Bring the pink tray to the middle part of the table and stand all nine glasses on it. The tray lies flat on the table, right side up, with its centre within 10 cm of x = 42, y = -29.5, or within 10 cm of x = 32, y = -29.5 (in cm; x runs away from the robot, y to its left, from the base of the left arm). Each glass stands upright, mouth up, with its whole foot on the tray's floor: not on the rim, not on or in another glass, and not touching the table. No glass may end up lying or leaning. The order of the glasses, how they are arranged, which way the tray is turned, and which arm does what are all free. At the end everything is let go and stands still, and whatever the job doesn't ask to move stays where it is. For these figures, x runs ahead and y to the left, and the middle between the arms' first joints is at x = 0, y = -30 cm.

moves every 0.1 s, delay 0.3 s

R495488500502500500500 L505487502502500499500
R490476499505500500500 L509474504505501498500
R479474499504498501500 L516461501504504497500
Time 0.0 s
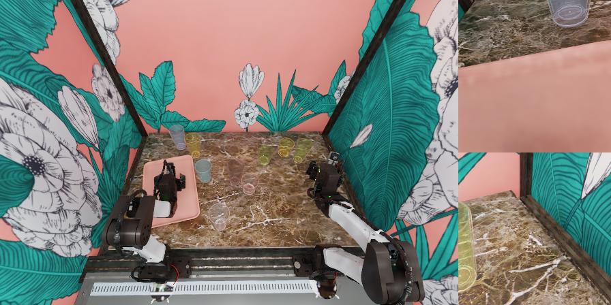C552 R613672369548530583587494452092 L431701374474541587596520519093

R470471499504496501500 L519451498503507496500
R463472500502492501500 L523453494498510495500
R461476499498489501500 L526462489493513494500
R461480498495486501500 L530473486488515493500
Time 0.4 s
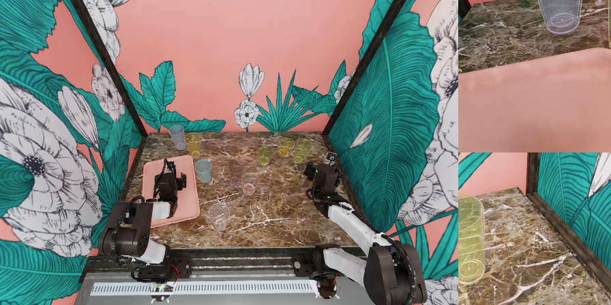C552 R608671368544531584589493455092 L434695373477540589597519517093

R459481498494483501500 L533479484486516493500
R456487499491481501500 L537482483486516493500
R453492499489479500500 L539482483486516493500
R451494500489479500500 L541491484485516493500
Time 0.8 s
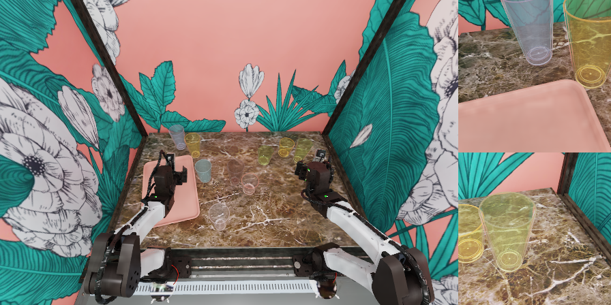C552 R595666368532535588595492469092 L440680372489541591599514506093

R450498500488478499500 L541498485484515493500
R450498498488478499500 L539503486486514494500
R451494497489478500500 L538505488488512494500
R451490497490478501500 L531507490491509496500
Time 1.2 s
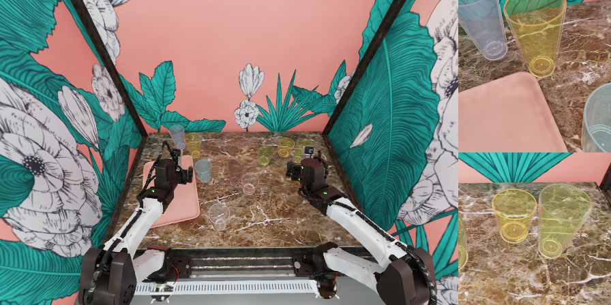C552 R581665367514544589599490489092 L452674368506552585599508488093

R451489497491478501500 L526507492493506496500
R450491496491478501500 L519506496496503497500
R450492495491478501500 L516505499498502497500
R450492495491477501500 L512505502
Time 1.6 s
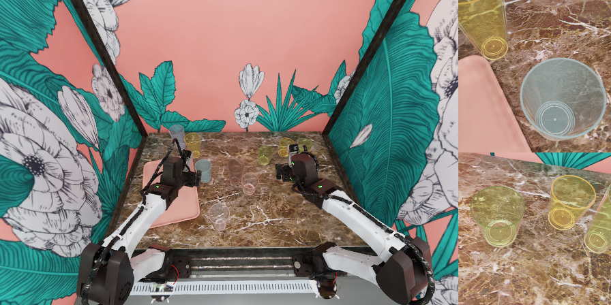C552 R566665367496554584599489512092 L463677365519562577597502475093

R450491495491477501500 L508505503
R450492495491477502500 L506504504
R449493494491477502500 L505504504503500498500
R449496493491478502500 L505502503503500499500
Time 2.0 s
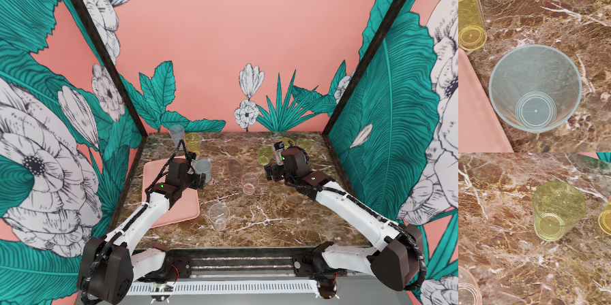C552 R552665366479563575594491534092 L467681363522565573596500472093

R449496493491478502500 L505501503503501499500
R453500494493482502500 L505499504503501499500
R460502496495486502500 L504499504503501499500
R467504497497490502500 L503499503
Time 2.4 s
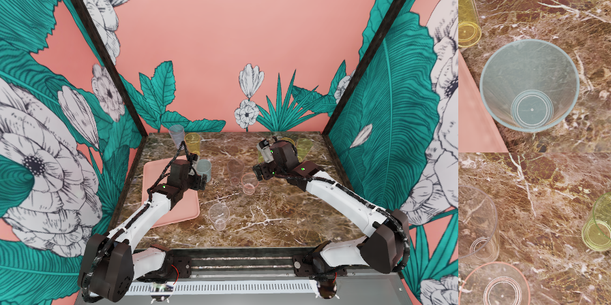C552 R538665365465570563585495553092 L468683363523565573596499471093

R478499498499494502500 L502499503
R484498501500497503500 L502498503
R487496503502498503500 L502498503
R488499504502499503500 L501499503
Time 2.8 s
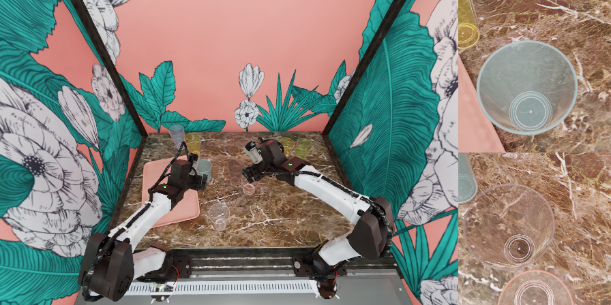C552 R527670364458574553578499563092 L469683364523564573596499471093

R488501504502499503500 L501499503
R489502504502500503500 L500499503
R490505504 L501499503
R492507503 L500499503
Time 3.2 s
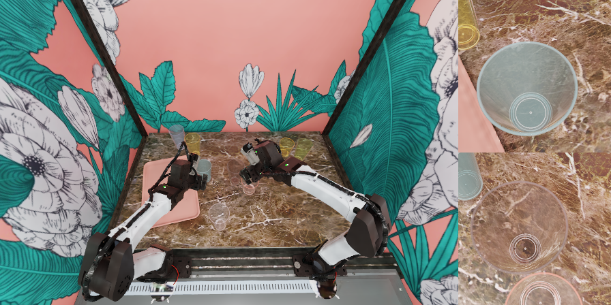C552 R525671363458575552577499564092 L469683364523564573596499471093

R493508503 L500499503502500499500
R494505503 L500499503
R494501503 L499499503
R494499503 L500499503
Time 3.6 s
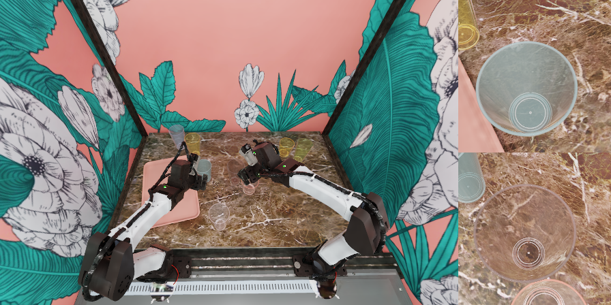C552 R524673364457574552576499565092 L469683364523564573596499471093

R495499502 L499499503
R495499502 L499498503
R495500502 L499498503
R495500501 L499498503
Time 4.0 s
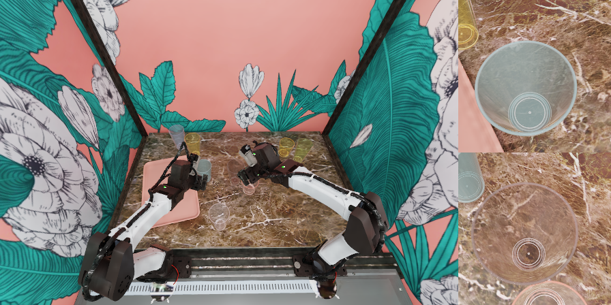C552 R523674364457574552576499565092 L469683364523564573596499471093

R495500501 L499498503
R495500501 L499498503
R495500501 L499498503
R495500501 L500499502
R496500501 L500499502
R498500501
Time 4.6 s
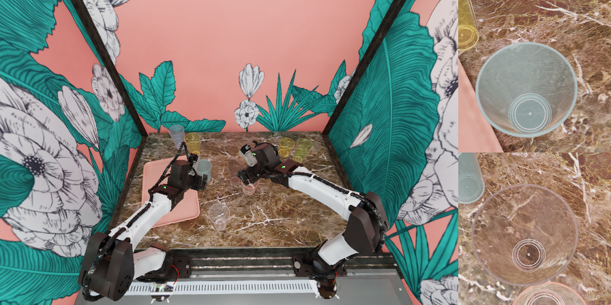C552 R523674364456573552576500565092 L469683364524563574596499471093

hold
hold
hold
R497500504
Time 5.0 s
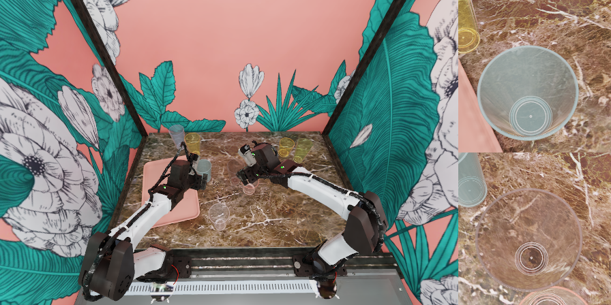C552 R522674364456573552576500564092 L469683365524563574596499471093

R493499507501500501500
R486504514502500502500
R479504520504500503500
R475507525505500504500
R475507527505500504500
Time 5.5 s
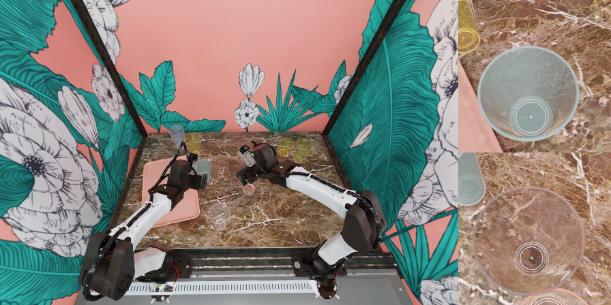C552 R521676365456574552577500564092 L469683365524563574596499471093

R478503528506500504500
R480499527506500505500
R482494524506500505500
R485492521506500504500
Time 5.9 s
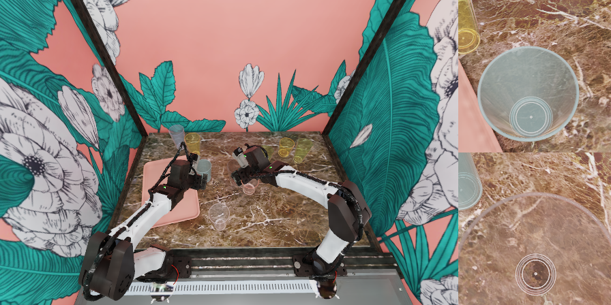C552 R516685369456575550576501565092 L469683365524563574596499471093

R488489518505500503500
R491488515504500503500
R494487511504500503492
R496488509503500502492
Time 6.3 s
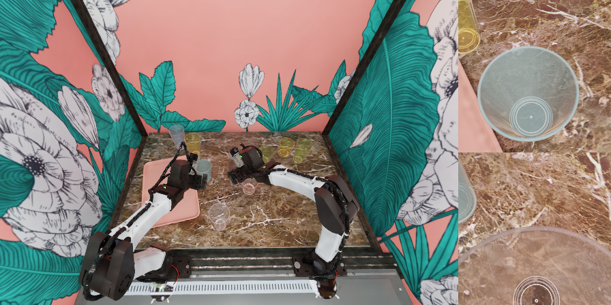C552 R512690374455573551576501565092 L469683365524563574596499471093

R497489507503500502484
R498490507503500501484
R498491506502500501484
R498492506502500501492
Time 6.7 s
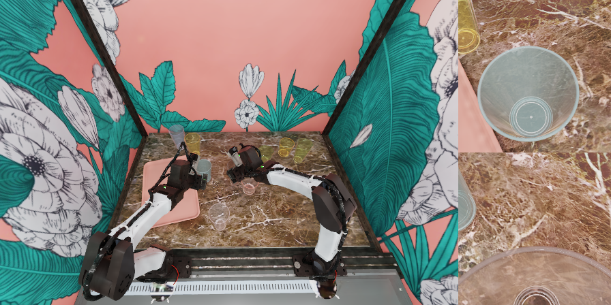C552 R511690375455572552576501565083 L469683365524563574596499471093

R499481505503500502492
R500471504504500503492
R499463504504500503490
R499455504504500503490
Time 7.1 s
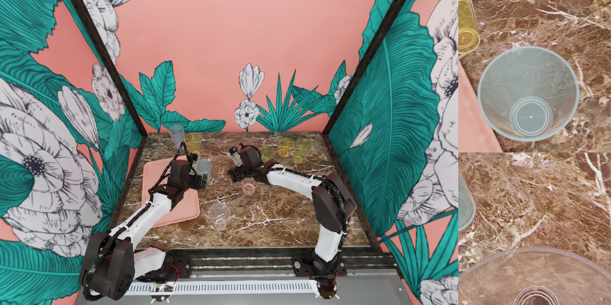C552 R511690375455572552576501565081 L469683365524563574596499471093

R499442504505501503490
R498431505506501504490
R501425503505502504490
R504422501505504504490
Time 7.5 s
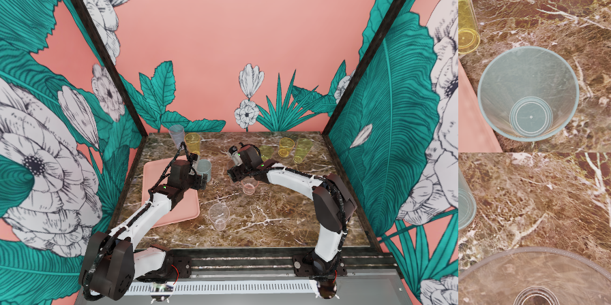C552 R511688375456573551576501565081 L469683365524563574596499471093

R511424498504507503490
R516427496504509503490
R527438492502510501490
R535447490501512500490
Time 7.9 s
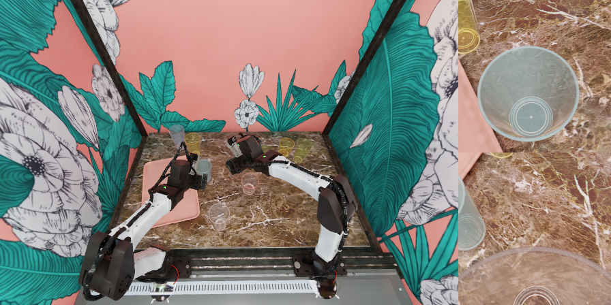C552 R509675378455572553577501563081 L469683365524563574596499471093

R543454487501512500490
R547456486502512500490
R549458488504512502490
R550464489506513503490
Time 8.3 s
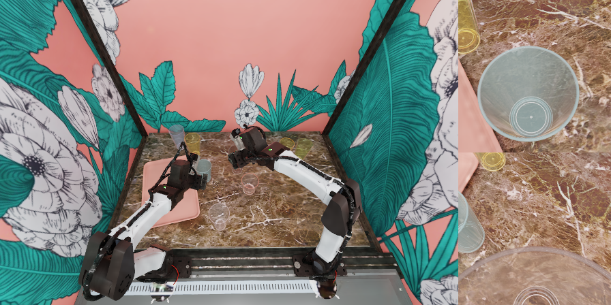C552 R514664376460573556582501557081 L469683365524563574596499471093

R551477486505512502490
R550487485504512501490
R549489486504511501490
R549488488504512502490
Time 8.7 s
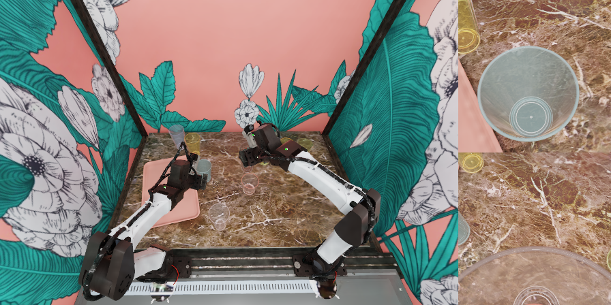C552 R526656372465572560587501548081 L469683365524563574596499471093

R548487489505512502490
R547487489506511502490
R544490488506510502490
R542492488506509502490
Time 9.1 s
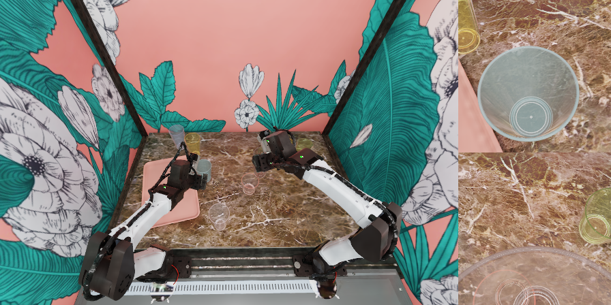C552 R540658367472573562592501539081 L469683365524563574596499471093

R541493489506508502490
R541493490506508502490
R540494491506508502490
R538496490507508502490
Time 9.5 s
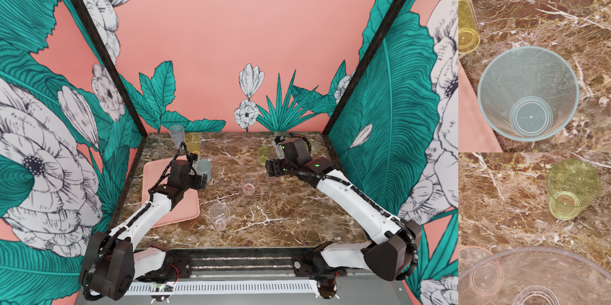C552 R554661362479574564595501530081 L469683365524563574596499471093

R537498491507507501490
R537500491506506501490
R535503493506505501490
R533506493507503501490
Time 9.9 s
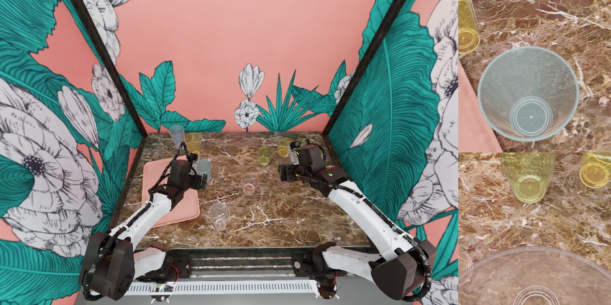C552 R568664359486573567598501519081 L469683365524563574596499471093

R526511495507500500490
R521512497507498500490
R510503502507497500490
R504501505507496500490
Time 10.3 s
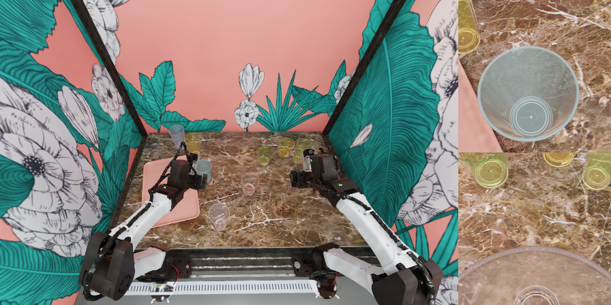C552 R579670355492573568599501510081 L469683365524563574596499471093

R501500507508496500490
R501503506507497501490
R502498505506498501490
R500493507506498500490
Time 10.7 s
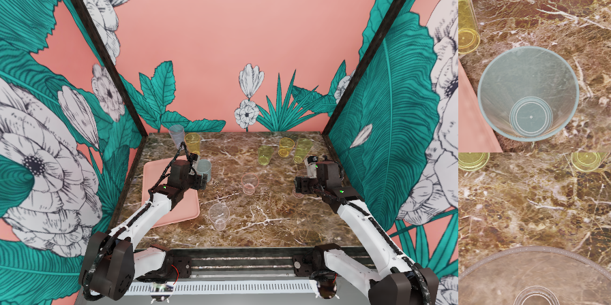C552 R585679353493574567600500509081 L469683365524563574596499471093

R499492508507498500490
R499496507505499500490
R499499506504499500490
R499498506503499500490
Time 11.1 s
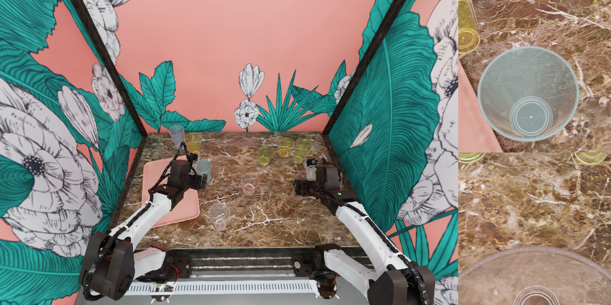C552 R586683353493574567600501510081 L469683365524563574596499471093

R500498506503500500490
R500498506504500500490
R501497505504500500490
R501495505504500500490
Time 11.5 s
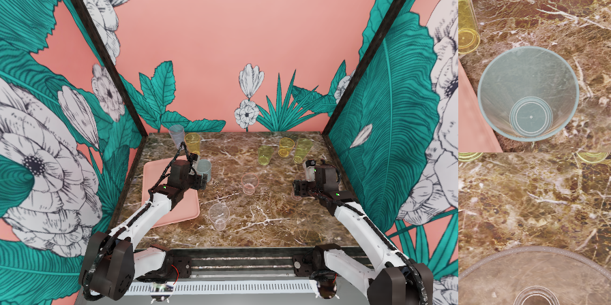C552 R586685353493574567600501510081 L469683365524563574596499471093

R501492505504500500490
R501491506504500500490
R501491505504500500490
R501491505504500500490
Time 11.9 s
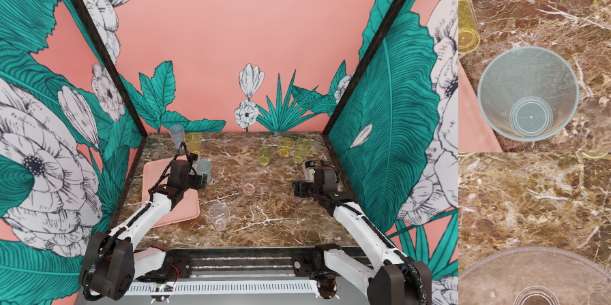C552 R586687353493574566600501510081 L469683365524563574596499471093

R501491505504500500490
R501491505504500500490
R501491505504500500490
R501491505504500500490
R501491505504500500490
R500492504504500500490
R500493503503500500490
R500494502
R501495501
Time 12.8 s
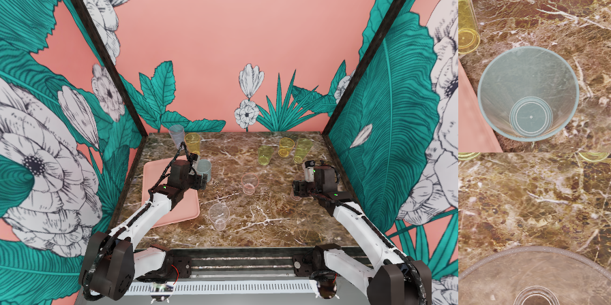C552 R586686354493574567600501510081 L469683365524563574596499471093

R500495501
R500495501
R500495501
R500495501
R500495501
R500495501
R501495501
R501495501
R500495501
R500495501
R501498501 L501503503
R503501501502499500490 L502506506
R502505501 L505507518502500500500
R501509500 L508505529504500499500
R499508500 L510507535505500499500
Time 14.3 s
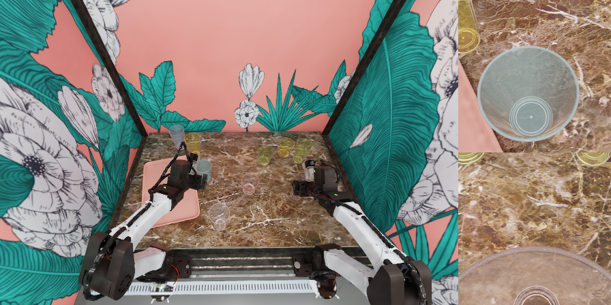C552 R586686355493573568600501510081 L469683365524563574596499471093

R499506501 L511505538506500498500
R499503501 L511502535507500498500
R499501501 L510502532507500498500
R499500501501498500514 L509499527507500498500
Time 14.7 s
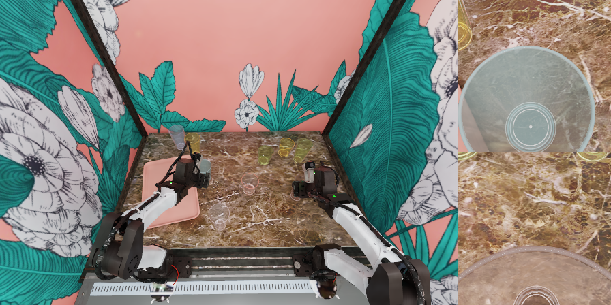C552 R586688354493573568600501509081 L470690370523565572596499471093

R499499501500498500511 L508497524506500498500
R499491501502498500509 L506494519505500498500
R499485500503498500500 L505493515505500499500
R499480499503498500500 L504493510504500499492
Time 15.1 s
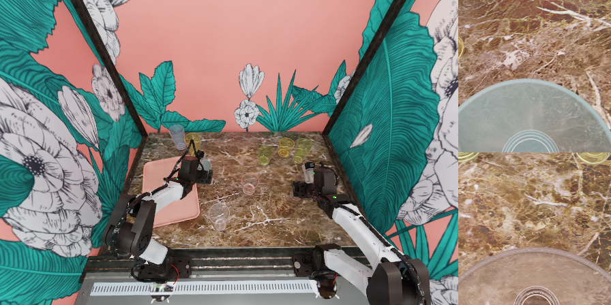C552 R586689355493571570599500510087 L473696379523564573596499471093

R500476497503498500500 L502495507503500499492
R500468495501499500500 L502495505502500499484
R501464491499500500500 L502496504502500500484
R499460486 L501497503501500500484
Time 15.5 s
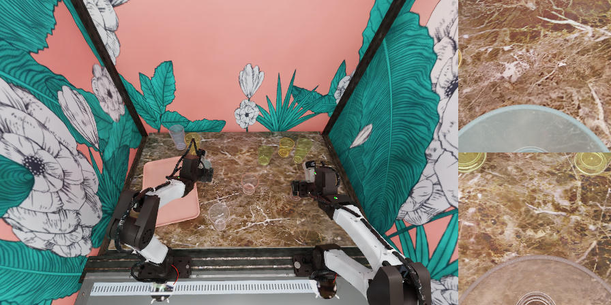C552 R586685356492568572599500511091 L474696382524562575596499471088

R497461481496500500500 L501498503501500500484
R490469475494498500500 L502489502503500499492
R483475471493495500500 L503480502504499499492
R476493466492492499500 L504473501504499499492
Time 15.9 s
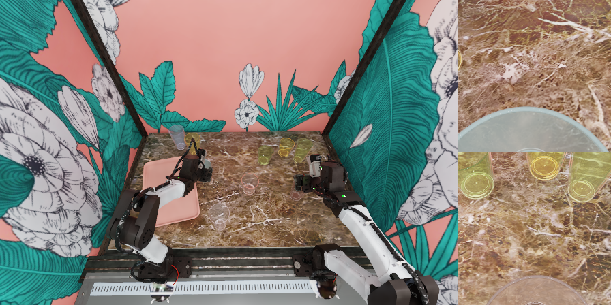C552 R586672356492564576599500511091 L474696382524562575596499471080

R473506464491490498500 L504466501504498499490
R470514467492490498500 L508463507502499499490
R469517473493490498500 L513464512500499499490
R468522480493491497500 L519465518500501500490
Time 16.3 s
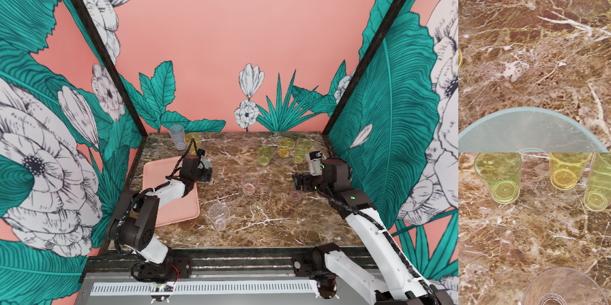C552 R579663350484564575598501520091 L474695381523563574596499471080

R468526483493491496500 L523469521499502502490
R466524491494491496500 L527478523498504502490
R465521498495491497500 L529483524497504501490
R465515509498491498500 L529486526498504500490
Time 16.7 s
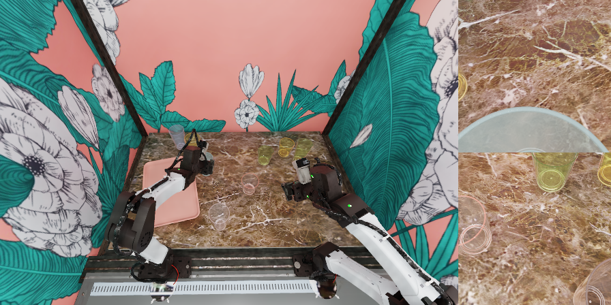C552 R567664343474565571594501534091 L476685385524561576596498471080

R465512516500490499500 L529486528499504500490
R467508523501489500500 L528486529499504500490
R466505526502487501500 L528487530500504500490
R468504523503487501500 L529489531500504500490
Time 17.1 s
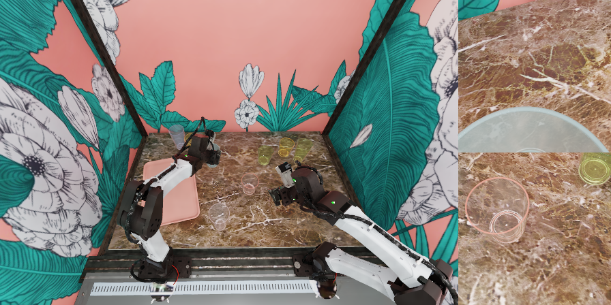C552 R554671341466570563588501547091 L485680396526562574594499467080

R470502521504487502500 L529492531500504500490
R476502517504490502500 L529497531500504500490
R480505513502492502500 L528500530500504500490
R485507509501495501500 L527503530501504500490
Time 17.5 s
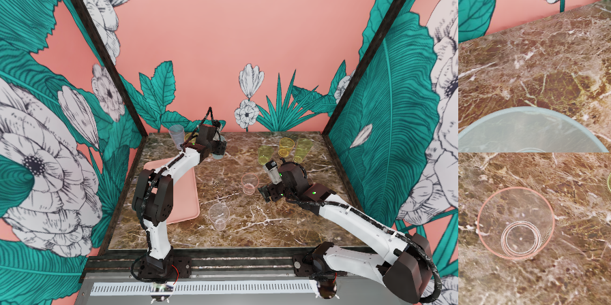C552 R544677348461572558583500555091 L492677408528563573594499465080

R489510505500496500500 L527504529503504499490
R493508502 L521501519503503499490
R497509500 L514506509502502500490
R500511498 L508507504
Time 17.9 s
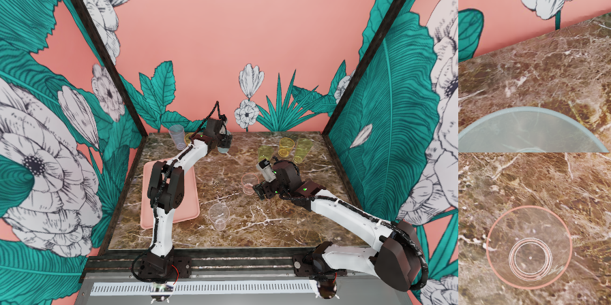C552 R539680352457570557580500560091 L498680419529563572593498464080

R501514497497499498500 L507507504502501500490
R501515496497499498500 L506509505
R501515496497500498500 L505512504
R501515496497500498500 L504512503
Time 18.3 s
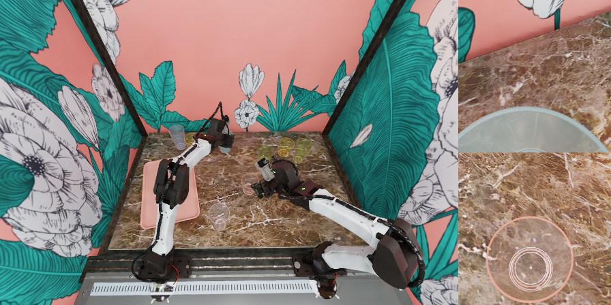C552 R538680353456568558579499561091 L500684423529564571593498463080

R502514497497500498500 L503509502502501500490
R502514497497500498500 L503507503
R502514497496500498500 L503505503
R502515497496500497500 L504505503
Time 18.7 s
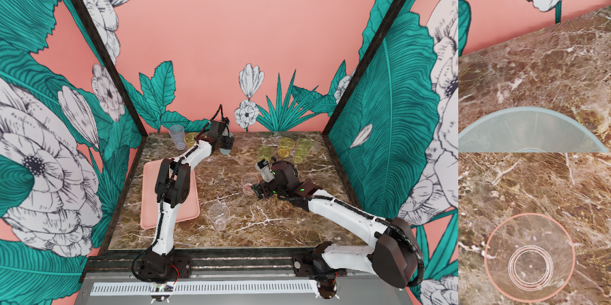C552 R538681353456568558579499561091 L500688423529565571593498463080

R502516497496500497500 L504506502
R502514497497500498500 L505503502
R503512497497501498500 L505501502
R502511497497500498500 L505499503
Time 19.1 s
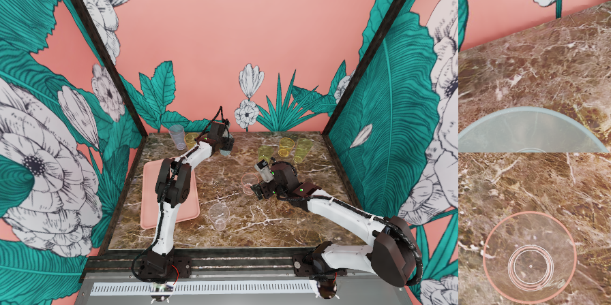C552 R538682353456569558579499561091 L500691423529565571593499463080

R502510497497500498500 L505499502
R502510496497500498500 L505499502
R503510496497500498500 L505499502
R503510496497500498500 L504499502
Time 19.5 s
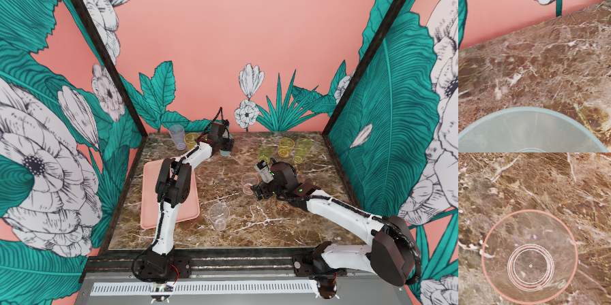C552 R538683353456569558579499561091 L500691423529564571593499463080

R503510496497500498500 L504499502
R503510496497500498500 L505499502
R503510496497500498500 L505499502
R502509496497500498500 L504499502
R501507497497500498500 L505499502
R501505498 L504499502
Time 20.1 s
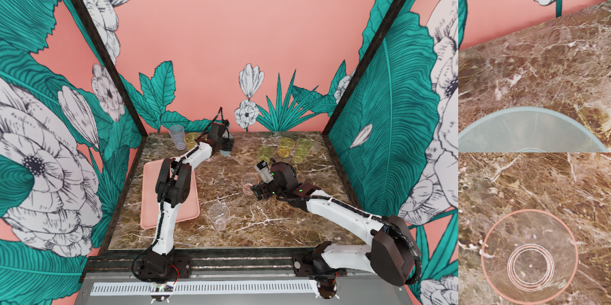C552 R538684353456569558579499561091 L500691423529564571593499463080

R501504498 L504499502
R501503498 L505499502
R501502498 L505499502
R501502498 L504499502
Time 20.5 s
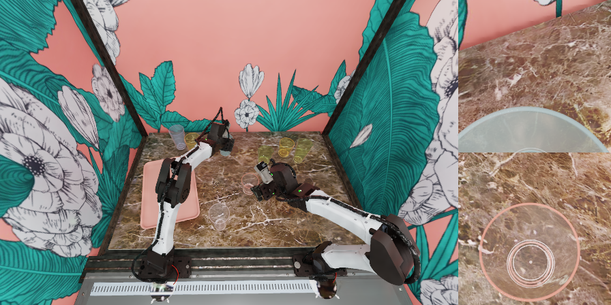C552 R538685353457570557579499561091 L500691423529564571593499463080

R501502498 L504499502
R501502498 L504499502
R501501498 L505499502
R501501498 L504499502
R501502498 L504499501
R501501498 L504500501
R501501498 L504500500
R501501498 L503500501
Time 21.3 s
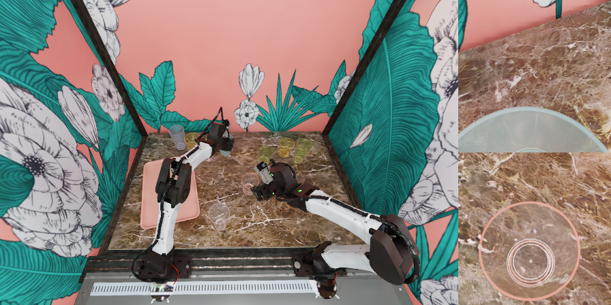C552 R538685353457570557579499561091 L500691423529564571593499463080

R501501498 L503500501
R501501498 L503500501
L504500500
L504500500
L503500501
R499498501 L503500501
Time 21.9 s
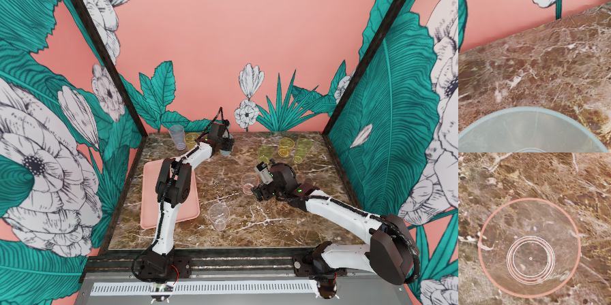C552 R538686353457571556579499561091 L500691423529564571593499463080

R499497502 L503500501
R499497502 L504499501
R499497502 L503502502501500500490
R499497502 L504505503
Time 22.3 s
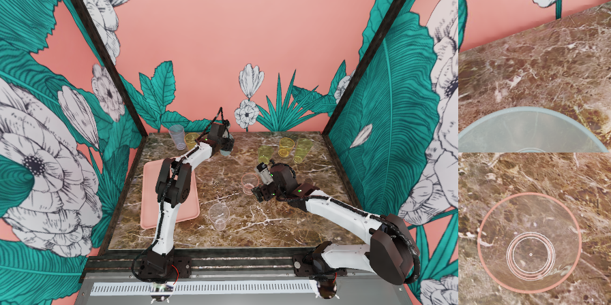C552 R539687352458572556580500561091 L500691423529564571593499463080

R499497502 L503509504501499500490
R499497502 L504510504
R499497502 L503508504
R499497502 L503507503
R499497501 L502505503
L502503503
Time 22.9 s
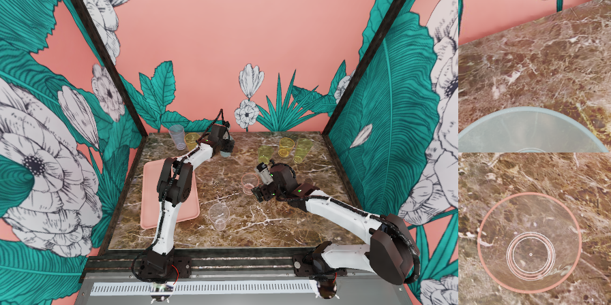C552 R539687352458572556580500561091 L500695423529565571593499463080

L502502502501499499514
L502501501501499499513
L501501500501499499510
L501502499
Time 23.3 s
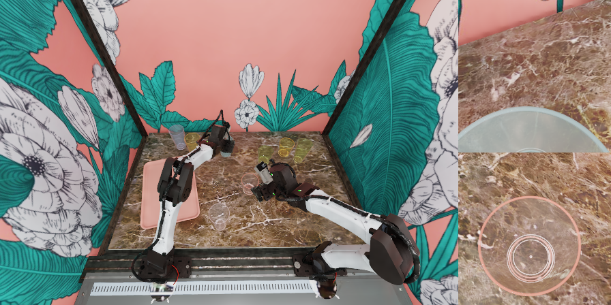C552 R538686352458571556580500561091 L501696424529564571593499463080

L500490498501499499500
L500476497502499499500
L499464495
L498453493503499498500
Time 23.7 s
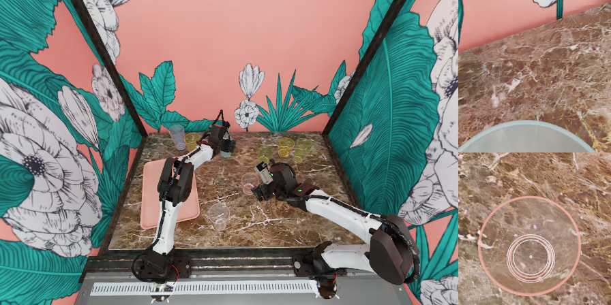C552 R538686352458571556580500561091 L501695425530562573593499463091

L495448484501500498500
L493446477500500498500
L488447471499498498500
L483456466498496498500
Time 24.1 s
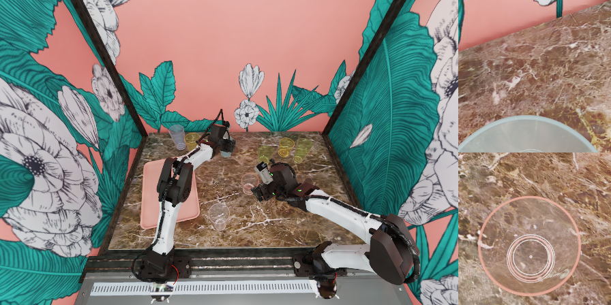C552 R538686352458571556580500561091 L501693424530563572593499463091

L478470461494493497500
L475478458492491496500
L474484457489487493500
L472486456488484491500
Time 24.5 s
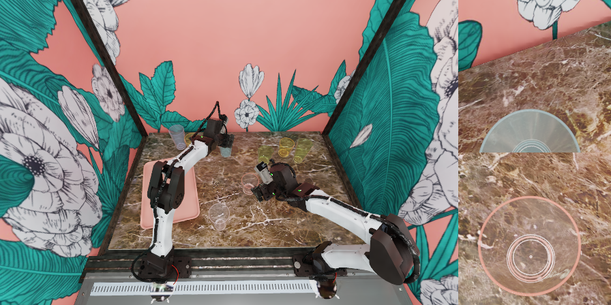C552 R538686352458571556580500561091 L498677418530560574593498464091

L470489456487480489500
L468493456486478489500
L467498455486476488500
L467501455485475488500
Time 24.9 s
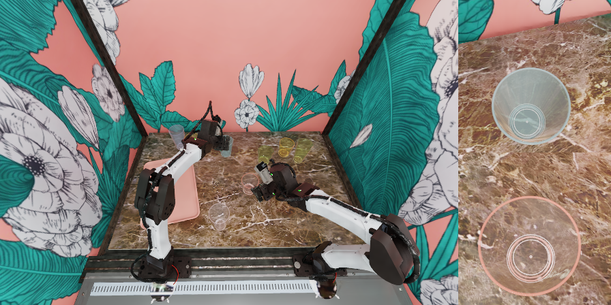C552 R538686352458571556580500561091 L493672406528563572596488473091

L466504454485475488500
L467503455486475488500
L466504455486474489500
L466505454486474489500
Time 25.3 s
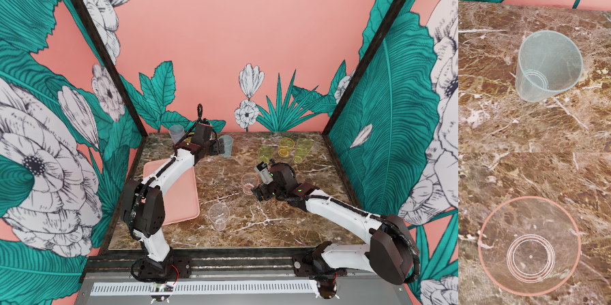C552 R538686352458571556580500561091 L486670395523568570597476491091

L466506454486473490500
L466507452486473490500
L466509452486473491500
L466510451486473491500
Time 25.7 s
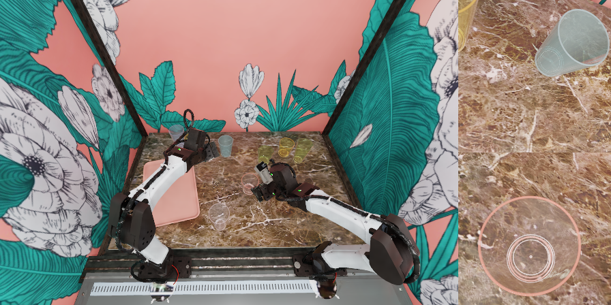C552 R538686352458571556580500561091 L478670382517573566591462518091

L466512451486472492500
L467514451486472492500
L467515450487472493500
L466517450487472493500
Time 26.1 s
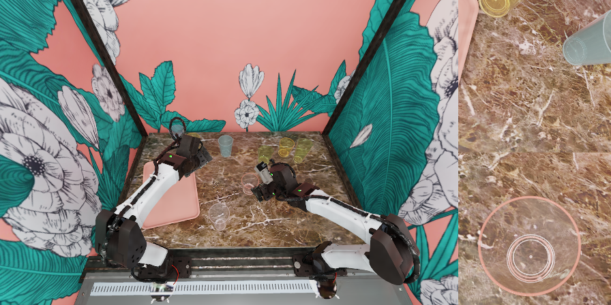C552 R538686352458571556580500561091 L471670371511577563579455542091

L466518449487472493500
L467519450487471494500
L468521450487471494500
L469523449487471495500
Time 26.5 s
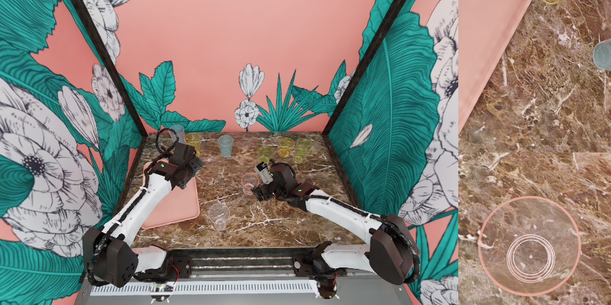C552 R538686352458571556580500561091 L464672359505581558561451563091

L469525449487471495500
L469525449487471496500
L470527450487470496492
L470528450487470497492
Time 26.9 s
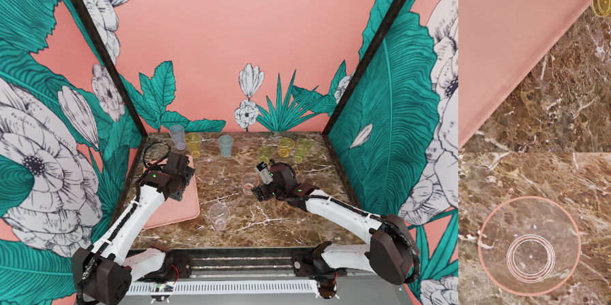C552 R538686352458571556580500561091 L457675347499585553538451579091

L471531450487470497484
L471532450488470497484
L475534454490473497484
L478535459491476496484
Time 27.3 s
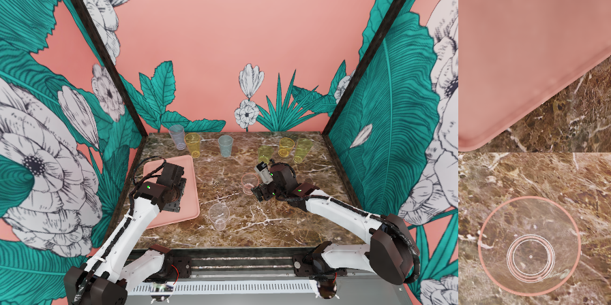C552 R538686352458571556580500561091 L451681336494588546513455588081

L481537465492481498484
L483536470492486499484
L488531476494491500487
L491526482494494501492
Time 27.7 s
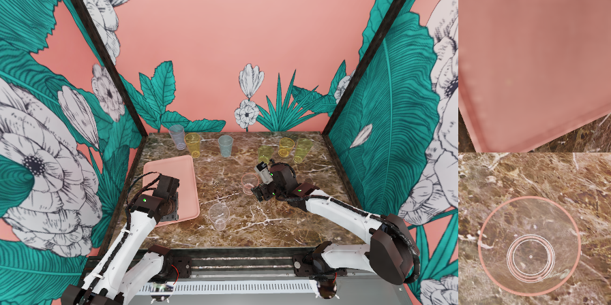C552 R538686352458571556580500561091 L446690326489591540488458590057

L494523486494497501500
L495522488493498501500
L495520488492498502500
L496518487492499502500
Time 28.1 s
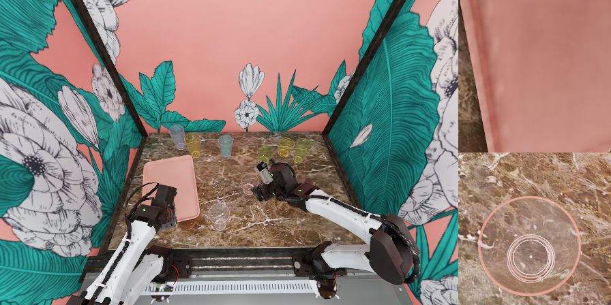C552 R538686352458571556580500561091 L443697322487591539480459589041

L496517487492499502500
L496514486493499502500
L496514486493499502500
L496515486493499502500
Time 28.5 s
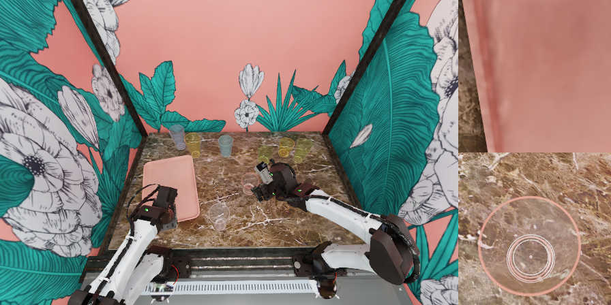C552 R538686352458571556580500561091 L442701322487592537479461589041

L496515486493499502500
L496512486493499502500
L496509486493499501500
L496508486493499501500
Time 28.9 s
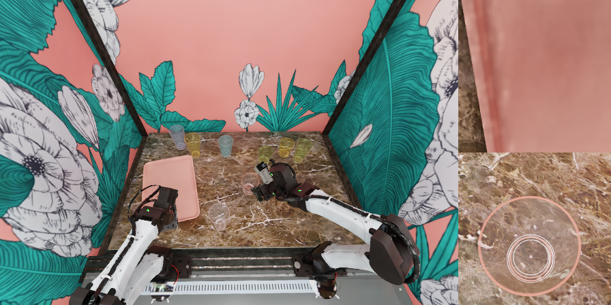C552 R538686352458571556580500561091 L442703323487592537479461589041

L496509485493499502500
L496509485493500502500
L496509484493500502500
L496509484493500502500
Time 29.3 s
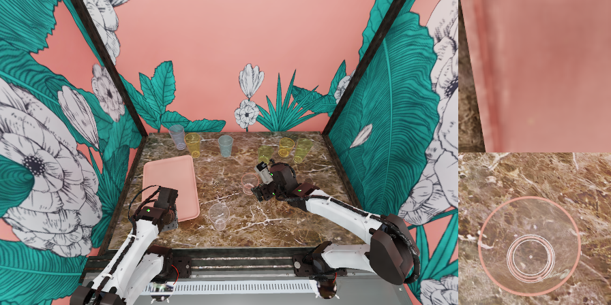C552 R538686352458571556580500561091 L442704323487592537478461589041

L496508484493500502500
L496508484493500502500
L496508484493500502500
L496508484493500502500
L496508484493500502500
L496508484492500502500
L496508485493500502500
L497506488494500502500
L497505489495500502500
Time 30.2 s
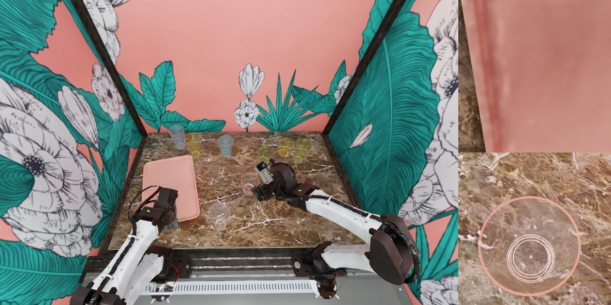C552 R538686352458571556580500561091 L442704322487592537478461589041

L497504490495500501500
L497504491495500501500
L497504491495500501500
L498504491495500501500
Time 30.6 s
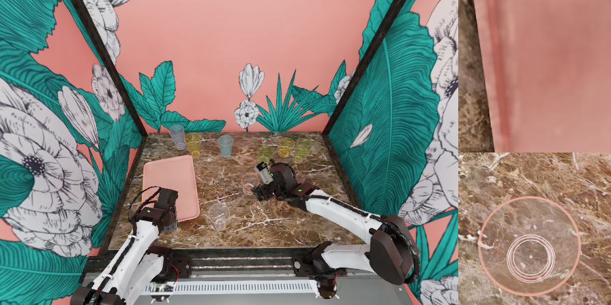C552 R538686352458571556580500561091 L442705321487593535478462590041

L498504491495500501500
L498504491496500501500
L498504491495500501500
L498504491496500501500
L498504491496500501500
L498504491495500501500
L498504491495500501500
R496510504 L498510491498499501500
R492520508 L497515490501499500500
R484527517500501501500 L497523489500499501500
R480536524 L498525492498499501500
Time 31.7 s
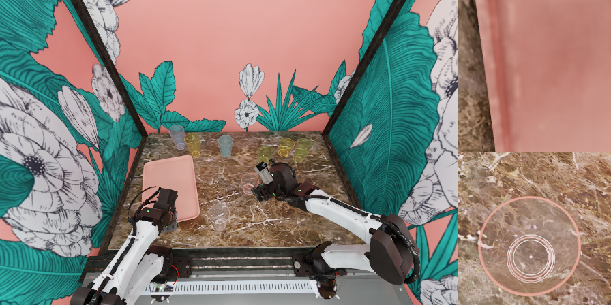C552 R538686352458571556580500561091 L442705321486593535478463590041

R480533524500501501500 L498522496497499501500
R480528526 L498519498
R479521529503501503500 L499515499
R481515525503501503500 L499509500500499501460
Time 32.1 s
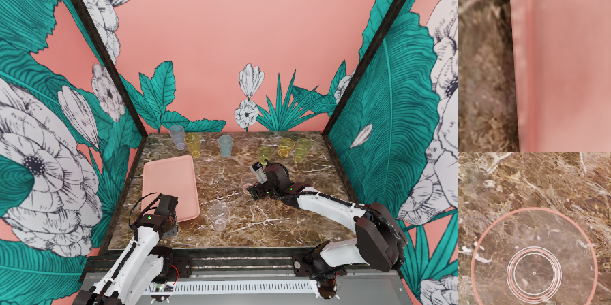C552 R534693357458572555579500561091 L441712318486593534478463590041

R486512519502501502500 L498510498499499501460
R492507510 L498508496498499501481
R495505507 L499510489495500501490
R497507504500500500465 L499511489494500501490
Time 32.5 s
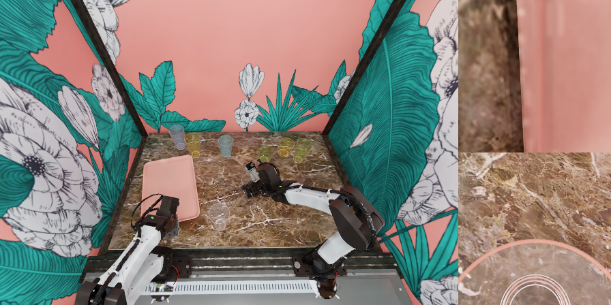C552 R529701363457571556580501561091 L441715320486592536478462590015

R499509502499500499465 L499512488494500501490
R499510501499500499475 L499510488495500500490
R500511500499500499475 L499508487496500500490
R500504500500500499475 L498502489497502500490
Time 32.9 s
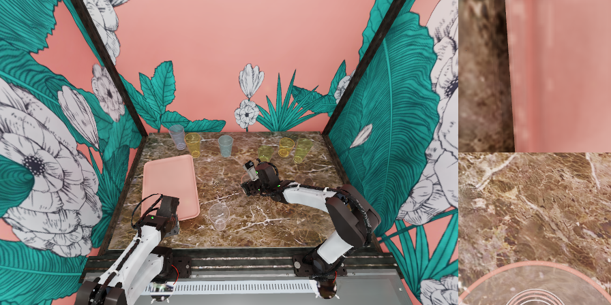C552 R527700365456570557580501560082 L441715321486591538478460589010

R500497500500500500490 L498496491497503499490
R500488499 L492499482495509500490
R501479499 L488503473493514500491
R501464499 L485505471491519499491
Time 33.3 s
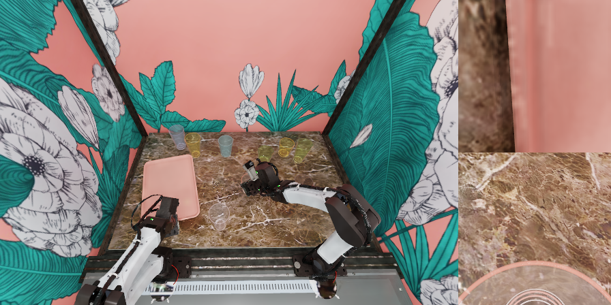C552 R527700365456569557580501560082 L441715321486591540478458588010

R501454499 L486508471489523499491
R502464498 L495507479489522498491
R504477496499501499490 L499505482491523498491
R505488495498501498481 L500502484492523498491
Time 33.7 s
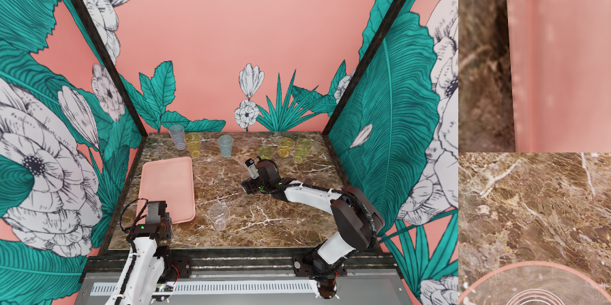C552 R527696365456570557580501560082 L436713317487590541482457588010

R504494496498501498484 L496501486494523499491
R503492498499501499484 L493500488495523499491
R502493500500501499484 L493501489495525500491
R502494500 L493501489495526500491
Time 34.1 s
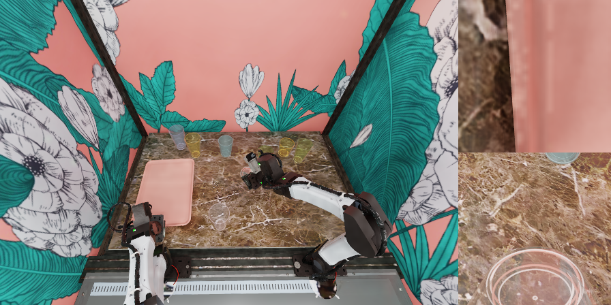C552 R527686365455568558580501560073 L429714315492591541494458591010

R502498500 L489501491495530499491
R502501500500501499490 L484501492495533499491
R501502500 L482501495495535500491
R502504500 L484501497496536500491
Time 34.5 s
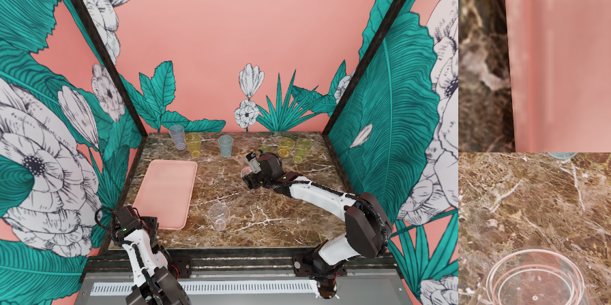C552 R528685365456570557580501560073 L424714313498591541506460591010

R502504500499501499490 L488500498497536499491
R502505500 L491500499496536498491
R502505500 L491498504496535499491
R502506500 L492498507496535499491
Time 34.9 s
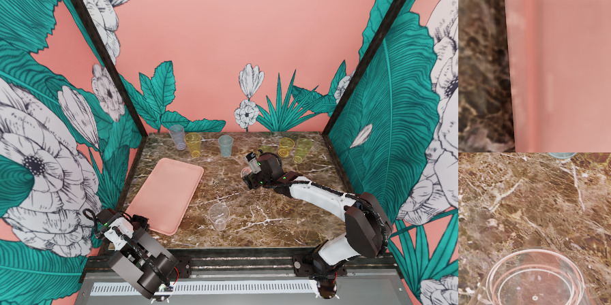C552 R528685365456570557580500560073 L415714314509592537529461588010

R502506500 L495499510496534500491
R502506500 L498499513495534500491
R502506500 L506499519496534500491
R502507500 L510498524497532499491
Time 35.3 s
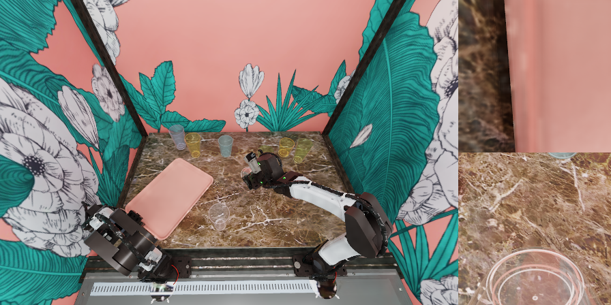C552 R528685365456570557580500560073 L409715317520593532553463576010

R502507500 L517498528498528500491
R502507500 L520497531498524500491
R502507500 L521497530498520500491
R502508500 L522498531499517501491
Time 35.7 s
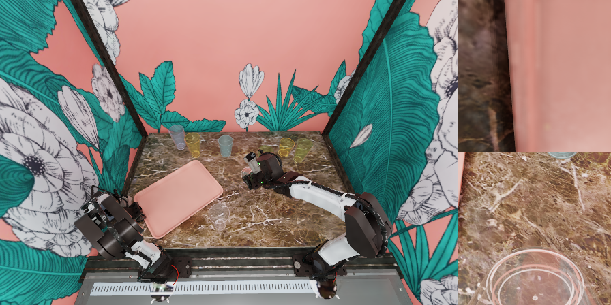C552 R528685365456570557580501560073 L409715324527593525572463559010

R502508500 L525498531499515501491
R501507500 L525498529499512501491
R501507500 L526498530498511501491
R501507500 L527498530498509501491
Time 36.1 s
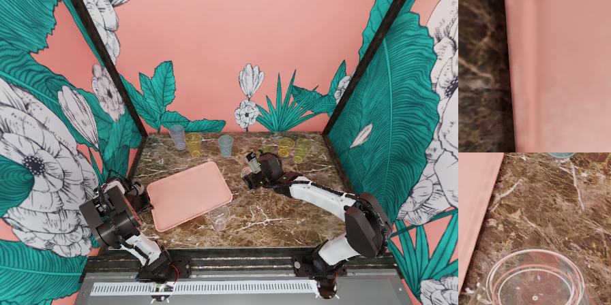C552 R528685365457570557580500560073 L416714337532593518584463539010

R501507500 L526498527498508501491
R501507500499500499490 L531498524497508500491
R500506501 L533499522496509500491
R500506501 L531499519495508500491
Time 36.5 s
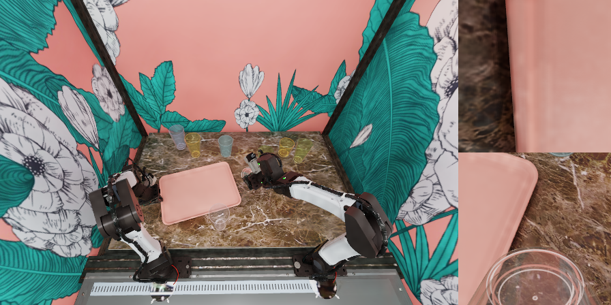C552 R528686364457570557580500560073 L425714346534593513589463527010

R500506500 L533499518495509500491
R500505501 L534499518496510500491
R500505501 L533499516496510500491
R500505500 L536499514496512501491
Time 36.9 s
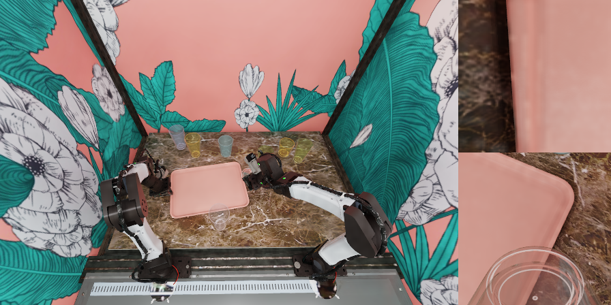C552 R528686364457570557580500560073 L435714355535593510592464517010

R500506500 L538499512496513501491
R500506500 L536499510496513501491
R500506500 L538499509496513501491
R500506500 L539499508496513501491
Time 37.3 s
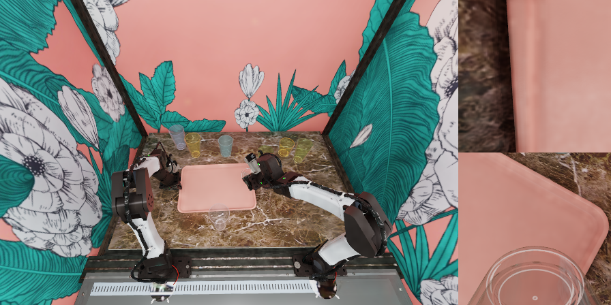C552 R528686364457570557580500560073 L445714362536593505593464505010

R501506500 L536499507496512501491
R500506500 L538499506496512501491
R500504501499500499490 L539500506496512501491
L534500504496511501491
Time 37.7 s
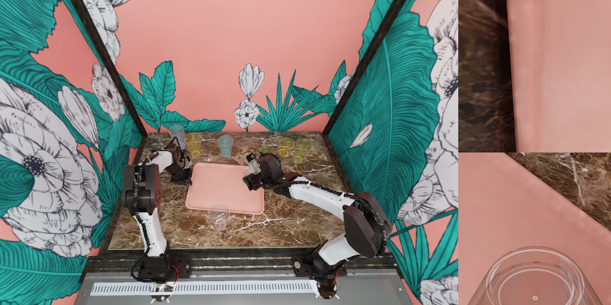C552 R528687364457571557580500560073 L457714368536593501593464492009

L529500502496509502491
L523500499496508502491
R500499501 L516499498496506502491
L513500497496505502491
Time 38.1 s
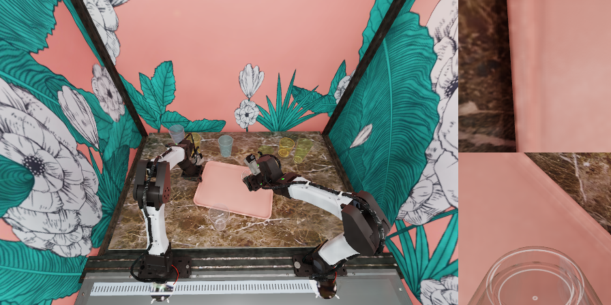C552 R528689364458571556580500560073 L469714372536593496591464481009

L505497496497502501528
L499494497498501501528
L498489497499500501522
R500500501 L499484498500500501500
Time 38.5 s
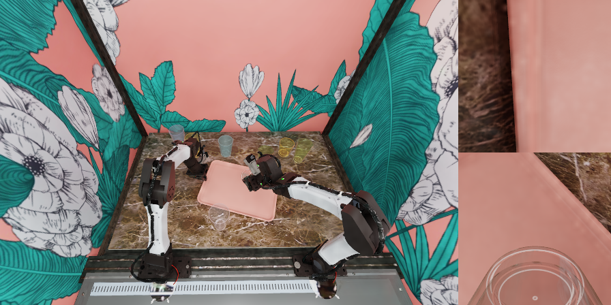C552 R528689364458572556580500560073 L474714374536593495590464476012

L500479499501501500500
L500476500
R500500501 L500466500502501500500
L501459499503501500500
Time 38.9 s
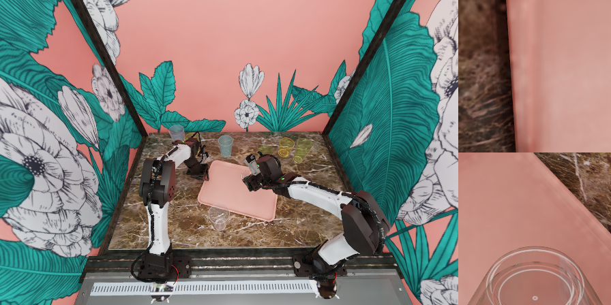C552 R528689364458572556580500560073 L474714374535593494590464476036

L500462498
L500464497
L500469495
R500500500 L500474494499500500500
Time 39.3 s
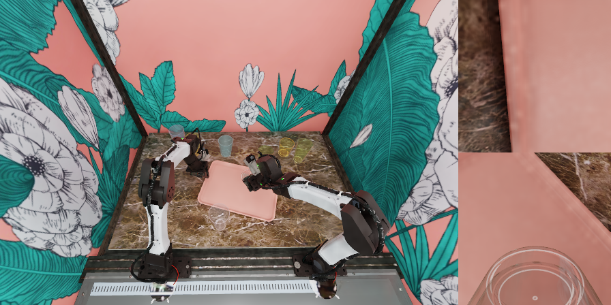C552 R528689364458572556580500560073 L474708376536593497590465475036

L499484493498500500500
L499492492497500501500
L500496493497501501500
L500497494497501501500
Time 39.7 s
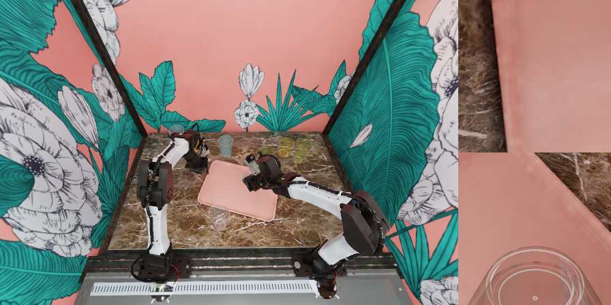C552 R528689364458572556580500560073 L474702376536593498590465475036

L500500494496500501500
L500502493496500501500
L500505493496500501500
L500506492496500501500
L499506492496501501500
L499506491495500501500
L499504492496500501500
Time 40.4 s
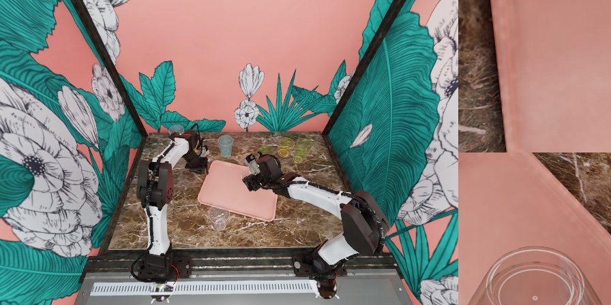C552 R528689364458571556580500560073 L474702376536593497590465475036

L499504492496500501500
L499504492496500501500
L500504493496500501500
L500504493496500501500
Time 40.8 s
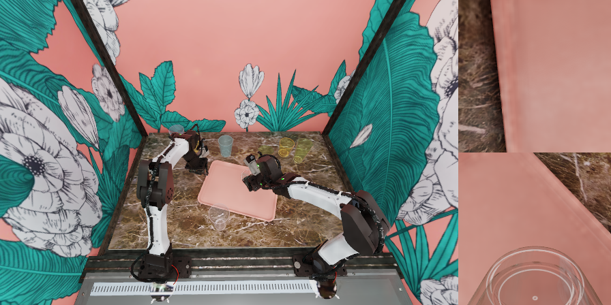C552 R528689364458571556580500560073 L474703375536593496590465475036

L500503493496500501500
L500503493496500501500
L500503494497500501500
L500503494497500501500
L499503494497500501500
L499503494496500501500
L500503494496500501500
L500503494497500501500
L500503495
L500503495497500500500
L500503494497500500500
R499497500498500499490 L500503494497500500500
R498493500 L500503494496500501500
R499496498492500494490 L500502494497500500500
R499497496487500491490 L500502495497500500500
R499500493481500487490 L500502495
R502508486477499484490 L500502495497500500500
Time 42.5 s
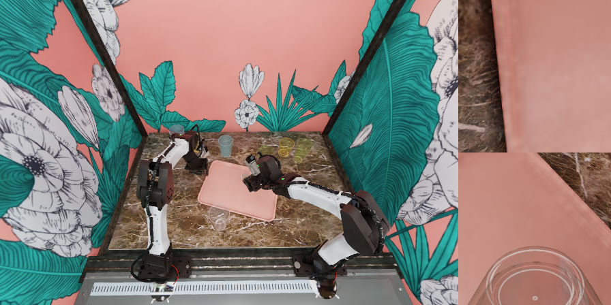C552 R529690364459573555580500560073 L474703375535593496590465475036

R505514479473499482490 L500502495497500500500
R508516474471499482490 L500502495497500500500
R510515473470500481490 L500502495497500500500
R512514472469500481490 L500502495497500500500
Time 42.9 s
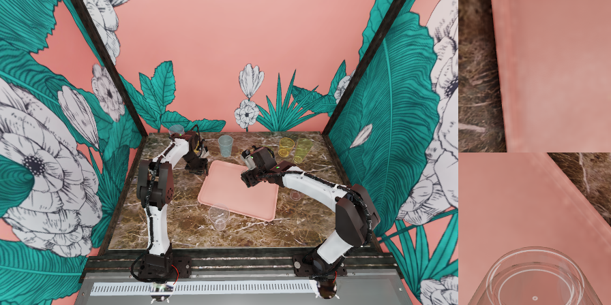C552 R527687365466582545580500560073 L474703375535593496590465475036

R513513471469500481490 L500502495
R514512469469500480490 L501502497
R517509468472500483490 L500502497
R519505468477500486490 L500502497
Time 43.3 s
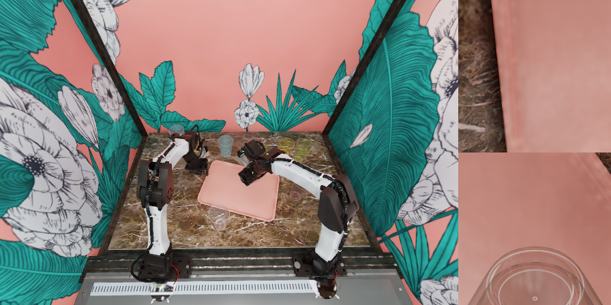C552 R527690364481595526580500560073 L474703375535593496590465475036

R523510470483500489490 L501501497
R525515476488500492490 L501501497
R520515481491500494490 L500502497
R519517483493500495490 L501501497
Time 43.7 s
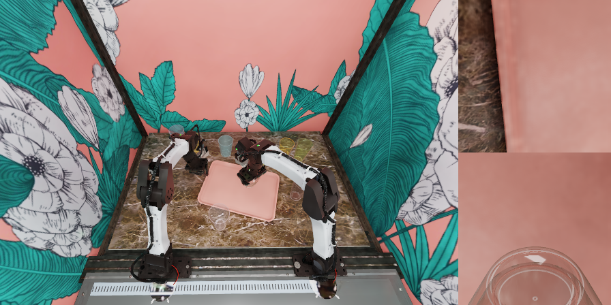C552 R529692361494599509580500560073 L474703375535593495590465475036

R515511490496500498490 L501501497
R512507492 L501502497
R510503493 L501501497
R509500494 L501501497
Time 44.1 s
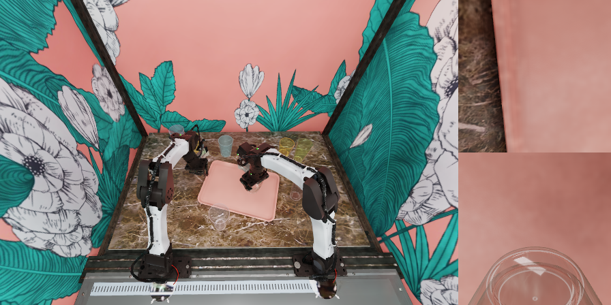C552 R533699357499600503580499560073 L474703375535593495590465476036

R508498492 L501501497
R508499489497499499490 L501501497
R506499488496499498490 L501501497
R506500487495500497490 L501501498
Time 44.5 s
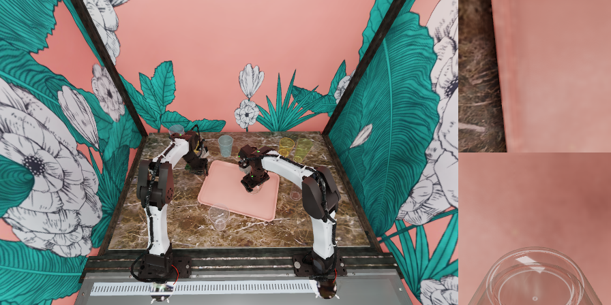C552 R534703358498600503580499560073 L474703375535593495590465476036

R505501486494500497490 L501501498
R505503486493500497490
R506503486493500497490
R506503486493500496490
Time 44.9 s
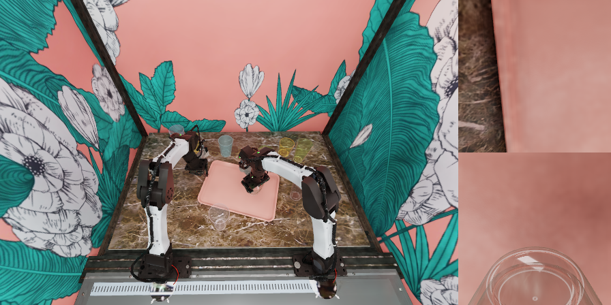C552 R534704358498600503580499560073 L474703374535593494590465476036

R507503487494500496490
R507503487494500496490
R507503486493500496490
R506503486493500497490
R507503486493500497490
R507503486493500496490
R507503486493500496490
R507503486493500496490
R507503486493500496490
R507503486493500496490
R507503486493500496490
R507503486493500496490
R510498488495500498490 L504489504502500501500
R514493491497500500490 L508478508504500501500
R515498492 L512467513512499502500
R515501492 L515462515518499502500
R512506493498499500490 L516459516524499502500
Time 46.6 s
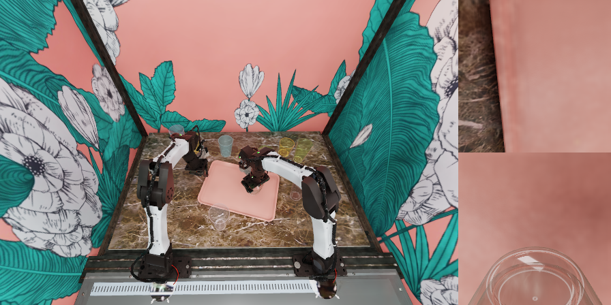C552 R535704358498600503580499560073 L474703374535593494590464476036

R508511494497499500490 L515452522530498501500
R505511495 L515451529533497501540
R504511496497499500490 L515452534535496501540
R504508495497499499490 L516455537535495500538
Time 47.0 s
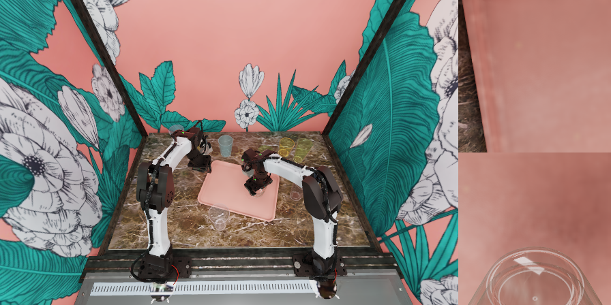C552 R539708356501600500580499560073 L479695376535594504590468472036

R504506495497499499490 L516454539536495500517
R504505495497500499519 L516452543537495499509
R504504495497500499519 L517449546539495499500
R503497497498500500515 L517459550537496500500
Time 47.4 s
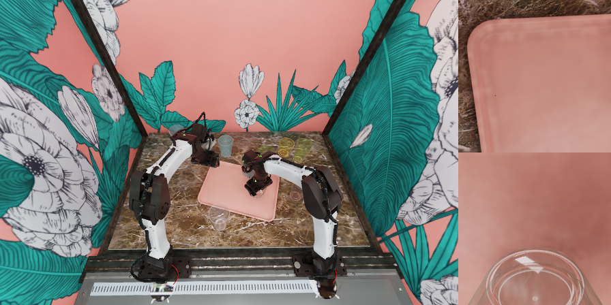C552 R539709356500600501580500560073 L484685381534590528591476466086

R502490497499500501500 L517469553536496501500
R502483497 L515471552534496500500
R503475497500500501500 L513472549532496499500
R503463496 L512476543527497499500
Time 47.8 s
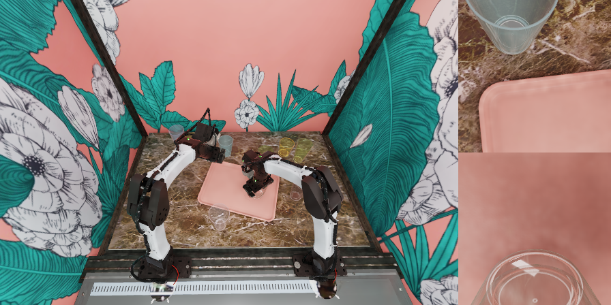C552 R538709356500600501580500560091 L489680389532582548592486462091

R505453493 L510477538523497499500
R508446491 L509483531519498499500
R510444488499502500500 L507488525515498500500
R512445486499503500500 L505488520513498500500
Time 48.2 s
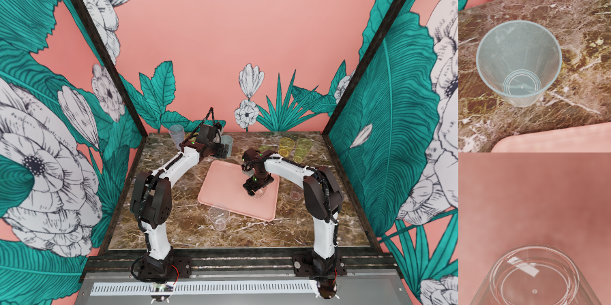C552 R538706357499600502580500560091 L493678400531569565592495462091

R514447485500504500500 L503487517511498500500
R515448487503506501500 L501485515511498499500
R515447490505508502500 L501485514510498499500
R516447497508509504500 L500486514510498499500
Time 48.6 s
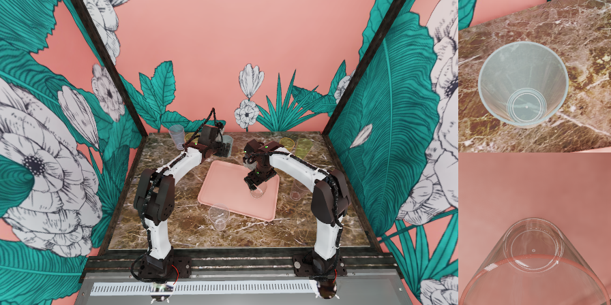C552 R538691357497600505580499560091 L494679404530565569592497462091

R516448503510510505500 L499487513510498500500
R519458512511509505500 L498487514510498500500
R521468518511508504500 L497488514509498500500
R520478527512507505500 L497487514509498500500
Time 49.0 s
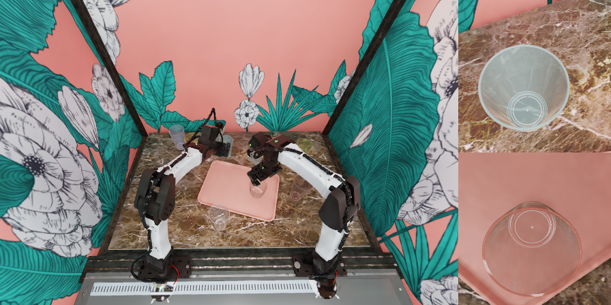C552 R541677356493599512583500555091 L494680405531565570593497462091

R517482536514507507500 L498488514509498500500
R514485542516506508500 L499487513509498499500
R513488543517506509500 L499486513510498499500
R513493543518506509500 L500486513509498499500
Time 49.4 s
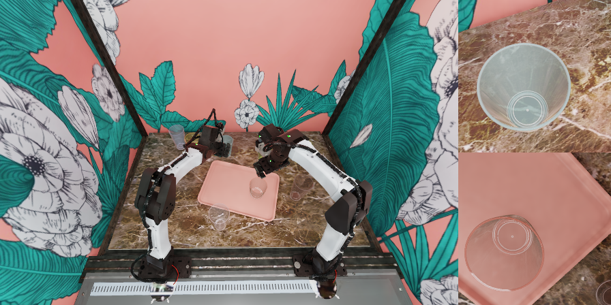C552 R545670360490597520588499548091 L494680405531565570592497462091

R513495543518505509500 L500486513509498499500
R512497545520505509500 L501486513509499499500
R511497546520505509500 L501486513509499498500
R509501543519504509500 L501485512509499498500
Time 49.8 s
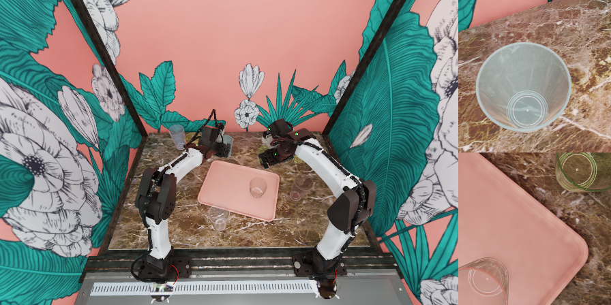C552 R551670373486593533592499540091 L494681405531565570592498462091

R507502540517503508500 L501485512509499498500
R503499531514501507500 L500485512509499498500
R499502524510500505500 L501486512509499498500
R496506519507499504500 L500486512509499498500
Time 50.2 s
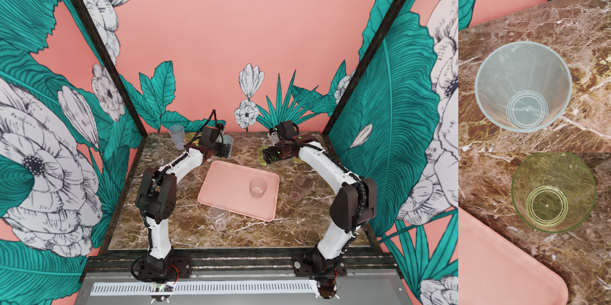C552 R557676386484587548595500532091 L494682406530565570592498462091

R496512515504499502500 L500486512509499498500
R498515513 L500486512509499499500
R499515511 L500487512509499499500
R500510509 L500486512509499499500
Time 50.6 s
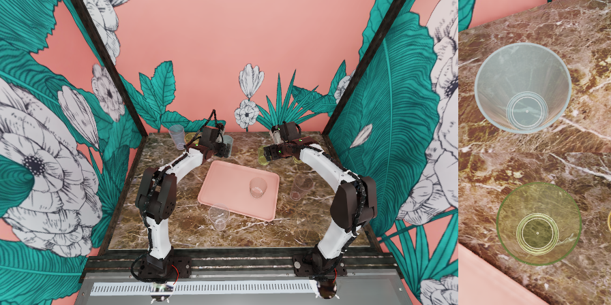C552 R557677391482581555595501530091 L495682406531564570592497462091

R499508508 L500487512509499499500
R498509507 L500487512508499499500
R497511506501500501500 L500487512508499499500
R497513506 L500487511508499499500
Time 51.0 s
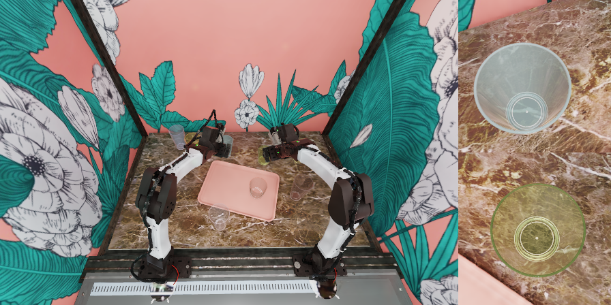C552 R557681393482581555595501530091 L495682406531564570592497462091

R497511505500500500500 L500486511509499499500
R498507505 L500485511509499498500
R499505504 L500485511509499498500
R500503504 L500484512509499498500
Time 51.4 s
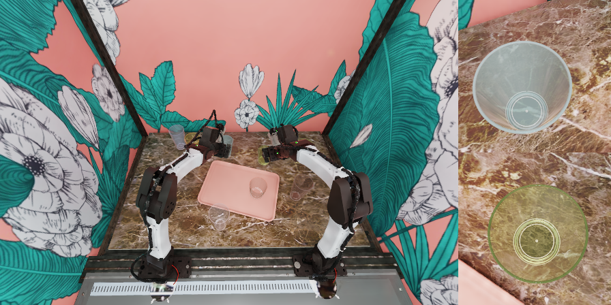C552 R557683394482581555595501530091 L495682406531565570592497462091

R500503504 L500483512509499498500
R500503504 L500483512509499499500
R499503504 L500483512509499499500
R499503503 L500483512509498499500
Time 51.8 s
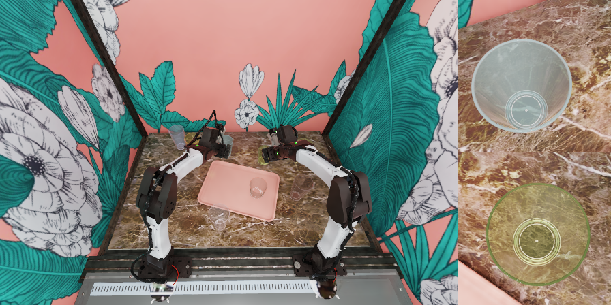C552 R557684394482581555595501530091 L495683406531565570592497462091

R499503502 L500483512509498499500
R500502502 L500483512509499499500
R500502502 L499483512509498498500
R500503502 L500483512509498498500
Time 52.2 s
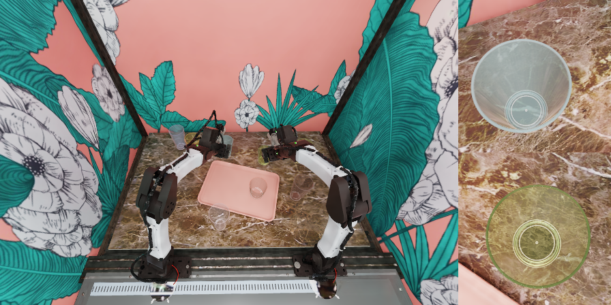C552 R557684395482581556595501530091 L495683406531565570592497461091

R500502502 L500483512509498499500
R500502502 L500483512509499499500
R500502502 L500483512509499499500
R500502502 L500483512509498499500
R499502502 L500483512509498499500
R499502502 L500483512509498499500
R500502501 L499483512509498498500
L499483512509499498500
L500484511508499499500
L500485510508499499500
L499486510508499499500
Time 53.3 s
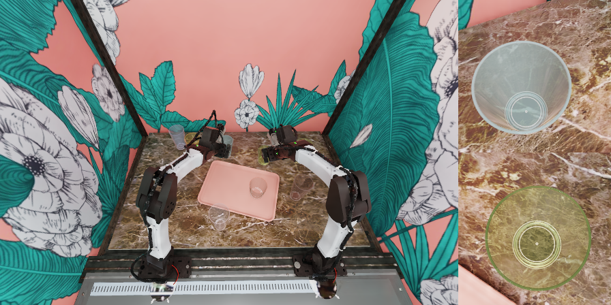C552 R557685395482581556595501530091 L495683406531564570592497461091

L499486510507499499500
L499486509507499499500
L499487509507499499500
L499487509507498499500
L499487509507498499500
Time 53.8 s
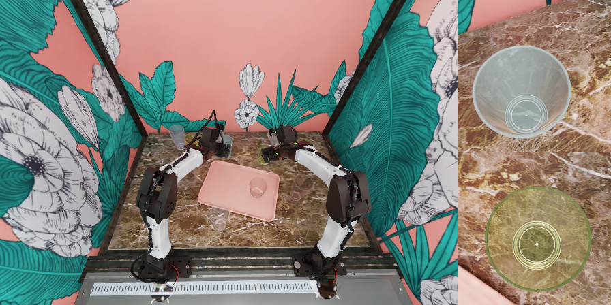C552 R557685395482581556595501530091 L495682406531563571592497461091

L499487509507499499500
L499487509507499499500
L499487509507499499500
L499487509507499499500
L500486513507499499500
L501484518507499499500
L503494527505499500500
L505500534504499500500
L506507537503498500500
L506511536
L506509533503499500500
L506504531504499500500
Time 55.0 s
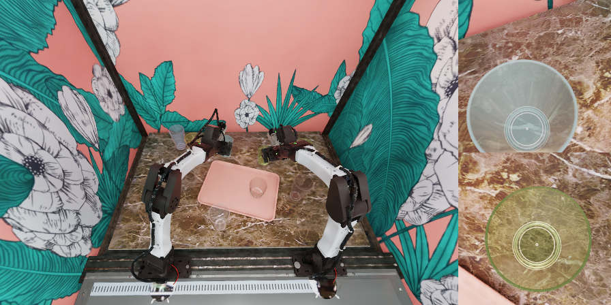C552 R557685395482581556595501530091 L497684411531563571592498461091

L505497527505499499500
L504493524506499499500
L502491519506499499500
L501490516506499499500
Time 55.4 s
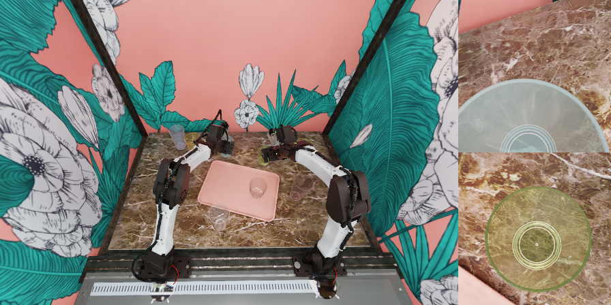C552 R557685395482581556595501530091 L499694420530566568592498462091

L499488513506499499492
L499487512506499499492
L499485512506499499484
L499485512506499499484
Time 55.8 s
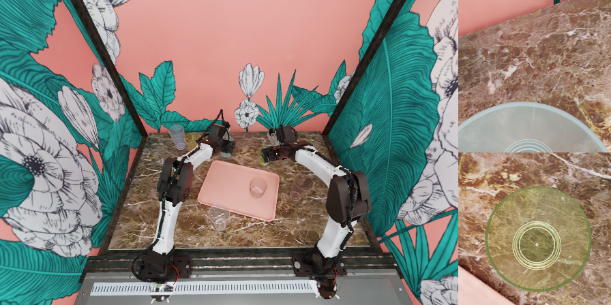C552 R557685395482581556595501530091 L501696423530566568592498462090

L499485512506499499484
L499486511506499499492
L500472511508499498492
L502458509510498497492
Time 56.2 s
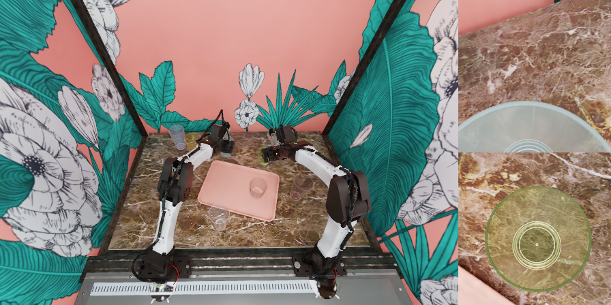C552 R557685395482581556595501530091 L501697423530567568592498462079

L503451507510498497490
L504443505510497497490
L505438498510499497490
L505435490510500498490
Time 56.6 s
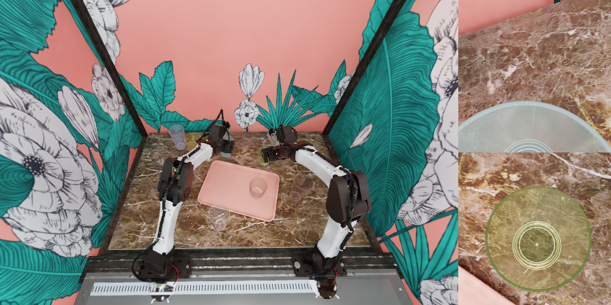C552 R557685395482581556595501530091 L501697423530567568592498462079

L508428481512503497490
L510424474514505496490
L510433467514506496490
L510442464515507495490
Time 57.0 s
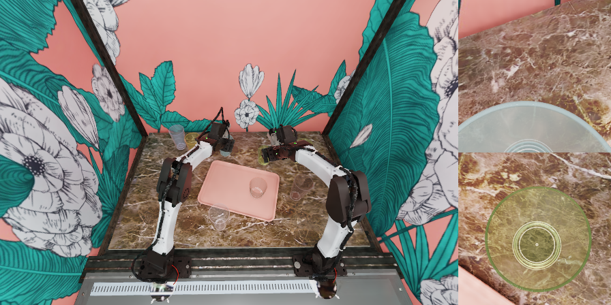C552 R557685395482581556595501530091 L500692421529567568592498462079

L510454463514507495490
L511459463513507495490
L511462466513505494490
L510464467513503494490
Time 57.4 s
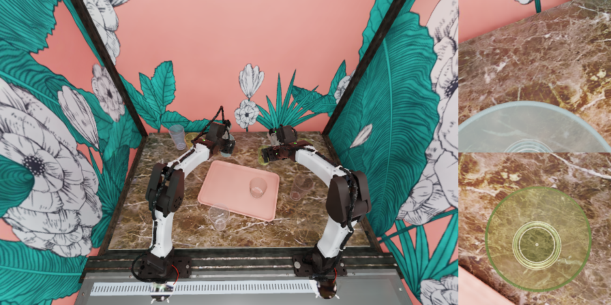C552 R557685395482581556595501530091 L502682410533565569591499458079

L510473472513501494490
L510480479512500494490
L508479490512499494490
L505482501511498494490
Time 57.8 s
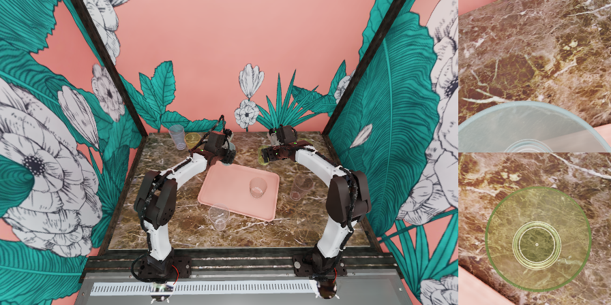C552 R557685395482581556595501530091 L503682396537565566588499452079

L503479507511498494490
L503480509511498494490
L503483509510499495490
L503485509509499495490
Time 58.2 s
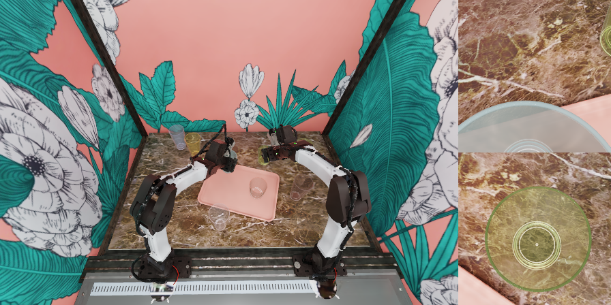C552 R557685395482581556595501530091 L505687389537566565587500451079

L503486509509499495490
L503488508508499496490
L503491508508499496490
L503493508507499497490
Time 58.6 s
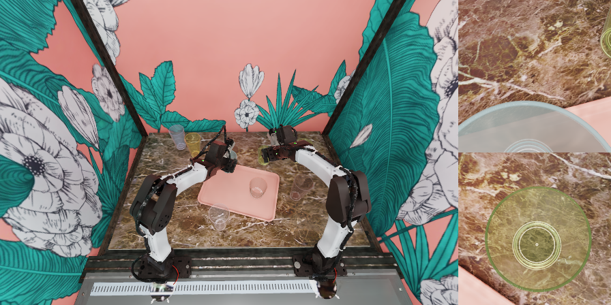C552 R557685395482581556595501530091 L505688389538564567587500451079

L503492508507499497490
L503490508507499497490
L503488507508499496490
L503487507508499496490
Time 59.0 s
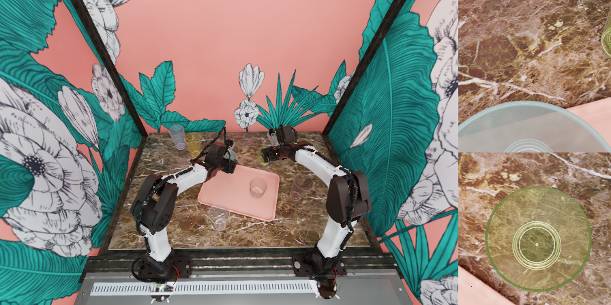C552 R557685395482581556595501530091 L505690390538564567587500451079

L503486507507499496490
L503484508507499496490
L503484508508499496490
L503484508508499497490
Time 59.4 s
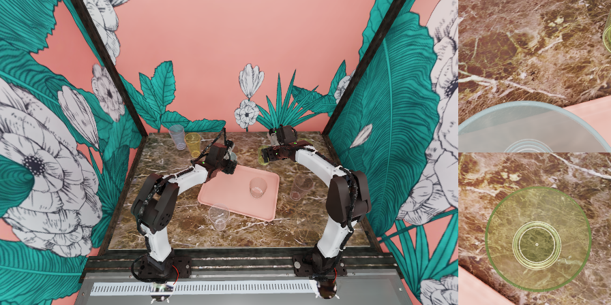C552 R557685395482581556595501530091 L505691389538564567587500451079

L503484508508499497490
L503485508507499497490
L503484508507499496490
L503485508507499496490
L503484508507499497490
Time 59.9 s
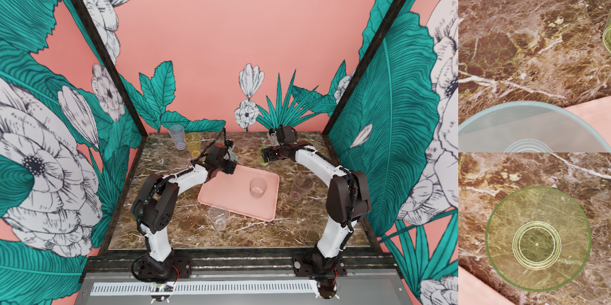C552 R557685395482581556595501530091 L505691389538564567587500451079

L503484508507499497490
L503485508507499497490
L503484508507499496490
R501504503 L506487505507498496490
R502508507 L508490503507498496490
R501512517503500500500 L508495503507498496490
R499513528505501500500 L508499502507498496490
R497516533506501501500 L505499505507497496490
R495517535507502502500 L500496509507496496490
R491511534508501502500 L500491511508496496490
R487504533508500502500 L501490509508497496490
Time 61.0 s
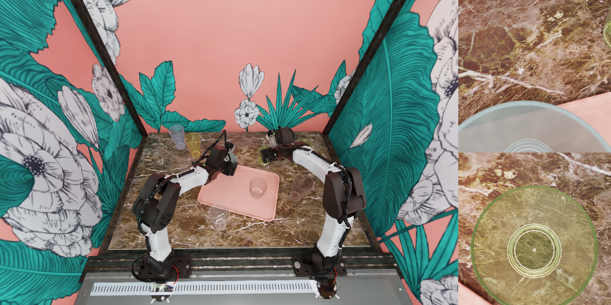C552 R556692398483582555595500530091 L505694388538564567587499451079

R487497530508499503500 L501489508507498497514
R490494527508500502500 L501489507506498497513
R494492521507500502500 L501488506506498497510
R495491518506500502500 L501488505505498497500
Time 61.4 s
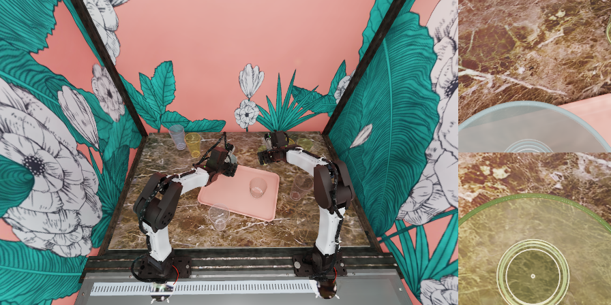C552 R555702404483582554596500530091 L505695389538563568588499452080

R496489514505500502492 L501475507507498496500
R496487513505500501492 L502463508509498495500
R497487511505500501484 L503453507509498495500
R497488510505500501484 L503443506509499495500
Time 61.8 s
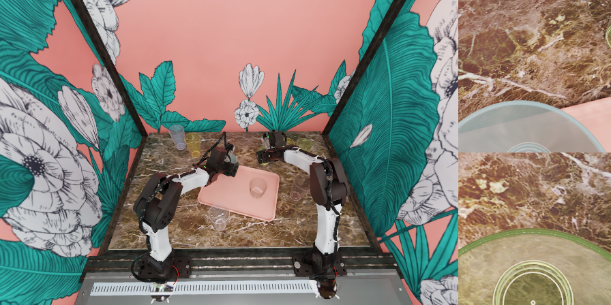C552 R554705408482581556596500530090 L505695389538562569588499452091

R497489510504500501484 L501432505509500496500
R497489509504500501492 L499428502508501496500
R498478509505500502492 L493431501506499497500
R498466508507500502492 L487437500505496498500
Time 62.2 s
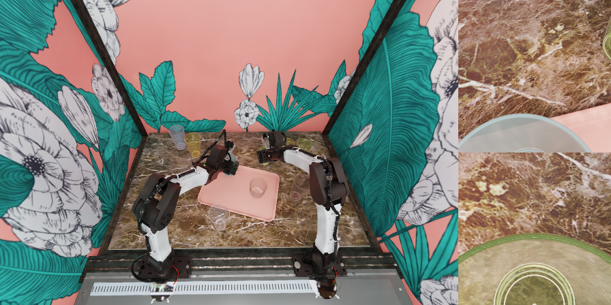C552 R553705408482581556596500530082 L506689390539560570588499452091

R499459508507500502490 L478443502504493498500
R499453507507500502490 L471446503503490498500
R499440504507500502490 L464451505503488498500
R497429500507500502490 L461453507503487497500
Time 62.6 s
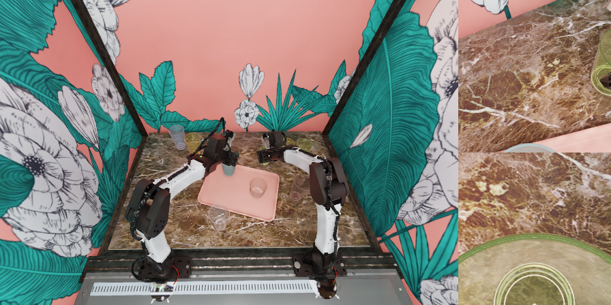C552 R553705408482581556596500530082 L506674391540556572588499452091

R492430489506499502490 L459465509501488498500
R488437480505498501490 L460475511499490499500
R480447471504497501490 L458484513498490500500
R475455468503497501490 L458490514497490501500
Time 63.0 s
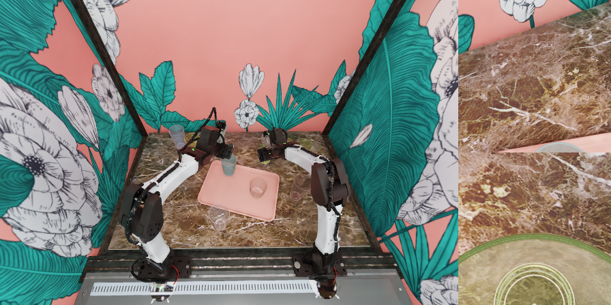C552 R554701407483582554596500530082 L498664393534557575591499459091

R473462468503498502490 L458494514497490501500
R474467469504499502490 L459496514496491501500
R474473470505500502490 L458497514496491501500
R473476471505500502490 L459496514497491501500
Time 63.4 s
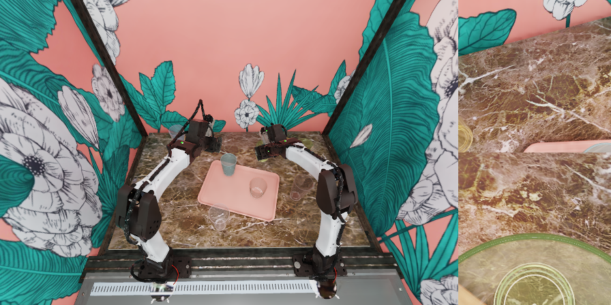C552 R547687400479581556594500534082 L482660398523560576596499472091

R473481473505500503490 L459496515499491501500
R473484475506501503490 L461497517500491500500
R479494481505502503490 L465505516500493501500
R484497489506503503490 L472509513500496501500
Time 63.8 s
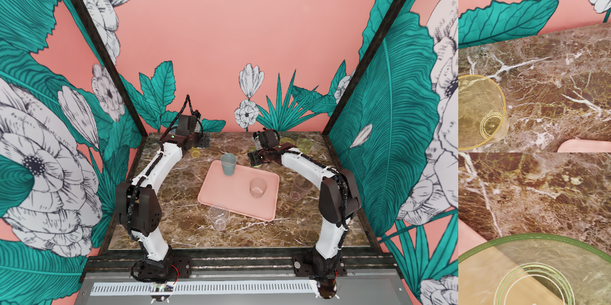C552 R537686389478581554592500538082 L468661402514565575598499482091

R489496497506504504490 L480509509
R494495504507504503490 L489507507
R495494507507504503490 L495506505502501500500
R496496507506503503490 L498507505
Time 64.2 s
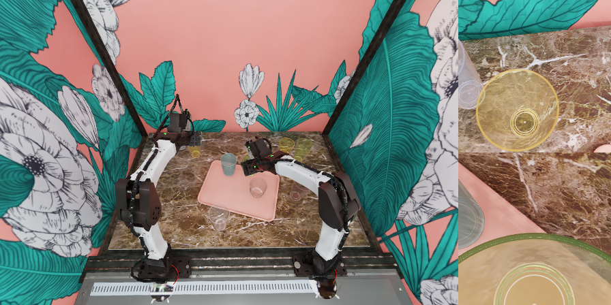C552 R531691380478583551592500540082 L457665406508568573600499491091

R496498506505502502490 L499506505
R496499506504502502490 L498505505503500500500
R496500506504501502490 L498503505504500500500
R496502505503501501490 L497501506504500500500
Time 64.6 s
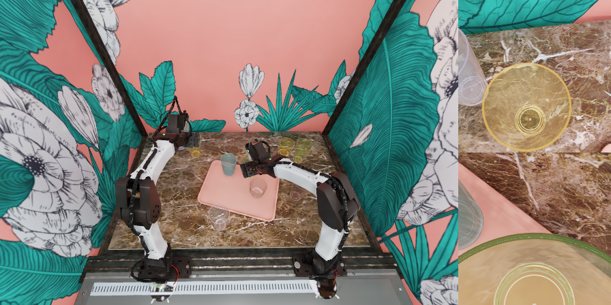C552 R530694380478582553592500538082 L455668406508569572599499490091

R496502505503501501490 L497500506504500500500
R496501505503501501490 L497498506504500500500
R496498505504501502490 L498498505504500501500
R497496505504501502490 L498498504504500501500
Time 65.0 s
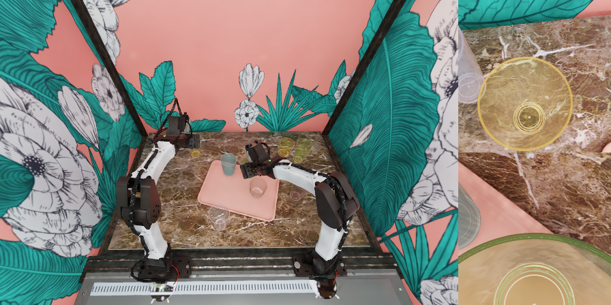C552 R530696380478582553592500538082 L455671406508570571599498490091

R496494505504501502490 L498498504503499501500
R496493505504501502490 L498497504503499500500
R496493505504501502490 L498497504504499500500
R497493504503501501490 L498497504504499500500
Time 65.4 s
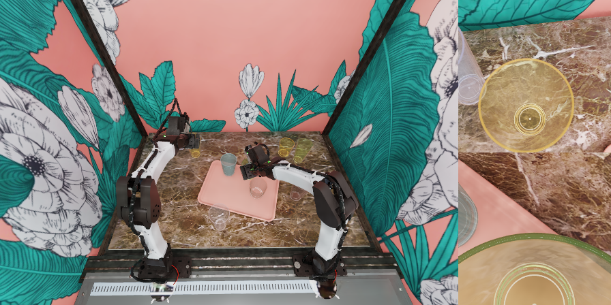C552 R530698380478582553592500538082 L455671406508569572599498490091

R497493504503501501490 L498497504504499500500
R497493504503501501490 L498496504503499500500
R497493504503501501490 L498495505504499500500
R497493504503501501490 L498495504503499501500
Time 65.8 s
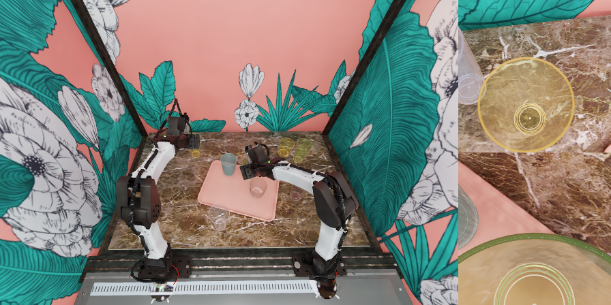C552 R530698381478582553592500538082 L455671406508569572599498490091

R497493504503501501490 L498496504503499501500
R497493504503501501490 L498496503
R497493504503501501490 L499496503
R498494503 L499496503
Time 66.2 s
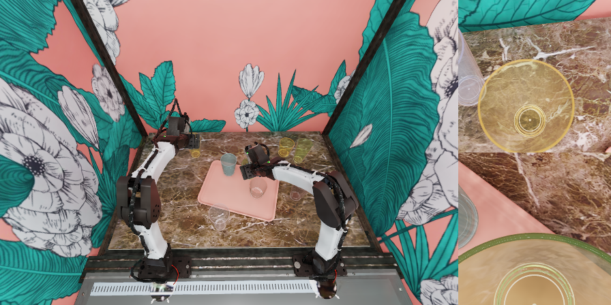C552 R530698381478582553592500538082 L455671406509569572599498490091

R499494503 L499496503
R499495503 L499496503
R499495503 L499497503
R499495503 L499498502
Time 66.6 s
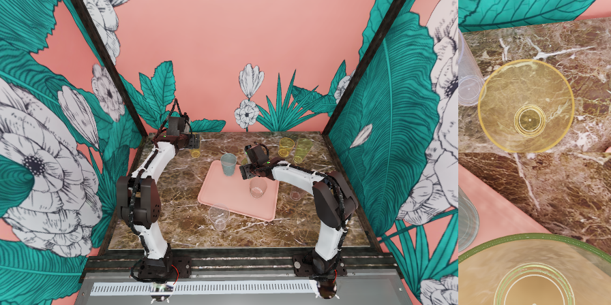C552 R530698381478581554593499538082 L455671406509569572599498490091

R499495503
R499495502
R499495502
R499495502
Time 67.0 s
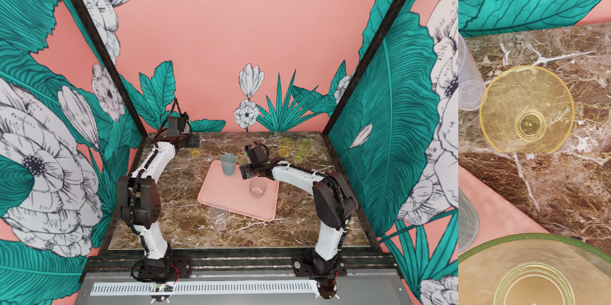C552 R530697381478581555593499538082 L455670407508567573599499490091

R499495502
R499496502
R499496502
R499496502
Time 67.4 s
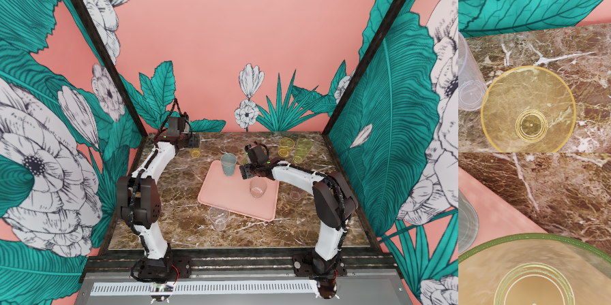C552 R530697381478581555593499537082 L455670407508567574600499490091

R499496502
R499496501
R499496501
R499496501
R499496501
R499496501
R499499500 L500500503
R499503499 L500501506501501499500
R499508497 L501511512500501499500
R500515495 L501520518499501499500
R501519494 L501530523497500500500
R502520495 L501531527496500499500
R501517497 L501521529
R502517497 L502512530
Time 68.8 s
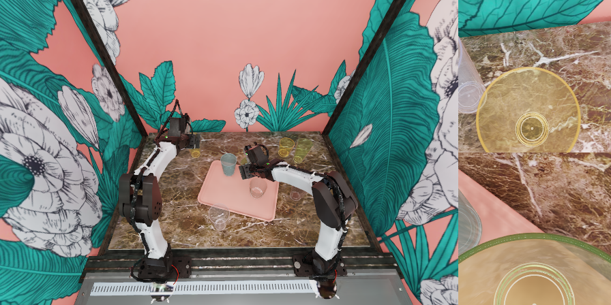C552 R529698381478579556593500537082 L455675410508569572599499490091

R502516496 L501506525504500499500
R502514496 L501504523504500499500
R502511496498500499514 L500501518503500499500
R502510496498500499510 L500498515503500499500
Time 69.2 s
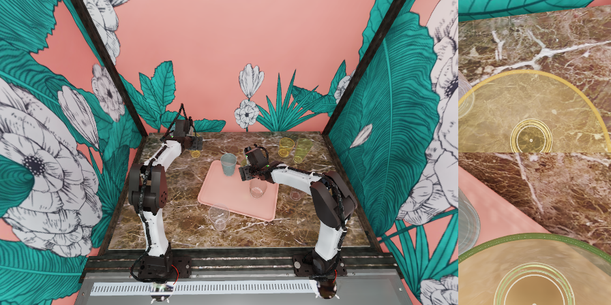C552 R529700381477579557593500537082 L456686416507572569600499490091

R502503497499500500508 L500496511502500499492
R501496498499500500500 L499495508502500499492
R501487497500500500500 L499496507502500499484
R501478498501500501500 L499498506501500499484
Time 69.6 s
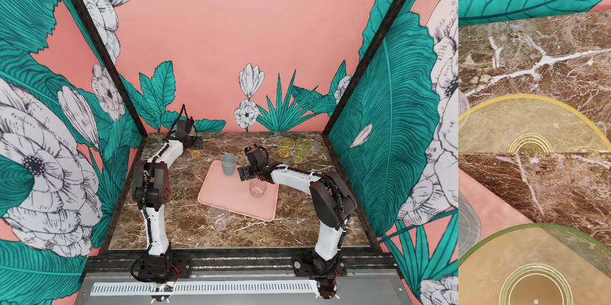C552 R528700382477578558593500537091 L456689419507572569599499490091

R502465498 L499499505501500499484
R504454498 L499499505501500499492
R507448497500499500500 L500487503502500499492
R511449494498498500500 L502475501504500499492
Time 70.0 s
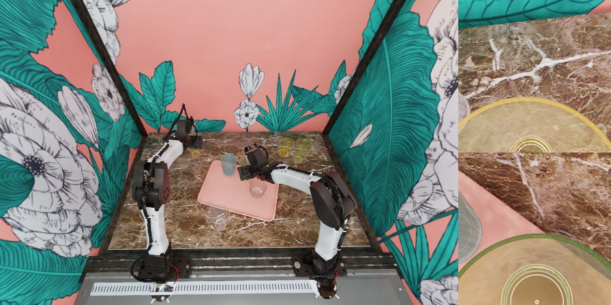C552 R528699382476578558593501537091 L456689420507571570599500490082

R518455492497498499500 L503467499504499499490
R523460490496498498500 L505460498504499498490
R531465491496498498500 L505455490502499498490
R534466492497497498500 L507449483501499499490
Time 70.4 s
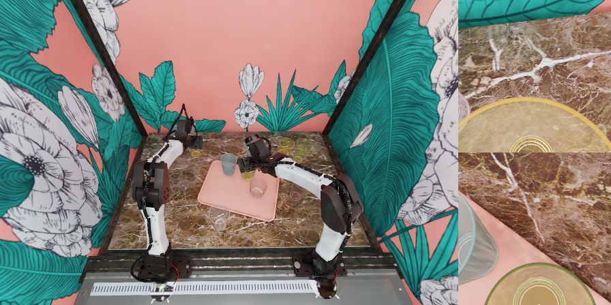C552 R527683384474574562593502537091 L456689420507571570599500490082

R539477490497497498500 L510442476502501498490
R542486488496496498500 L514438471504502497490
R542491489496496498500 L514443466504504497490
R542495491497495498500 L513451461504505497490
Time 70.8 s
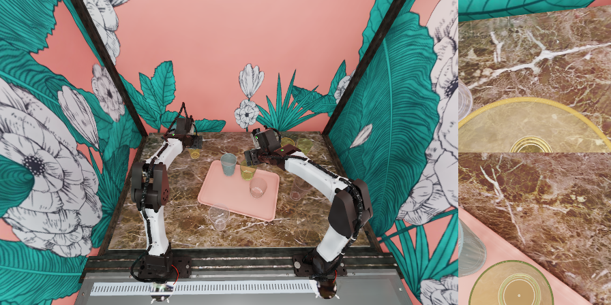C552 R534673384475574562593502536091 L456687417507574567600500490082

R541500491496495498500 L512465457503505498490
R541503491496495499500 L511474456502505498490
R540501492497494500500 L511480456502505498490
R539499492498494500500 L511481456503505498490
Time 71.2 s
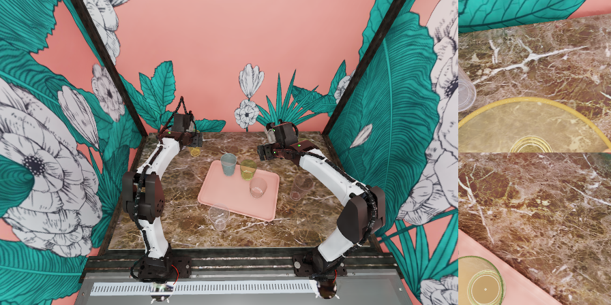C552 R550665387477573565594500533091 L459671407509571570599500487082

R537496494499494500500 L509483455503504498490
R535493496500493500500 L509485456503503498490
R535500498498493501500 L511486457503503498490
R535504500497493501500 L513489457503503498490
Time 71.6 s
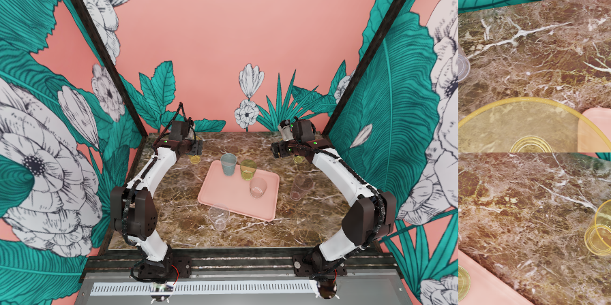C552 R564663389478572566595499532091 L462669393512572569599499484082

R535503501498493501500 L517491457502503498490
R533503502498493502500 L518493458501502498490
R533504503498493502500 L523495464500501498490
R533505502498493502500 L526498468499500499490
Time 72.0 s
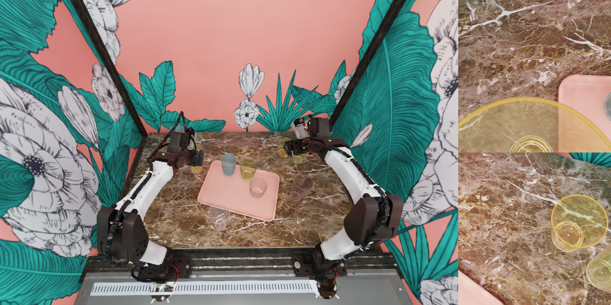C552 R579662391479571567595498532091 L465668379515571568598499479082

R532505502498493502500 L533498477500500499490
R531505502499493503500 L536497485501500498490
R526507503499493503500 L538495492
R522510502499493503500 L538495499501498498490
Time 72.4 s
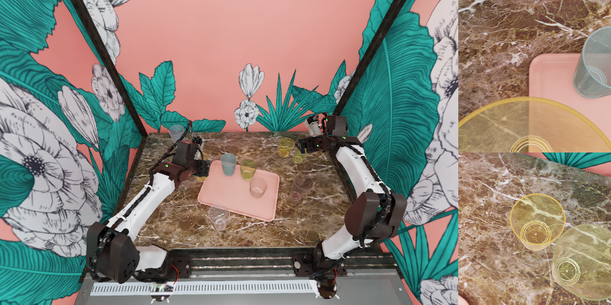C552 R591661394479570568595498531091 L473668369519571568597499474082

R514514501498492503500 L541496505502498498490
R510515501498493503500 L543490510503498497490
R505516501498493503500 L544487512505498496490
R502516500498494504500 L545486513505498495490
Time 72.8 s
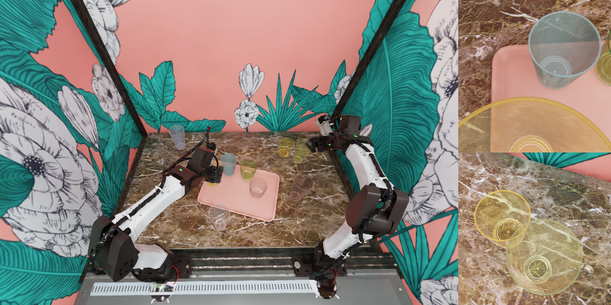C552 R604662396480570569595497531091 L486671363521573565595500469082

R499515500499495504500 L543493512505497495490
R498515499499495504500 L539497511504496496490
R496514498498496504500 L528496510504496496490
R495518496497496504500 L519498509504496496490
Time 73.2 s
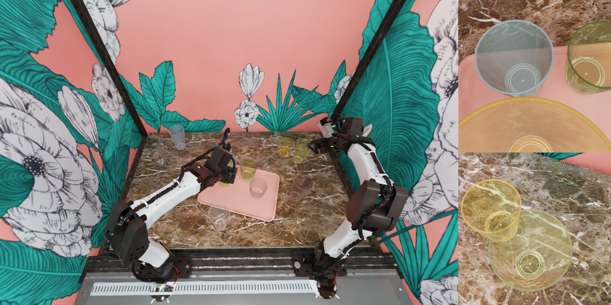C552 R608666397478571567594498534091 L502674364523574564594500466082

R495520496496496504500 L512498509504496496490
R495521495496496504500 L510501508504496497490
R495519495496496504500 L510505505503497498490
R495518495496496504500 L508505503502497498490
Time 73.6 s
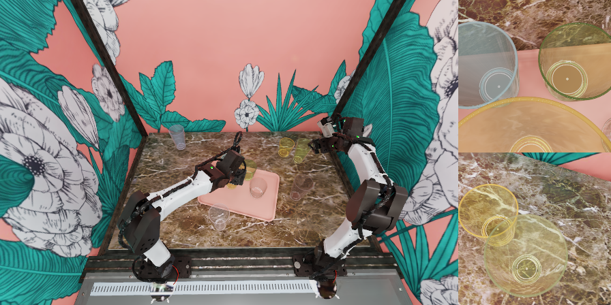C552 R608666398478569569594497534091 L510678365522574563594500467082

R495517495496497504500 L504505503502498498490
R494518495496497504500 L502504504502498498490
R494518495496497504500 L501505505
R493519495495497504500 L501505506501499499490
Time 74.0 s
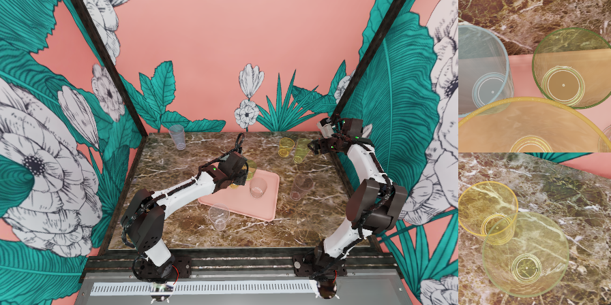C552 R608668398478569568594497534091 L512680366522573564595500467082

R494517495496497504500 L501503506
R494518495495498504500 L501503505
R495520495495498504500 L501504503
R495519495495498504500 L501503503
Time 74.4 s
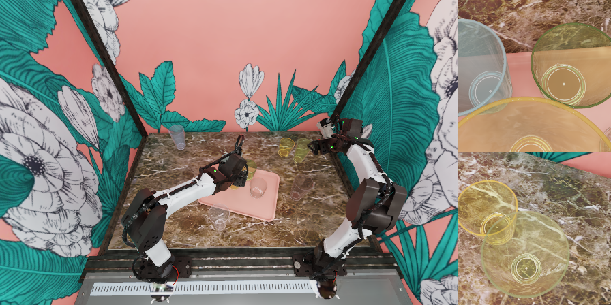C552 R608668399478569568594497534091 L512683366523573565595500467082

R495519495495498504500 L501501503
R495518495495498504500 L502499504
R495517494495498504500 L502498504
R495517494495498504500 L501498504
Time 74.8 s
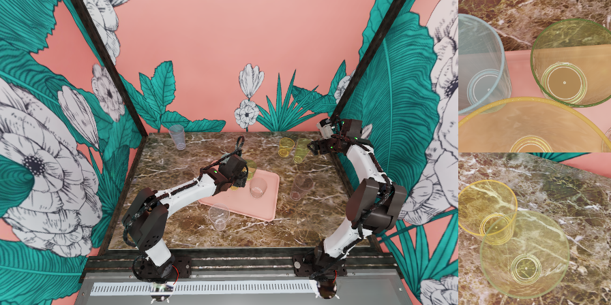C552 R609669399478569568594497534091 L512684366523573565595500467082

R495517494495498504500 L501499503
R495518494495498504500 L501499503
R495517494495498504500 L501498503
R495515495496498503500 L501499503
R496511496497498503500 L501499503
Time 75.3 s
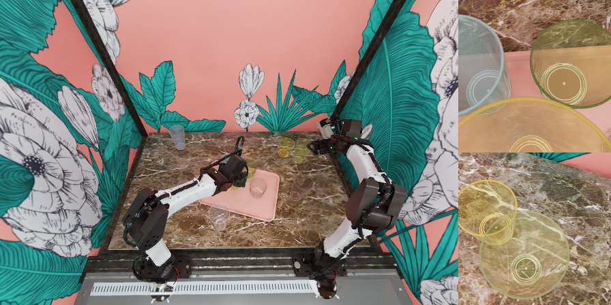C552 R609669399478570568594497534091 L512684366523573565595499467082

R496510496497498503500 L501499503
R495509496497498503500 L501499503
R496509496497498503500 L501499503
R496509496497498503500 L501499503
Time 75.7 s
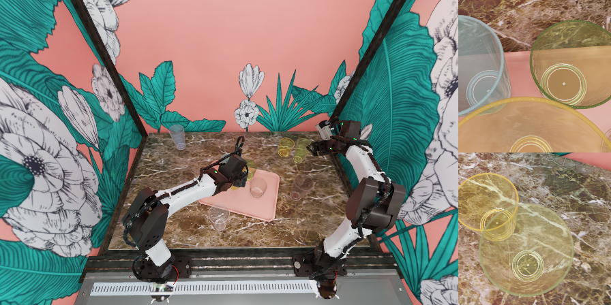C552 R608671398477571567594498534091 L512684366523573565595499467082

R496509496497498503500 L501498503
R496509496497498503500 L500498502
R496509496497498503500 L500497502
R496508496498498503500 L500496502
R496507496498499502500 L500497502
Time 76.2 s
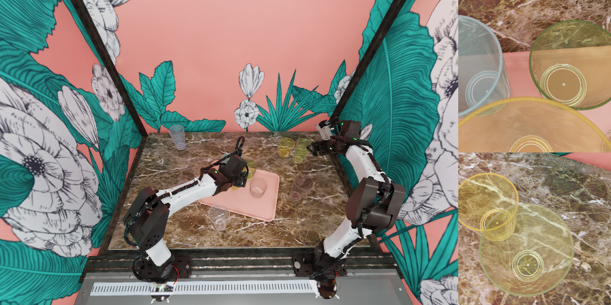C552 R608671398477571567594498534091 L512685366523573565595499467082

R497504497 L500497502
R498501498 L500497502
L500497502
L500497502
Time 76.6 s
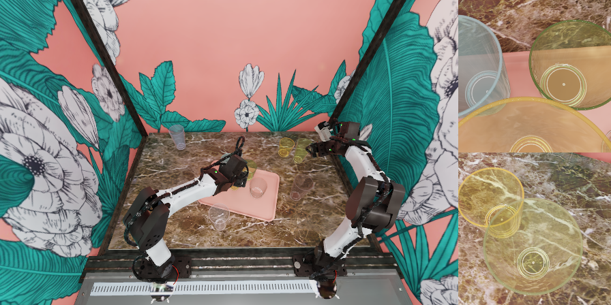C552 R608673398475571566594500535091 L512685366523573565595499467082

L500497502
L500497502
L501497501
L501497501
L501497501
L501497501
R498503502 L504500499501499499490
R497506505 L506502498
R496509516501500500500 L505506499
R495511527503500499500 L502510501
R493518534503500499500 L501511500
R493518537504500498500 L500512498
R496511537506501497500 L499511497
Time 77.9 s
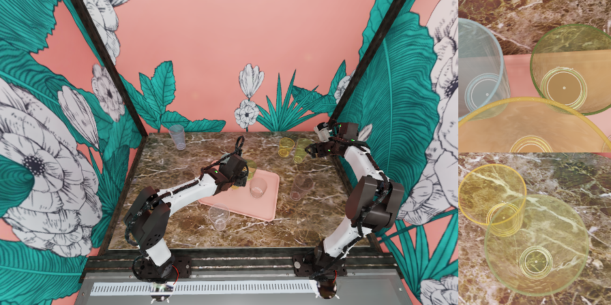C552 R607676398474572564593502536091 L513685368523572566595498468082

R499505536507502497500 L499508497
R501501532507503496500 L499506497499500501514
R501499529506503496500 L499505497499500501510
R501497523505502497500 L500498497500500500508
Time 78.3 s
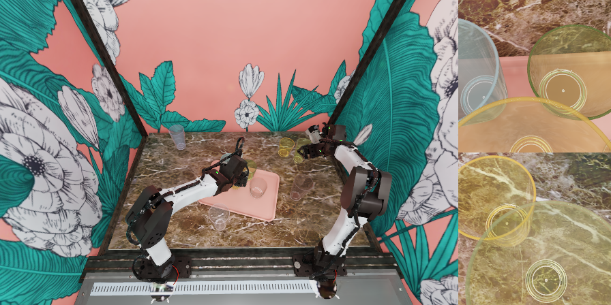C552 R602687405471573562593505538091 L513686368523571566595498468082

R503495520505502497500 L500491496501500500500
R504493515505502497492 L499482495501500499500
R504492513505502497492 L498473496502500499500
R504492512504502497484 L496461495
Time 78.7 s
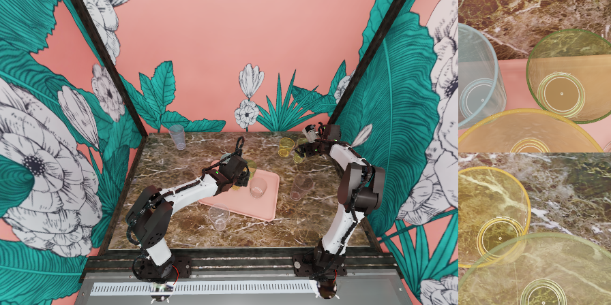C552 R601690410472573563593504537091 L514686369524571567595498468091

R503494510503502497484 L493454493
R503495509503502497484 L488452492
R503496509503502497492 L483455492
R504485507504502497492 L475462495497500504500
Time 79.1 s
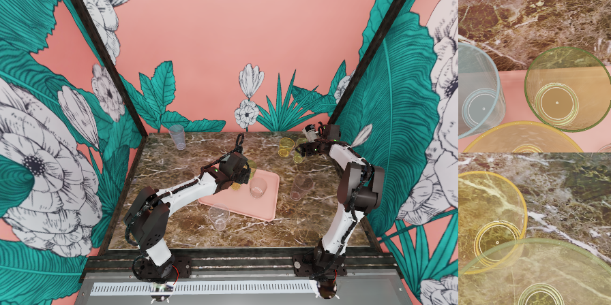C552 R601690411472572564593503537080 L515679370526568568595496468091

R505473506506501496492 L470467498497499504500
R507465504506501497490 L465474502497498504500
R508457503506500497490 L464477504498498503500
R503453495504501497490 L462489507498498503500
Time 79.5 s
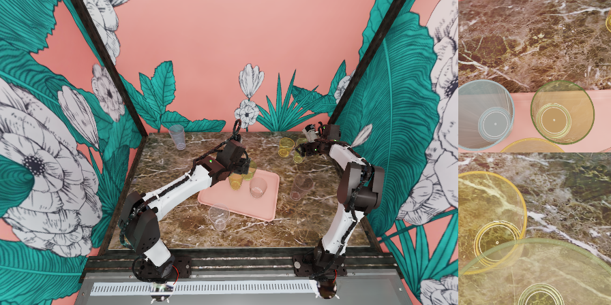C552 R601690411472572564593504537080 L512663372526565571595495470091

R496449488504501497490 L461499509498498503500
R491446481506501497490 L462506511498498503500
R489444478508501496490 L464510513498498503500
R482456472508501497490 L466512514498499503500
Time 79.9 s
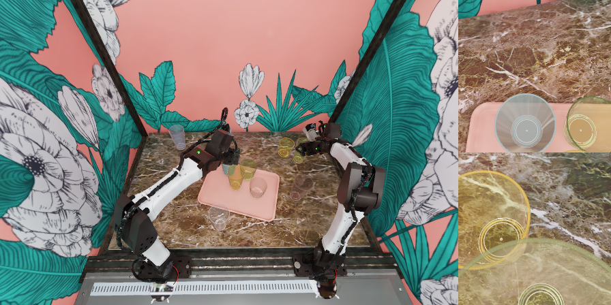C552 R601688409472574561593505537080 L500656377521565573597496476091

R478470468505501497490 L468511516499499502500
R477480467504501498490 L470512518500499501500
R478482470505502498490 L471515520499498501500
R477481473506503497490 L471515522499498501500
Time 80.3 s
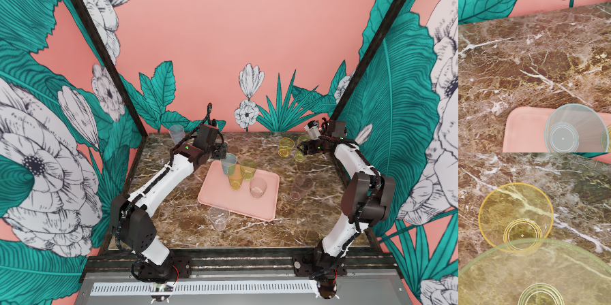C552 R597676401472572564593503538080 L487657384515565574598498483091

R475478477507503497490 L472515524499499501500
R473475483508503497490 L471510524500499501500
R472475486509503498490 L472505525501499500500
R471476489508504498490 L472500526503499500500
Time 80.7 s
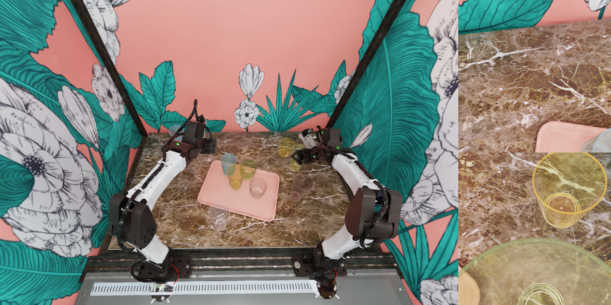C552 R589677389470574561592505539080 L476658391510564576599498488091

R470477491508505499490 L472496527504498499500
R468480496507505499490 L471497526503498500500
R468483498507506499490 L471497526503498500500
R468489501506506499490 L471498525503498500500
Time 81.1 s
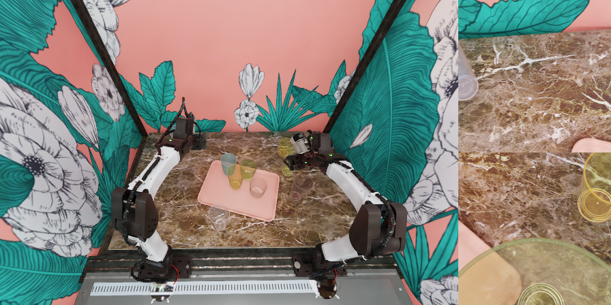C552 R575675380469574560591504541080 L462662400504564577600499495091

R468493503506506499490 L471500524502498500500
R474501506506507499490 L471502525502499499500
R479509509506507498490 L471503525502499499500
R490515511506507498490 L473508523
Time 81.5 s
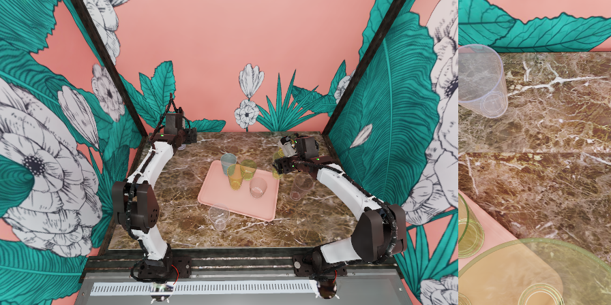C552 R562676375469575559590504543080 L450661408498561579600499502091

R497513513506507499490 L478511521501501500500
R502503515508506500490 L485511517
R502494517509505500490 L494513511500503500500
R501490517510504500490 L499513507499503499500
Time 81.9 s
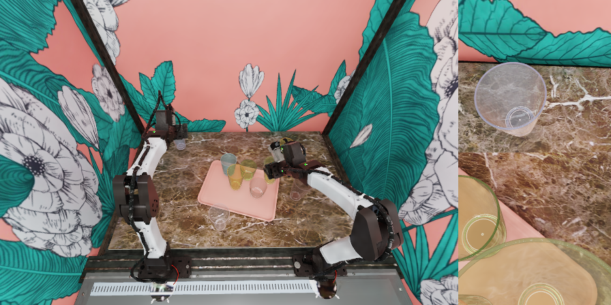C552 R554682372471577557591504542080 L438663415494560580600499508091

R501491515509504500490 L502512505499503499500
R501493513508503500490 L501514503499503499500
R501493513507503500490 L501515502498503500500
R500492513507503500490 L501516501498503500500
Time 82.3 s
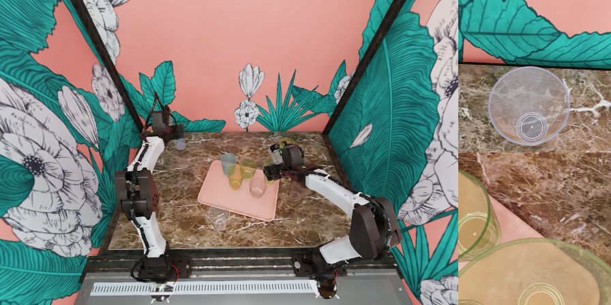C552 R554685373472576558592503540080 L433667418494560580600499508091

R500491513507503500490 L502518500497503500500
R501491512507503499490 L503521499497503499500
R501491512506503499490 L504523498496502499500
R501491512506503499490 L504522498496502499500
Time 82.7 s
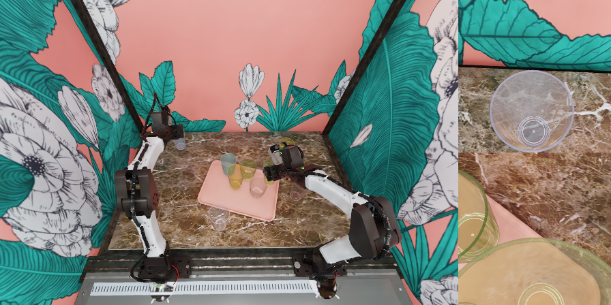C552 R554686373472576559592503539080 L432667420494559580600499508091

R501491512506503499490 L504518498497502499500
R501490512507503499490 L504516498497502499500
R501489512507502500490 L504514497497502499500
R500489511507502500490 L504514497497502499500
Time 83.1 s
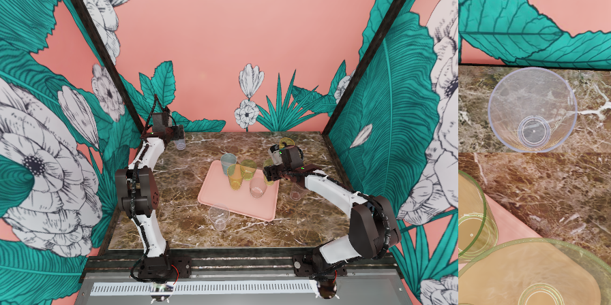C552 R554687373472576559592503539080 L432670420495560580600499507091

R500489511507502500490 L504514497497502499500
R501489511507503499490 L504514497497502499500
R501489511507503499490 L504514496497502499500
R501488511507502499490 L504514496496502499500
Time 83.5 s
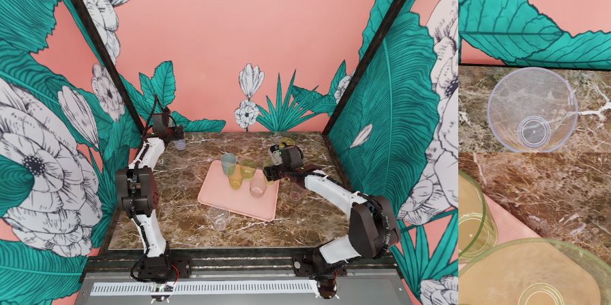C552 R554687374472576559592503539080 L432670421494559580600499507091

R500488511507502500490 L504512497497502499500
R500489511507502500490 L503509498497502500500
R500488511507502500490 L503509497497502500500
R501488511507502500490 L503509497497502500500
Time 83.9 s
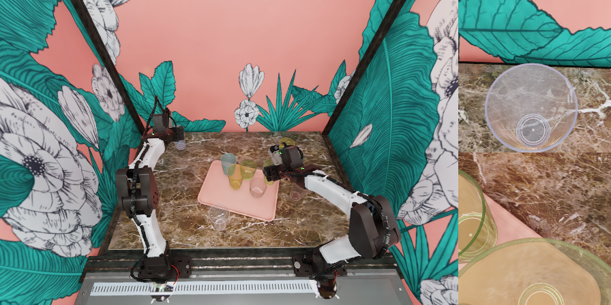C552 R554687374472576559592503539080 L432671420495560580600499507091

R501488511507502499490 L503508498
R501488512507503499490 L503508498
R501488512507503499490 L503508497
R500488511507502500490 L503508497
R500488511507502500490 L503508497
R500488511507502500490 L503508497
R501488511507502500490 L503508497
R501488511507502499490 L503508497
R501489510506502499490 L503507497
R501490509505502499490 L502508497
R501490509505502499490 L502507498
R500490508505502500490 L501507498
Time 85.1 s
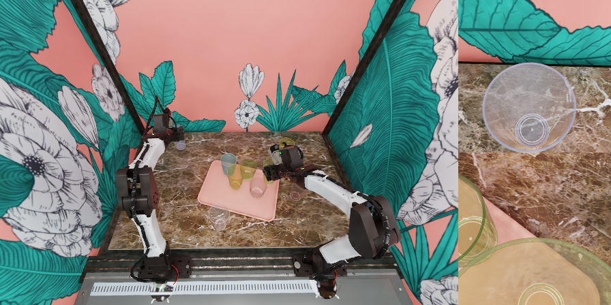C552 R554687374472575560592503539080 L433672420496560580600499506091

R500490508505502500490 L501507498
R500491508505502500490 L501505497
R500490508505502500490 L501505497
R500490508505502500490 L501505497
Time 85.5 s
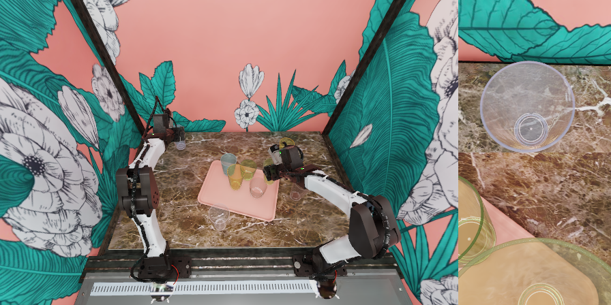C552 R554687374473575560592503539080 L433672420496560580600499505091

R500491508505502499490 L501504497
R500491508505502499490 L501505497
R500491508505502500490 L501504497
R500491508505502500490 L501504497
R501491508505502500490 L501504497
R501491508504502500490 L501504497
R501491508504502500490 L501504497
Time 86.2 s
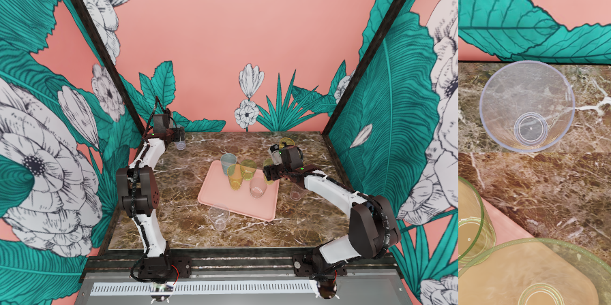C552 R554686374473575561592502538080 L433673420496560580600499505091

R500494509504501500490 L501501503500500500500
R500497510504501500490 L500497508502500500500
R500500511504502500490 L499506517
R500502511504502499490 L499513524
R500501510505502499490 L498515532503500500500
R500499509505502500490 L498512536504500500500
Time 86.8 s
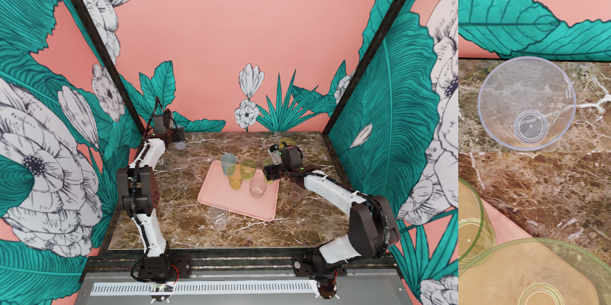C552 R554687375473575561592502538080 L433675420496562579600499505091

R500495508505501500514 L498504536506500500500
R501493508505502500512 L498498533507500500500
R501492508504501500510 L499495527506500500500
R501493506503501499500 L499493524506499500500
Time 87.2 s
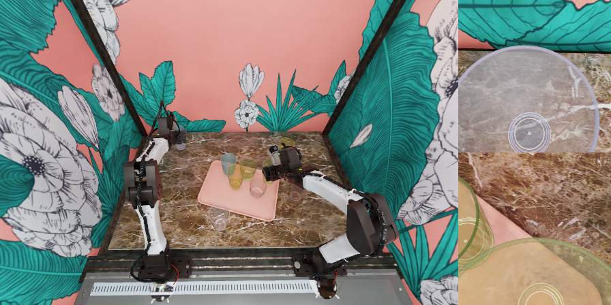C552 R554689375473574561592502538081 L433686427497565576600499505091

R503482507505501500500 L499491519505499500500
R504469508507501501500 L499491515505499500500
R505460507507501501500 L499489512505499500492
R505452505507500500500 L499489509505499500492
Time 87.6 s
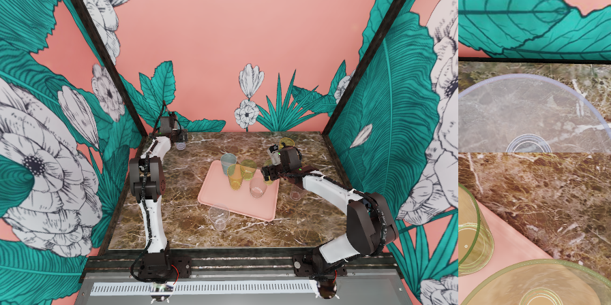C552 R553688376472573562592502538091 L432690433497565576600499505091

R508450505505500500500 L499488509505499500484
R512455504501500498500 L499488509505499500484
R518461509499501497500 L499489508505499500484
R522464512499502497500 L499489508505499500492
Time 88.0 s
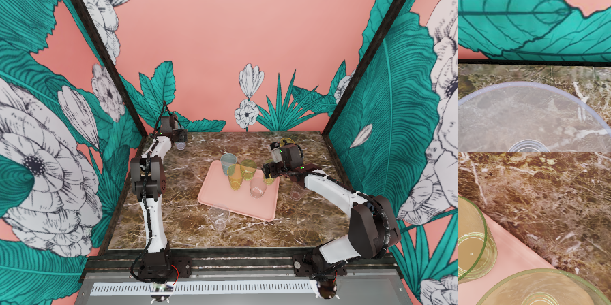C552 R553684377472571564592502538091 L432691435497565576600499505084

R527473519499505497500 L500476507506499500492
R530484524499507497500 L501463506508499500492
R531496528499509497500 L504455504508499500490
R532499530500509497500 L506447503508498500490
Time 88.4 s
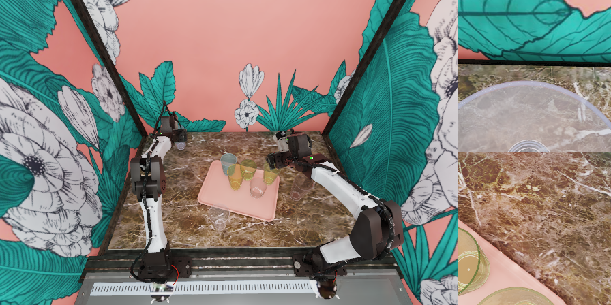C552 R558669381473569567593501536091 L432691435497565576600499505080

R532499532501510498500 L511442496506500500490
R533496535503511498500 L516438490505502500490
R534498536504512498500 L523431483507505500490
R535499538505512498500 L528425480509507500490
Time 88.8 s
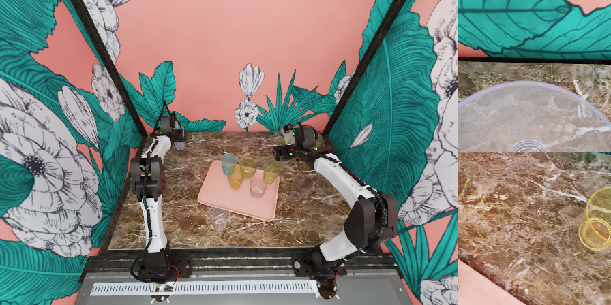C552 R567669390480571568596501527091 L432691434497566575600499505080

R525495529505509499500 L522433486510506500490
R524494528506510499500 L524445482510508500490
R523494528507510499500 L527459478508510500490
R524497530507510499500 L532469470506513500490
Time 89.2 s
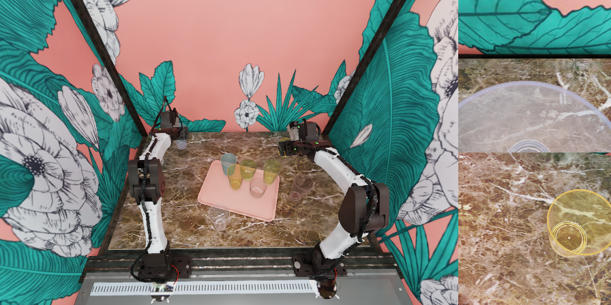C552 R575673397486572568598501519091 L436683430499568573600499503080

R525501529506509498500 L537464470509514499490
R521503524505507498500 L538460471511515499490
R515501520505505498500 L537458473513515499490
R511497517505504499500 L536458475513515499490
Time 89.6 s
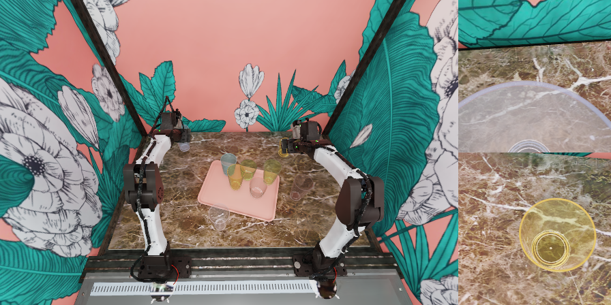C552 R581677404492572569599501511091 L444679420506569572600498493080

R509497514505503499500 L536462475513515498490
R508497511504503499500 L536465474512515498490
R507497510503502498500 L537466473512515498490
R506500508502502498500 L537467473512515498490
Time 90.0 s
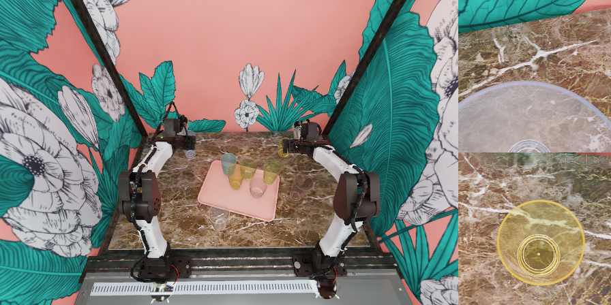C552 R584681407494571570600500509091 L453677409517569570598497480080

R506501507502502498500 L537467473512516498490
R506501506 L537468473511516498490
R506502506 L536469473511515498490
R506504504 L537471472510515497490
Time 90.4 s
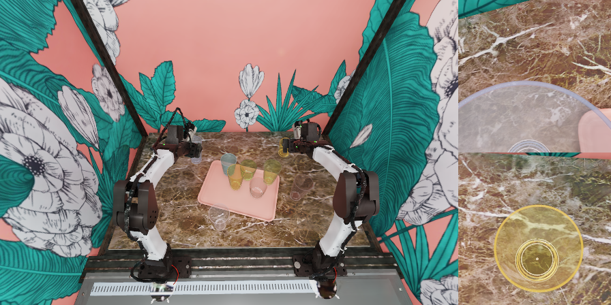C552 R584681408494571570600500508091 L463677398527568568594497466080

R506506503500501498500 L536473470510515497490
R505506503 L534476471509512497490
R505505504 L532479472509509497490
R505505504 L531482474509506497490
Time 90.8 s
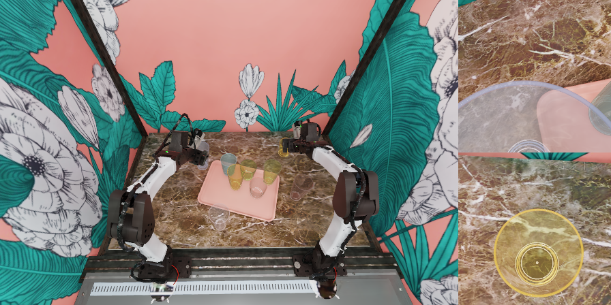C552 R584681409494570571600500508091 L472676388536568564588497453080

R505504504501502498500 L529485477509504496490
R505503504501502498500 L520483488509501496490
R504503503501502498500 L513488498509499496490
R504504503 L509491505509497496490
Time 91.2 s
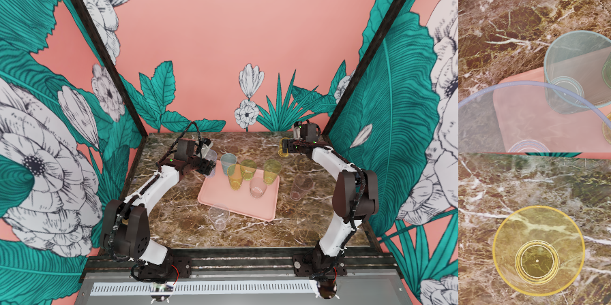C552 R584682409494570571600500508091 L482677376543568559583496444080

R504504503 L509494505508497497490
R504504503500503498500 L510493504507498497490
R504504503500503498500 L508491507508499497490
R505504503500503498500 L506491509507499496490
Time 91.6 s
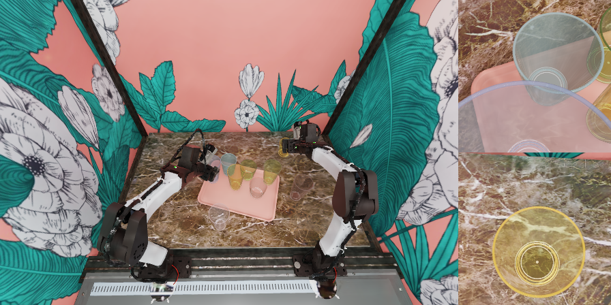C552 R584683409494570571600500508091 L485682372544568559582497443080

R505504503500503498500 L505492510507499497490
R505504503500503498500 L504493510506500497490
R505504503500503498500 L504494510506500497490
R505504503500503498500 L504493509506500497490
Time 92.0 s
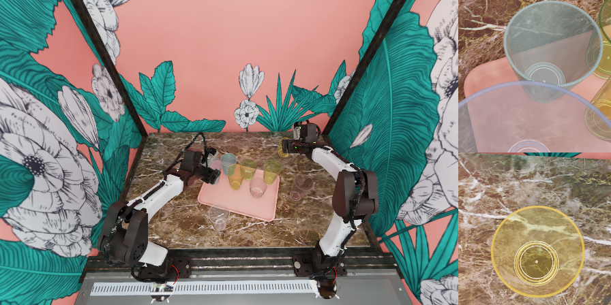C552 R585683409494570571600500508091 L486684371544568559582497443080

R505504503501503499500 L505491509506500497490
R504504503 L505490509507500497490
R503502502 L505489509507500497490
R502500502 L505488508506500497490
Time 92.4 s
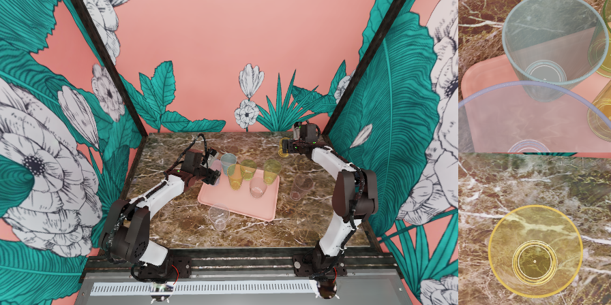C552 R585683409495570571600500507091 L486687372544568559582497443080

R502500502 L505487508506500497490
R502500501 L505486508506500497490
R502501501 L505486508506500497490
R502501501 L505486508506500497490
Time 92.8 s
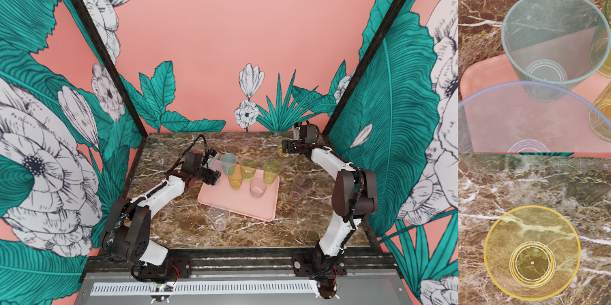C552 R585684410496570572600500506091 L487687372544568559582497443080

R502500501 L505486508506500497490
R502501501 L505486508506500497490
L505486508506500497490
R502501501 L505486508506500497490
L504487507505500497490
L503490505504500498490
L502492503503500498490
L502493502
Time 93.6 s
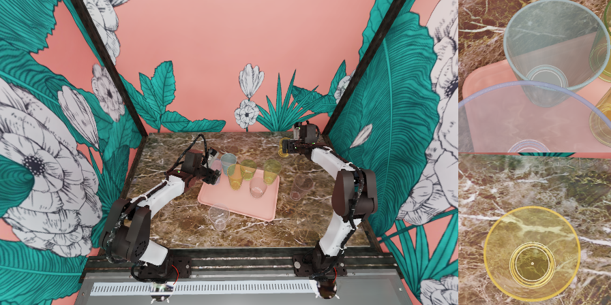C552 R585684410496570572600500506091 L487686373544566561582498443080

L502494502
L502495501
L502496500
L501496500
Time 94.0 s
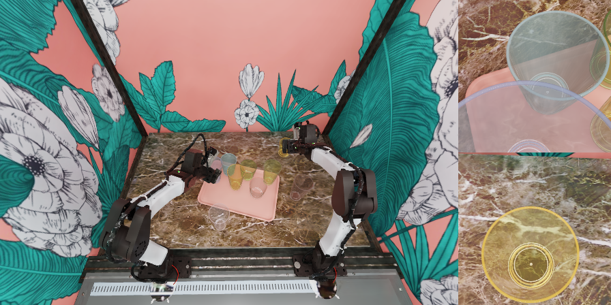C552 R586684410497569572600499505091 L487685374545564562582498443080

L501496500
L501496500
L501496500
L501496500
L501496500
L501496500
L501497500
L500497500
L500497500
L500497500
L500497500
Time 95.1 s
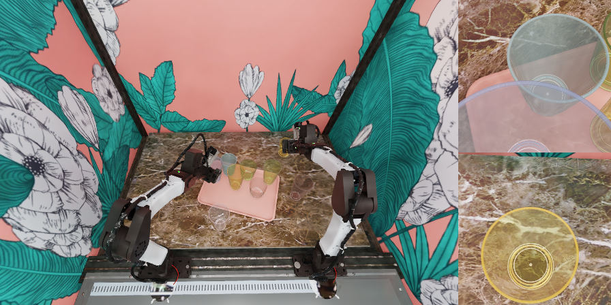C552 R586684410497569572600499505091 L487685374545564562582498443080

L500497500
R497497505501499501500 L502497497
R495495511502498502500 L503497495502500499490
R496506517501498502500 L502506495501499500490
R498513523501498502500 L501514494
R497516529502498502500 L501515496
R496516531502498503500 L500513498
R496509532504498503500 L500507501
R497504532505498502500 L500506502
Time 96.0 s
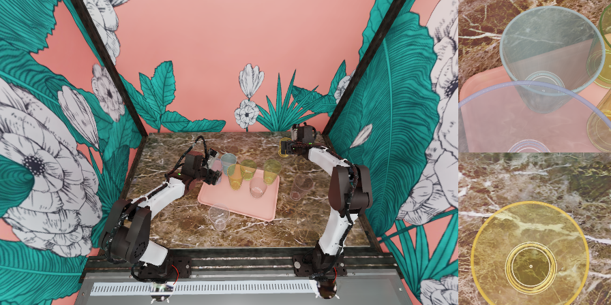C552 R585692413497572569600499505091 L488687372546563562582497443080

R497498528505498502500 L500505502500499501514
R498495526505498502500 L500505501499499502513
R498492520505498502500 L500505500499499502510
R499491516505498502500 L499506499498499502500
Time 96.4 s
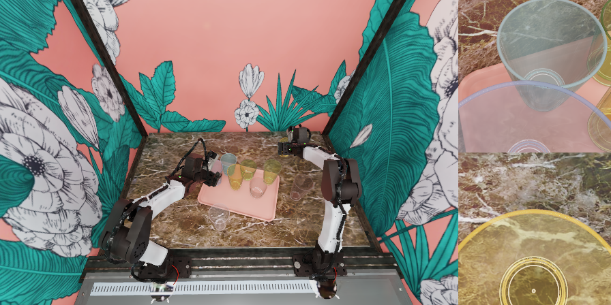C552 R584701420496574568600500506091 L488688372546562563582497443080

R498489511504498501492 L499494500500499501500
R498488510504499501492 L499482501502499501500
R498487509504499501484 L497473500
R498488509503498501484 L495466498
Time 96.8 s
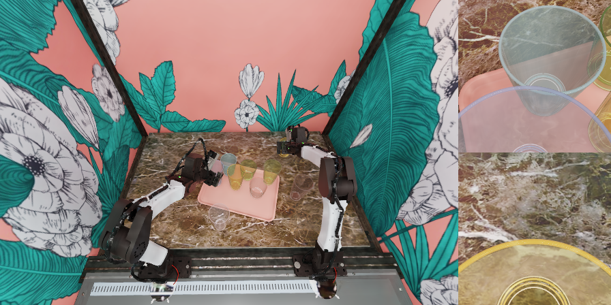C552 R584704423496573568600500506091 L488688373546561564582498443091

R498489508503499501484 L493463493500500502500
R498489508503499501492 L491465488497501503500
R499478506504499501492 L490466484495501504500
R500466505505499501492 L490467483494502504500
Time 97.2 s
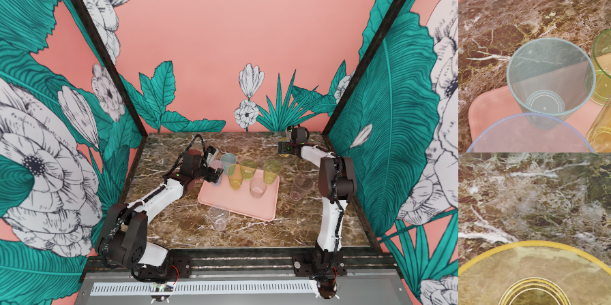C552 R584704424495573568600501506079 L488678374548556568582499443091

R501459503505498501490 L489470479493503505500
R502452500505498500490 L488473476491504507500
R503439496506497500490 L490477469490506508500
R502426493507497500490 L492479463490507508500
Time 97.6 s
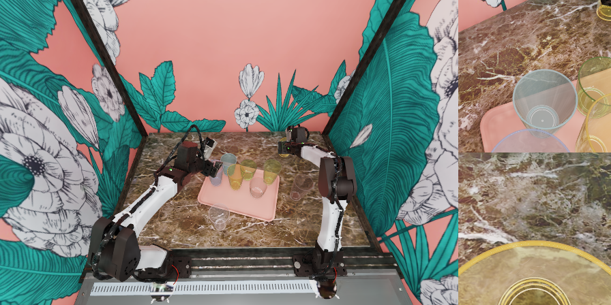C552 R584704424496573568600501506079 L488663372549554569582500442091

R501416492508496500490 L491487455489507509500
R500427496508496500490 L493499463490506508500
R499430493507495500490 L492502461490505508500
R498436487505493500490 L494510456489506509500
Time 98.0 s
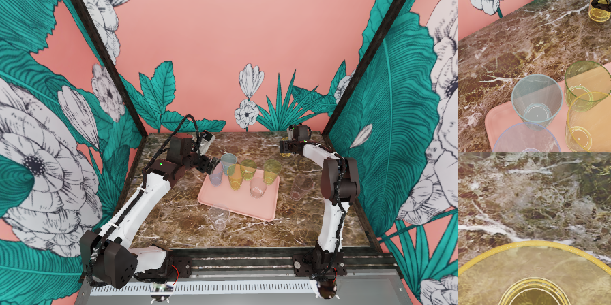C552 R585700421496575567600500506079 L487652367550556566579501439091

R497434481504491500490 L493511449489507510500
R493427477505489500490 L492513445490506509500
R490422475506488500490 L491519445489505509500
R483432469505487501490 L490528446488505510500
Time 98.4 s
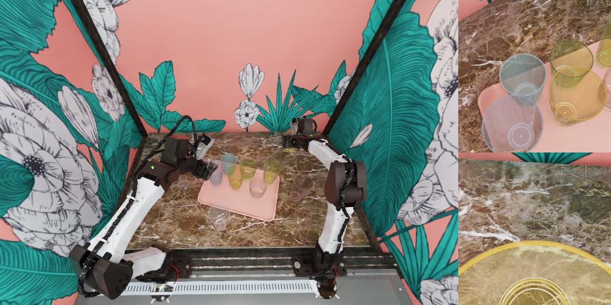C552 R586686418494573568600500509079 L485649356551562560576501435091

R477446463502486501490 L489537448486504511500
R474454459501486501490 L489538450487503511500
R473459457501486500490 L489535450488503511500
R470465455501486501490 L489532451489503511500
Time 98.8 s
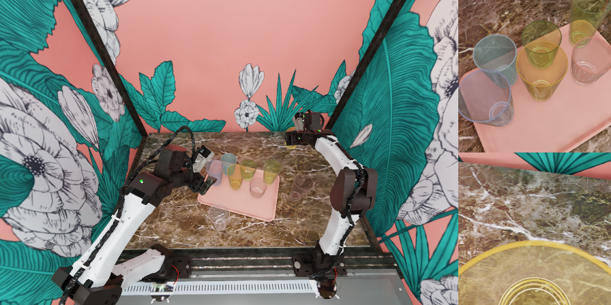C552 R584672412489572568599500516079 L485648341553565554571501430091

R469468454501486501490 L488532453489503511500
R469471454501486501490 L489534458490502510500
R469474455502486501490 L489534462491501509500
R470478456502488501490 L490533469493499509500
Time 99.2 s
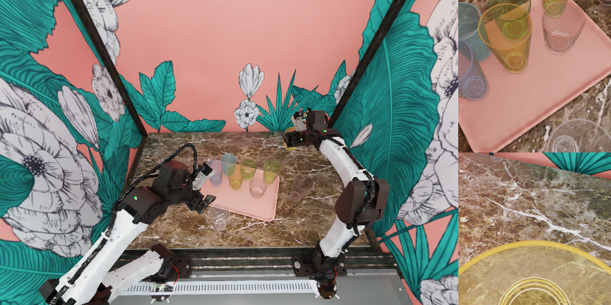C552 R578663402483573566597500526079 L485653326554569547565500424091

R472480456501490501490 L490531475494498508500
R471481457502490501490 L490531483495496508500
R470482458502490501490 L489531489495496508500
R469484459502490501490 L490528494496496507500
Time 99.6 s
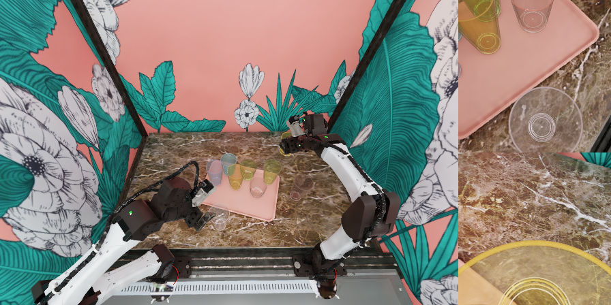C552 R570660390476573564594500535079 L486658315556571542561499420091

R470485460502491501490 L492524497497496506500
R470485464503491502490 L494518499498497505500
R470484467504492502490 L495514500498498505500
R469485468505492502490 L495512501499498505500
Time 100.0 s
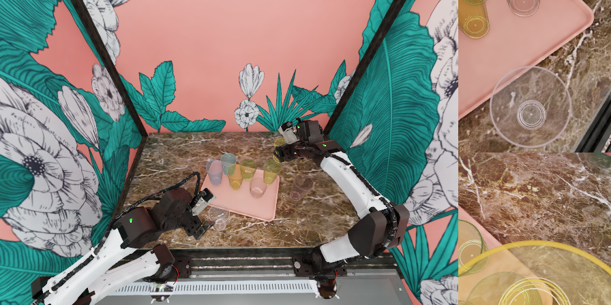C552 R560658378469573561589500545079 L485664310555573540561497421091

R468487468504492502490 L494512500499498505500
R468489469504492502490 L494513500499498506500
R468489472504493503490 L494513499498499506500
R468491474504493503490 L494512500498499505500
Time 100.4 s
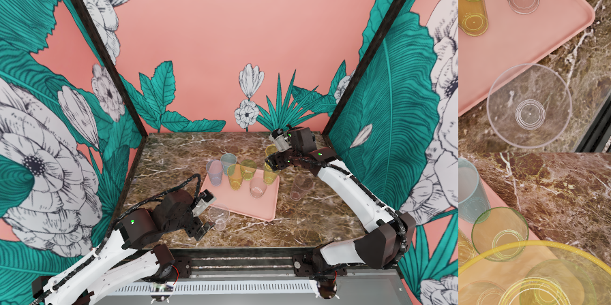C552 R550658368463573558584500554079 L485666310555573540562497421091

R467492476504493503490 L494513499498500505500
R467495478505493503490 L494513499498500506500
R467499479505493504490 L494512499498500506500
R469505481504493504490 L495512499498500506500
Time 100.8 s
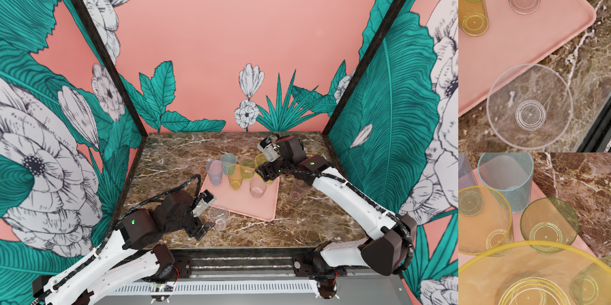C552 R538660358457574552578500563079 L486666310555573541562497422091

R471507484505493504490 L495513500498500506500
R474511488505494505490 L495513500497500506500
R475516491505495505490 L495514500497500507500
R478521494505496505490 L495514499497500507500
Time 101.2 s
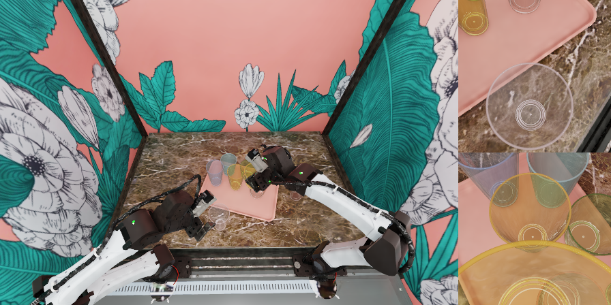C552 R528666350453575547571500570079 L486667310555573541562497422091

R480523497505496505490 L495514499497500507500
R483525501505497505490 L495514499497500507500
R485524504505499505490 L495514499497500507500
R487511505505499505490 L495514499497500507500
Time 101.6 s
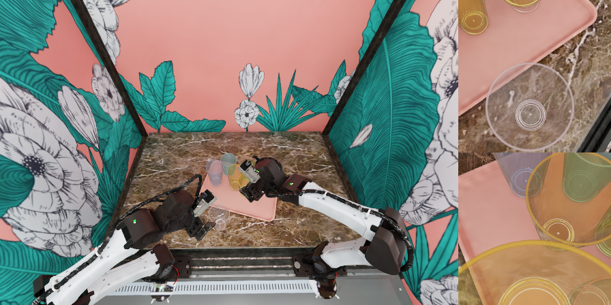C552 R523677345450575544567500574079 L486667311555574540562497422091

R488506506505499505490 L494513499497500507500
R489503506505500505490 L494513499497500507500
R491506505504500504490 L494513499497500507500
R493508503502500503490 L494513499497500507500
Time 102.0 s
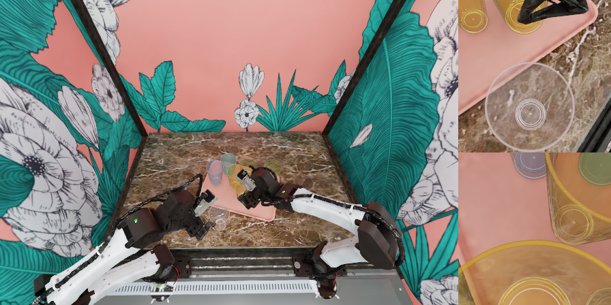C552 R521688344451576543566500575079 L486667311554574540562497422091

R493502503502499503490 L494512499498500506500
R493498504503499503490 L494512499498500506500
R494498503503499503490 L494512499498500506500
R495501502502499503490 L494513499497500507500
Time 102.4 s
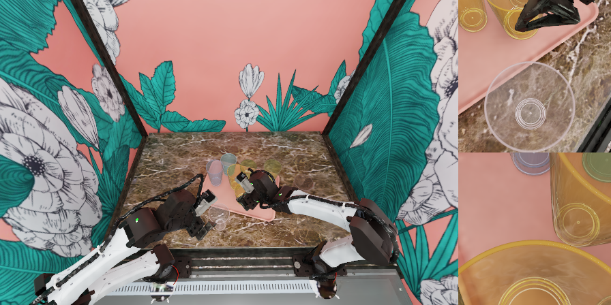C552 R520694344450575544566500575079 L486668311554575539562497422091

R496504501 L494513499497500507500
R497504500 L494513499497500507500
R498505500 L494513498497500507500
R497502500 L494513498497500507500
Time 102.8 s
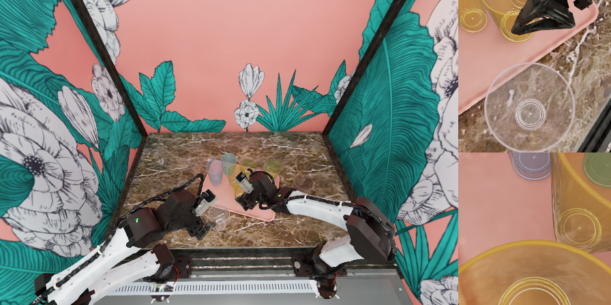C552 R519694345449573545566500575079 L486668311554574540562497422091

R496498501 L493512498498500506500
R495494502 L493511498498500506500
R496493502 L493510498498500506500
R496493502 L493510498498500505500
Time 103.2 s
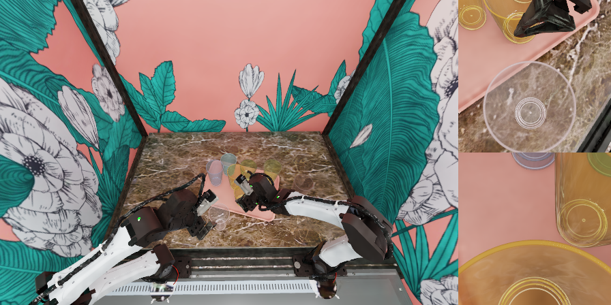C552 R519698345449574544566500575079 L487669311553576539562497422091

R496493502 L493510498498500505500
R496493502 L493510498498500505500
R496493502 L493509498498500505500
R496493501 L494509498498500505500
R496493501 L494509497498500505500
R496494502 L494509497498500505500
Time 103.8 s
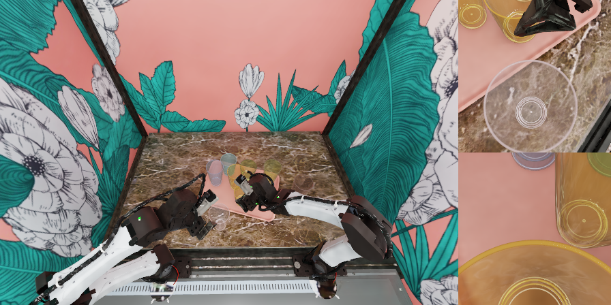C552 R519698345449574544566500575079 L486669311552576539562497422091

R497494502 L494509497498500505500
R497494502 L494509497498500505500
R497494501 L494508497498500505500
R497494501 L494508497498500505500
R497494501 L495508497498500504500
R497494501 L496507498499500504500
R497494501 L496506498499500503500
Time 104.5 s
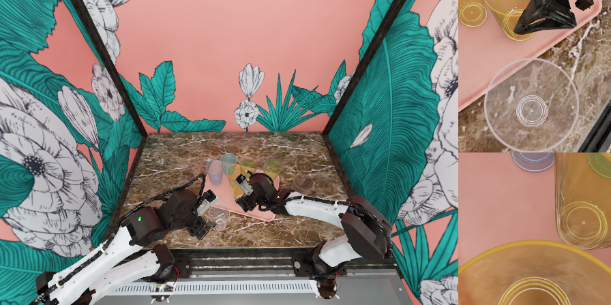C552 R519698345449573545566500575079 L486669311552576538562497422091

R497495501 L496505498499500503500
R498495501 L496505498499500503500
R498495501 L496505498499500503500
R498496501 L496505498499500503500
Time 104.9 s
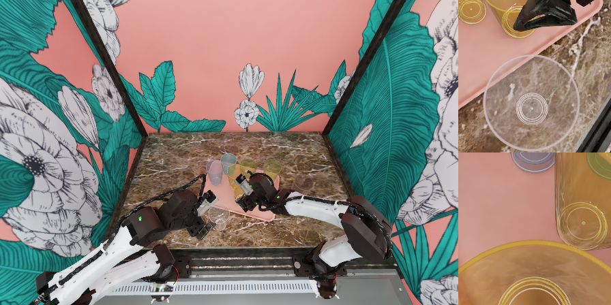C552 R519698345449573545566500575079 L486670311551577538562497422091

R498496501 L496505498499500503500
R498496501 L496505498499500503500
R499496501 L496505498499500503500
R499496501 L496505498499500503500
R499496501 L496505498499500503500
R499496501 L496505498499500503500
R499496501 L496504498499500503500
R499496501 L497503499
R498496501 L498502500
R498496501
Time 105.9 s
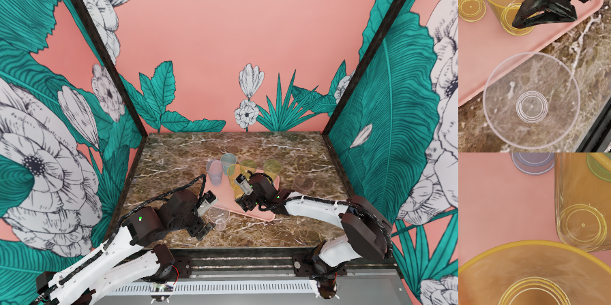C552 R519698345448573545566500575079 L485671311551578538562497422091

R499496500
R497492502501506501490
R494488504501512501490
R494489504501519501490
R496490506501524501490
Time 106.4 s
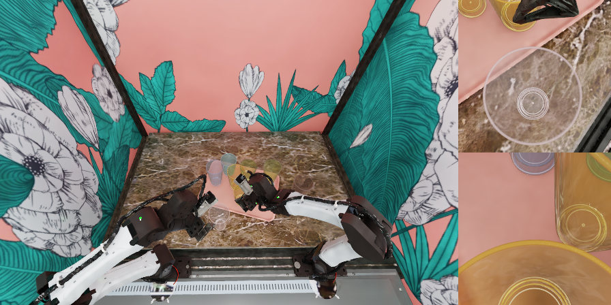C552 R519698345448573545566500575079 L485671311550578537562498422091

R502497507500528499490
R506503507498531498490
R508505507498528497490
R509504506499525497490
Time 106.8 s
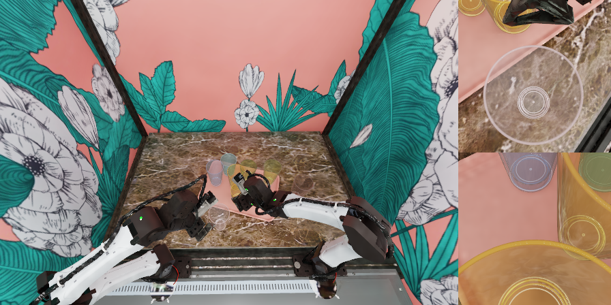C552 R515694345452570553575501566079 L485671311549579537562498422091

R512505505500518497490
R512508503500512496490
R512510501500508496490
R510510500500505496490
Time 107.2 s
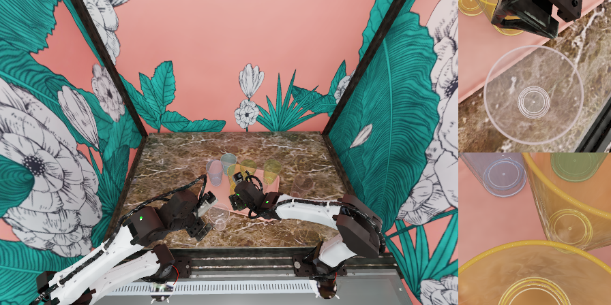C552 R515695345465571561588502548079 L485671311549579537562498422091

R509510499500504495490
R509510499499503495490
R509511499499503495490
R509510499499503495490
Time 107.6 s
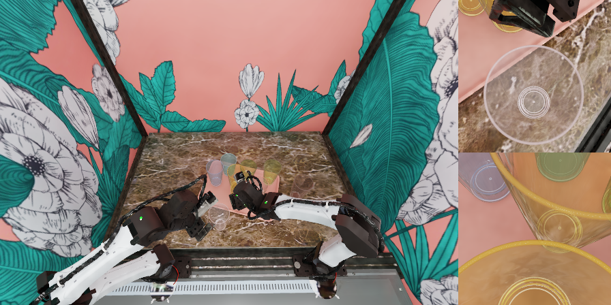C552 R516694346468571563590503543079 L485671311549579537562498422091

R509511499499503495490
R508510499499503495490
R509511499499503495490
R509511499499503495490
R509511499499503495490
R508510499499503495490
R508510499500503495490
R508510498499502495490
R508508498499502495490
R507508498499501496490
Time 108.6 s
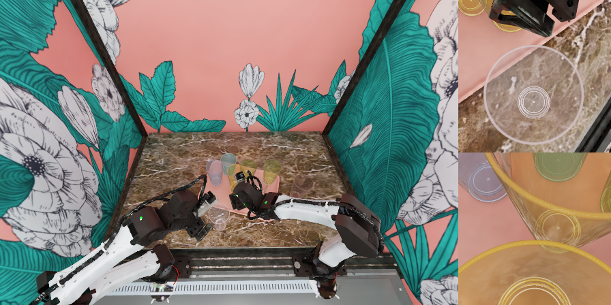C552 R516695346468570564591503542079 L485671311549579537562498422091

R507508498499501495490
R507508498499502496490
R507508498499501496490
R507508498499501496490
R507508498499501496490
R507508498499501495490
R507508498499501496490
R507508498499501496490
R506508498500501496490
R506507499500501496490
R505506499500501496490
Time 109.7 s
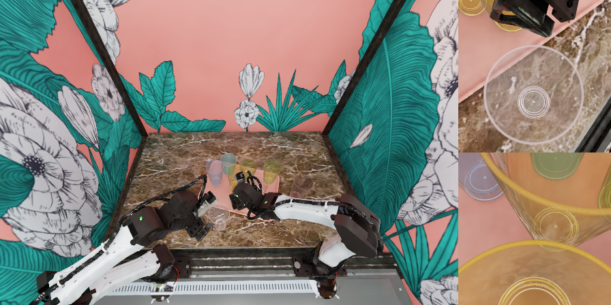C552 R516695346469571564591502541079 L485671311549579537562498422091

R504505499500501497490
R504505499500501497490
R504505499500501497490
R504505499500501497490
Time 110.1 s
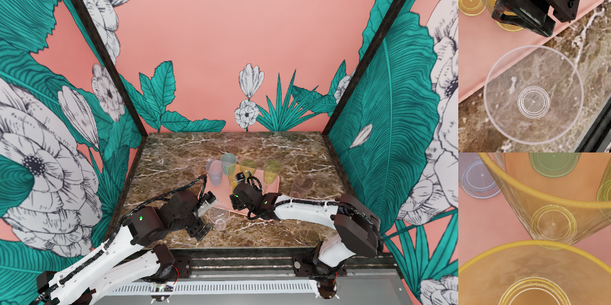C552 R517696346470571564591502541079 L485671311549579537562498422091

R504505499500501497490
R504505498499501497490
R504505498499501497490
R503505498
R503503499
R502503499
R502502499
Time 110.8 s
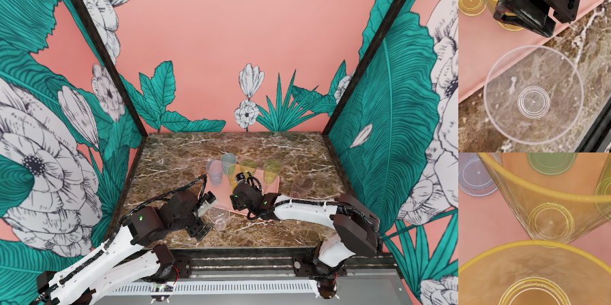C552 R517696346472571564591500540079 L485671311549579537562498422091

R502502499
R502502499
R502502499
R502502499
R501502499
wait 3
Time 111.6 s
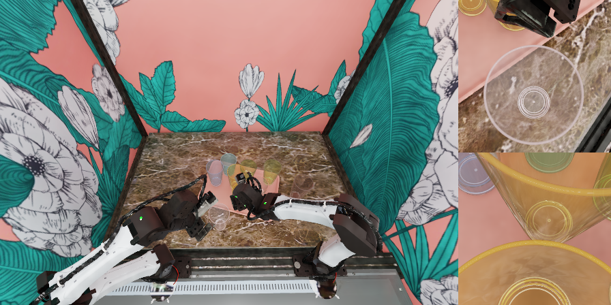C552 R518697346472572564592500540079 L485671311549579537562498422091

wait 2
R499503500
R499506499
R499511499
R498513499
R498512500
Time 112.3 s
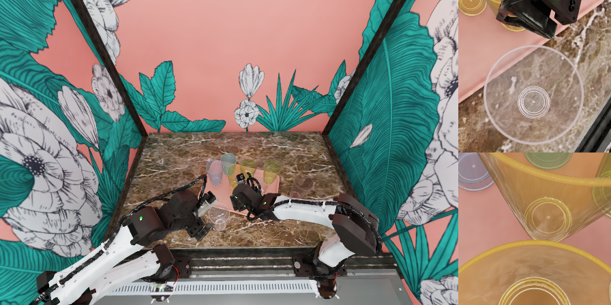C552 R518698346473572564592499540079 L485671311549579537562498422091

R496509501502500503490
R496504502502500503490
R496502502502500503490
R497502502501500502514
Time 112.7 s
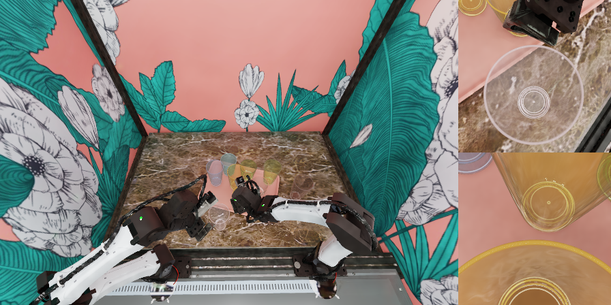C552 R518702345475574563592497540079 L485671311549579537562498422091

R498501501501500502513
R499500501501500502510
R499500500
R497489501501499503500
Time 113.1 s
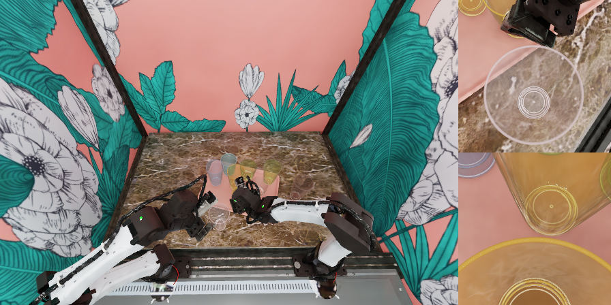C552 R518702345474572564592498540086 L485671311549579537562498422091

R494478503502499505500
R496469501502499505500
R497460499502499505500
R498448497502499505500
R499444494502499504500
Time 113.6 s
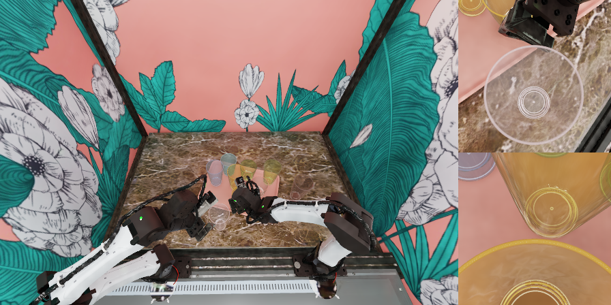C552 R518702345473572564592499540091 L485671311549579537562498422091

R503445492
R508448492500501501500 L499501500
R515451492499502500500 L500502500
R519453493499504499500 L501503501500499500500
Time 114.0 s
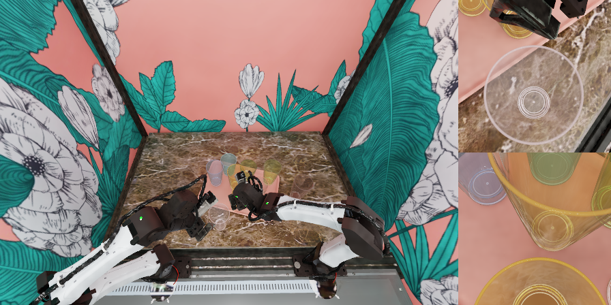C552 R516689345470569566592501540091 L485671311549579537562498422091

R525455493499505499500 L506511503
R530456493499506499500 L510518505
R538464492499506499500 L517530509
R544471491498507498500 L521537512
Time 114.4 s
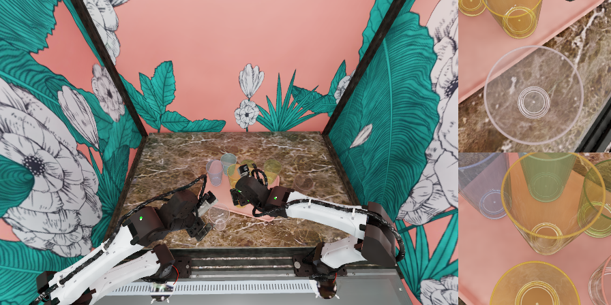C552 R519675343471569567592502538091 L485671311549579537562498422091

R547481490497505497500 L521536516501497499500
R548486491497504497500 L521531519503497497500
R548489492498504498500 L520523518503497496500
R548494491498504498500 L519520516503498496500
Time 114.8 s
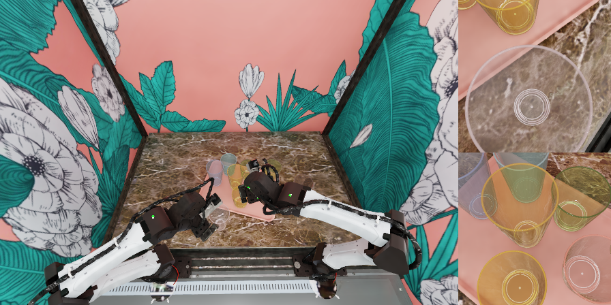C552 R528665341475570567594501534091 L488680312547581536562499422091

R548503490497503498500 L515514514503498496500
R547507491497503498500 L511512511503498496500
R545509491497502498500 L507509507502498497500
R542507491497501499500 L504508504
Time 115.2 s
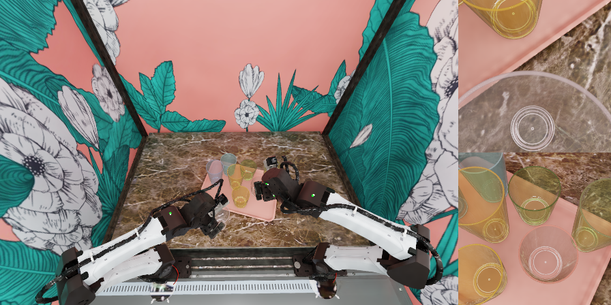C552 R543660340480569570597501526091 L493689317545582536563499422091

R540507491497500499500 L502507503501499499492
R539508492497500499500 L500507502500499499492
R537507493498500500500 L499508501500499500484
R534505495500499501500 L499509499500499500484
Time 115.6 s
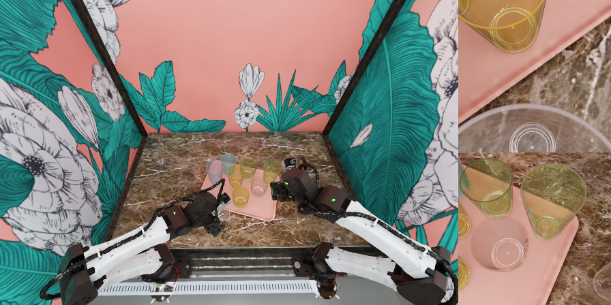C552 R558661340487569571598501518091 L496690319548580538563499422090

R532506496500498501500 L499504500500499500484
R530508496500497500500 L499498501500499499492
R524510497500495500500 L499491501501499498492
R518510498500494500500 L500484499502500497492
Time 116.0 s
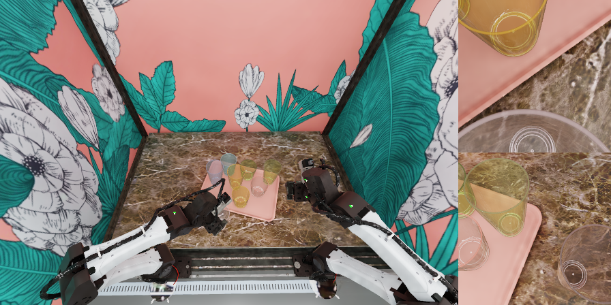C552 R573662340493568573600501510091 L496689319548579538563499422082

R511510500501492501500 L500478500501500498490
R506508502502492501500 L502474502500500499490
R501509503503491502500 L500468512500496500490
R497508504504491502500 L498468519499492500490
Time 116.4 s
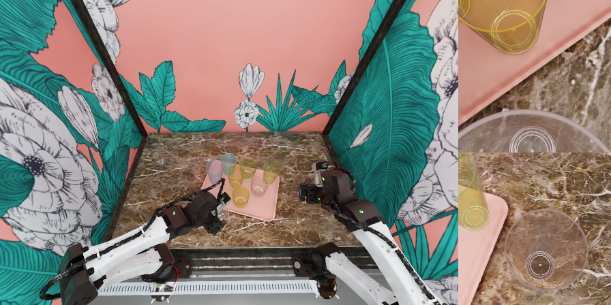C552 R585665339498570571600499504091 L496688319548579538563499422082

R494506504504492502500 L495472529499488500490
R492503505504493502500 L495476535500486500490
R492500505504494502500 L496482539500486500490
R493500505504495502500 L497485542501485499490
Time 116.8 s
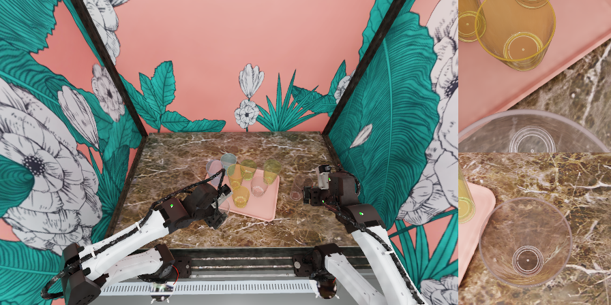C552 R589670338497571570600498505091 L497678323547579540566499425082

R493500505503496503500 L500488544502487497490
R494499504502496503500 L503490544502489496490
R494499504502496503500 L503498543502492497490
R494498504502497502500 L504502539503495496490
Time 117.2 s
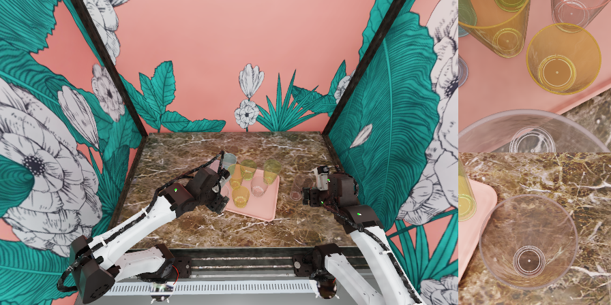C552 R589672339496571571600498507091 L496673335540580545575499434082

R494498504502496502500 L504502529503497496490
R494499504502497502500 L505504520504500496490
R495499504502497502500 L506505513504501496490
R494499504502497502500 L505508511503501497490
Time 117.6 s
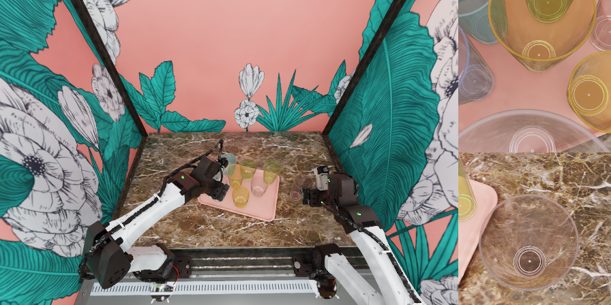C552 R589672339496571571600498507091 L494676346534582547582499442082

R495499503502497502500 L502512508
R495499503502497502500 L501512506
R495499503502497502500 L501511505
R495500503502497502500 L502509504502501498490
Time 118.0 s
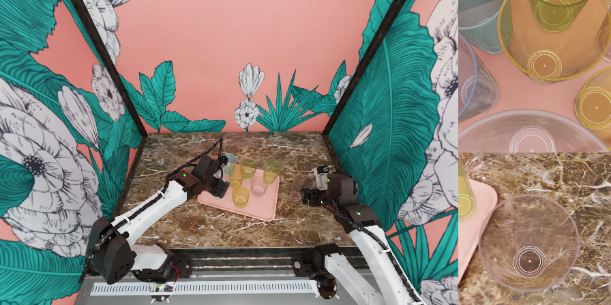C552 R589672339496571570600498507091 L495678350535581548582499442082

R495500503501497502500 L502511504502500498490
R495501503501497502500 L502511504
R495501504501497502500 L502510504
R495501504501498502500 L501508504
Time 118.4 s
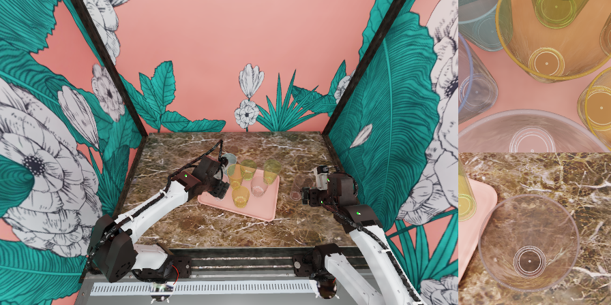C552 R589673339496571570600498507091 L495680350534581548582499442082

R495500504502497502500 L501505503502500498490
R495500503502497503500 L501504503
R495499503502497503500 L501503503
R494499503502497502500 L501503503
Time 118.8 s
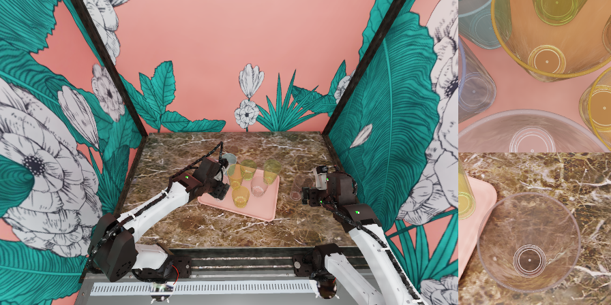C552 R589673339496572569600498508091 L495683350534581548582499442082

R494498503502497502500 L501503503
R495498503502497502500 L501503502
R495498503502498503500 L500502502
R495498503502498503500 L500502502
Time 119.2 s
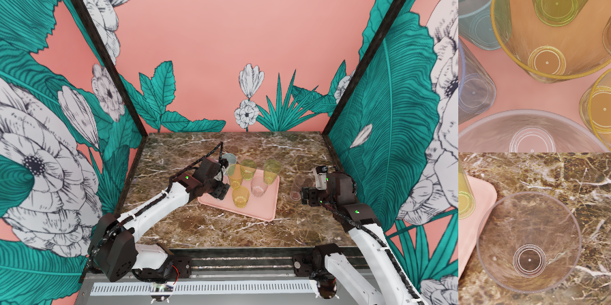C552 R589674340496572569600498508091 L495683351535581548582499442082

R495498503502497503500 L500502502
R495498503502497503500 L500502502
R495498503502497502500 L500501502
R494498503502497502500 L500501501
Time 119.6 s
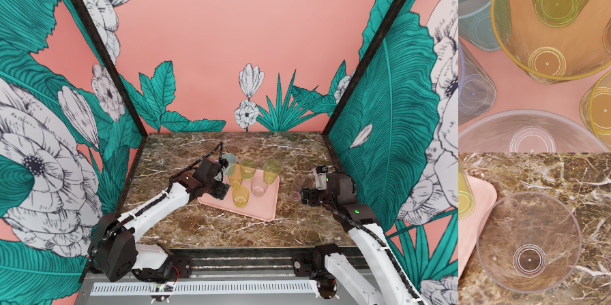C552 R589674340496572569600498508091 L495683351535580548582499442082

R494498503502497502500 L501501501
R495498503502498502500 L501501501
R495498503502497503500 L501501501
R495497503503498503500 L501501501
R495498503503498503500 L500501501
R494501505502497502500 L501505502
R494506507502498502500 L501507502
R493516514502498503500 L501511503
R493524520502498503500 L501513503
R494527527502498503500 L501513503
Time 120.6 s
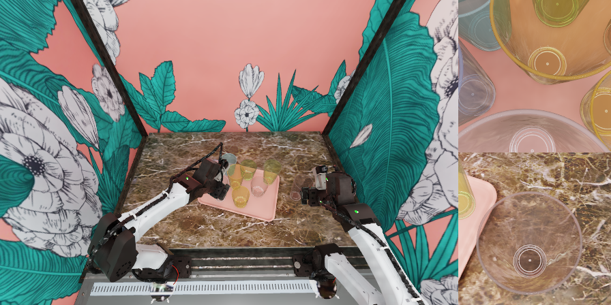C552 R589674340496572569600498508091 L495684351535580548582499442082

R494524531504498503500 L502510503
R493516533506497503500 L502506503
R494512532507497503500 L501505503
R493504528508496503500 L500504502500500499514
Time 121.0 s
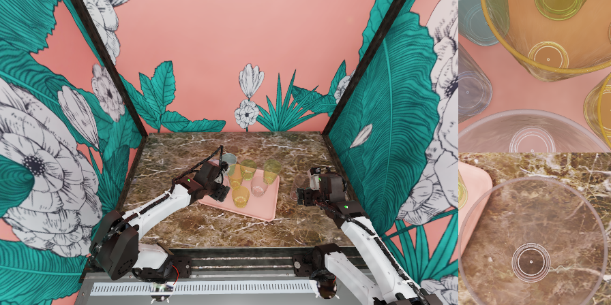C552 R588683343496575566600498508091 L495688351535581548582499442082

R490503524507495503500 L500503501500500499510
R490501518507495503500 L499502500499500500508
R491500513506495503500 L499503498
R493498508505496503492 L498492498500500499500
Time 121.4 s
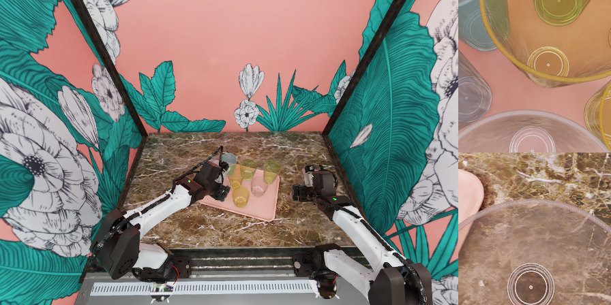C552 R587691351497576565600498507091 L496688352536579550582499442087

R493497506504496503492 L499481499502500498500
R493497504503496503484 L498472498
R494498503502496503484 L498464498
R494499502502496503484 L496456497
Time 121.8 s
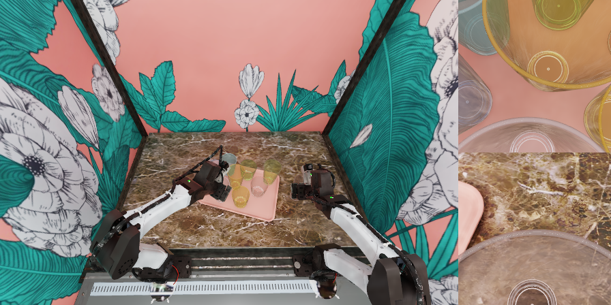C552 R587692354497574567600498507088 L496688352537578550582499442091

R494499502502496503492 L493455495
R493488504504495503492 L486457491
R492476505507495503492 L481459489497500502500
R492469504507496504490 L472465487497501502500
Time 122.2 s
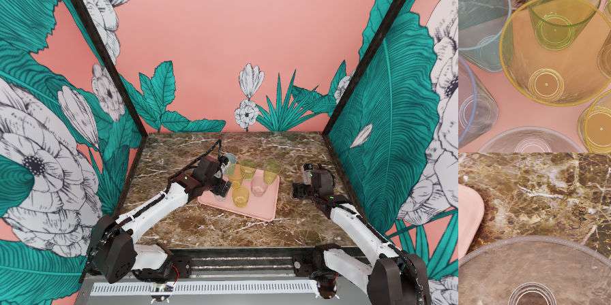C552 R587692354496573568600498507080 L497677354539575553582499442091

R493462504507497504490 L467469486497501503500
R490451503507495504490 L460479485496502503500
R486445500507492504490 L458487484495502503500
R479445492507486504490 L456498483495503503500
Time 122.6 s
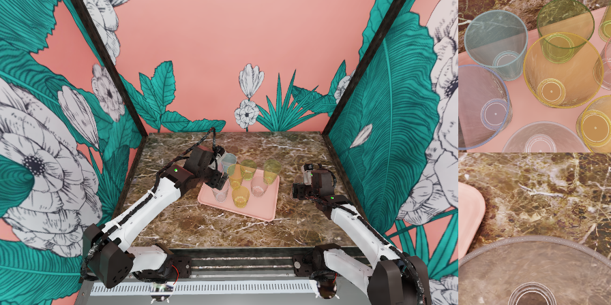C552 R587691354496573568600498508080 L492664354539574555582499443091

R474449485506481504490 L458505482494504503500
R468456479504477503490 L462508483495505502500
R463460476504475503490 L466512483495506502500
R458468477502475503490 L472515484494506502500
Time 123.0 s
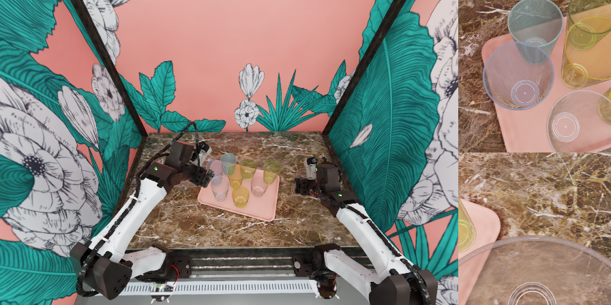C552 R585678353492570571599499512080 L478659353536575556584500446091

R455474478502475503490 L477513485495506501500
R452481484502476503490 L482512486495506500500
R451484489503477503490 L485511487495506500500
R450488491503478504490 L492512488495506499500
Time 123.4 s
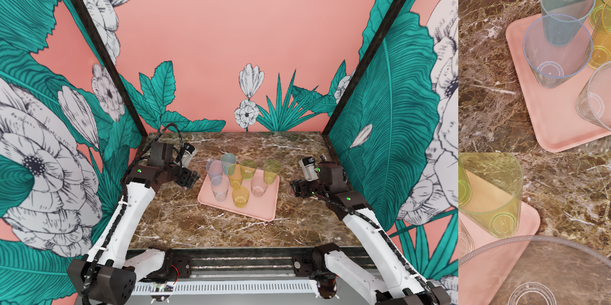C552 R576670347478570568595500531080 L465660352534576555584501446091

R451490491503478504490 L497513489494505499500
R453495492503480504490 L499515490492504499500
R455499493503483505490 L498515492492503499500
R457502496504487505490 L497514492492502498500
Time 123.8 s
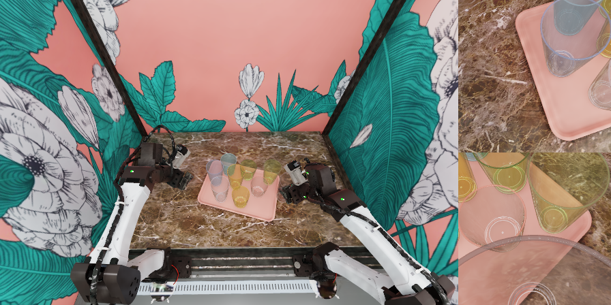C552 R562671342465573559586500551080 L459662351535577554583501445091

R462505498504492506490 L498511491494502498500
R471504500504496506490 L500508490494502498500
R480504504504499506490 L501508489494503498500
R486502506505500506490 L501508490495502498500
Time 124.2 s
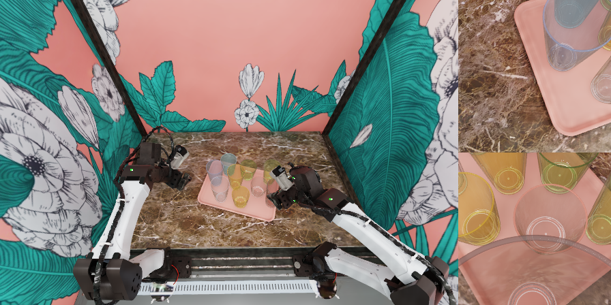C552 R550674337456574551576501565080 L457664352535578552583500444091

R488503506504500506490 L501508491495502498500
R489501505504500506490 L502507491495502498500
R490498505504499506490 L503507491495502498500
R491497505504499506490 L503506492495501498500
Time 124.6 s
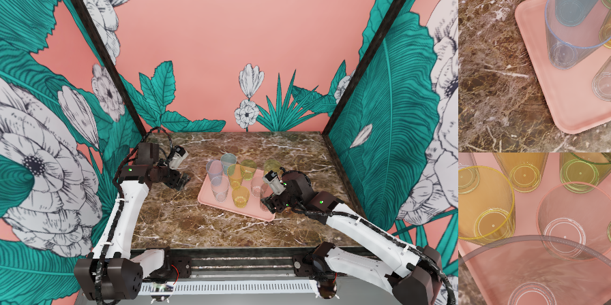C552 R545680336455574550575501566080 L456664351535578551582500443091

R491498505504499506490 L503506493496501498500
R492499504504499506490 L503506493496501498500
R492499504504498505490 L503505494496501498500
R492497504504498505490 L503504496497501498500
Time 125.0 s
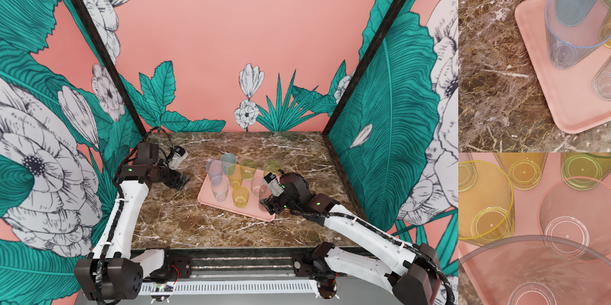C552 R545682336455574550575501566080 L456664351536578551582500443091

R491493505504498505490 L503504495497501498500
R491492504504498505490 L503504495497501498500
R492492504503498505490 L503505495497501498500
R492492503503498505490 L503504495497501498500
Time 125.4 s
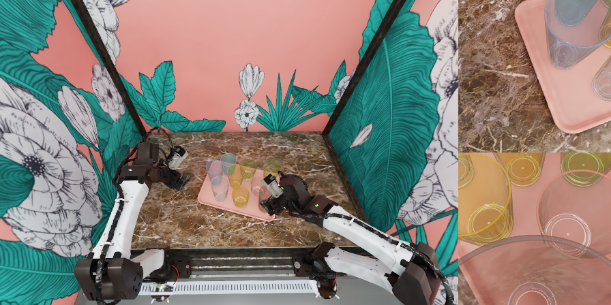C552 R545685336456574551576501565080 L456664351536578551582500443091

R492492503503498505490 L503504495497501498500
R492492503503498505490 L503505495497501498500
R492492503503498505490 L503505495497501498500
R492492503503498505490 L503505495497501498500
R493492503503498505490 L503504496497501498500
R493493502502498505490 L503505495497501498500
R495495501502498504490 L502504496497501499500
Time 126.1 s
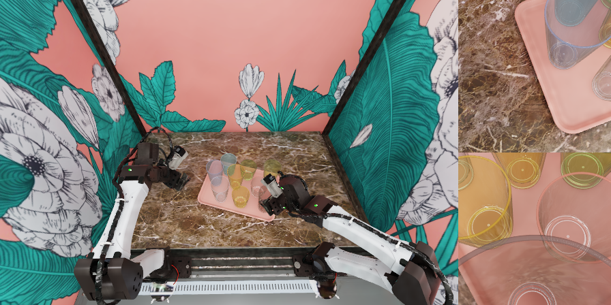C552 R544685337455573551576500565080 L456664351536578551582500443091

R496496500501498503490 L502504496497501499500
R497496500501498503490 L502504496497501499500
R497495500501498503490 L502504496
R496495500501498503490 L502504496
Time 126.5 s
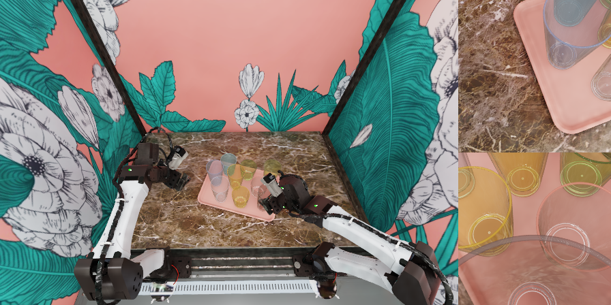C552 R544684338454572553576500565080 L456664351536578551582500443091

R496496499501498502490 L502504496
R496496499501498502490 L502503496
R497496499 L501503496
R497496499 L501502496
R497496499 L500502496
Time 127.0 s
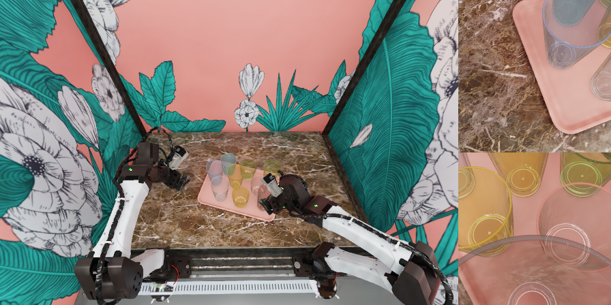C552 R544684338454572553576500565080 L457664351537578551582499442091

R497496499 L500502496
R497496499 L500502497
R497496500 L500502497
R497496499 L500502497
R498496499 L500502497
R498497500 L500502497
R498497499 L500502497
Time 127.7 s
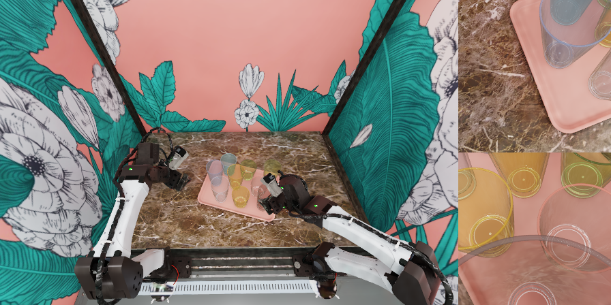C552 R543684338454571553575501566080 L457665351537578550581498442091

R498497499 L500501498
R499497500
R499497500
R499497500
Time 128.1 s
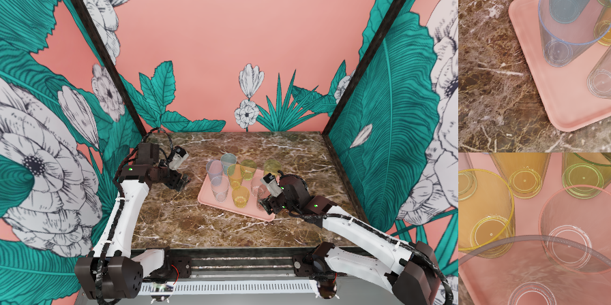C552 R543684338453571552575501566080 L457665351537579549581498442091

R499497500
R499497500
R499497500
R499497500
R501494499502498503490
R503491498504498504490
R504498498504498504490
R505506498503499502490
R504518500499499499490
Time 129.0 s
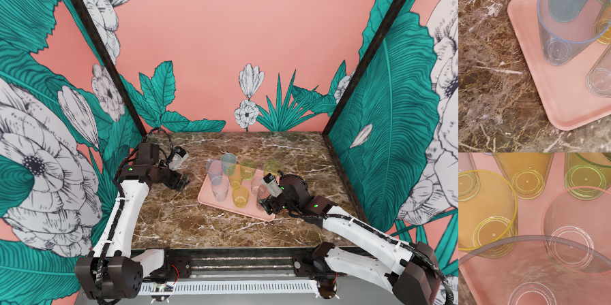C552 R543683337452571552575501566080 L457665350537579549581497442091

R502523501497499498490
R501520503
R500517503
R500511502
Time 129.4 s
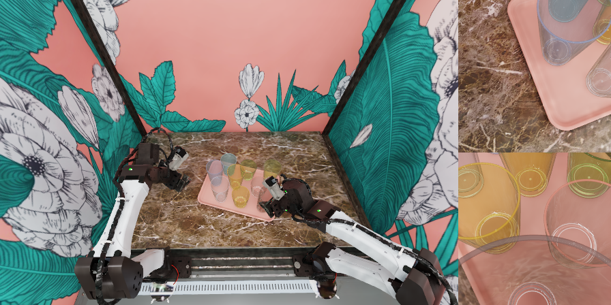C552 R544686336450569553573502568080 L457665350537579549581497442091

R499506503
R499502503500500500514
R500501503500500499512
R500500502500500499509
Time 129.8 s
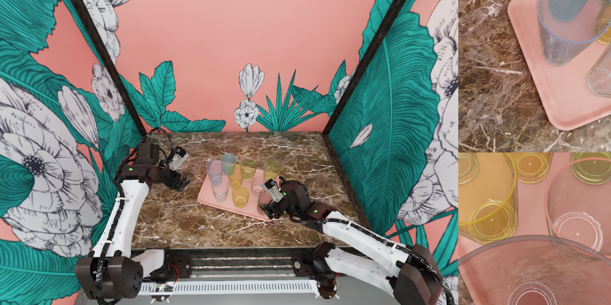C552 R545691335450570551573503568080 L457665350537579549581497442091

hold
R501492501500500500500
R501482502502500501500
R502474500
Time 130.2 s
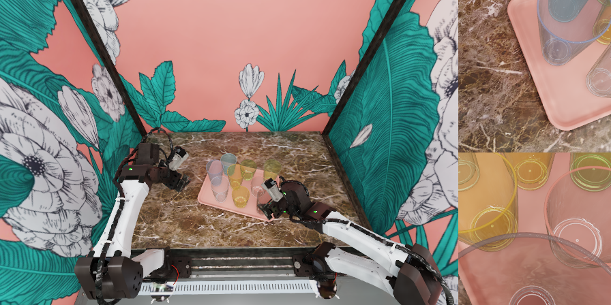C552 R544690336449568552573502568091 L457665350537579549581497442091

R504468498
R507464494
R509465490497500497500
R512464488496500496500
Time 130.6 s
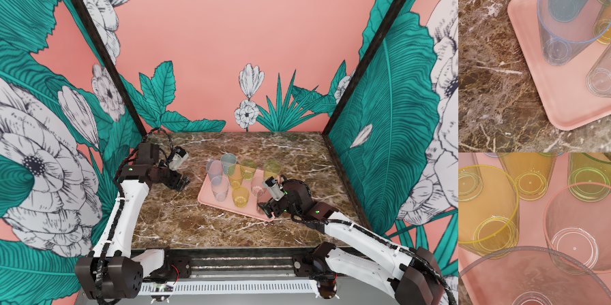C552 R544685337447565555573502568091 L457665350537579549581497442091

R514465487495500496500
R517468487495500495500
R520470488495500494500
R525474490495500494500
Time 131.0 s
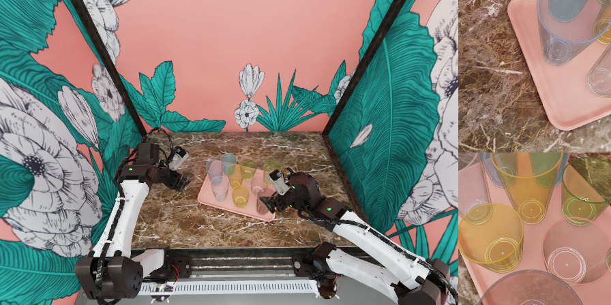C552 R544670336445562557573502568091 L457665350537579549581497442091

R529477491495500494500
R533495494494499494500
R533510494492497493500
R524517493492496494500
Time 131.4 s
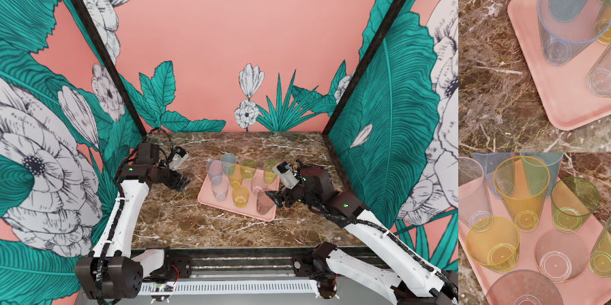C552 R549657336447561558574501567091 L457665350537579549581497442091

R515519495492495495500
R510519498493494497500
R510520501493495497500
R510522502493497497500
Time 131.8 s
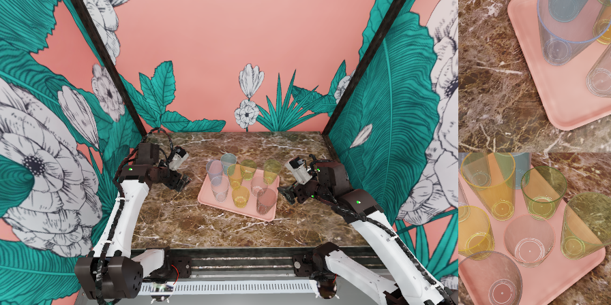C552 R559656338451564559576499565091 L457665350537579549581497442091

R506521499493496498500
R505518497494496499500
R505516498495497499500
R505516498495497499500
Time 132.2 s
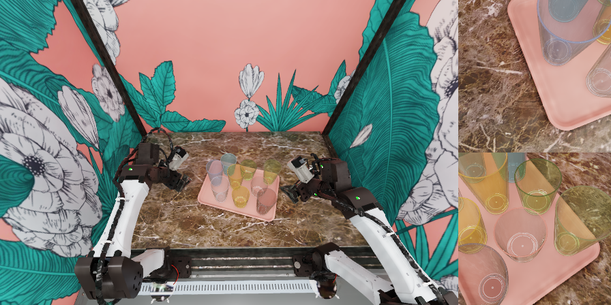C552 R562658340451565558575498566091 L457665350537579549581497442091

R505516498495497500500
R504513498495498500500
R502512497495498500500
R500511497495498500500
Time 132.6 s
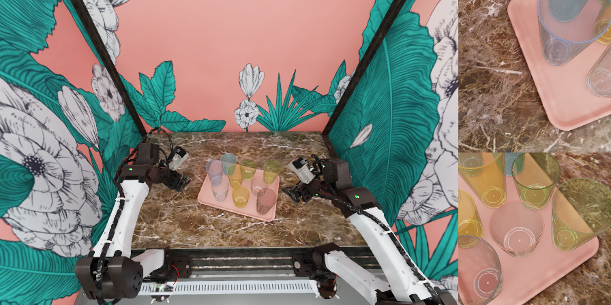C552 R565661341451566556574498567091 L457665350537579549581497442091

R500511497495499500500
R500512497494500499500
R500512496494500499500
R500512496494500499500
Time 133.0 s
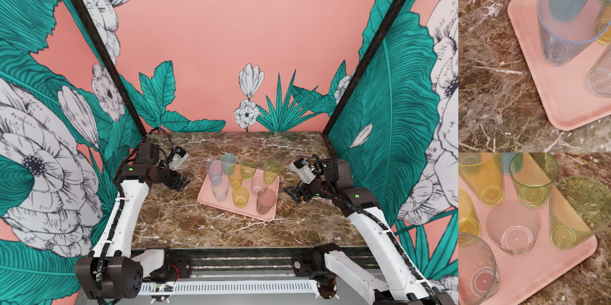C552 R565661341450566556574498567091 L457665350537579549581497442091

R502511497494501499500
R502511497494501499500
R502511497494501499500
R502511497494501499500
R502511497494501499500
R502510496495501499500
R501508496496501499500
R501507496496501500500
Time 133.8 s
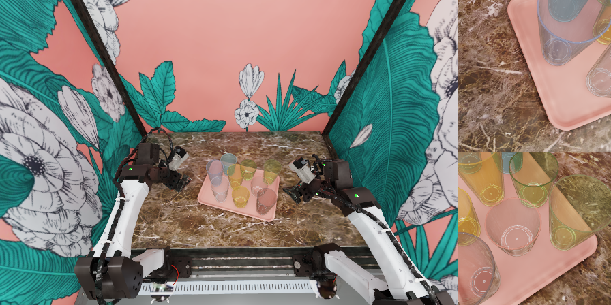C552 R565662341450567556574499567091 L457665350537579549581497442091

R502505496497501500500
R502505496497500499500
R501505496497500499500
R501505496
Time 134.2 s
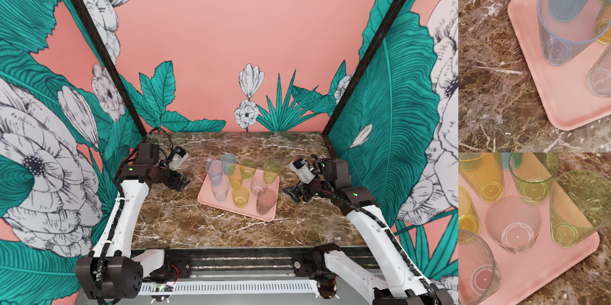C552 R565663341451568555574500567091 L457665350537579549581497442091

R501505496
R501504497
R501504496
R501504496
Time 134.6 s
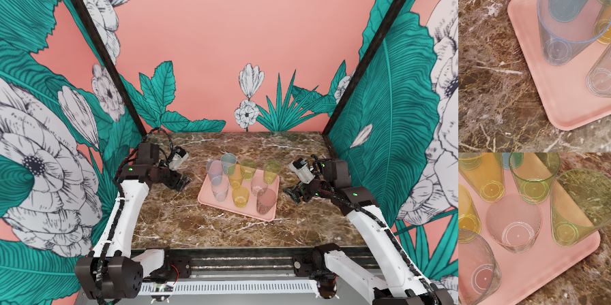C552 R565663341451568554574500567091 L457665350537579549581497442091

R501504497
R501504497
R502504497
R501504497
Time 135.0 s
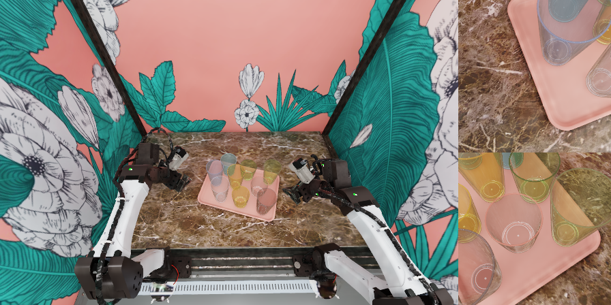C552 R565663341451568554574500567091 L457665350537579549581497442091

R501504497
R501504497
R502504497
R502504497
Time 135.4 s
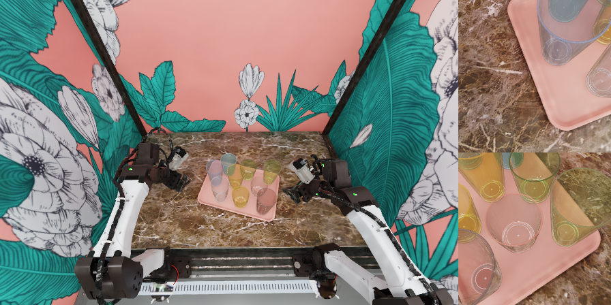C552 R565663341451568554574500567091 L457665350537579549581497442091

R501504497
R501504496
R501504496
R501504497
R501504497
R501504497
R502504497
R501504497
done
